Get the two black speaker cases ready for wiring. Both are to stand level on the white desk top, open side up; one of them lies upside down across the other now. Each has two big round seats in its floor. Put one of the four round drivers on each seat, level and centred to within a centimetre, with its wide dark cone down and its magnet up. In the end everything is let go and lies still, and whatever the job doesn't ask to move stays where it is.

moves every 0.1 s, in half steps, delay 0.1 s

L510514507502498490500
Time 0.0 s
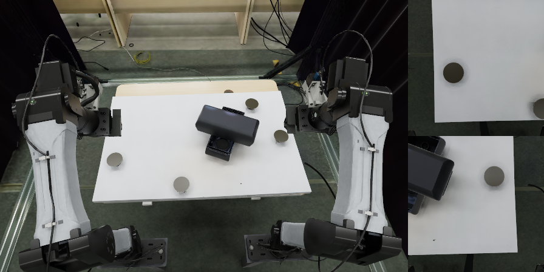C558 R572636343498590544600501503092 L435635339501589546600497505092

L519530513502496481500
L538544524506496466500
L550546532510496456500
L558546535514496449500
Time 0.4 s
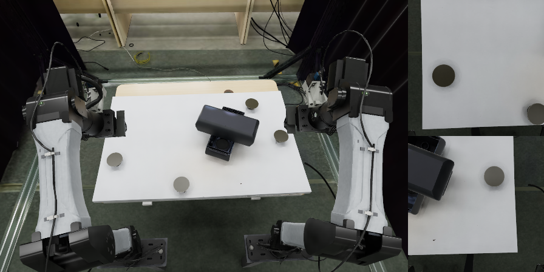C558 R572636343498590544600501503092 L437642343508588546599488506092

L561542536515496447500
L549522521511498457500
L549520521509500458500
L550524532512500455500
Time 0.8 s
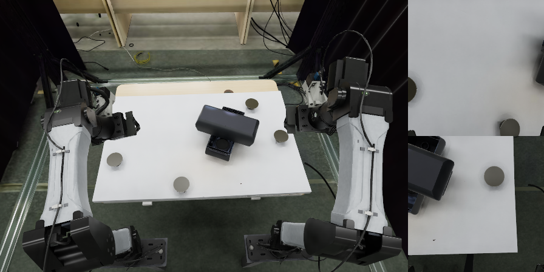C558 R572636343498590544600501503092 L444651349526583550594466508092

L542522524508500461500
L547530525503502459500
L550538536504504456500
L544538528499504461500
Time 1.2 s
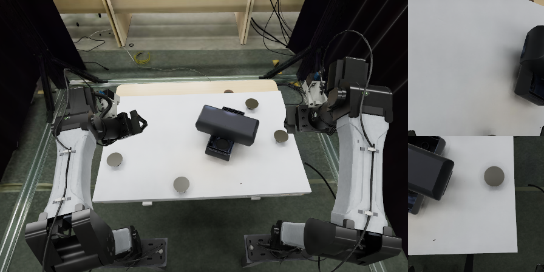C558 R572636343498590544600501503092 L449656355539573556586450506092

L549542524498506457500
L555538532501508455500
L551532525499508461500
L555538523495510456500
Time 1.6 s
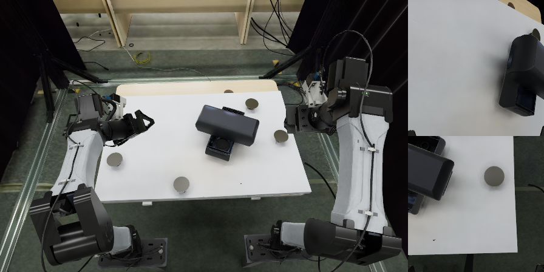C558 R572636343498590544600501503092 L454665361552564556576435504092

L556536531498510453500
L549532521497510460500
L554538517491512456500
L558534526494514454500
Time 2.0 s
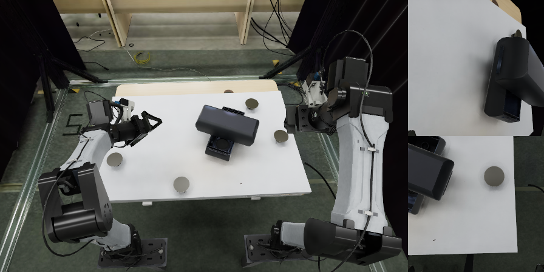C558 R572636343498590544600501503092 L460672367564553555563422502092

L550526518493512461500
L556532511486514456500
L558528521491516451500
L569534525486522447500
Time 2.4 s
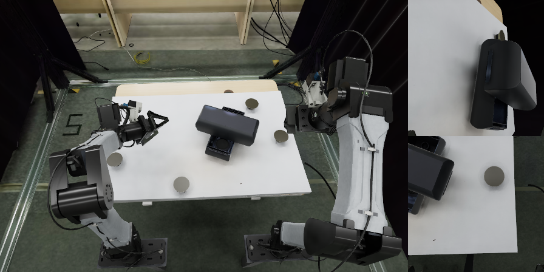C558 R572636343498590544600501503092 L467678373575539553548412497092

L573542515477524445500
L573528510476526447500
L564516505475526452500
L546506499476520463500
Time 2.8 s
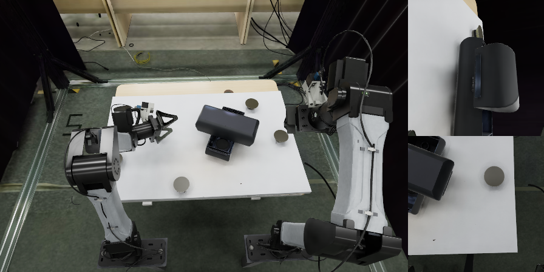C558 R572636343498590544600501503092 L477684379587521544526404494092

L539498499479520470500
L537488505486518474500
L536490507487518477500
L526494503485514483500
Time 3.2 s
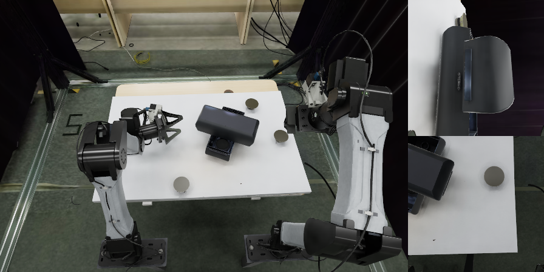C558 R572636343498590544600501503092 L483685379593509537511401497092

L520494504489510490500
L519492507495506494500
L522490510501506497500
L523492511
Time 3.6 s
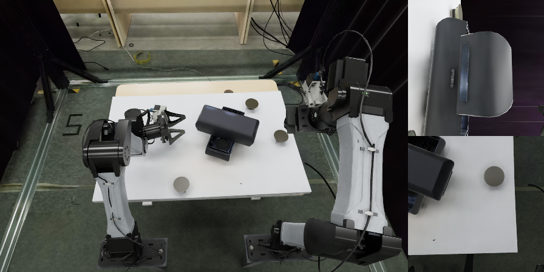C558 R572636343498590544600501503092 L486685379594506533505400503092

L522492514
L518494516
L512496516
L505496515
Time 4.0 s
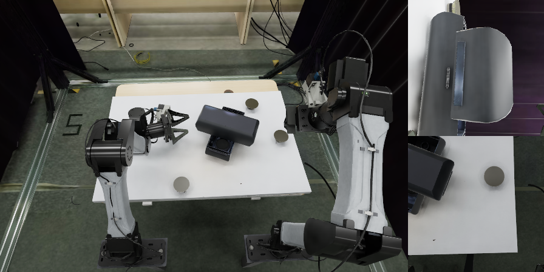C558 R572636343498590544600501503092 L489685379595506531505400504092

L502496514
L502496514
L502496514
L502498510
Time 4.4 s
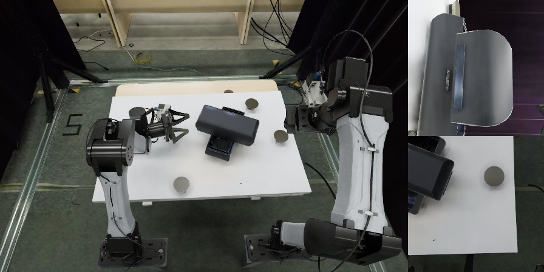C558 R572636343498590544600501503092 L489685380595506531505400504092

L503498505
hold
hold
hold
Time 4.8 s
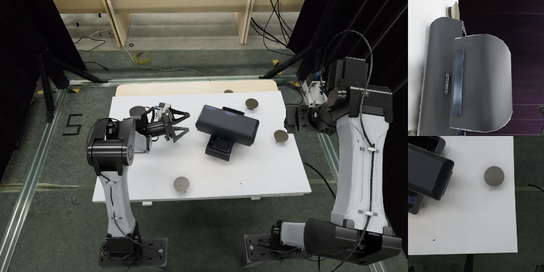C558 R572636343498590544600501503092 L489685381595506531505400503092

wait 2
L528504507501500497500
L554506512499502494500
L575508518494502492500
L577508524491498491500
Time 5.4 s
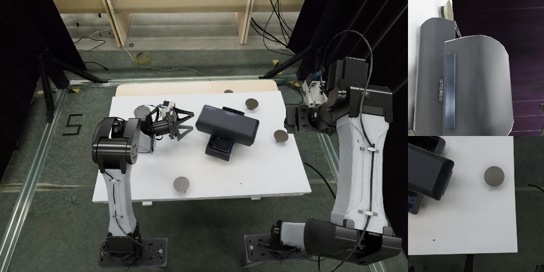C558 R572636343498590544600501503092 L495684382596503529503400498092

L564502528494494492500
L551502529494492492500
L531502525495492494500
L518502520494492496500
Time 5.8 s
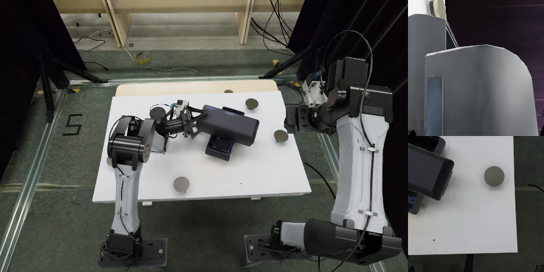C558 R572636343498590544600501503092 L507685385596499528499400498092

L506500513495494498500
L500498509
L498500505
L500502504
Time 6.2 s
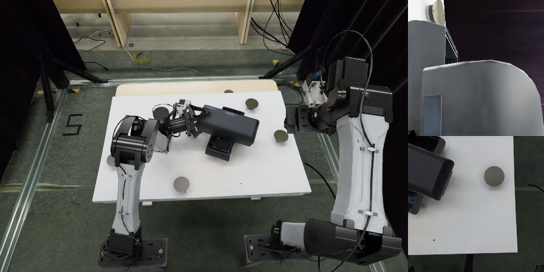C558 R572636343498590544600501503092 L509685387595498530498400499092

L499502503
hold
L498502501498500501460
L500500500498500501460
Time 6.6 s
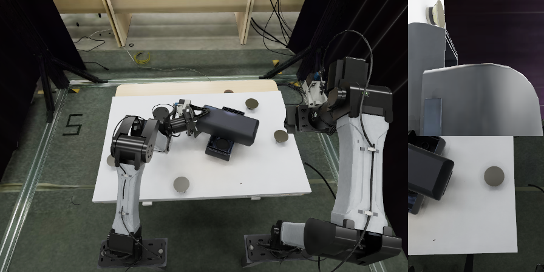C558 R572636343498590544600501503092 L509685387595498531498400499082

L500498500500500500460
L501502497498500501460
L501502497498500501460
L501502497500500500460
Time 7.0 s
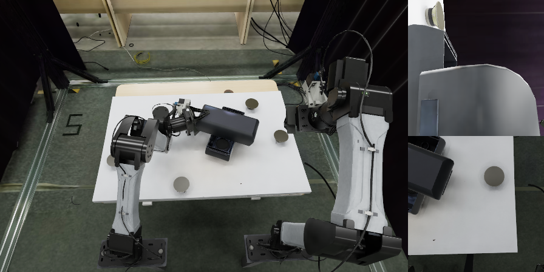C558 R572636343498590544600501503092 L509685388595498531498400499064

L500484496
L499464494
L499452494
L500440491
L500432491521500503490
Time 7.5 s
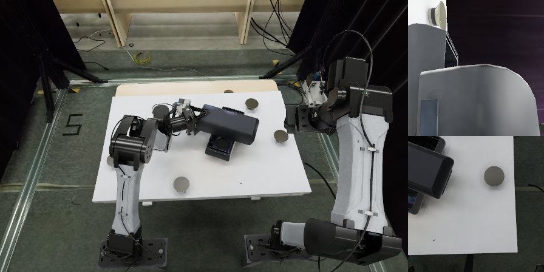C558 R572636343498590544600501503092 L509684388595500532499400504064

L500426491536500507490
L499414494553498510490
L497406495563496513490
L497402493567496515490
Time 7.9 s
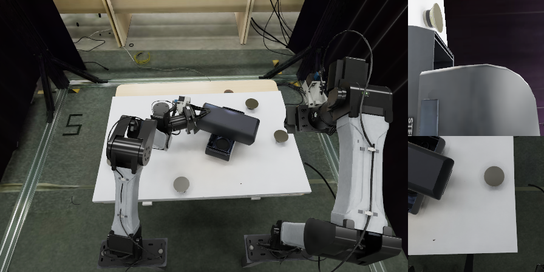C558 R572636343498590544600501503092 L509681387595502532504400494064

L497402493568496517490
L496398491570496518490
L495396489573494519490
L493394485571494520490
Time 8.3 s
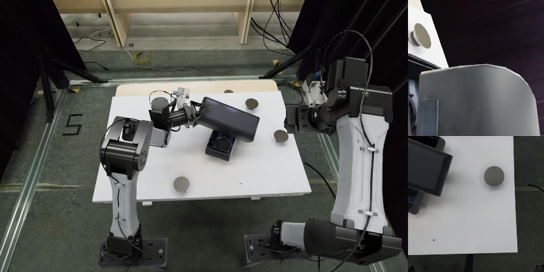C558 R572636343498590544600501503092 L509673387594502534513406470064

L493394485571494520490
L492394484571496520490
L492396484571496520490
L493398479569496521490
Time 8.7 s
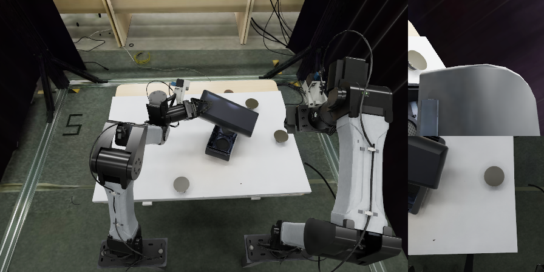C558 R572636343498590544600501503092 L508663386593503537524419446064

L492400477569496521490
L491402476570496523490
L491406476570496523490
L490412474568496523490
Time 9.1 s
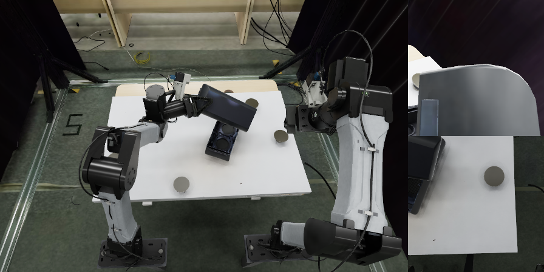C558 R572636343498590544600501503092 L508655384592504539533439428064

L490416474568496523490
L489422472568496523490
L487428473568496523490
L488436470566496524490
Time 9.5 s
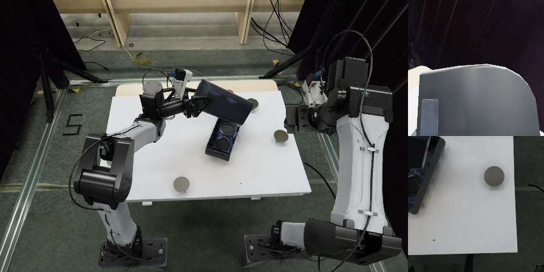C558 R572636343498590544600501503092 L506649382591504542540464416064

L487442468565496527490
L487450468565496527490
L487452468567496526490
L487462468565498527490
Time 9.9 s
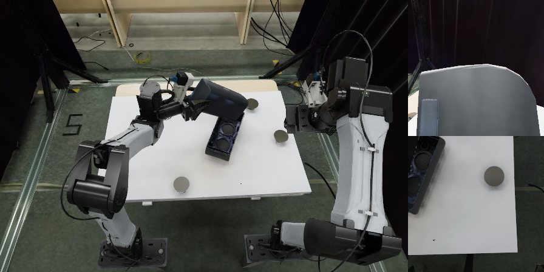C558 R572636343498590544600501503092 L505647379589506544545492411064

L487468468564498528490
L486474469564498528490
L486480469564498530490
L486486469566498529490
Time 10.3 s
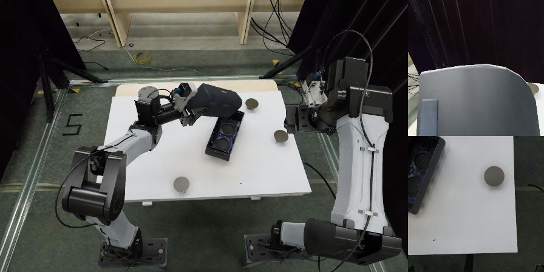C558 R572636343498590544600501503092 L503649376588508546544519412064

L486488469566498529490
R475510514497502503500 L487492471566498529490
R448518526495506509500 L485496472564498530490
R456516525495506509500 L488484479551500520490
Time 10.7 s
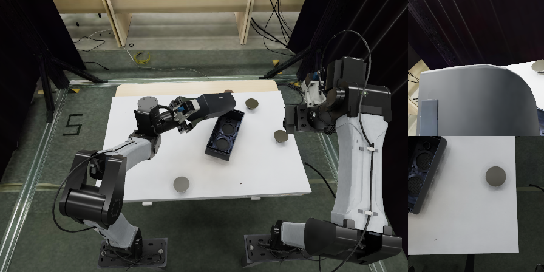C558 R569636344497590544600502504092 L502655372587510549540546421064

R455522527493512508483 L489482481546500518490
R449526533494514507483 L490480483546500518490
R435528541494514507492 L488490479546498518490
R436532543493518508484 L488490479547498520490
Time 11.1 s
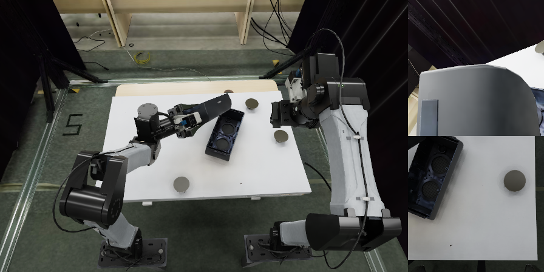C558 R560639349493591541600506503076 L501659370586511551534563430064

R437530545493520508484 L489492481545498521490
R436526547496520506492 L490494483545500521490
R432514549499518507484 L490492483547500520490
R431504552501518506484 L490496483547500520490
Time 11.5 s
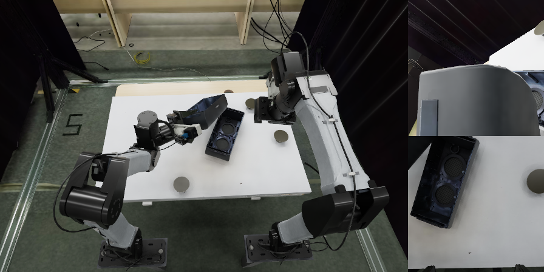C558 R548646356492593536600509498056 L499664368584511553527577441064

R432498554503518507493 L491504485543500522490
R430494554503518507493 L490508487541500523490
R429490555503518507493 L490512489539500522490
R427486556503518507500 L490514489539500522490
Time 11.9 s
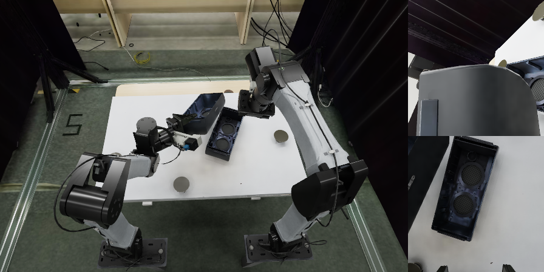C558 R536648364491593535599512493041 L498666366583510554518588456064

R451488538502516504500 L492508493530500517490
R450490534500516504500 L492506493531498519490
R443488538497518503500 L492504493536498521490
R435490541500516504500 L492506493536498521490
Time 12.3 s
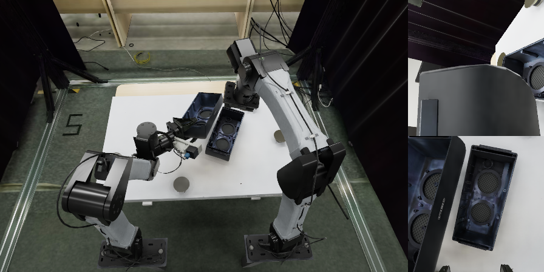C558 R526648370491594533598514487039 L497670365582511556509594468064

R444512535498516505500 L492506493536500521490
R459524526497518503500 L494502492533500518490
R468524521497516503500 L495498494530500517490
R471520518499514503500 L495494494526500514490
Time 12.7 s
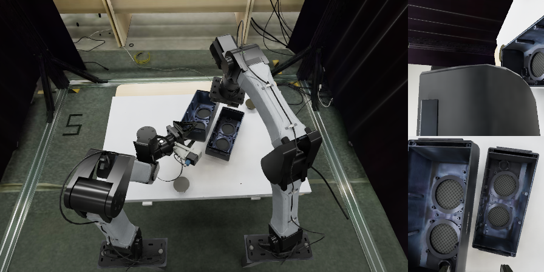C558 R517651375491595530597516481039 L496672364581512558499598481064

R474516516501512502500 L496492495524500513490
R480506514503510501500 L497490495519502509490
R484504514505506502500 L497488495519500509490
R489506514507504501500 L497490495522500510490
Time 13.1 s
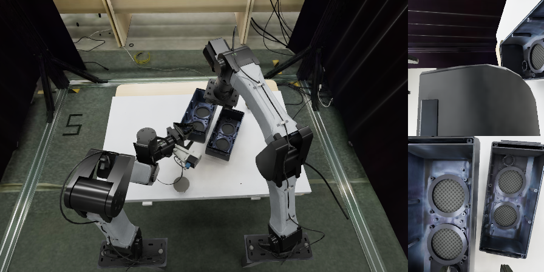C558 R514655377491595528596516476039 L496673364580512559493599488064

R492510510 L497490495523500511490
R496518500 L497488495524500513490
R496514500 L497490493524500513490
R495508498 L497488493523502511490
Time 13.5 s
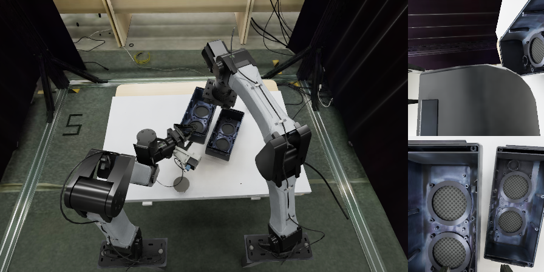C558 R513657379491595530595517476039 L495674363579513560488599495064

R497498497 L497484495519502507490
R497494497 L498480496515502504490
R498490496 L498480496512500501490
R498490496 L498480496511500499490
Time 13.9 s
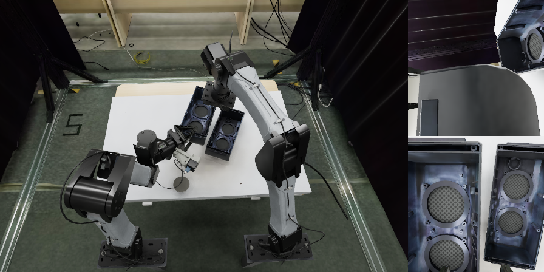C558 R513659379491595529596516475039 L495674363579513560484599500064

R498488496 L498480496511502499490
R498488496 L499482498508502498490
R499488498 L499486498506500499490
R501486497 L499486498
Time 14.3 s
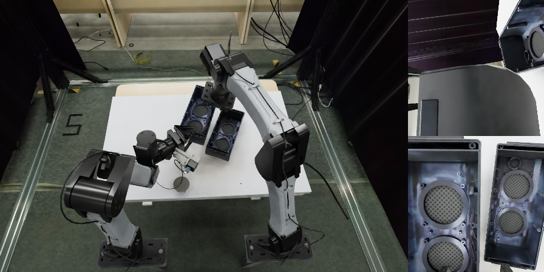C558 R512660379492595529596516475039 L495674363579512561483599502064

R502486499 L499490498
R501488497 L500490500
R499492498 L500492500
L500496500
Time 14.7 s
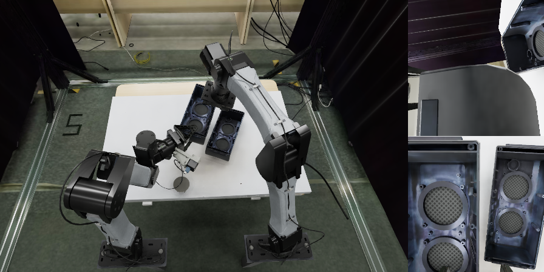C558 R513658378492595531595516475039 L495673363579511561483599504064

hold
hold
hold
R497532499497500499500
R492562497495500498500
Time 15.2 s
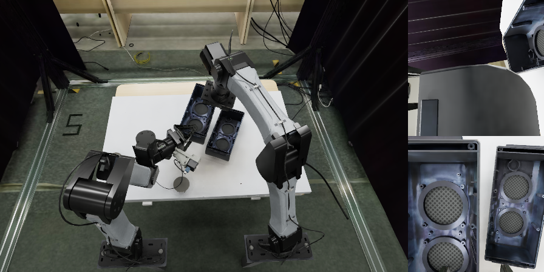C558 R512658379491594532595517475039 L495672363579510561484599504064

R496556491492500497500
R495554494495502498500
R492552506
R493548503
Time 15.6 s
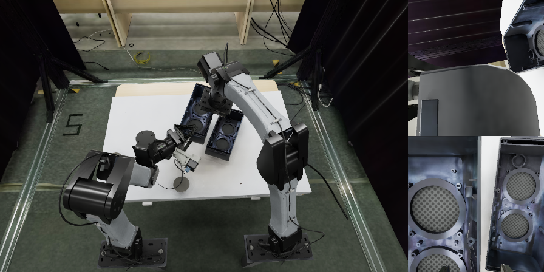C558 R511667379492595530595516475039 L495672363579510561484599504064

R496538500
R498520501
R500514500
R503510501
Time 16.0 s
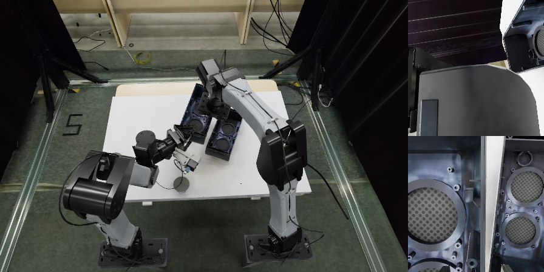C558 R510672379492595530595516474039 L495672363579510561484599504064

R501510502
R501510502
R503510501
R501510502499500498462
R500512500499500498462
R500510500499500498487
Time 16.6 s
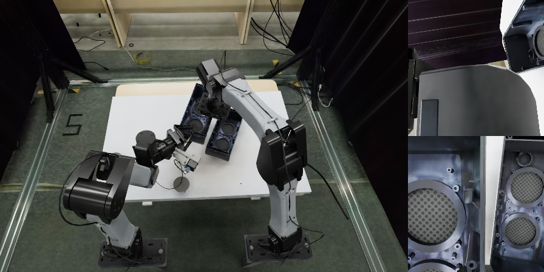C558 R510672379492595531595516474010 L495672363578510561484599504064

R500510500499500498494
R500508500500500500494
R500508500499500498494
R502506499 L500496500500502500530
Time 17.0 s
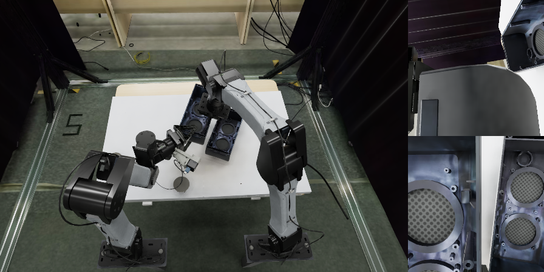C558 R510673379492595530595516474007 L495673363578511562483598504064

L500494500502502499530
L500494500502502499523
R496498502
R496498502 L484504490
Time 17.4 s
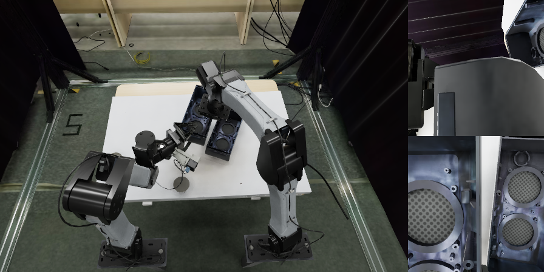C558 R511674379494595530595515474007 L495671363578509561483598506092

R496498502 L469504477
R496498502 L450502459
R496498502 L435508446
R499498503 L452510454
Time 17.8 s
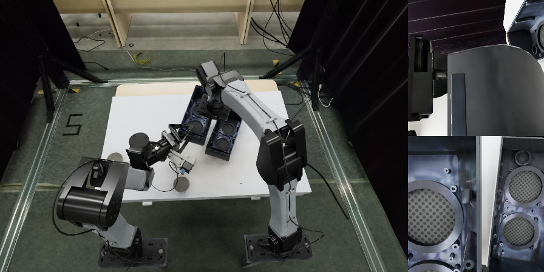C558 R510674379493595530595515474007 L490669359578508562484598507092

R497498503 L460512452495504503500
R497500503 L460514448494506501500
R494502505501498497494 L459512449486496493500
R489506505 L466516454476486487500
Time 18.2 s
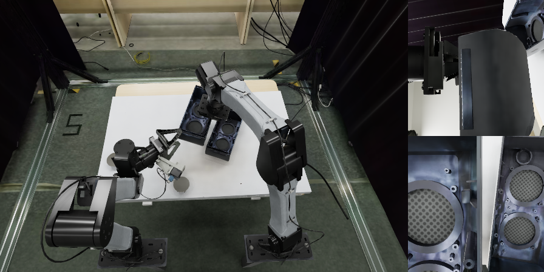C558 R510674379493595530595515474007 L482668353578508563484598507092

R485504505501496497494 L468520464467476480500
R482502504 L460522476460468476500
R480498505504496498494 L448528487458460476500
R479498503 L441530492460456475500
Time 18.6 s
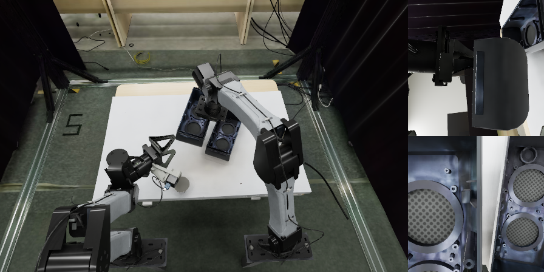C558 R508676379494596529596513476007 L478668346573510567491599494092

R478500504501496497494 L438534494460454475500
R476500505 L436538495459454473500
R476500505501498497494 L434540495459454473500
R475500503501496497494 L432542496459454473500
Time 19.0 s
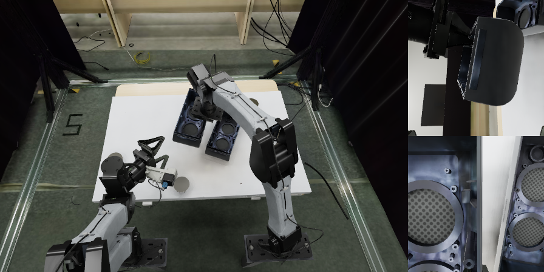C558 R505677379495596528597511478007 L470670344560516578505597477092

R473500504 L431544494459454473500
R474500501503496497494 L429544495460454475500
R476502500 L430542497461456474495
R476502500501498497494 L429538500464456475495
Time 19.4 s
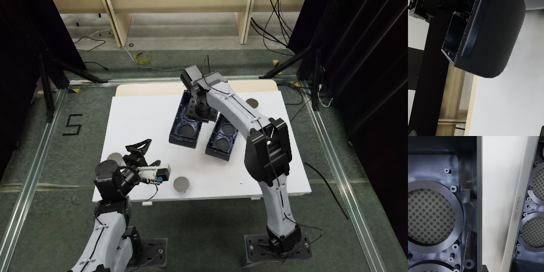C558 R501678378496596528598510480007 L461674343545526585523589461091

R477504502501498497494 L430528502465456477500
R478506504501498497494 L431518503467456476500
R479508503501498497494 L428510507470456479500
R478510501500496496494 L428510507470456479500
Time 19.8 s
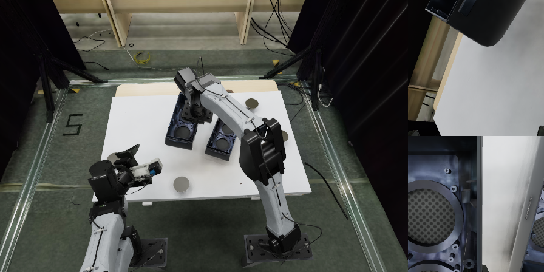C558 R497680378497596528598508482007 L452680341531539586542576450088

R481512502 L430512506469456477500
R483514501 L433512507469456477500
R486514502501498497494 L435516506467456476500
R486516504501498497494 L434516504465456477500
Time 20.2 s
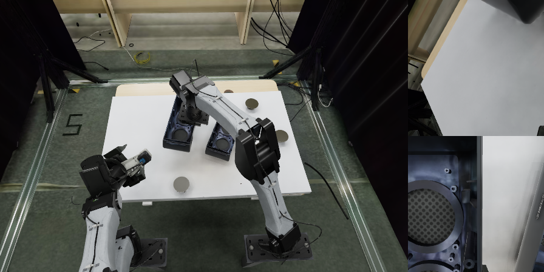C558 R495683378499596526598506484007 L443680342519550585559563450088

R489520505501496497494 L435512506468456478500
R489520505 L435512506468456478500
R492520506504496498494 L437510507468456479500
R496526500500496496494 L439514506466454478500
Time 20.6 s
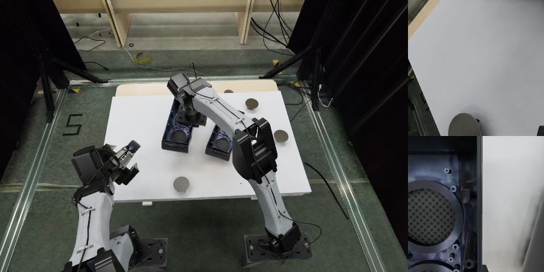C558 R493685378499596527599506485007 L435682342510564576575545452088

R502532495497496495494 L443516505466454478500
R503536492497496493494 L444516504466454478500
R506532493497496493494 L447518505468454479500
R506528493497496495494 L450518506467454480500
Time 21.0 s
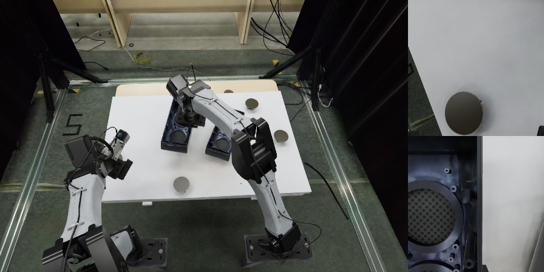C558 R492687379499596528599506485007 L428683343505576565588528462088

R504526494496496495494 L453522504467454480500
R506524493496496495494 L454524506467452480500
R506522493 L460530508465452481500
R506524493 L464534508465452481500
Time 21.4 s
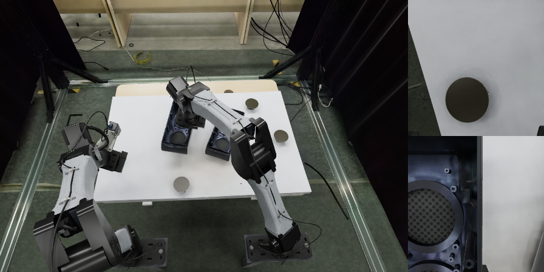C558 R492689379499596528599505485007 L424685344502586551596512476088

R507524492497498497494 L471540505465454481500
R507522492 L478540501466458483500
R507518492 L483534501473466488500
R506514495 L488530503483478497500
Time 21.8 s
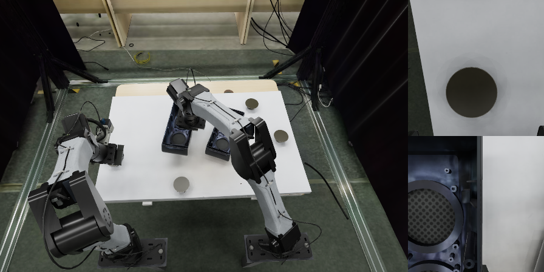C558 R492691379500596528599505485007 L420689346503593536600499496088

R505512496 L490528502489486501500
R505512496 L492530502492492502500
R506512495 L493532503492494502500
R506514495 L494536501491496500500
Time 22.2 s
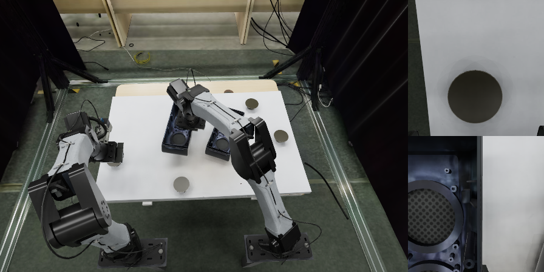C558 R492692379499596528599505485007 L419691347501594534600498502088

R506514495 L497538497491496500500
R505508496 L497534495491496500500
R504504498 L499530489491496500500
L500530487488498499500
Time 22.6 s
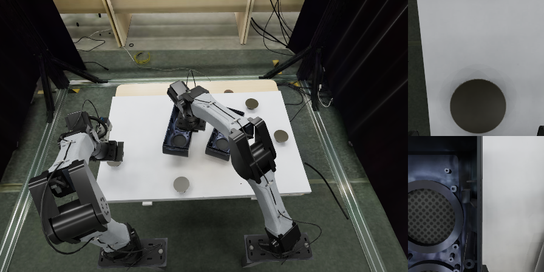C558 R493693378500596527599504485007 L419692349501594535600499502088

L500530485488498499500
L500530485488498499500
L500530485488498499500
L500526487490498498500
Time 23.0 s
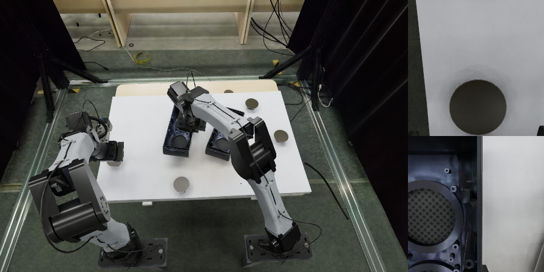C558 R493694378500596527599503486007 L419693349501594534600498502088

L501518488493498499500
L500510491
L500504496
hold
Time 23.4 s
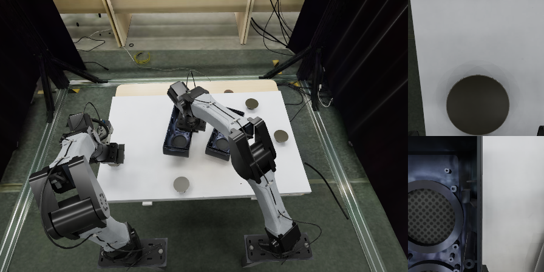C558 R493694378500596527599503486007 L419696347501595531600498503088

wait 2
R499516498 L502520504
R501536497 L504538509497500499500
R503544497 L504548514
R503540497 L501546517
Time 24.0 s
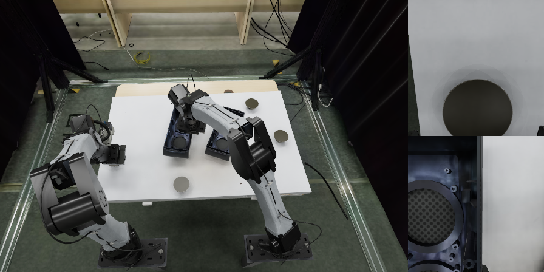C558 R493698378500596527599504486007 L419700348502595530600497503088

R498530501 L498530514
R500528500 L499520512503500501500
R500522500 L500508509
R501520497 L499502507
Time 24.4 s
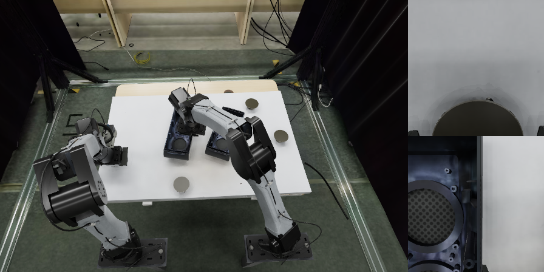C558 R492701379499596528599505486007 L419706350502596529600497504088

R502520495 L501498506
R502520495 L499498507
R503520497 L499498507
R501518497 L499498507
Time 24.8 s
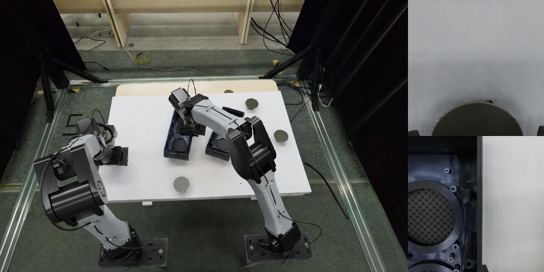C558 R493701378499596528599505486007 L419706350502596529600497504088

R501516497497500499532 L500498504503500501460
R501512497498500501532 L500500504503500501460
R501506497498500501520 L501500502500500500460
R502506495 L500502500500500500460
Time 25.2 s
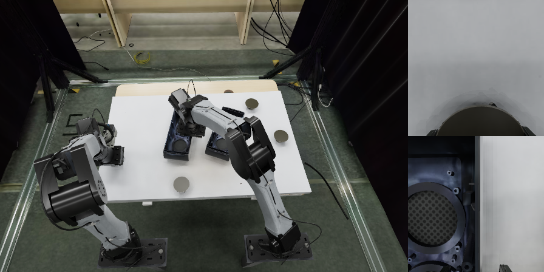C558 R492702379499596528599505486038 L419706350501595530600498504058

R497460503502500504500 L493478510504498498460
R492416510507500506500 L488454517505496497460
R491388513511500510500 L491440518501492488490
R487370519517502517500 L493428528500490480490
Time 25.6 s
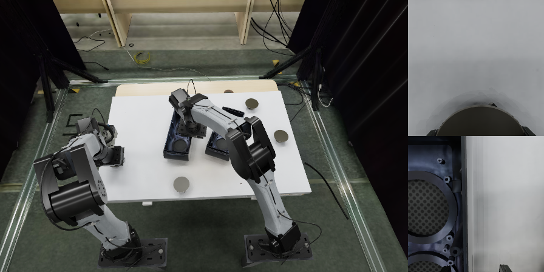C558 R493700377501597525599503486038 L420705349503596526600496504058

R499388507515506528500 L503428530499486474490
R502396504519508542500 L516438526496484469490
R512412492519512551500 L532448522495484465490
R518430481513512551500 L541450523494484463490
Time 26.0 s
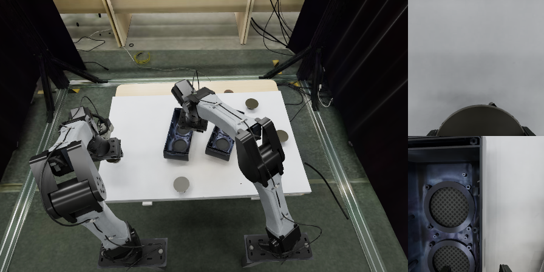C558 R493689378489594532598517486038 L422696349513597518598484511058

R517444470509510553500 L551448525496482462490
R516448464509508553500 L559448523496482462490
R519444456510506555508 L571446524495484460490
R520440453510504555508 L577448524492484460490
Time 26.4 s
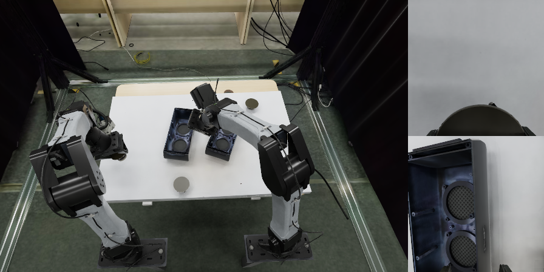C558 R496685375467586540589542483039 L429691349529595511593469522058

R523436450508502556508 L582446526492482460490
R522438448508500556500 L586444524492482460490
R523436445510498555506 L590438522492480460490
R522434443509496553505 L589436520492480460490
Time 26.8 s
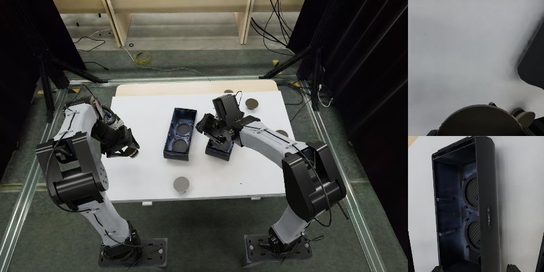C558 R501680368447571547574565485050 L441686350545589504584457532058

R515444456505496540500 L567446520496484467490
R513440457505494540505 L567444520494484468490
R514436454509494542500 L573440519493484466490
R516440457509494538500 L566444518495486469490
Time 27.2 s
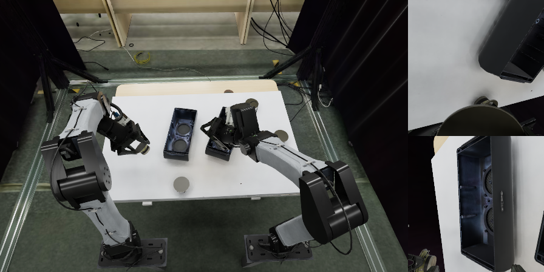C558 R505674362434556549559580489056 L452680350556583502575448541058

R516432453510492540500 L572436517493486466490
R518426448510490546500 L580426516491484462490
R521418440512488550500 L593416516489482457490
R517412437513484551500 L600410515486480456490
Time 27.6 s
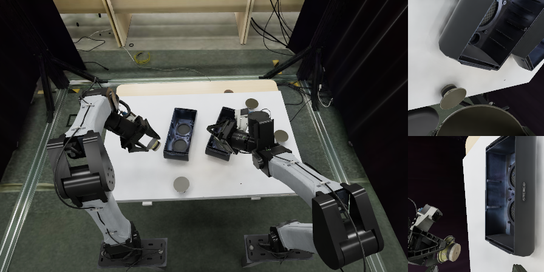C558 R509665356423537552542591497057 L463674351566575499566443549058

R510422440509480549500 L594408513485480454490
R504436443504478547500 L591406511483480455490
R499460454498480534500 L565420507489484463490
R496472462495480531500 L566416505489484463490
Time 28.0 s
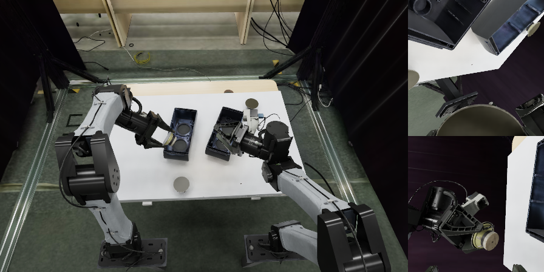C558 R512653350414511549518598510057 L477666351578562496552439560058

R495474471500482529500 L566414505489484463490
R495488480495486522500 L556418503494486468490
R493504485488488517500 L550418499493486466490
R493498490494490516500 L545422497494486468490
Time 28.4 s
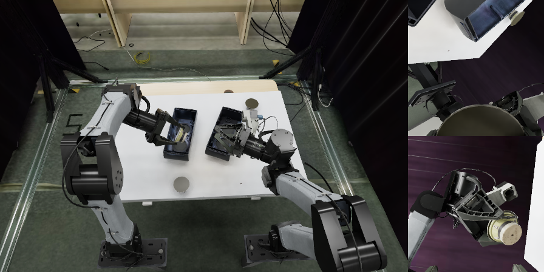C558 R511649346410496543503599515057 L485661352585553496541439568058

R492496493499492516500 L544428491492488468490
R493502494494492511500 L538434487491490471490
R488504499490494507500 L532438487492492473490
R484500499493496503500 L526440490494494474490
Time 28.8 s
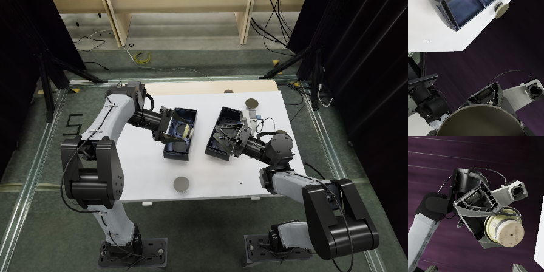C558 R510649347409490540496599516057 L490657353589545499531439573058

R482496499 L524440491496494473490
R481492502 L522442490499494474490
R483490506 L523440487499496474490
R483486510 L523440487497496475490
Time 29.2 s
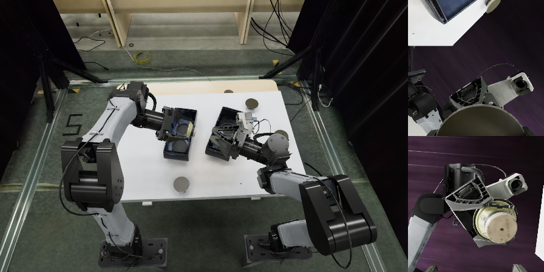C558 R508650346408491538495599513057 L493656354592539501525440576058

R485484511 L518442487499498478490
R491480513503504503500 L512448483498500481490
R494476511506504504500 L508452485503500483490
R496474511506502504500 L507454486506502484490
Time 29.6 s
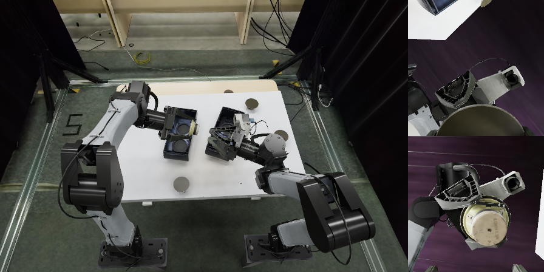C558 R506652346408492538496599511057 L495654354594535502521441578058

R495474509506502504500 L507454486505502487490
R495472509506502504500 L505452487508502488490
R497478508506502504500 L504458489508502490490
R500484504 L503472492505502491490
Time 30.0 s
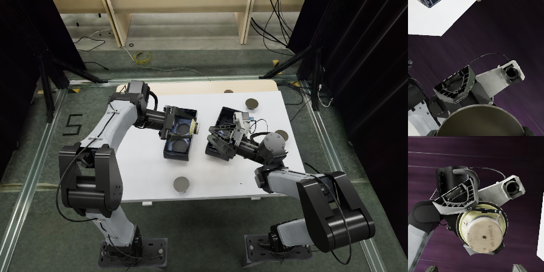C558 R506650347408491538495599512057 L496651353595532502519439577058

R501490502 L501488497
R500496500
hold
L500500504
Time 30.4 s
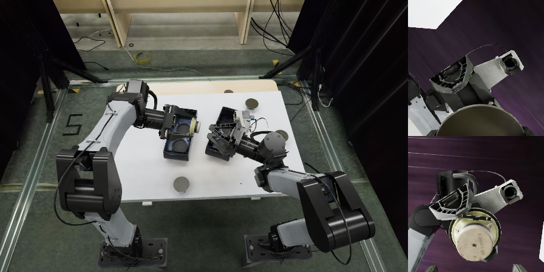C558 R506649347408489539494599513057 L496648352596529502517438577058

L500502504
L499502503
L499502503
hold
L499502503
hold
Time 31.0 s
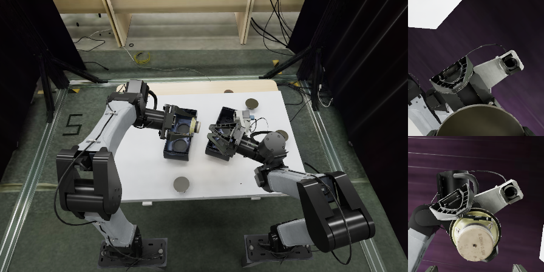C558 R506649347408489539494599513057 L496648352596529502517438576058

hold
R482496504
R464492508502498499500
R457494516
R463506524
R476514524497506497500
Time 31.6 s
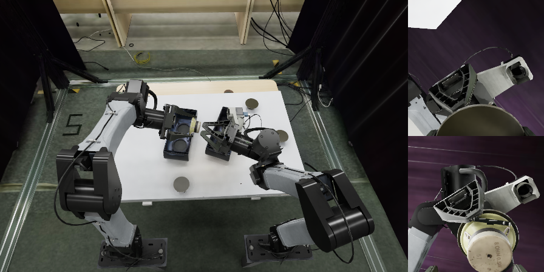C558 R500646347407487536492599515057 L496648352596529502517438576058

R483516521497506497500
R492514515497506497500
R497516512498504496500
R500516509498504496500
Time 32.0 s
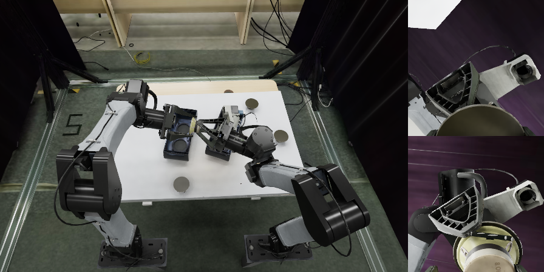C558 R497645349408487537492599514057 L496648352596529502517437576058

R500516509
R501516506
R501516506
R498514505498502496460
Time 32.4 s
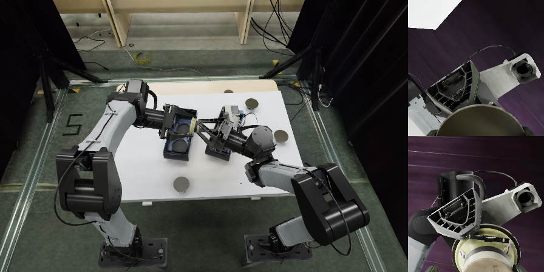C558 R497646350408488538493599514057 L496648352596529502517438576058

R498510505498502496460
R499502503500500500464
R498500501502500499465
R498500501502500499465 L498502501499500503526
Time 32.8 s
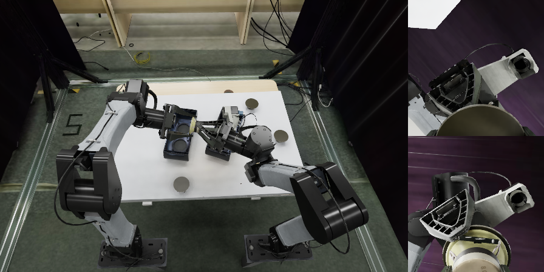C558 R497647350408489539494599513036 L496648352596529502517437576058

R498500501502500499465 L498502501499500503526
L498502501501500502521
R499496498 L498504501
R518484492504500498490 L482508508500498504500
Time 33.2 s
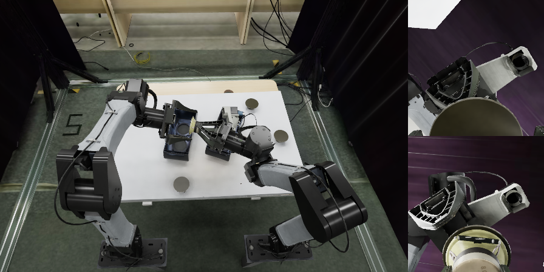C558 R497648351408490539495599513036 L496647352596529502517437576083

R537472485506502495490 L464510517502498508500
R551472485505506487490 L453508513510504517500
R557476489504510480490 L449506504523510527500
R552494498501510473490 L454514491534518535500
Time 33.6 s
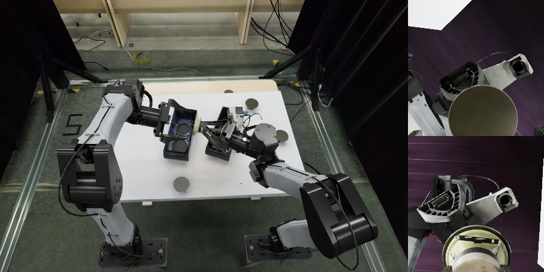C558 R501649351410498543502600507036 L491648352594534500520442579083

R551496510504510470490 L457524484537520538500
R549494524507510468490 L462542476533520542500
R548496533508510465490 L462550467529520544500
R544500543508510461490 L467554453527518545500
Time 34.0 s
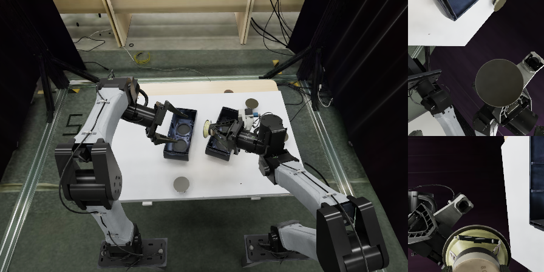C558 R509655353414521547521598494036 L486651350587550498538437567083

R545506554507510459490 L473556442526518545500
R544512566507510457490 L478556439526518545500
R544524570501512455490 L484560437524520546500
R543526573499512456490 L487562438524518546500
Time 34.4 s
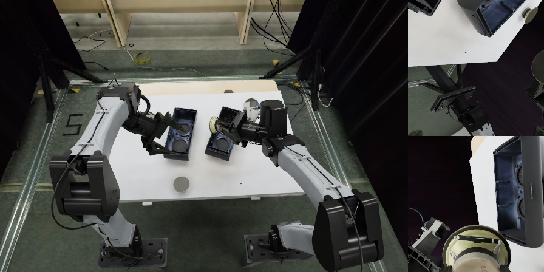C558 R515659360424542549542590487036 L483660343574567498557438554083

R542520575499512454490 L487562438524516546500
R543518577497510455490 L489560439522516547500
R540516576494510454490 L488558441522514547500
R538516573494508454490 L488556446522512547500
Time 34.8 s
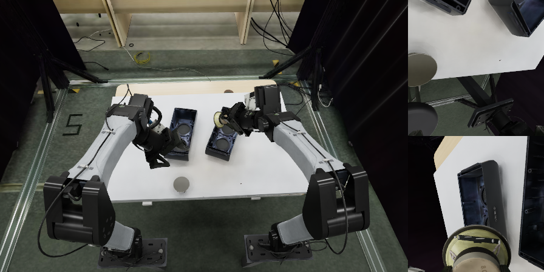C558 R520664371439564547562576478036 L484669334558581501575446538083

R535516570493508452490 L487554449520508548500
R530516565492506453490 L486552456522508547500
R526516561490504454490 L484552461523506549500
R523524555487502453490 L481550469525504548500
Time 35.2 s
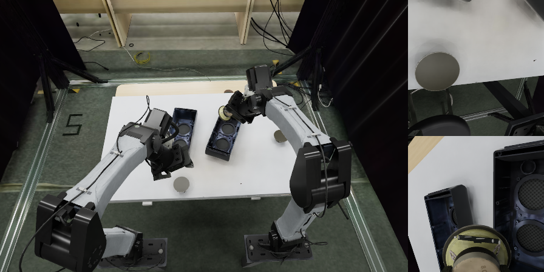C558 R524668381458581542577556470036 L486677326540591506589459522083

R522530552486502451490 L481548474526504547500
R520538544485500449490 L476548482526504547500
R520544537485500449490 L474548488528504546500
R523546525485500454490 L470546501529502544500
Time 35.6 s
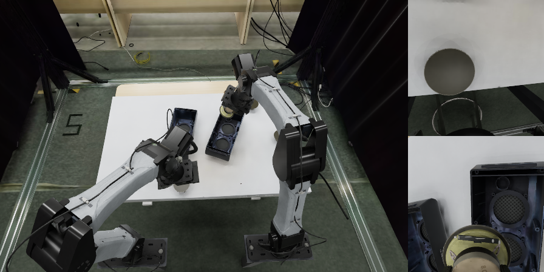C558 R526673387480593531589530466036 L488685320522597514597477508083

R523544516488502459490 L467542509527500540500
R524538509488502466490 L465536514524498537500
R520524506495502476490 L467530509515496528500
R516520506497502484490 L472526506511494519500
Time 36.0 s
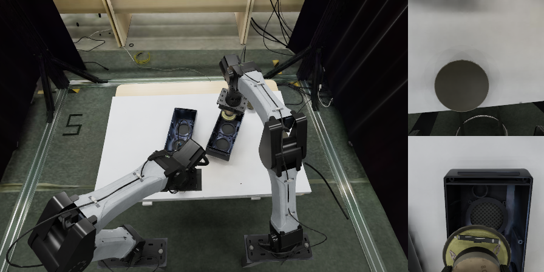C558 R528680389499598522594509466036 L487690321507597525600493501083

R512518503499502489490 L477524506508494512500
R507524501498502492490 L482524504506494508500
R504528498497502493490 L483526501503494507500
R505534496495502494490 L483526501503496507500
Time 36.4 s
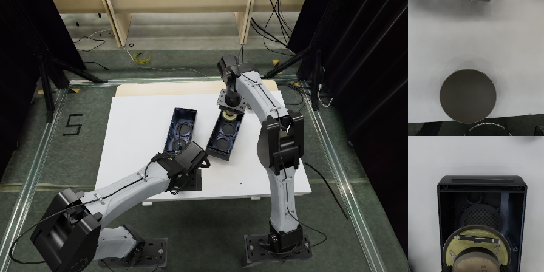C558 R529681390503597523594505467036 L486693322504596529600496501083

R506540493492502493490 L483526501503496505500
R507536492493504494490 L482522499501496506500
R508534490493504494490 L481518498501496506500
R508528490494504496490 L480516496501496506500
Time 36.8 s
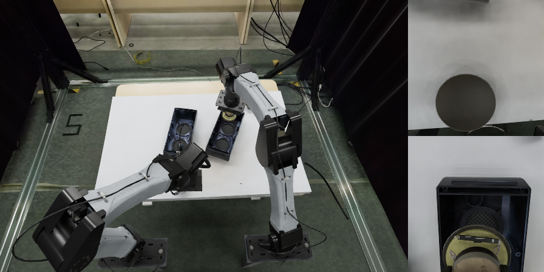C558 R529683391504597523594504467036 L487694323504596529600495501083

R508526488493504494490 L480514496501496506500
R508526488494504496490 L482512495501496506500
R508526488494504496490 L483512497501496506500
R507520490494502496490 L484508499503496505500
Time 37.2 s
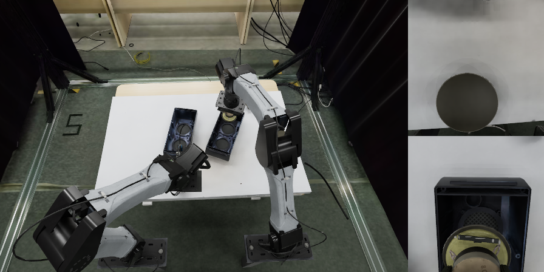C558 R529684390505597522594502467036 L486695323503596529600496502083

R505510496 L489504501
R504506498 L494500501
R501502497 L496498502
hold
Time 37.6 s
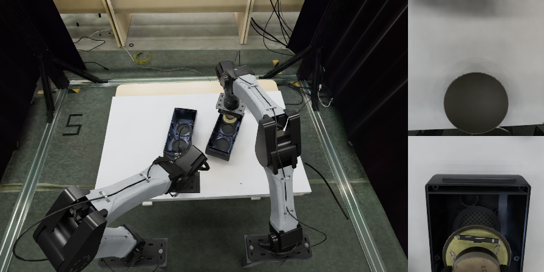C558 R529686390507598521594501467036 L485696322501596529600499502083

hold
hold
hold
hold
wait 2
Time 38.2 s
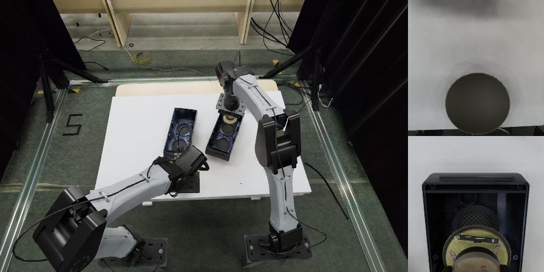C558 R530686389507598520594500466036 L484696322500595530600499503083

hold
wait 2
R498520496 L499518507498500501500
R498542490498500501490 L497538512
R497564488 L496552511495502504500
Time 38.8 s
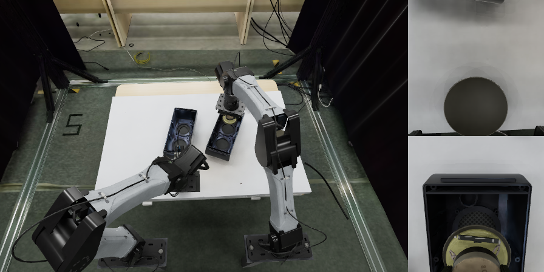C558 R529688389507598520594500466036 L485697324502595532600497504083

R498568492 L494560505492504506500
R497560499 L497546503494504505500
R501556497 L499534503493504503500
R499544498 L501524497493506503500
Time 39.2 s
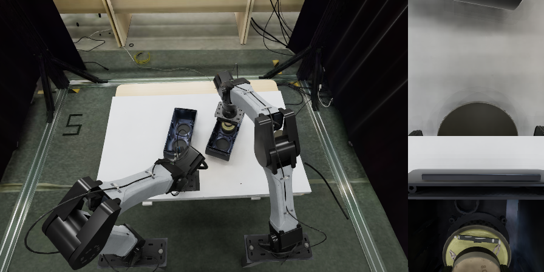C558 R529699389507598520594500466036 L484703327501595532600497505083

R500534500501500502490 L500518496493506503500
R500520500 L501514493495506503500
R500510496 L501514493495504503500
R501504497 L501514493495504503500
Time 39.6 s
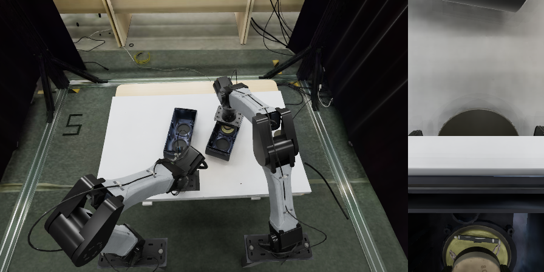C558 R529704389507598520594500466036 L484704327501595532600497505083

R501504497 L501512493495504503500
R501504497 L501512493495504503460
R501504497 L502508495496504500460
R500502496500500500514 L503506497497502499460
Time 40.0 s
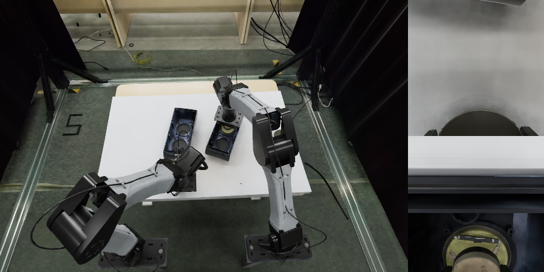C558 R529704389507598520594500466036 L484705327500595531600498504060

R501502497500500500511 L503506497497502499460
R501500497498500501510 L503482497500500496460
R498494501 L501460497503500492460
R497464508505500502500 L501448502507500481490
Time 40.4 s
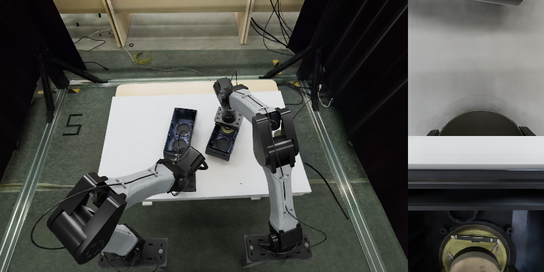C558 R529705389507598520594500466047 L484705326500595530600499503058

R495434513509500505500 L506438513513498472490
R492416517511500506500 L505444515515498471490
R489386525517500508500 L509452514513500467490
R491364524517502508500 L512452516512500464490
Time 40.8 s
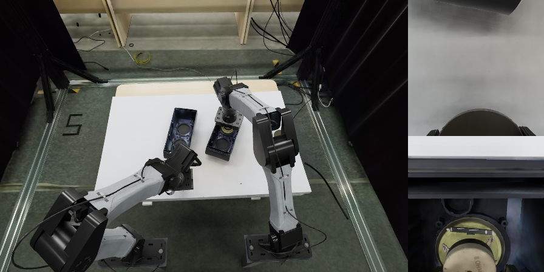C558 R530703387508598517594498466047 L484699326511594533599487504058

R491376524517502508500 L511458515510500469490
R492386521515504522500 L517456517511502466490
R497398508504508533500 L518454520513502461490
R494398492496508544500 L523448525514502454490
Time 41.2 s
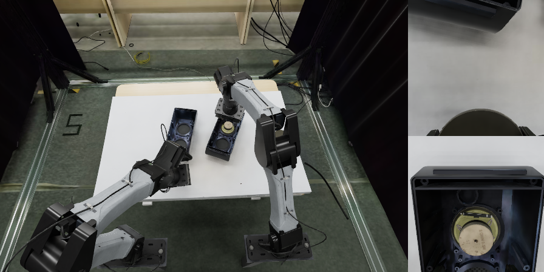C558 R529691388505598517594501466047 L484695329525590537596471506058

R496394491498512552500 L526446528513504452490
R487390482499512555505 L528446527513504452490
R479386474498510558505 L531444528512506450490
R475382465497510561506 L533436529512506450490
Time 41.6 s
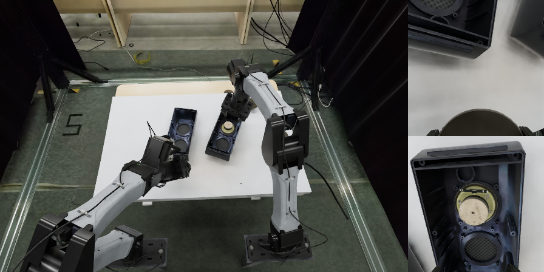C558 R530683384487599509589516458050 L486690335543579543586450505058

R474382463497510561500 L534432531511504448490
R475380456495510560505 L534430531511504448490
R475384450492510559500 L533432529507504448490
R474388448492510559505 L532434527502504448490
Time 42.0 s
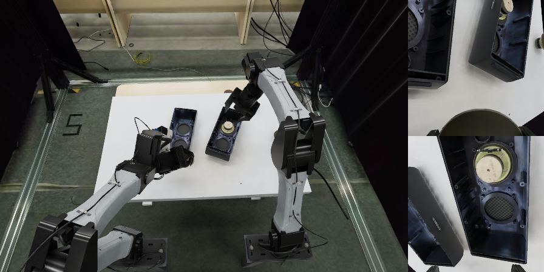C558 R528671377462593504580535451056 L490681342561562550572430499058

R474390448492510559500 L532430527502504448490
R473392446490510560500 L531424528504504447490
R473392446488510561500 L528422527502504448490
R471400452488508561500 L527426525498504448490
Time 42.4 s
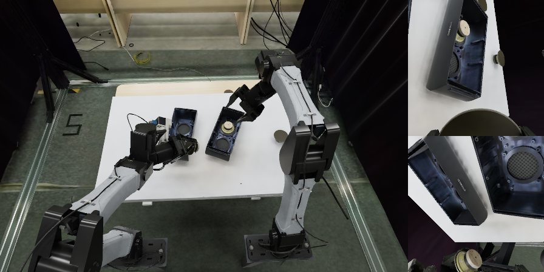C558 R525659370441581500566549443060 L494670349574540554552415492058

R466404456488508561500 L524430524496504449490
R463416462487510561500 L522434523496504449490
R462424465484510560500 L518442520493504452490
R472434478491508546500 L511464510488504464490
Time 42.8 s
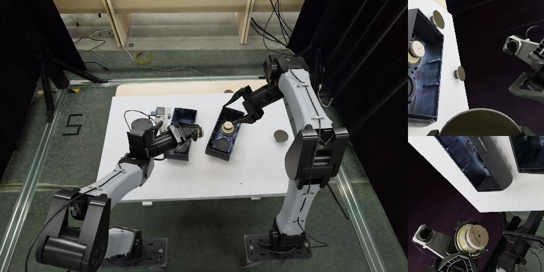C558 R521651364422563497549557434060 L498659356582516555529406485058

R468440484492508545500 L509470509487504468490
R466446489494508545500 L508466512494502468490
R465448486492506544500 L507464515496502469490
R469452486494504534500 L505476511493502475490
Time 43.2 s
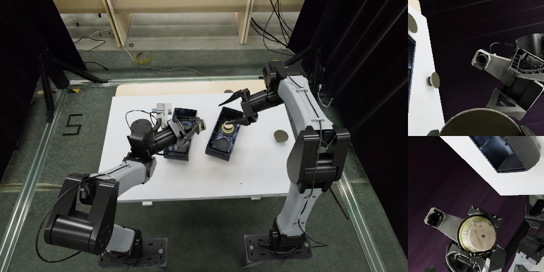C558 R517649363412547497535561429060 L499654359584501554512402483058

R472456487498502523500 L503480507493500479490
R474458486499500518500 L504478505496500482490
R476462487502500514500 L505476506499500483490
R479466488501500513500 L503476507501500482490
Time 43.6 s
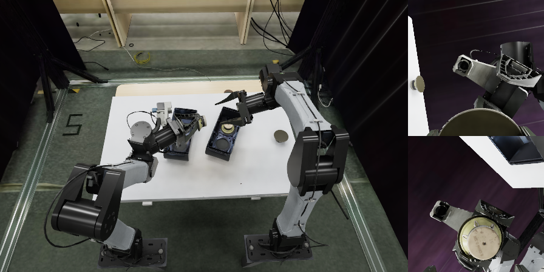C558 R513649363408540498528562427060 L499652360584493554502401484058

R479468488501498511500 L504476509501500482490
R483466488502498510500 L503482505499498487490
R490464487504498509500 L503486505497498493490
R494464487504498509500 L502482504499498494490
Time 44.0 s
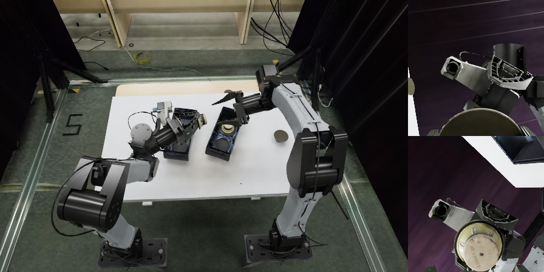C558 R511650364408539498527562426060 L500651361584488553496401484058

R494462487504498509500 L502482504502498495490
R494462487506498508500 L502482504
R494462487506498508500 L502482504
R495466489506498508500 L502484504
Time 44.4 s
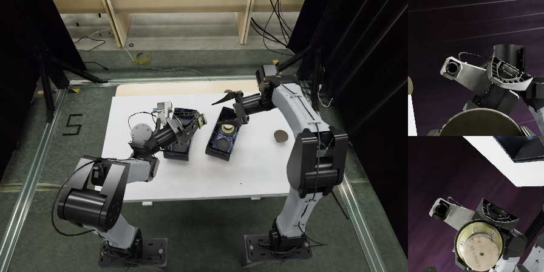C558 R511648363407538498527562426060 L500650361584488553495401485058

R497478493503498505500 L500484504
R499492498 L499486503
L499486503
L501488502
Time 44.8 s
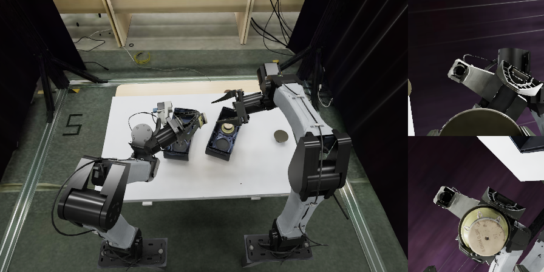C558 R510645362406535498525564427060 L500650361583487554494401485058

L501488502
L500488500
R500500504 L500490500
R500500504 L500492500
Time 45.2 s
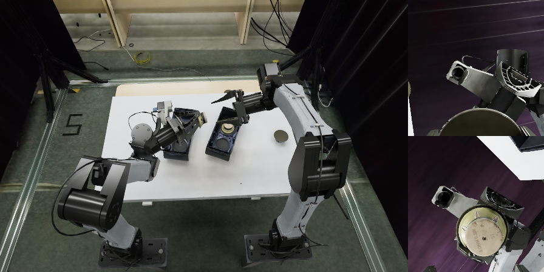C558 R510645361406535498525563427060 L500650361583487554494401485058

R500500504 L500492500
L499494498
L501496497
R499504503
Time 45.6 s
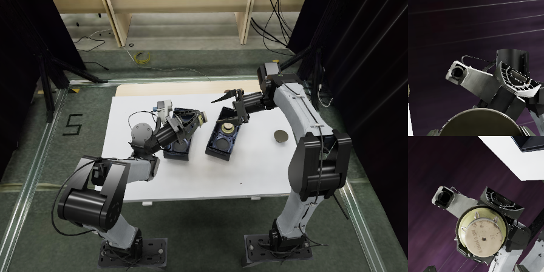C558 R510644362406535498525564427060 L500649361583486554494401484058

R499504503
R499504503
R499504503
R501506502
R501506502
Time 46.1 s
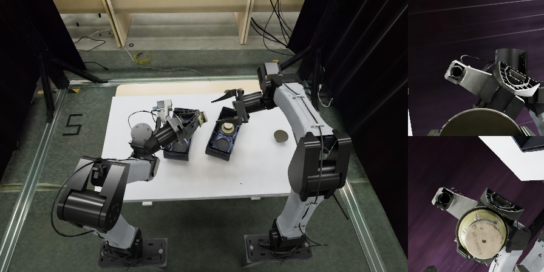C558 R510644362406535498525564428060 L500648361583486554494402483058

R501504502
R498510496
R497514493
R484520490496500500500
R473526484490500498500
R466524483488502499500
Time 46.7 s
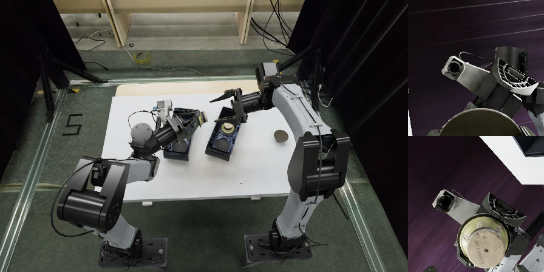C558 R508646363406534499526567431060 L500648361583486554494402483058

R466520485488504499500
R477512484488506497500
R487502482489506496500
R497496484492506497500
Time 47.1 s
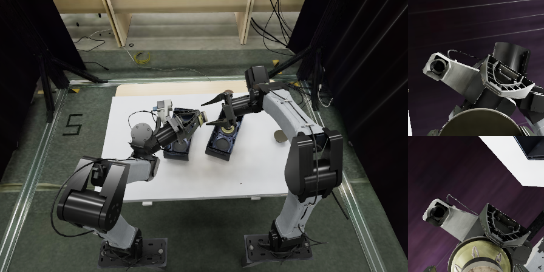C558 R502650363406534497526567430060 L500648361583486554494402483058

R503494483495504498500
R506494484497504497500
R506494484
R506494484
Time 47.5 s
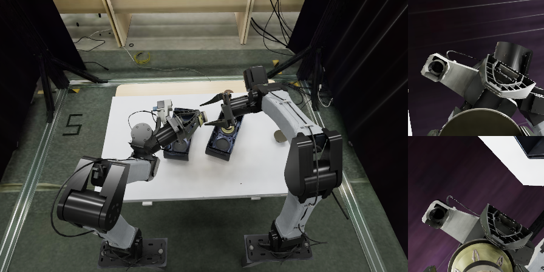C558 R501650363406534497526566429060 L500648361583486554494402483058

R506494484
R503494488497502499460
R501498493497502499460
R499504498497502499461
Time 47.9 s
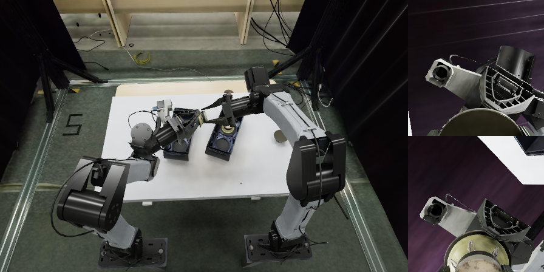C558 R502649361406535498526565429037 L500648361583486554494402483058

R499502498497500499466 L501504497
R499502498497500499465 L499504498498500501526
R500502500497500499465 L499504498498500501526
L499504498498500501521
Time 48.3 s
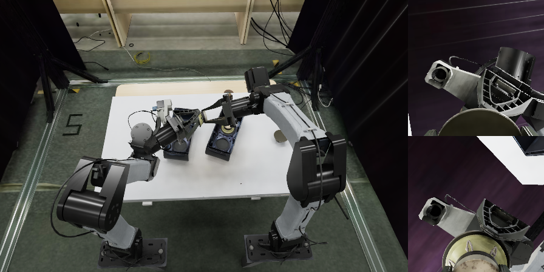C558 R502649361406535499526565428036 L500648361583485554494402482072

L499508498
R515498513505500496490 L489510490498502501500
R531498525507500490490 L478510481
R534500539517496479490 L462510476498498501500
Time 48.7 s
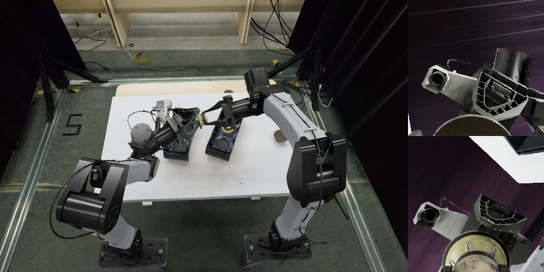C558 R503650360408538497527560425036 L499648360583486554494402483082

R533510551526494470490 L448506478500492500500
R521530550531490462490 L438504485500486500500
R510542546531488457490 L433504494500482500500
R499550545529488453490 L430500502497482499500
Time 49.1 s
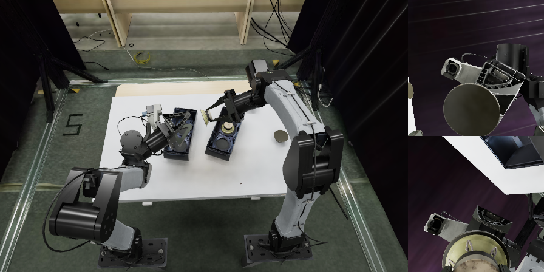C558 R506650363414552497538559429036 L491648358580486559496402482082

R483554539526486452490 L428500507497482499500
R472556535526486451490 L429498509497482499500
R470558536526488451490 L430502511495484498500
R468558535526488451490 L432500510495486498500
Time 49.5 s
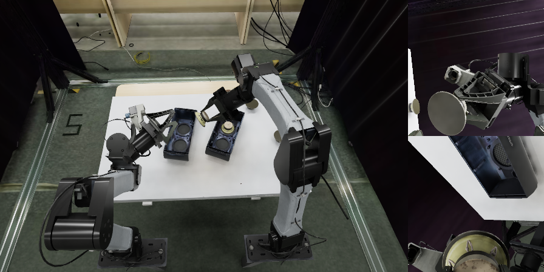C558 R502657366429570498557556440036 L479647359572484567498402479082

R468558535526488451490 L432498510495486498500
R465556534526488451490 L434494509495486498500
R464556532527488450490 L434490509497486497500
R464552532530486451490 L431486508497486499500
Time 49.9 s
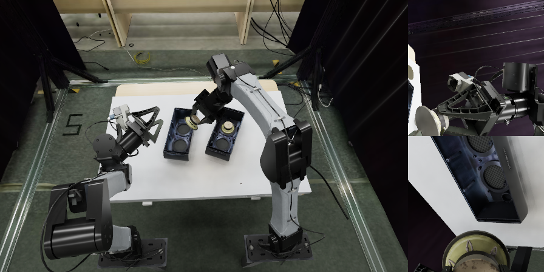C558 R494664368447585502573547451036 L468646361565486575500402481082

R466550531530486451490 L430482511499488498500
R470546531530486451490 L432474510502488499500
R474544530532486450490 L432472510502488499500
R478542528533486452490 L431472508501486497500
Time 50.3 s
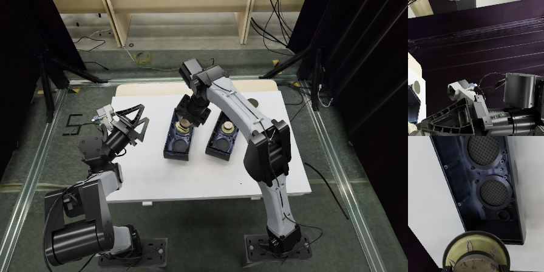C558 R485670368466594508586535463036 L456645362558486581502402482082

R479540525533486452490 L430472506501484497500
R485540525533484452490 L429470504502484499500
R489540523535484453490 L429470504502482499500
R501530526527488463490 L451474503502488499500
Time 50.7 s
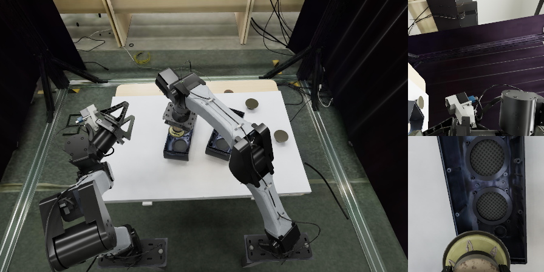C558 R479676367484597519595520475036 L445643363549487586503402483082

R509530529526490466490 L457476502502490499500
R514532531524492467490 L456476501502488499500
R514536526524492467490 L453476500502488499500
R513540518517492470490 L465476501502490499500
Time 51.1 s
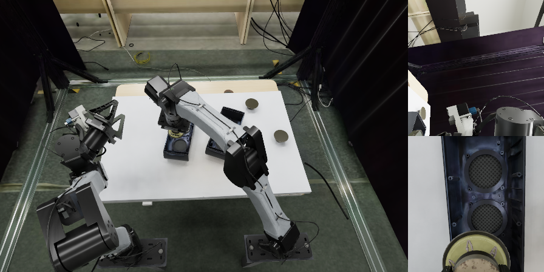C558 R478677368495595530598511482036 L438641363543487589504401483082

R514544516511494475490 L470480501502490499500
R514540520509498482490 L470482503502490499500
R515542517507498486490 L468482502504490500500
R513540514505498487490 L468482502504490500500
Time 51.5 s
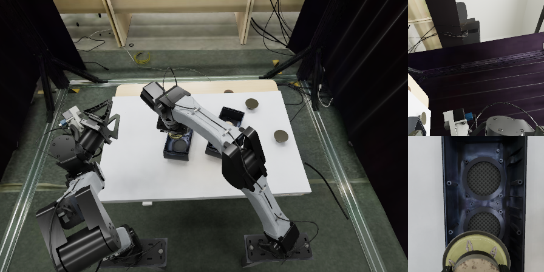C558 R478681369500594534599506485036 L435640362539487591505401484082

R512532512503498488490 L467482504502488499500
R509526514505498491490 L467480504502488499500
R509526514505498491490 L469478504504488500500
R510524511504500489490 L473478504505490502500
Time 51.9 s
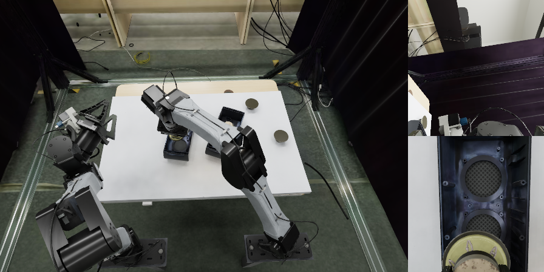C558 R478684369500594534599505485036 L432640362536488592504401485082

R510516511504500489490 L480482505504492500500
R510514513505500491490 L482482504504494500500
R510514513505500491490 L482482504504494500500
R510514513505500491490 L483484506504494500500
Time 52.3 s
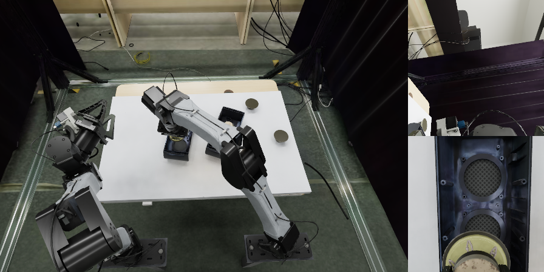C558 R478684369501594534599504485036 L431639362535487593505401485082

R510514511505498491490 L486486504
R506516508503498492490 L491492504
R506516504499500494490 L495498503
R503512501
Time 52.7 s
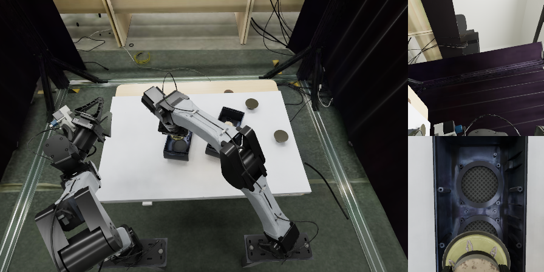C558 R479685371503593536599502486036 L429637362533486593506402483082

R500504500
hold
R500494500
R500494500
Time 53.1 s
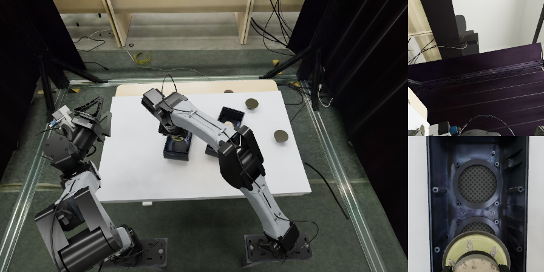C558 R479687371505593536599500486036 L429637362533486593505402483082

R498494501
R498494501 L500504500
R498494501 L500504500
R496494502 L498504501
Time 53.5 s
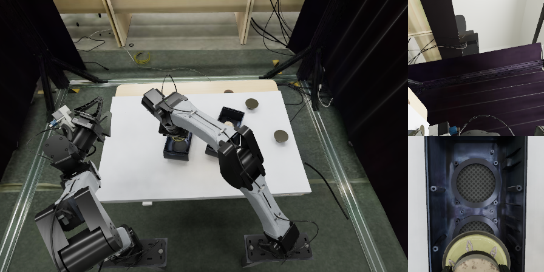C558 R480687370505593535599500486036 L429637362533485593505402483082

R496494502 L500504500
R496494502
R496494502
R498494501
R498496501
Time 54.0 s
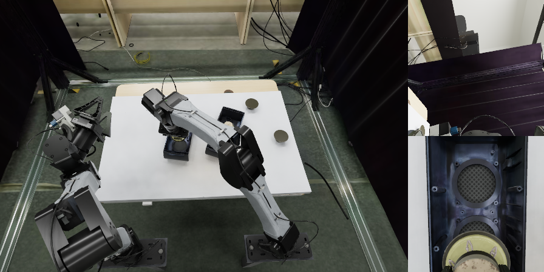C558 R479687370505593536599500486036 L429637362533486593505402483082

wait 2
R502506495
R508514490
R509530487497500499490
R513534485
R505542491
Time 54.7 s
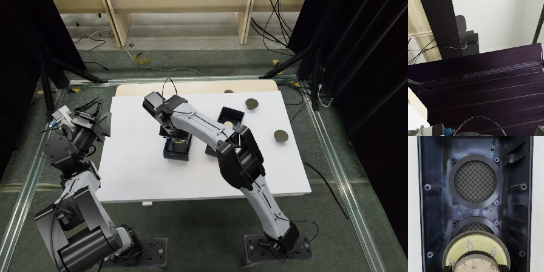C558 R480691370505593535599500486036 L429637362533486593505402483083

R507558490
R509562487
R508556490
R505544491499500498490
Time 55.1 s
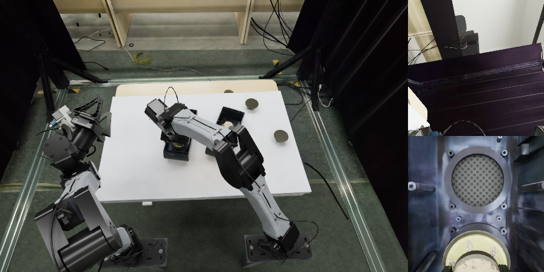C558 R479699371504593536599501486036 L429637362533486593505402483083

R507542490
R511538486
R511532486496500495490
R509530487496500495490
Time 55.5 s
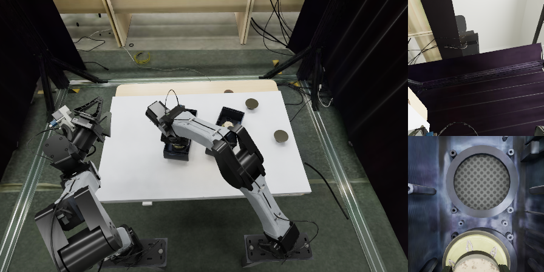C558 R479701371503593538599503486036 L429637362533486593505402483083

R509526487496500495490
R509526487496500495490
R509526487496500495490
R508518490497500497514
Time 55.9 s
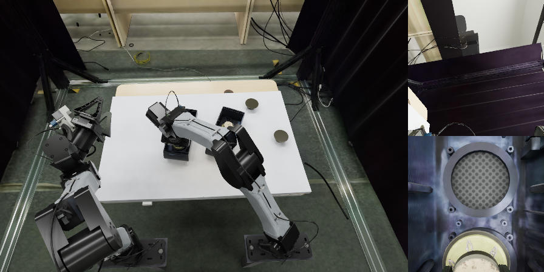C558 R479703371503593537599502486036 L429637362533486593505402483083

R504510494497500499511
R502506495497500499510
R501504497
R496468502501500502500
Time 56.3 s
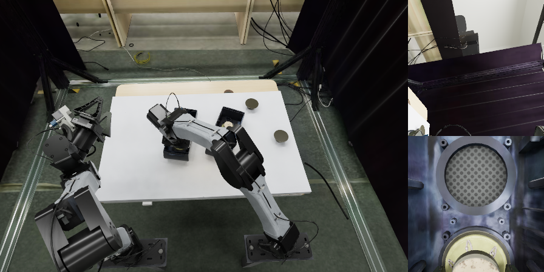C558 R480704370504593537599501486047 L429637362533486593505402483083

R492434506504500505500
R494400507505498506500
R499374507505498506500
R527384510506496508500
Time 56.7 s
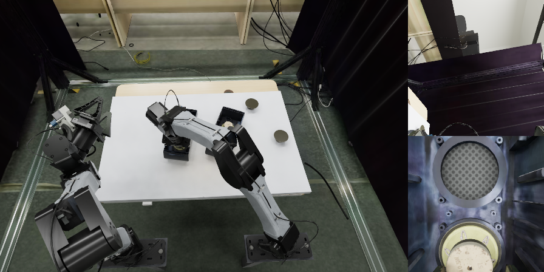C558 R481700368508594533599497486047 L429637362533486593505402483083

R545394517510494511500
R572412513507492510500
R567440511503494505500
R570458507500494504510
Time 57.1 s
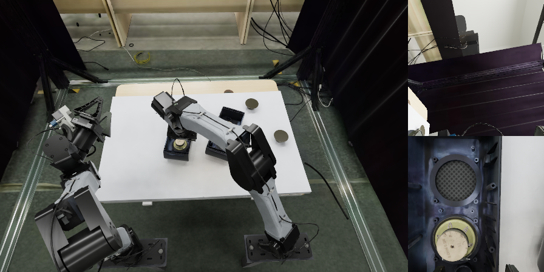C558 R488688369505593536599499487047 L429637362533486593505402483083

R572468502500492504510
R582466497498490505505
R563460504501492506500
R564460505503492507509
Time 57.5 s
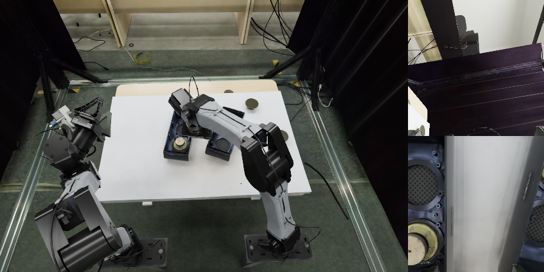C558 R501687369506594534599498489056 L429637362533486593505402483083

R568466504503492507509
R583470499500490504500
R563468504503492505500
R562470504503492505508
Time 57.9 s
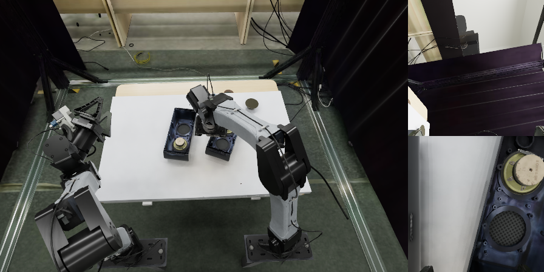C558 R512686370506594534599498489064 L429637362533486593505402483083

R567472502503490505508
R580474501501490506500
R563472502503492505500
R560472501503490505509
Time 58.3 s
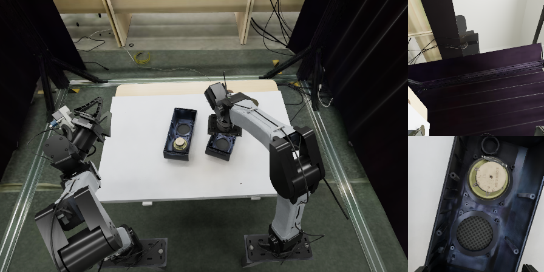C558 R524685371505594533600498490071 L429637362533486593505402483083

R566478500503490505509
R580480501503490505500
R563476502504492505500
R558476502504490505500
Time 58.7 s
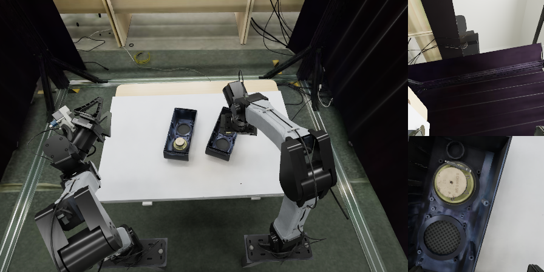C558 R536685371505594533600497491080 L429637362533486593505402483083

R564478501503488505500
R578482501503488505500
R560480501504490505500
R557482500504488505500
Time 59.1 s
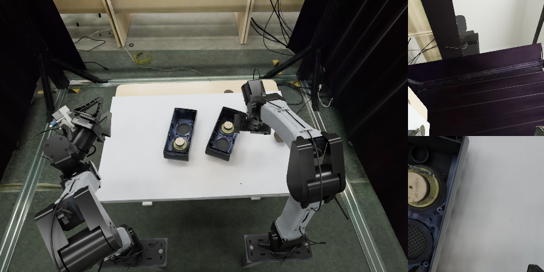C558 R548686372505595532600497492080 L429637362533486593505402483083

R562484500503488505500
R577486500503488505500
R557486500504490505500
R555490501504488505500
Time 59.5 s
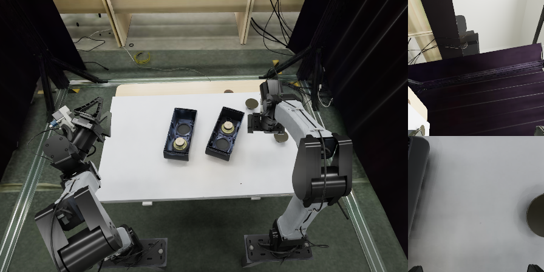C558 R560687372505595530600496494080 L429637362533486593505402483083

R561492503503488505500
R574496503503488505500
R556496503503488505500
R545508508501486506500
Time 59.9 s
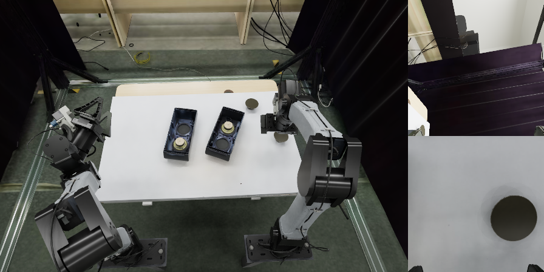C558 R572687372505595530600496495080 L429637362533486593505402483083

R542518509499484507500
R543522511499486507500
R540516515501488506500
R530506517503488507500
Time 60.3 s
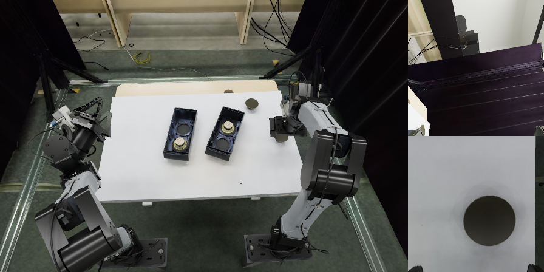C558 R580691372503596528600497499080 L429637362533486593505402483083

R519498518505490506500
R510496522507492506500
R503498525509494505500
R502502523507496506500
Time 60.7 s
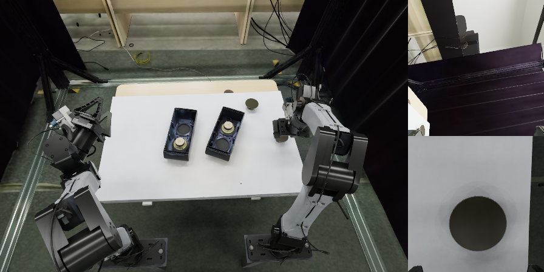C558 R583694372502596527600498502080 L429637362533486593505402483083

R502506519505496506500
R501508517505496506500
R500508515505496506500
R499506512503498505500
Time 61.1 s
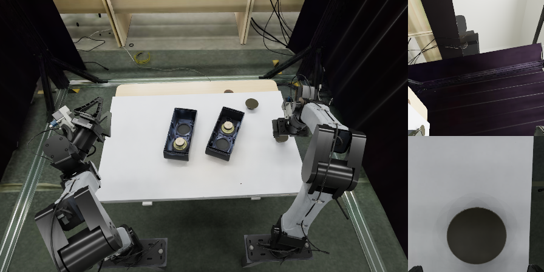C558 R583696374502596529600497503080 L429637362533486593505402483083

R498504505501498506500
R498502505501498506500
R498498505503498505500
R498498505503498505500
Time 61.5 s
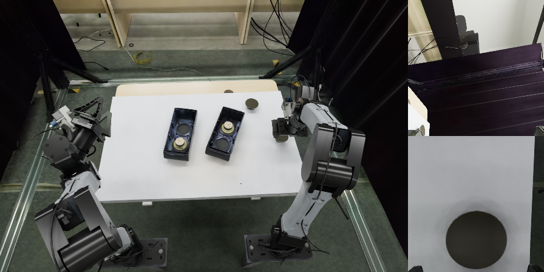C558 R583696375502596529600497503080 L429637362533486593505402483083

R498498505503498505500
R500498504503498505500
R503498505
R503498505
R500496504
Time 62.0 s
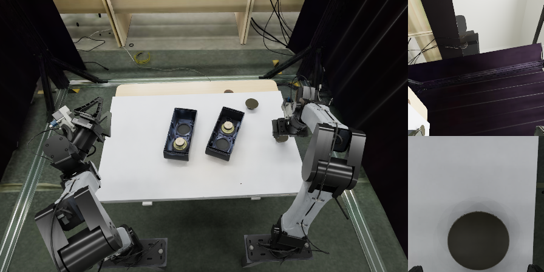C558 R583697375499596529600500503080 L429637362533486593505402483083

R500494504
R502494504
R503494505
R502494504
R502496504
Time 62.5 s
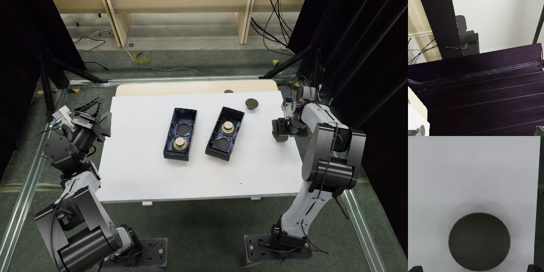C558 R583697375499596529600500504080 L429637362533486593505402483083

hold
hold
R503520501 L513508500497504499500
R503540501498500501500 L524516500496510500500
R499556498 L533518500496512500500
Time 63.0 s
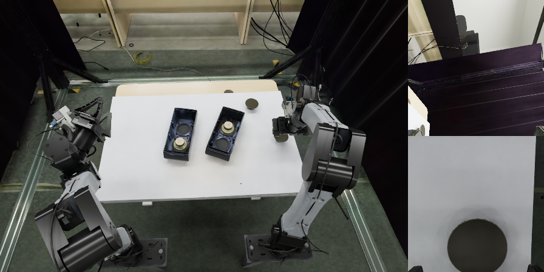C558 R583696377499595532600499504080 L429638362533486593505401483083

R497570493490500502500 L536514501497514499500
R493560490492500502500 L541514499498516501500
R492550484492500502500 L544514499498516501500
R492536477490500502500 L548518500497518499500
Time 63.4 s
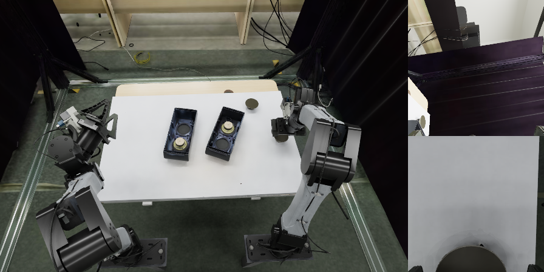C558 R584702381500594534600499503080 L434640362538487591504401484083

R491530476490500502500 L548518500498518501500
R491528476490500502500 L547520498497518499495
R491526476490500502500 L547522498497518499495
R491526476490500502500 L547524498496518500494
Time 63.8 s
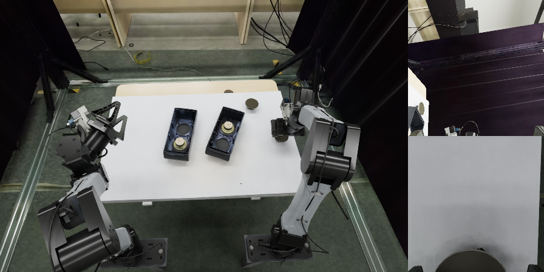C558 R584703381500594534600499503080 L442641361546487588503401483080

R491526476490500502500 L546526499495518498500
R490524478492500502460 L547526496495518498500
R493516485494500501460 L546526494495516498500
R498508492497500499460 L546526494495516498495
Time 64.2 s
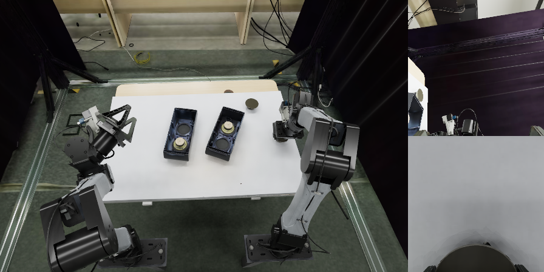C558 R584706379499595531600500504058 L449643360554487583502401484075

R499508494497500499460 L545524492496516500495
R503480503499502503460 L545524492496516500495
R509454514501504506460 L545524492496516500500
R500438515495510518490 L546522490497516499495
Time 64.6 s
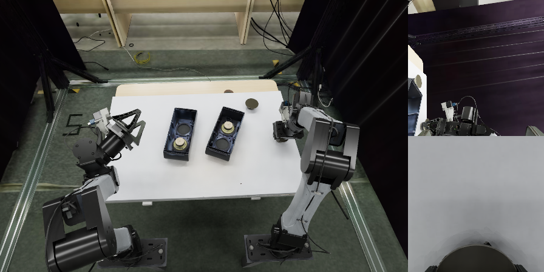C558 R583706377498596528600501504058 L456646358560488579501401485069

R493424528494514525490 L546524490496516500500
R480420533495520531490 L543524489496516500500
R466424531494520534490 L543522489496516500500
R449434524493522536490 L545522488496516500495
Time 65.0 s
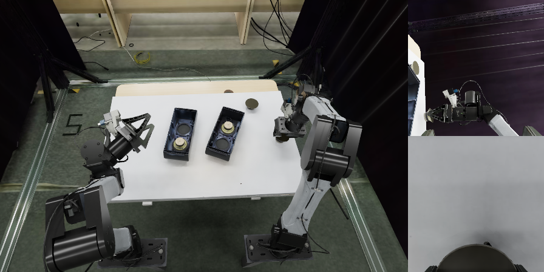C558 R581699374487598514599513497058 L463648356567488574500401485065

R437438521491522537490 L544522486496516500495
R426438517489522538490 L544522486498516501500
R413438516490522540490 L542520487498516501500
R431446523498516529490 L532518492496512500500
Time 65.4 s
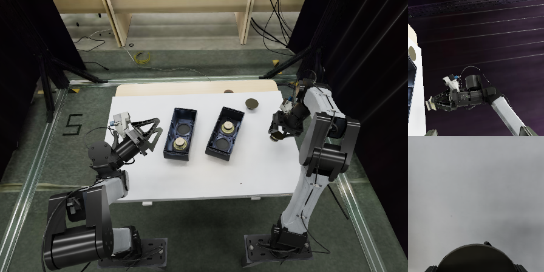C558 R572693372471596503594529483058 L470649353572488568498401485061

R429446518497516528490 L530516493496512500500
R424444513494516529490 L532516492496512502500
R428446511495514527490 L532516492496512502500
R423444514494516529490 L532516492496512502500
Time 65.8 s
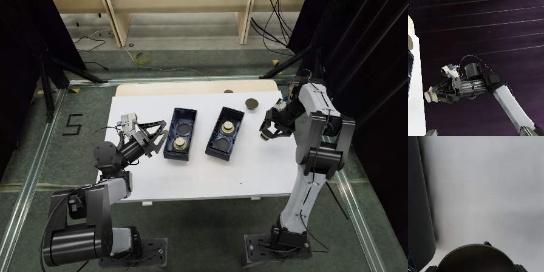C558 R562688370459591497588539473058 L475650352576489564498401485061

R416440510492516530490 L532516492496512502500
R418440509494516529490 L530516493496512500500
R416436508492516530490 L531518495496512500500
R414428505491516533490 L531516496496514500500
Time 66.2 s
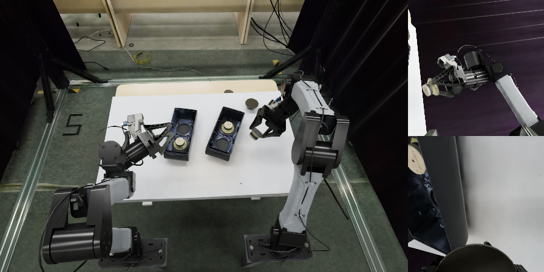C558 R551684368448585492581546464058 L479651350580489559497401485061

R417426506493516532490 L531514496496514500500
R412422506493516532490 L530508499498512501500
R411416504491516533490 L531504501498512501500
R413412503493516532490 L530502504500512500500
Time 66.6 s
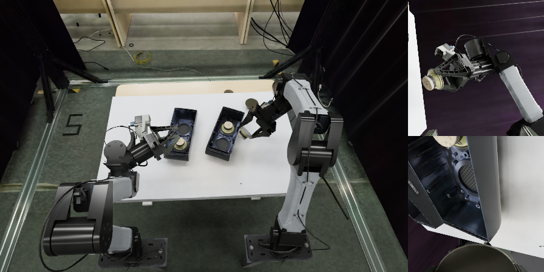C558 R539679365437576487572551453058 L484653349584490554497401488061

R412406501493518532490 L529496511501512502500
R412402497492518535490 L528490518503512501500
R416400495493516532490 L526486519504510500500
R416394490492518535490 L522492519503508501500
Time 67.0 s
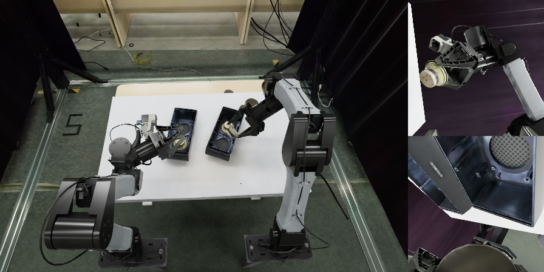C558 R527674364427567483562553442058 L488653349586491550496401489061

R414388485490518536490 L517490517
R426394484491516533490 L512488516
R432402481487516535490 L513490518504500500500
R439412482487516533490 L513492518
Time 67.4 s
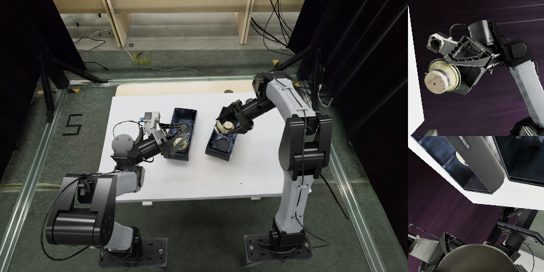C558 R516666362419556484551555433058 L490653350588491547496401488061

R442416480487514533490 L511492519
R451416481491510528490 L507490521
R459418484493510528490 L506490523
R465420487497508526490 L506492523
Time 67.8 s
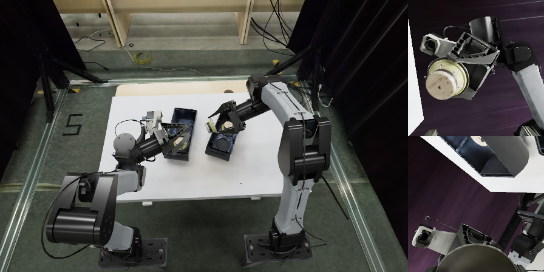C558 R509662361413546485541553426058 L491652350588491546496401488061

R469424486496506524490 L506494523
R471428485498504523490 L506494522502496499500
R474428486499504522490 L506494522
R474428486499504522490 L506492522
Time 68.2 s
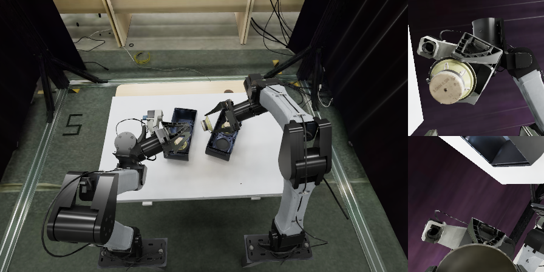C558 R505660361409540487534552422058 L492652351588491546496401488061

R475426483499504522490 L506492522
R478430481500502520490 L505492520
R484434481501500517490 L505494520
R489438485504498514490 L504494518
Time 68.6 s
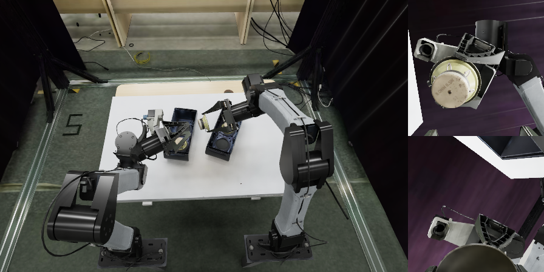C558 R503658361407535489529551419058 L492652351588490547496401487061

R491440486508498512490 L504494518
R491440486510496513490 L502494519
R491440486510496513490 L502496514
R492448488510496511490 L502498508
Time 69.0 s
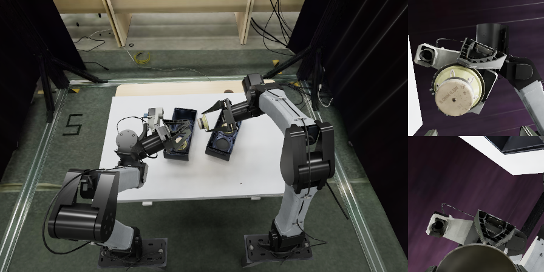C558 R503656360406533489528551419058 L492651353588490547496401487061

R493462494508498507490
R496480502506500504490
R498490505
R500494504
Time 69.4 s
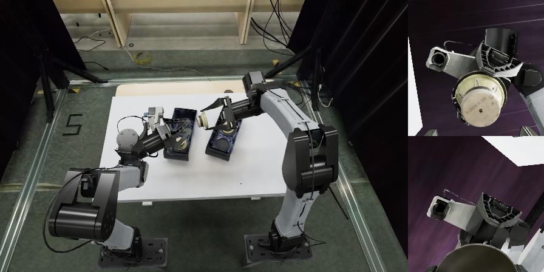C558 R502651359405529489526554420058 L492651354587490548496401487061

R500496504
R500496504
R500498504
hold
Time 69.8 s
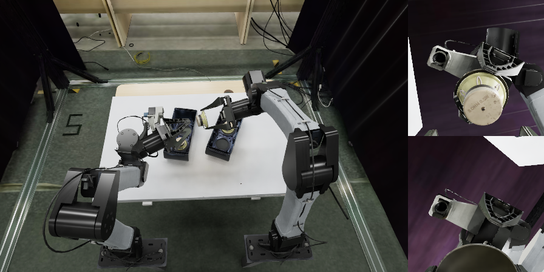C558 R502650359405529489526555421058 L492651354587490548496401487061

hold
hold
L500492504500498500500
L500486509
L511482515
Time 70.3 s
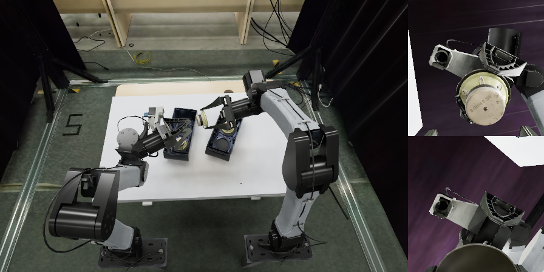C558 R502650359405529489526555421058 L492651354587491548496401488061

L522482514506500499500
L529486515
L529494520
L519496518
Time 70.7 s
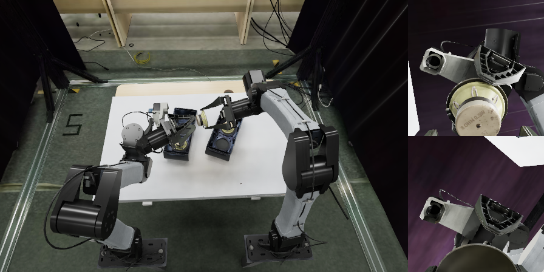C558 R502650359405529489526555421058 L497649357588490547496401487061

L511496515
L502498510
L501498506
L500500504
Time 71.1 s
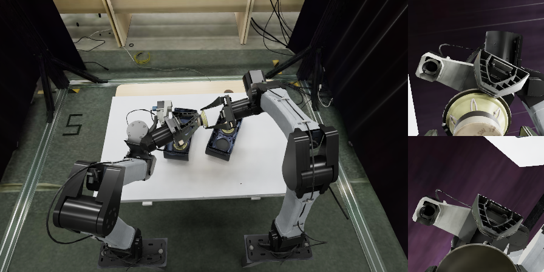C558 R502650359405529489526555421058 L499649358588490547496401486061

hold
hold
hold
L501498502500498500460
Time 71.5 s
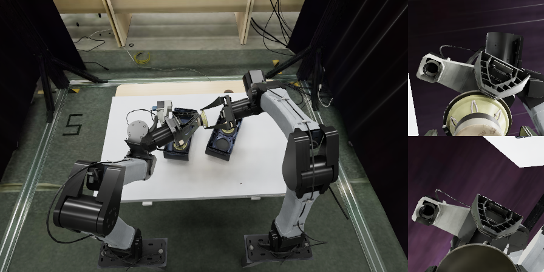C558 R502650359405530489526555421058 L499649359587490548496401486061

L501498502500498500460
L501498502500500500462
L500496500500500500465
R502500499499500498526 L500496500500500500465
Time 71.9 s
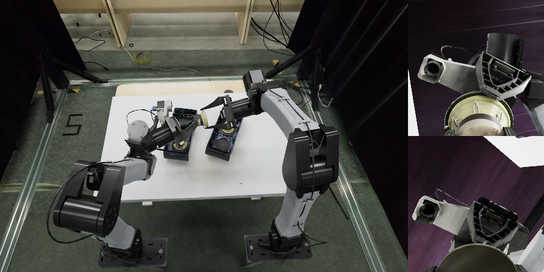C558 R502650360405530489526555421058 L499649359587490548496401487036

R502500499499500498526 L500498500500500500465
R502500499500500500521
R502506499 L499494498
R520512510500500496500 L482484491506500504490
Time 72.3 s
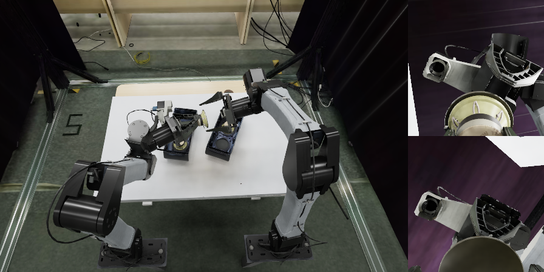C558 R502649360405530490526556422082 L499649359587491548496401488036

R538514520503500492500 L463474482510498508490
R551518534518498483500 L453476480511498519490
R562534544528496474500 L451482481511498528490
R566554547532494465500 L461496487512500534490
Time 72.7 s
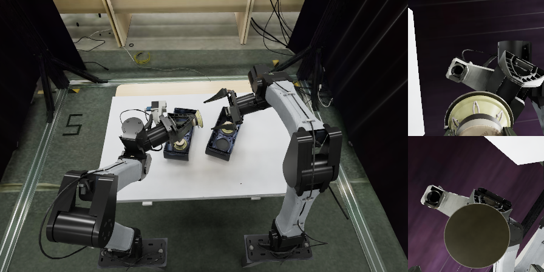C558 R506645359406534489529555422082 L494650359586499552503400493036

R569564549534492460500 L464492499520502537490
R574578554533490456500 L470494512521502541490
R578586559529490453500 L470500521521504545490
R559578546519492465500 L481490516524504533490
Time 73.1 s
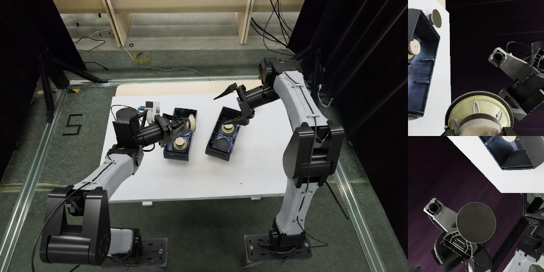C558 R516648366414551495541563434082 L489655360583520552523403501036

R557580546517492466500 L480492527526502532490
R559582550516492464500 L480510533514500535490
R555576547513494470500 L482514533508500532490
R561582551512494468500 L484518541509500533490
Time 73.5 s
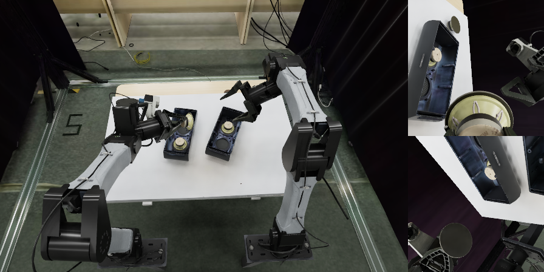C558 R523655372423564499553564444082 L486657363579532552540408497036

R564584556513492465500 L485520544505502535490
R559580552512494468500 L488518541505502531490
R563584555513494465500 L491516542506502532490
R565584560514494463500 L495518542502504537490
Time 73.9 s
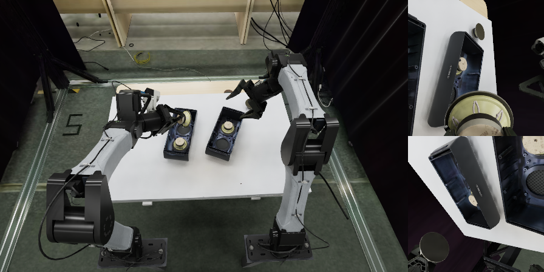C558 R529661379432573504563561452082 L484661369572546552555417498036

R559578556511494466500 L496514539502504532490
R564582556510494464500 L495516542503504534490
R566584562511492462500 L493516543499506536490
R560576554508494465500 L496514539501506530490
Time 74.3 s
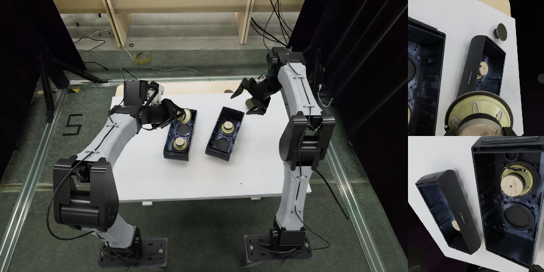C558 R536667387443582510573556461082 L484663375563561549569428500036

R564580556509494463500 L497514541500506533490
R566582562512494459500 L497516541495506537490
R559574552508494465500 L499514536498506529490
R560578549506494462500 L495516537499508531490
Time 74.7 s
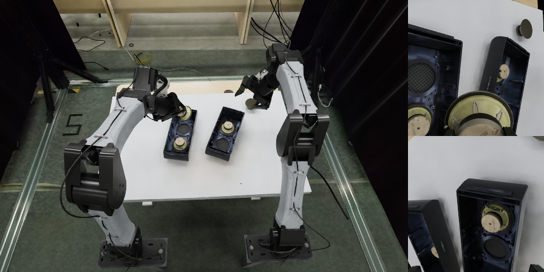C558 R542672396456588517583547469082 L484666381552573544582442500036

R564580556509494458500 L494520536494508538490
R564584563511492453500 L498528543492512544490
R563586559510492449500 L500536542491514548490
R558588553510490447500 L494546536490514549490
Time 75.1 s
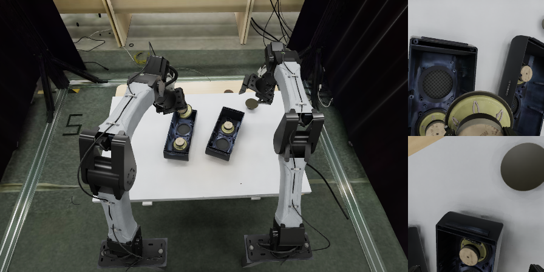C558 R548677406471592526590535476082 L484669386538585536592460497036

R549588548510490445500 L492550530489514552490
R538590533506490446500 L488554521489514547490
R533602518499494450500 L484552514491512542490
R534600506495496456500 L481548507490510536490
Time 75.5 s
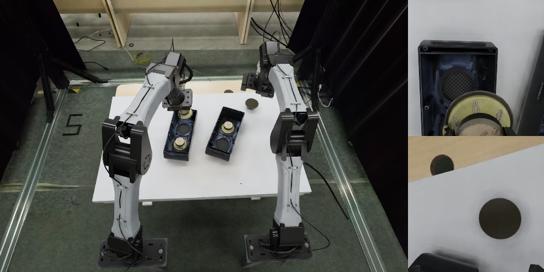C558 R553682416490591539597517485082 L485676389519595526598483491036

R532578498491500467500 L483532506493506523490
R527564492489500476500 L487526506498504514490
R520558495491502485500 L491524504498502510490
R516562497490502489500 L495528503496500506490
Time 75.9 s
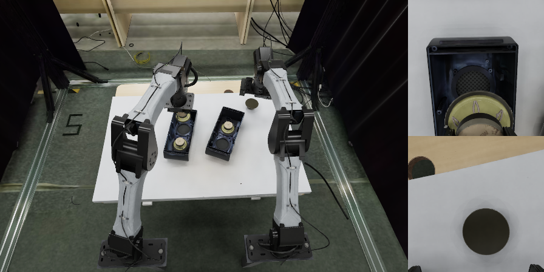C558 R556687418501591541599505486082 L483680389508597523599494487036

R513568494489502490500 L498534501495500504490
R510572493487500491500 L500536500495500504490
R510576493487500491500 L498538496495500504490
R510578493487500491500 L497540493494500505490
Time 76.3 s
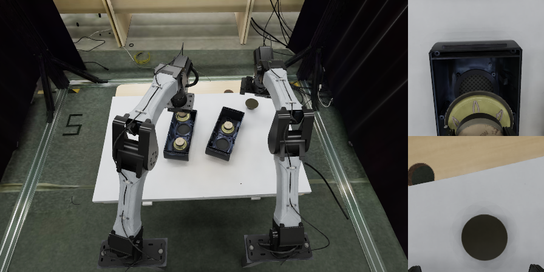C558 R556686419502590543599505486082 L483681390507597524599496486036

R511580490485502492500 L495540489491500504490
R511580486483502492500 L496534491491498504490
R509578487483502492500 L496532491492498502490
R511578486483502492500 L498532490492498502490
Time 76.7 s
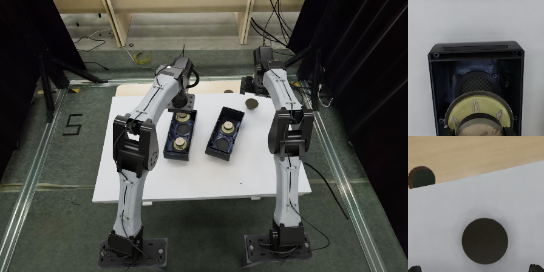C558 R556686420502590544599505487082 L483683390506597524599498486036

R509578487483502492500 L498528490492498502490
R509566487486502493500 L498528490492498502490
R505538491491500495500 L498526492494498501490
R504508498 L499520494
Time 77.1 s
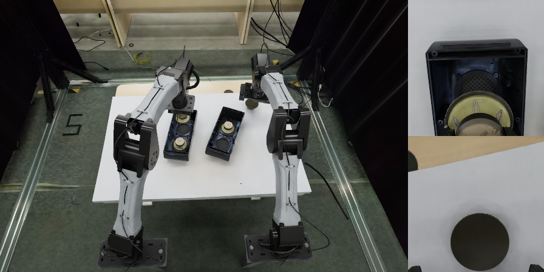C558 R557696418504593537599501486082 L483685390505597523599498486036

R501492502 L498510496
R499492503
R499492503
R499492503
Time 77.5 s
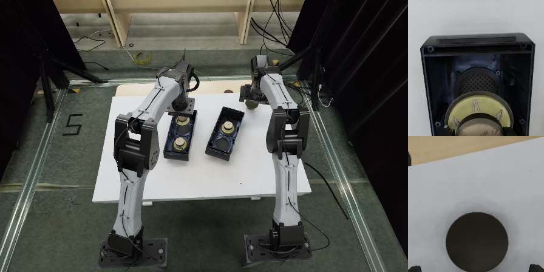C558 R557697418505593537599500486082 L483687389505598521599498486036

R499492503
R499492503
R499492503
R499492503 L500496500
R499492503 L501496502
R499492503 L501496502
R499492503 L501496502
R501514506 L500516500498500501490
R502534510 L501536497
R503548512 L500560496
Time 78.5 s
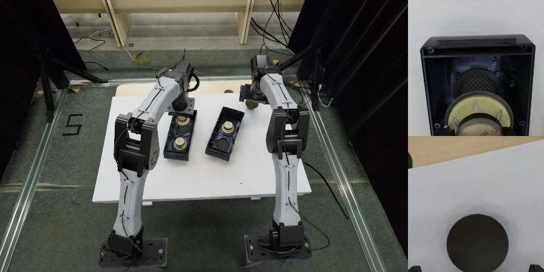C558 R557697419505592539599501486082 L483688390505598522599498487036

R504568505494500501500 L498574492
R504576500489500501500 L499564494
R505568497489500501500 L498556496
R505544497494500501500 L501544497
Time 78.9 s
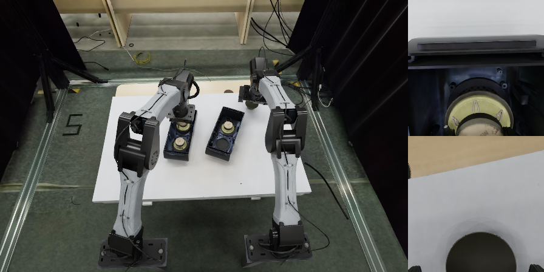C558 R557702421505592539599501486082 L483697390505597522599498487036

R505520502 L499538498498502501490
R505512502 L499526498
R504512500 L499518494
R504512500 L500510496
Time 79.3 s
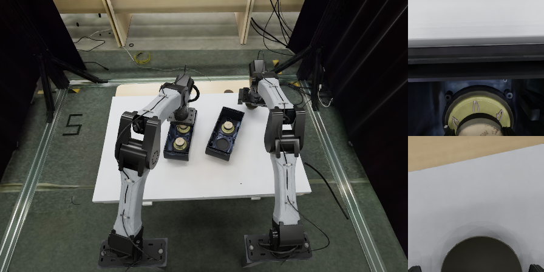C558 R557705421505592539599500487082 L483702390505597522599498487036

R504512500 L499510498
R504514500498502501460 L499508498
R504514500498502501460 L499508498
R502512499498502501460 L501506497498500501514
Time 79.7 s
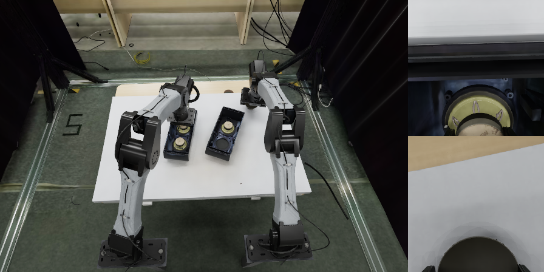C558 R557705421505592539599500487059 L483702390505597522599498487036

R502512499498500501460 L499506498498500501511
R502482499500502504460 L499506498498500501510
R500452500503502507460 L501504497
R501442497504506514490 L502476504502500499500
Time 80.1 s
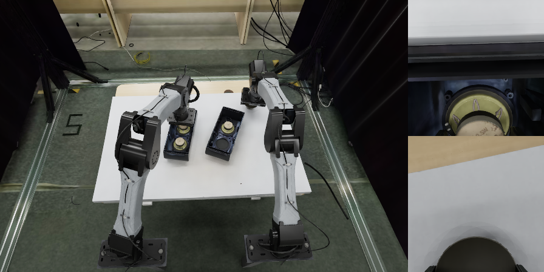C558 R557705421505592538599500487058 L483702390505597522599498487047

R502434499507508519490 L504444509505500497500
R502426499507512525490 L506414517512500497500
R503426503509510520490 L508420527515500495500
R493408499510512526490 L505406515513500494500
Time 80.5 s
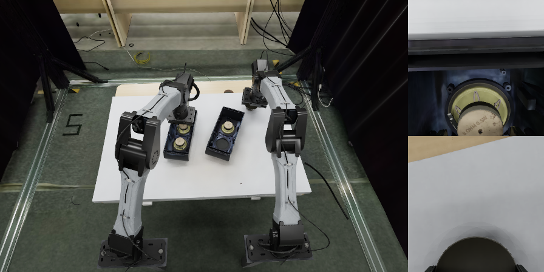C558 R557704419499594534598507484058 L483699390505598521599498487047

R482394491511514533490 L501390502509500496500
R474378481510516541490 L500394500516494482500
R469360475512516545490 L498406501525488469500
R464356461508516547490 L500420485526484457500
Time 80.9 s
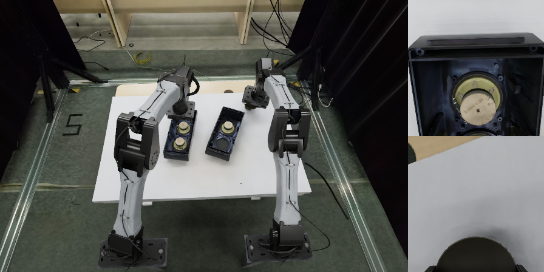C558 R555700417487593533595521478058 L483691389507597523599496487047

R458366451507516548490 L495432471521482451500
R451380441502514547490 L498442463518484448500
R447388439500514548490 L504446456517488446500
R446390437499512549490 L507448448517490446500
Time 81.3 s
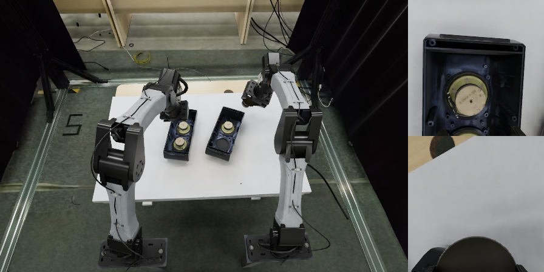C558 R549688410470589533587540471058 L482686387525590536597476494047

R445390433499512549490 L508446441516492444500
R459404451502510537490 L508450456512494459500
R456408448502508537490 L509448454511496457506
R450412439501508539490 L508450450515496456506
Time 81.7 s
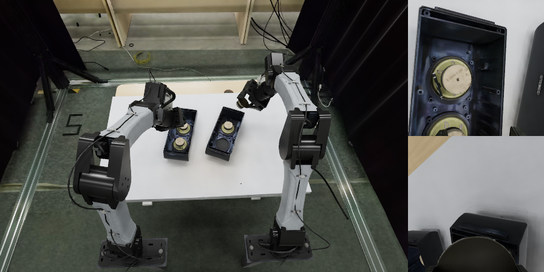C558 R542680403455584532576554465058 L482684379542579544589455496048

R458420442500506533490 L503454454511498462500
R452416439498506534490 L506446451512498459500
R445416433498506538490 L508442446515500456500
R452426439497504532490 L505448449511500462500
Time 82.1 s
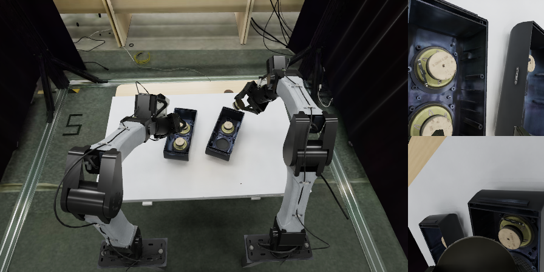C558 R537676396445577531566563460058 L482682373554567550580440495052

R442426432494502536490 L506442446512502459506
R437428426494502538490 L510438440515504456506
R445436433495500533490 L508448446509504463500
R443434429493500536490 L511440444508506461500
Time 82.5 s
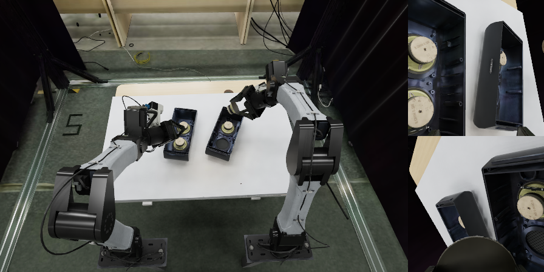C558 R531672388435570529555570455058 L482677365565552555567427491057

R438436423492500539490 L512434439512508455500
R448442431491500533490 L507442448509506463500
R443442425490498536490 L511440442508510461500
R441444420490500540490 L514434440510512456500
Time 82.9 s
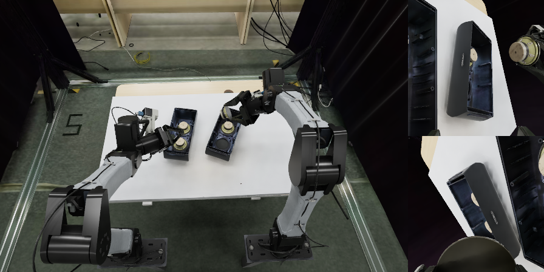C558 R524669381426562527544575451058 L482670358573536558553416485057

R451450428488498532490 L511446448506512464500
R447452423483496534490 L514454449501514464500
R445456424485496538490 L517458452504516461500
R438462410480496542490 L518464454501516460500
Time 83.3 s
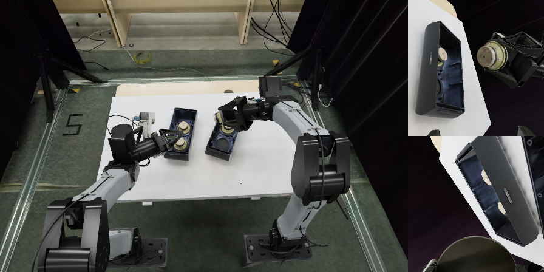C558 R517667374418552525533578447058 L484663352581516557536410474057

R438460410476494542490 L517480461492516464500
R457460425476494533490 L512500474484512474500
R464460433477494531490 L512504483485512478500
R468460440482496528490 L513496490493510481500
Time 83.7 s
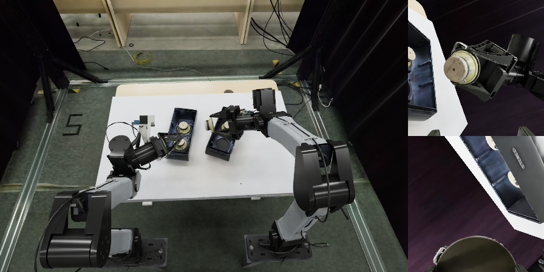C558 R509666366410539521520578440058 L486659348585500553520407468057

R467462438481494526490 L512500492492510484500
R473464442481494522490 L511504490492508488500
R479466450485492520490 L515502493492506493500
R483464453489492518490 L518500496494504496500
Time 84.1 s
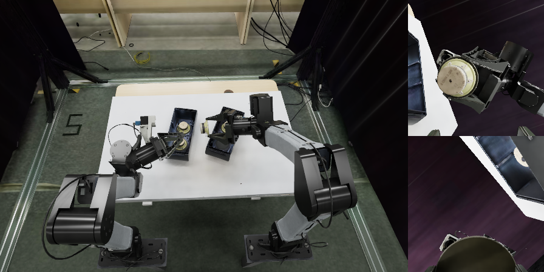C558 R505665362407531518512575435058 L487659348586494550512406468057

R483462455491492519490 L520498500
R483462453491492518490 L518498505
R483464453491492518490 L514498511497500499500
R483464455492492517490 L513494514
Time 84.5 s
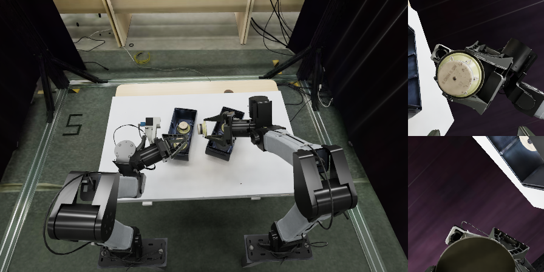C558 R503664360404524517507574433058 L490660347588495548510405470057

R490468459492492512490 L508488512
R494472463493492508490 L503482512505496497500
R496472467498494505490 L500480513505496497500
R496472469500494504490 L499482512
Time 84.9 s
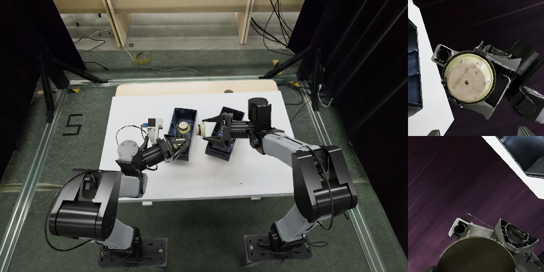C558 R501663358403521515505571430058 L491661347588496548510404472057

R496472469502494504490 L501482511
R496472469503494505490 L500480509506498499500
R497476475504494505490 L500482509506498499500
R498486486 L500486504
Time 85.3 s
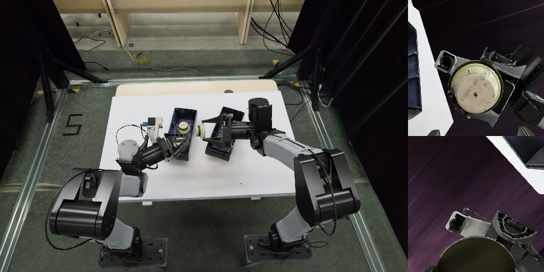C558 R501660356403520513505571430058 L491661348587495548510405472057

R499496494 L501490502
L502492499
L500494500
L499494498
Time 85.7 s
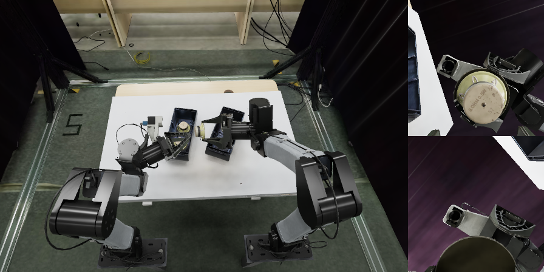C558 R501659354402519512505572431058 L492660349587495549510405471057

L499494498
L499494498
hold
hold
hold
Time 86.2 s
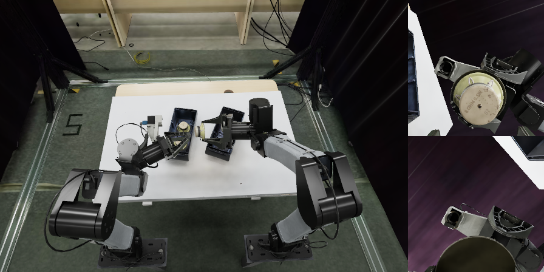C558 R501659354402519512505572430058 L492659349587494549510405470057

hold
L499496507
L499490516
L511490519
L523496516500504500500
L530502517
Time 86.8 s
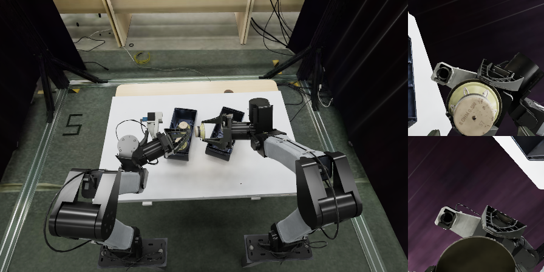C558 R501659354402519512505572430058 L492657351587493548510405469057

L530510521
L523518520494496501500
L517520517492496502500
R497498495 L514518511494498501500
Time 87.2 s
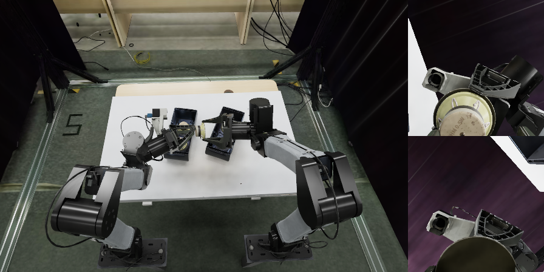C558 R501660355403520514504572430058 L496655353587492548509406468057

R497496493 L512516508
R496496491 L512516503
R497496493 L512518503
R497498493 L512516501496504502500
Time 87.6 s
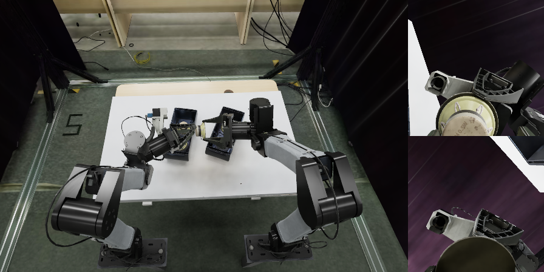C558 R501659355403519513505572430058 L496656354586493550510405469057

L510516502
R504502509 L503512503497502503460
R505504511501506497490 L503508501499502503460
R505504511501506497490 L503504501501500502464
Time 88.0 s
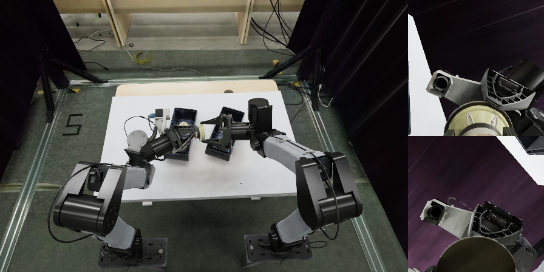C558 R500659353402518510506572430058 L497657354587494549510405471036

R505504511501506497490 L501502502501500502465
R507504510501506497526 L500502500501500502465
R506504508501506497526 L502502499
R505504506501504497522
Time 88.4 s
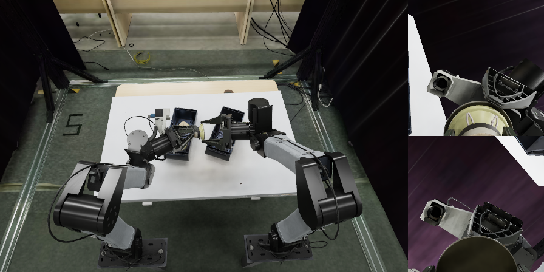C558 R500659353402518510506572431071 L498657354587494549510405471036

R504504505
R521492512507506497500 L487486495505502502490
R540478519515508495500 L473474488509502505490
R552472518526508486500 L473472488511504515490
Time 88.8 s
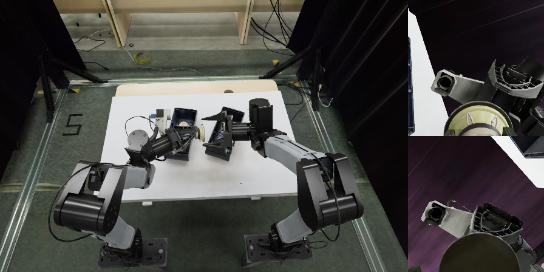C558 R502659353403520512506571430083 L497659354587496548512405472036

R554468512537504476500 L477468489515504522490
R556464511552502469500 L490470493519508526490
R560464514561500465500 L495474498522508529490
R563470517561498461500 L502482504522508534490
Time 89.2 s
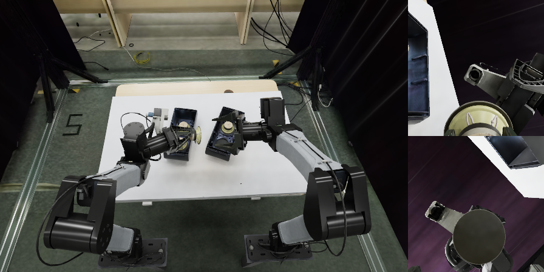C558 R512658352407532517513573433083 L495660354588510546522405477036

R565474516558498458500 L506488508524508537490
R567478515556496454500 L517492517527508540490
R570480514551496454500 L524496524528506542490
R570480514549494453500 L532506531525506544490
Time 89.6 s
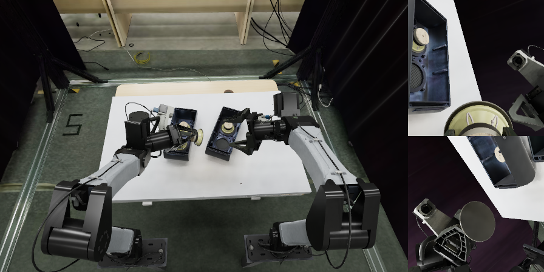C558 R522656350415547524529580447083 L497663354587527541539411476036

R572482513545494450500 L534520539519502546490
R573484510541492450500 L537528542515500546490
R575484509538492449500 L538528544513498547490
R574486508535492448500 L540522548510498546490
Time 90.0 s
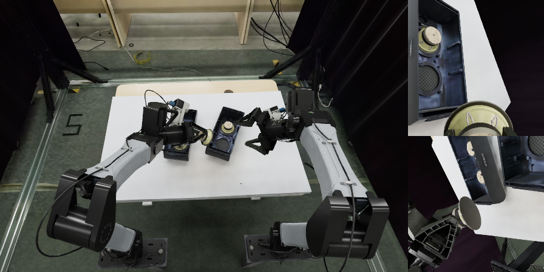C558 R533655349427561530549578461083 L505668358581546538557424470036

R573486506533490447500 L541518549510496546490
R575486505530490446500 L541514549508496547490
R576486507528490447500 L540510548508496547490
R575486505526488446500 L536506549508496547490
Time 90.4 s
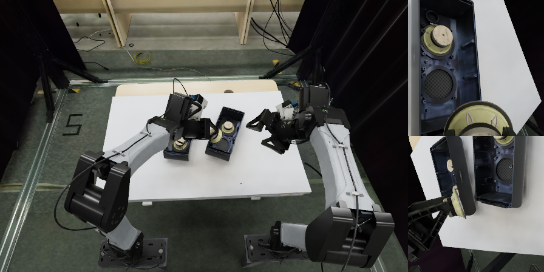C558 R543654347442573536569568473083 L514672362568565535573440468036

R574486503523488445500 L533504547508496547490
R573488501519486447500 L529508544508496547490
R572490498518486448500 L527512543509496549490
R568490499515484447500 L520518537508496549490
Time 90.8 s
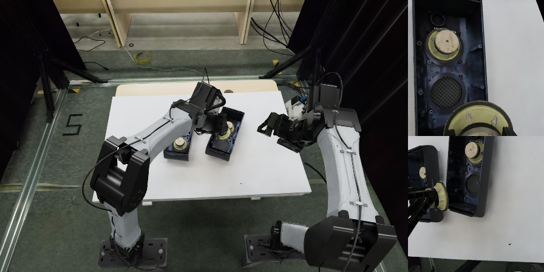C558 R554654346460582541585550483083 L522674367550580532585460466036

R565490498513484448500 L513522533507494552490
R562490500511484448500 L499528527506494550490
R557490500509484452500 L489528525508494547490
R547490500506488462500 L483524521509494538490
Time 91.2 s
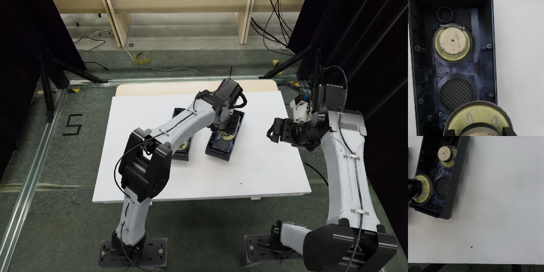C558 R562654344477588543596528493083 L526679369528591530592484464036

R539490504505490469500 L483518521509494524490
R533490505503494474500 L486514517509494514490
R529490504502496477500 L488514512506494508490
R527490505503496479500 L491518509504496505490
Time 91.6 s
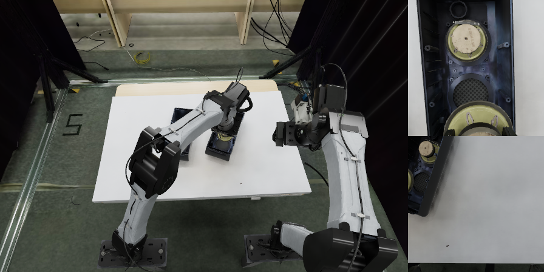C558 R567654343488590543599514500083 L525683370517593532593495464036

R524488504504496480500 L492524506503496505490
R522490505504496480500 L489534501499496507490
R519490507502496486500 L488534497497496508490
R512492508502498490500 L488532497497496508490
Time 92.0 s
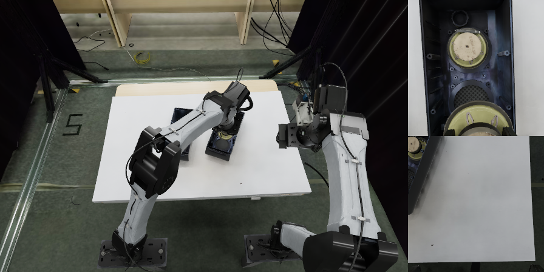C558 R570654342495590543600505502083 L525683372517592534593496464036

R509494509 L488526497496496506490
R507494510 L488522497498496505490
R504494509 L488522497498496505490
R504494509 L488522497498496505490
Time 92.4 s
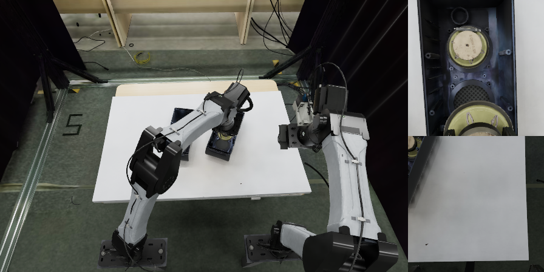C558 R571654342497590543600502503083 L525684371517593534593496464036

R504494509 L488516499498496505490
R502494510 L494510501
R502496508 L496506500
R503500505 L496504500
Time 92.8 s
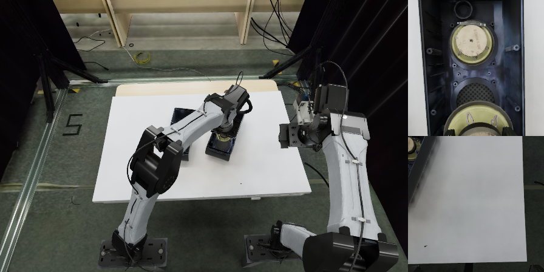C558 R571653343498590544600501503083 L524686371514593533594498465036

R501502502
hold
hold
hold
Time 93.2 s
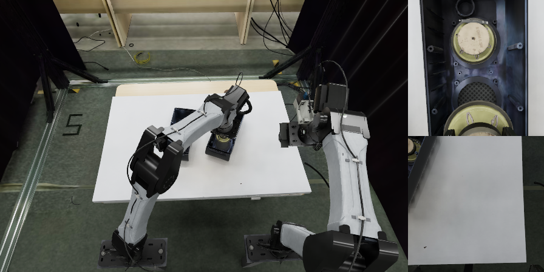C558 R571653343498590544600501503083 L524687371514593533594499465036

hold
L501506506
L501512513
L502526508
L500536504
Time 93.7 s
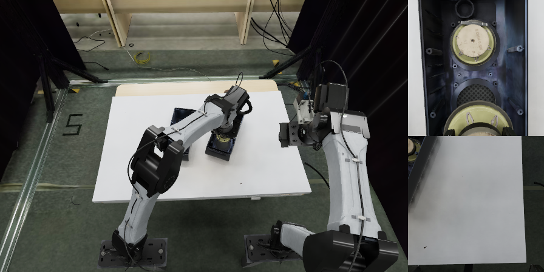C558 R571653343498590544600501503083 L524688372514593534594498466036

L497546499
L497550497
L495548498
L495536498
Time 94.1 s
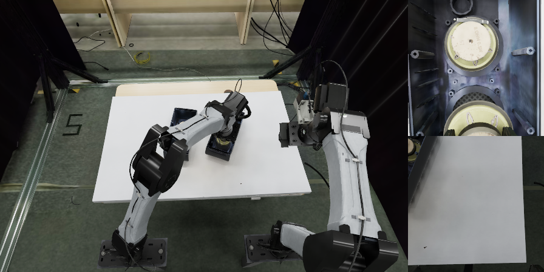C558 R571653343498590544600501503083 L525695372515593534594498466036

L497526499
L498520501
L499520503
L498522501
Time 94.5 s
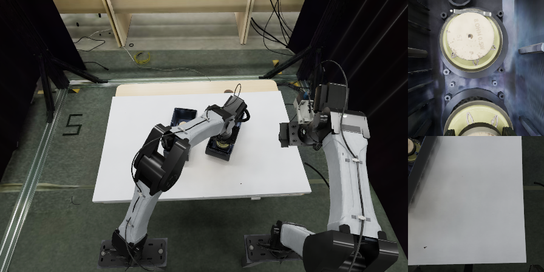C558 R571653343498590544600501503083 L525699372514593534594498466036

L498520501
L498520501
L499520503
L498516501
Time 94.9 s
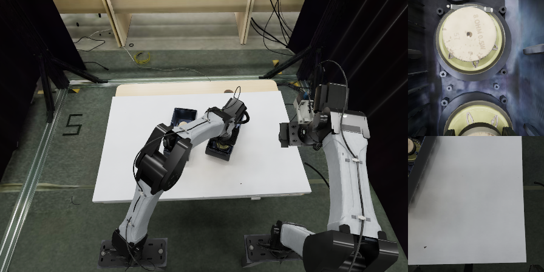C558 R571653343498590544600501503083 L525702372514593534594498466036

L497512499
L497506499
L498504501
L498504501
L498504501
L498504501
L498504501
L498504501
L498504501
L498504501
L498504501
L498504501
L498504501
L498502501500500500514
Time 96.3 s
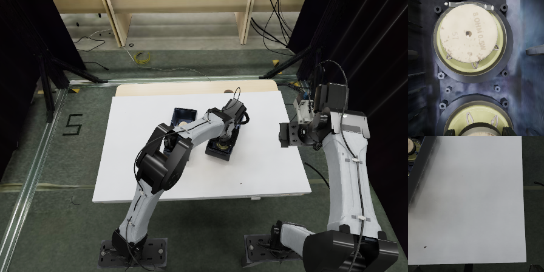C558 R571653343498590544600501503083 L525703372514593534594498466036

L500502500500500500511
L498500501500500500509
L502494499
L510446507506500495500
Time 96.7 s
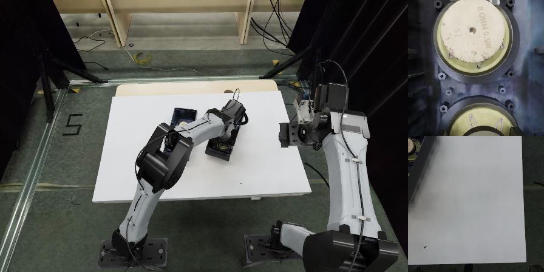C558 R571653343498590544600501503083 L524705372514594533594498466047

L515404513513500490500
L516376515513500490500
L517352517516500488500
L510340508515500489519
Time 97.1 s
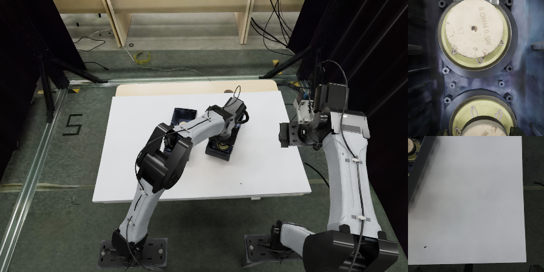C558 R571653343498590544600501503083 L524701372512594531594499466047

L503336497513500490519
L486344475512500492527
L474354459510500493518
L481382469512500492508
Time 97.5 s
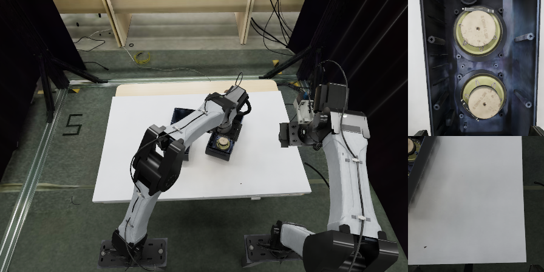C558 R571653343498590544600501503083 L522687369510595528594500466078

L495412485513500490500
L500442491510500493500
L500456491506500495500
L500456491506500495500
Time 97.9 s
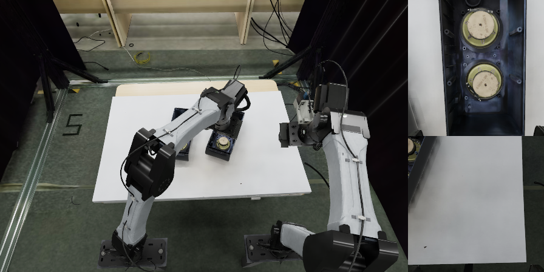C558 R571653343498590544600501503083 L520679367512594530594499466082

L501456493508500494500
L502456495508500494500
L502464495506500495500
L501484497
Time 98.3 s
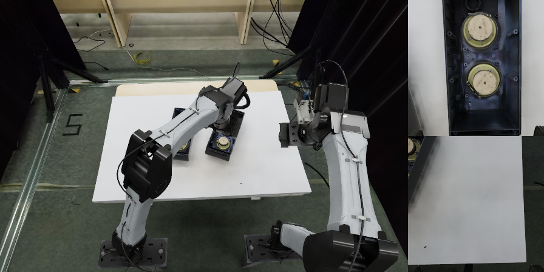C558 R571653343498590544600501503083 L520674367514593533594498466082

hold
L499506498
L499506498
L500506500
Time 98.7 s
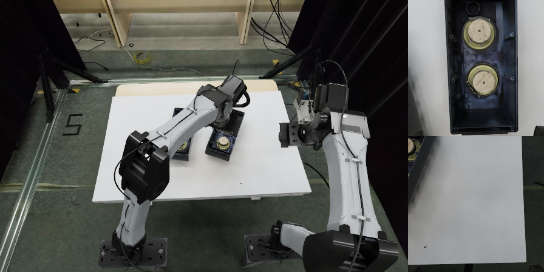C558 R571653343498590544600501503083 L520673367515593534594498466082

L500506500
L500506500
L500506500
L500506500
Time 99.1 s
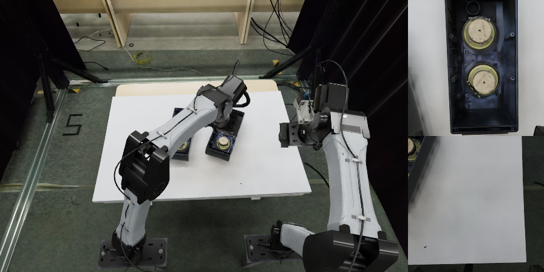C558 R571653343498590544600501503083 L520673367515593534594498466082

L500506500
L500506500
L500506500
L500506500
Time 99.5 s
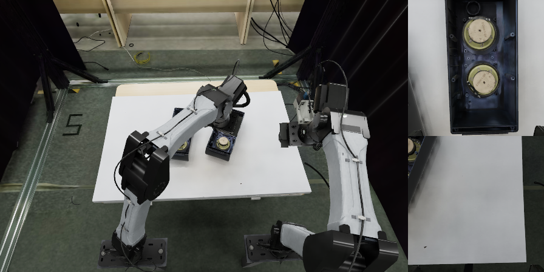C558 R571653343498590544600501503083 L520673367514593534594498466082

L500506500
L500504500
L500504500
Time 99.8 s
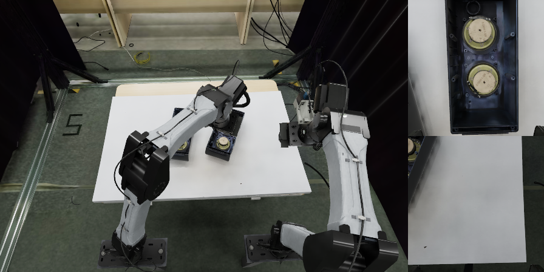C558 R571653343498590544600501503083 L520673367514593534594498466082

hold
L500504500
done
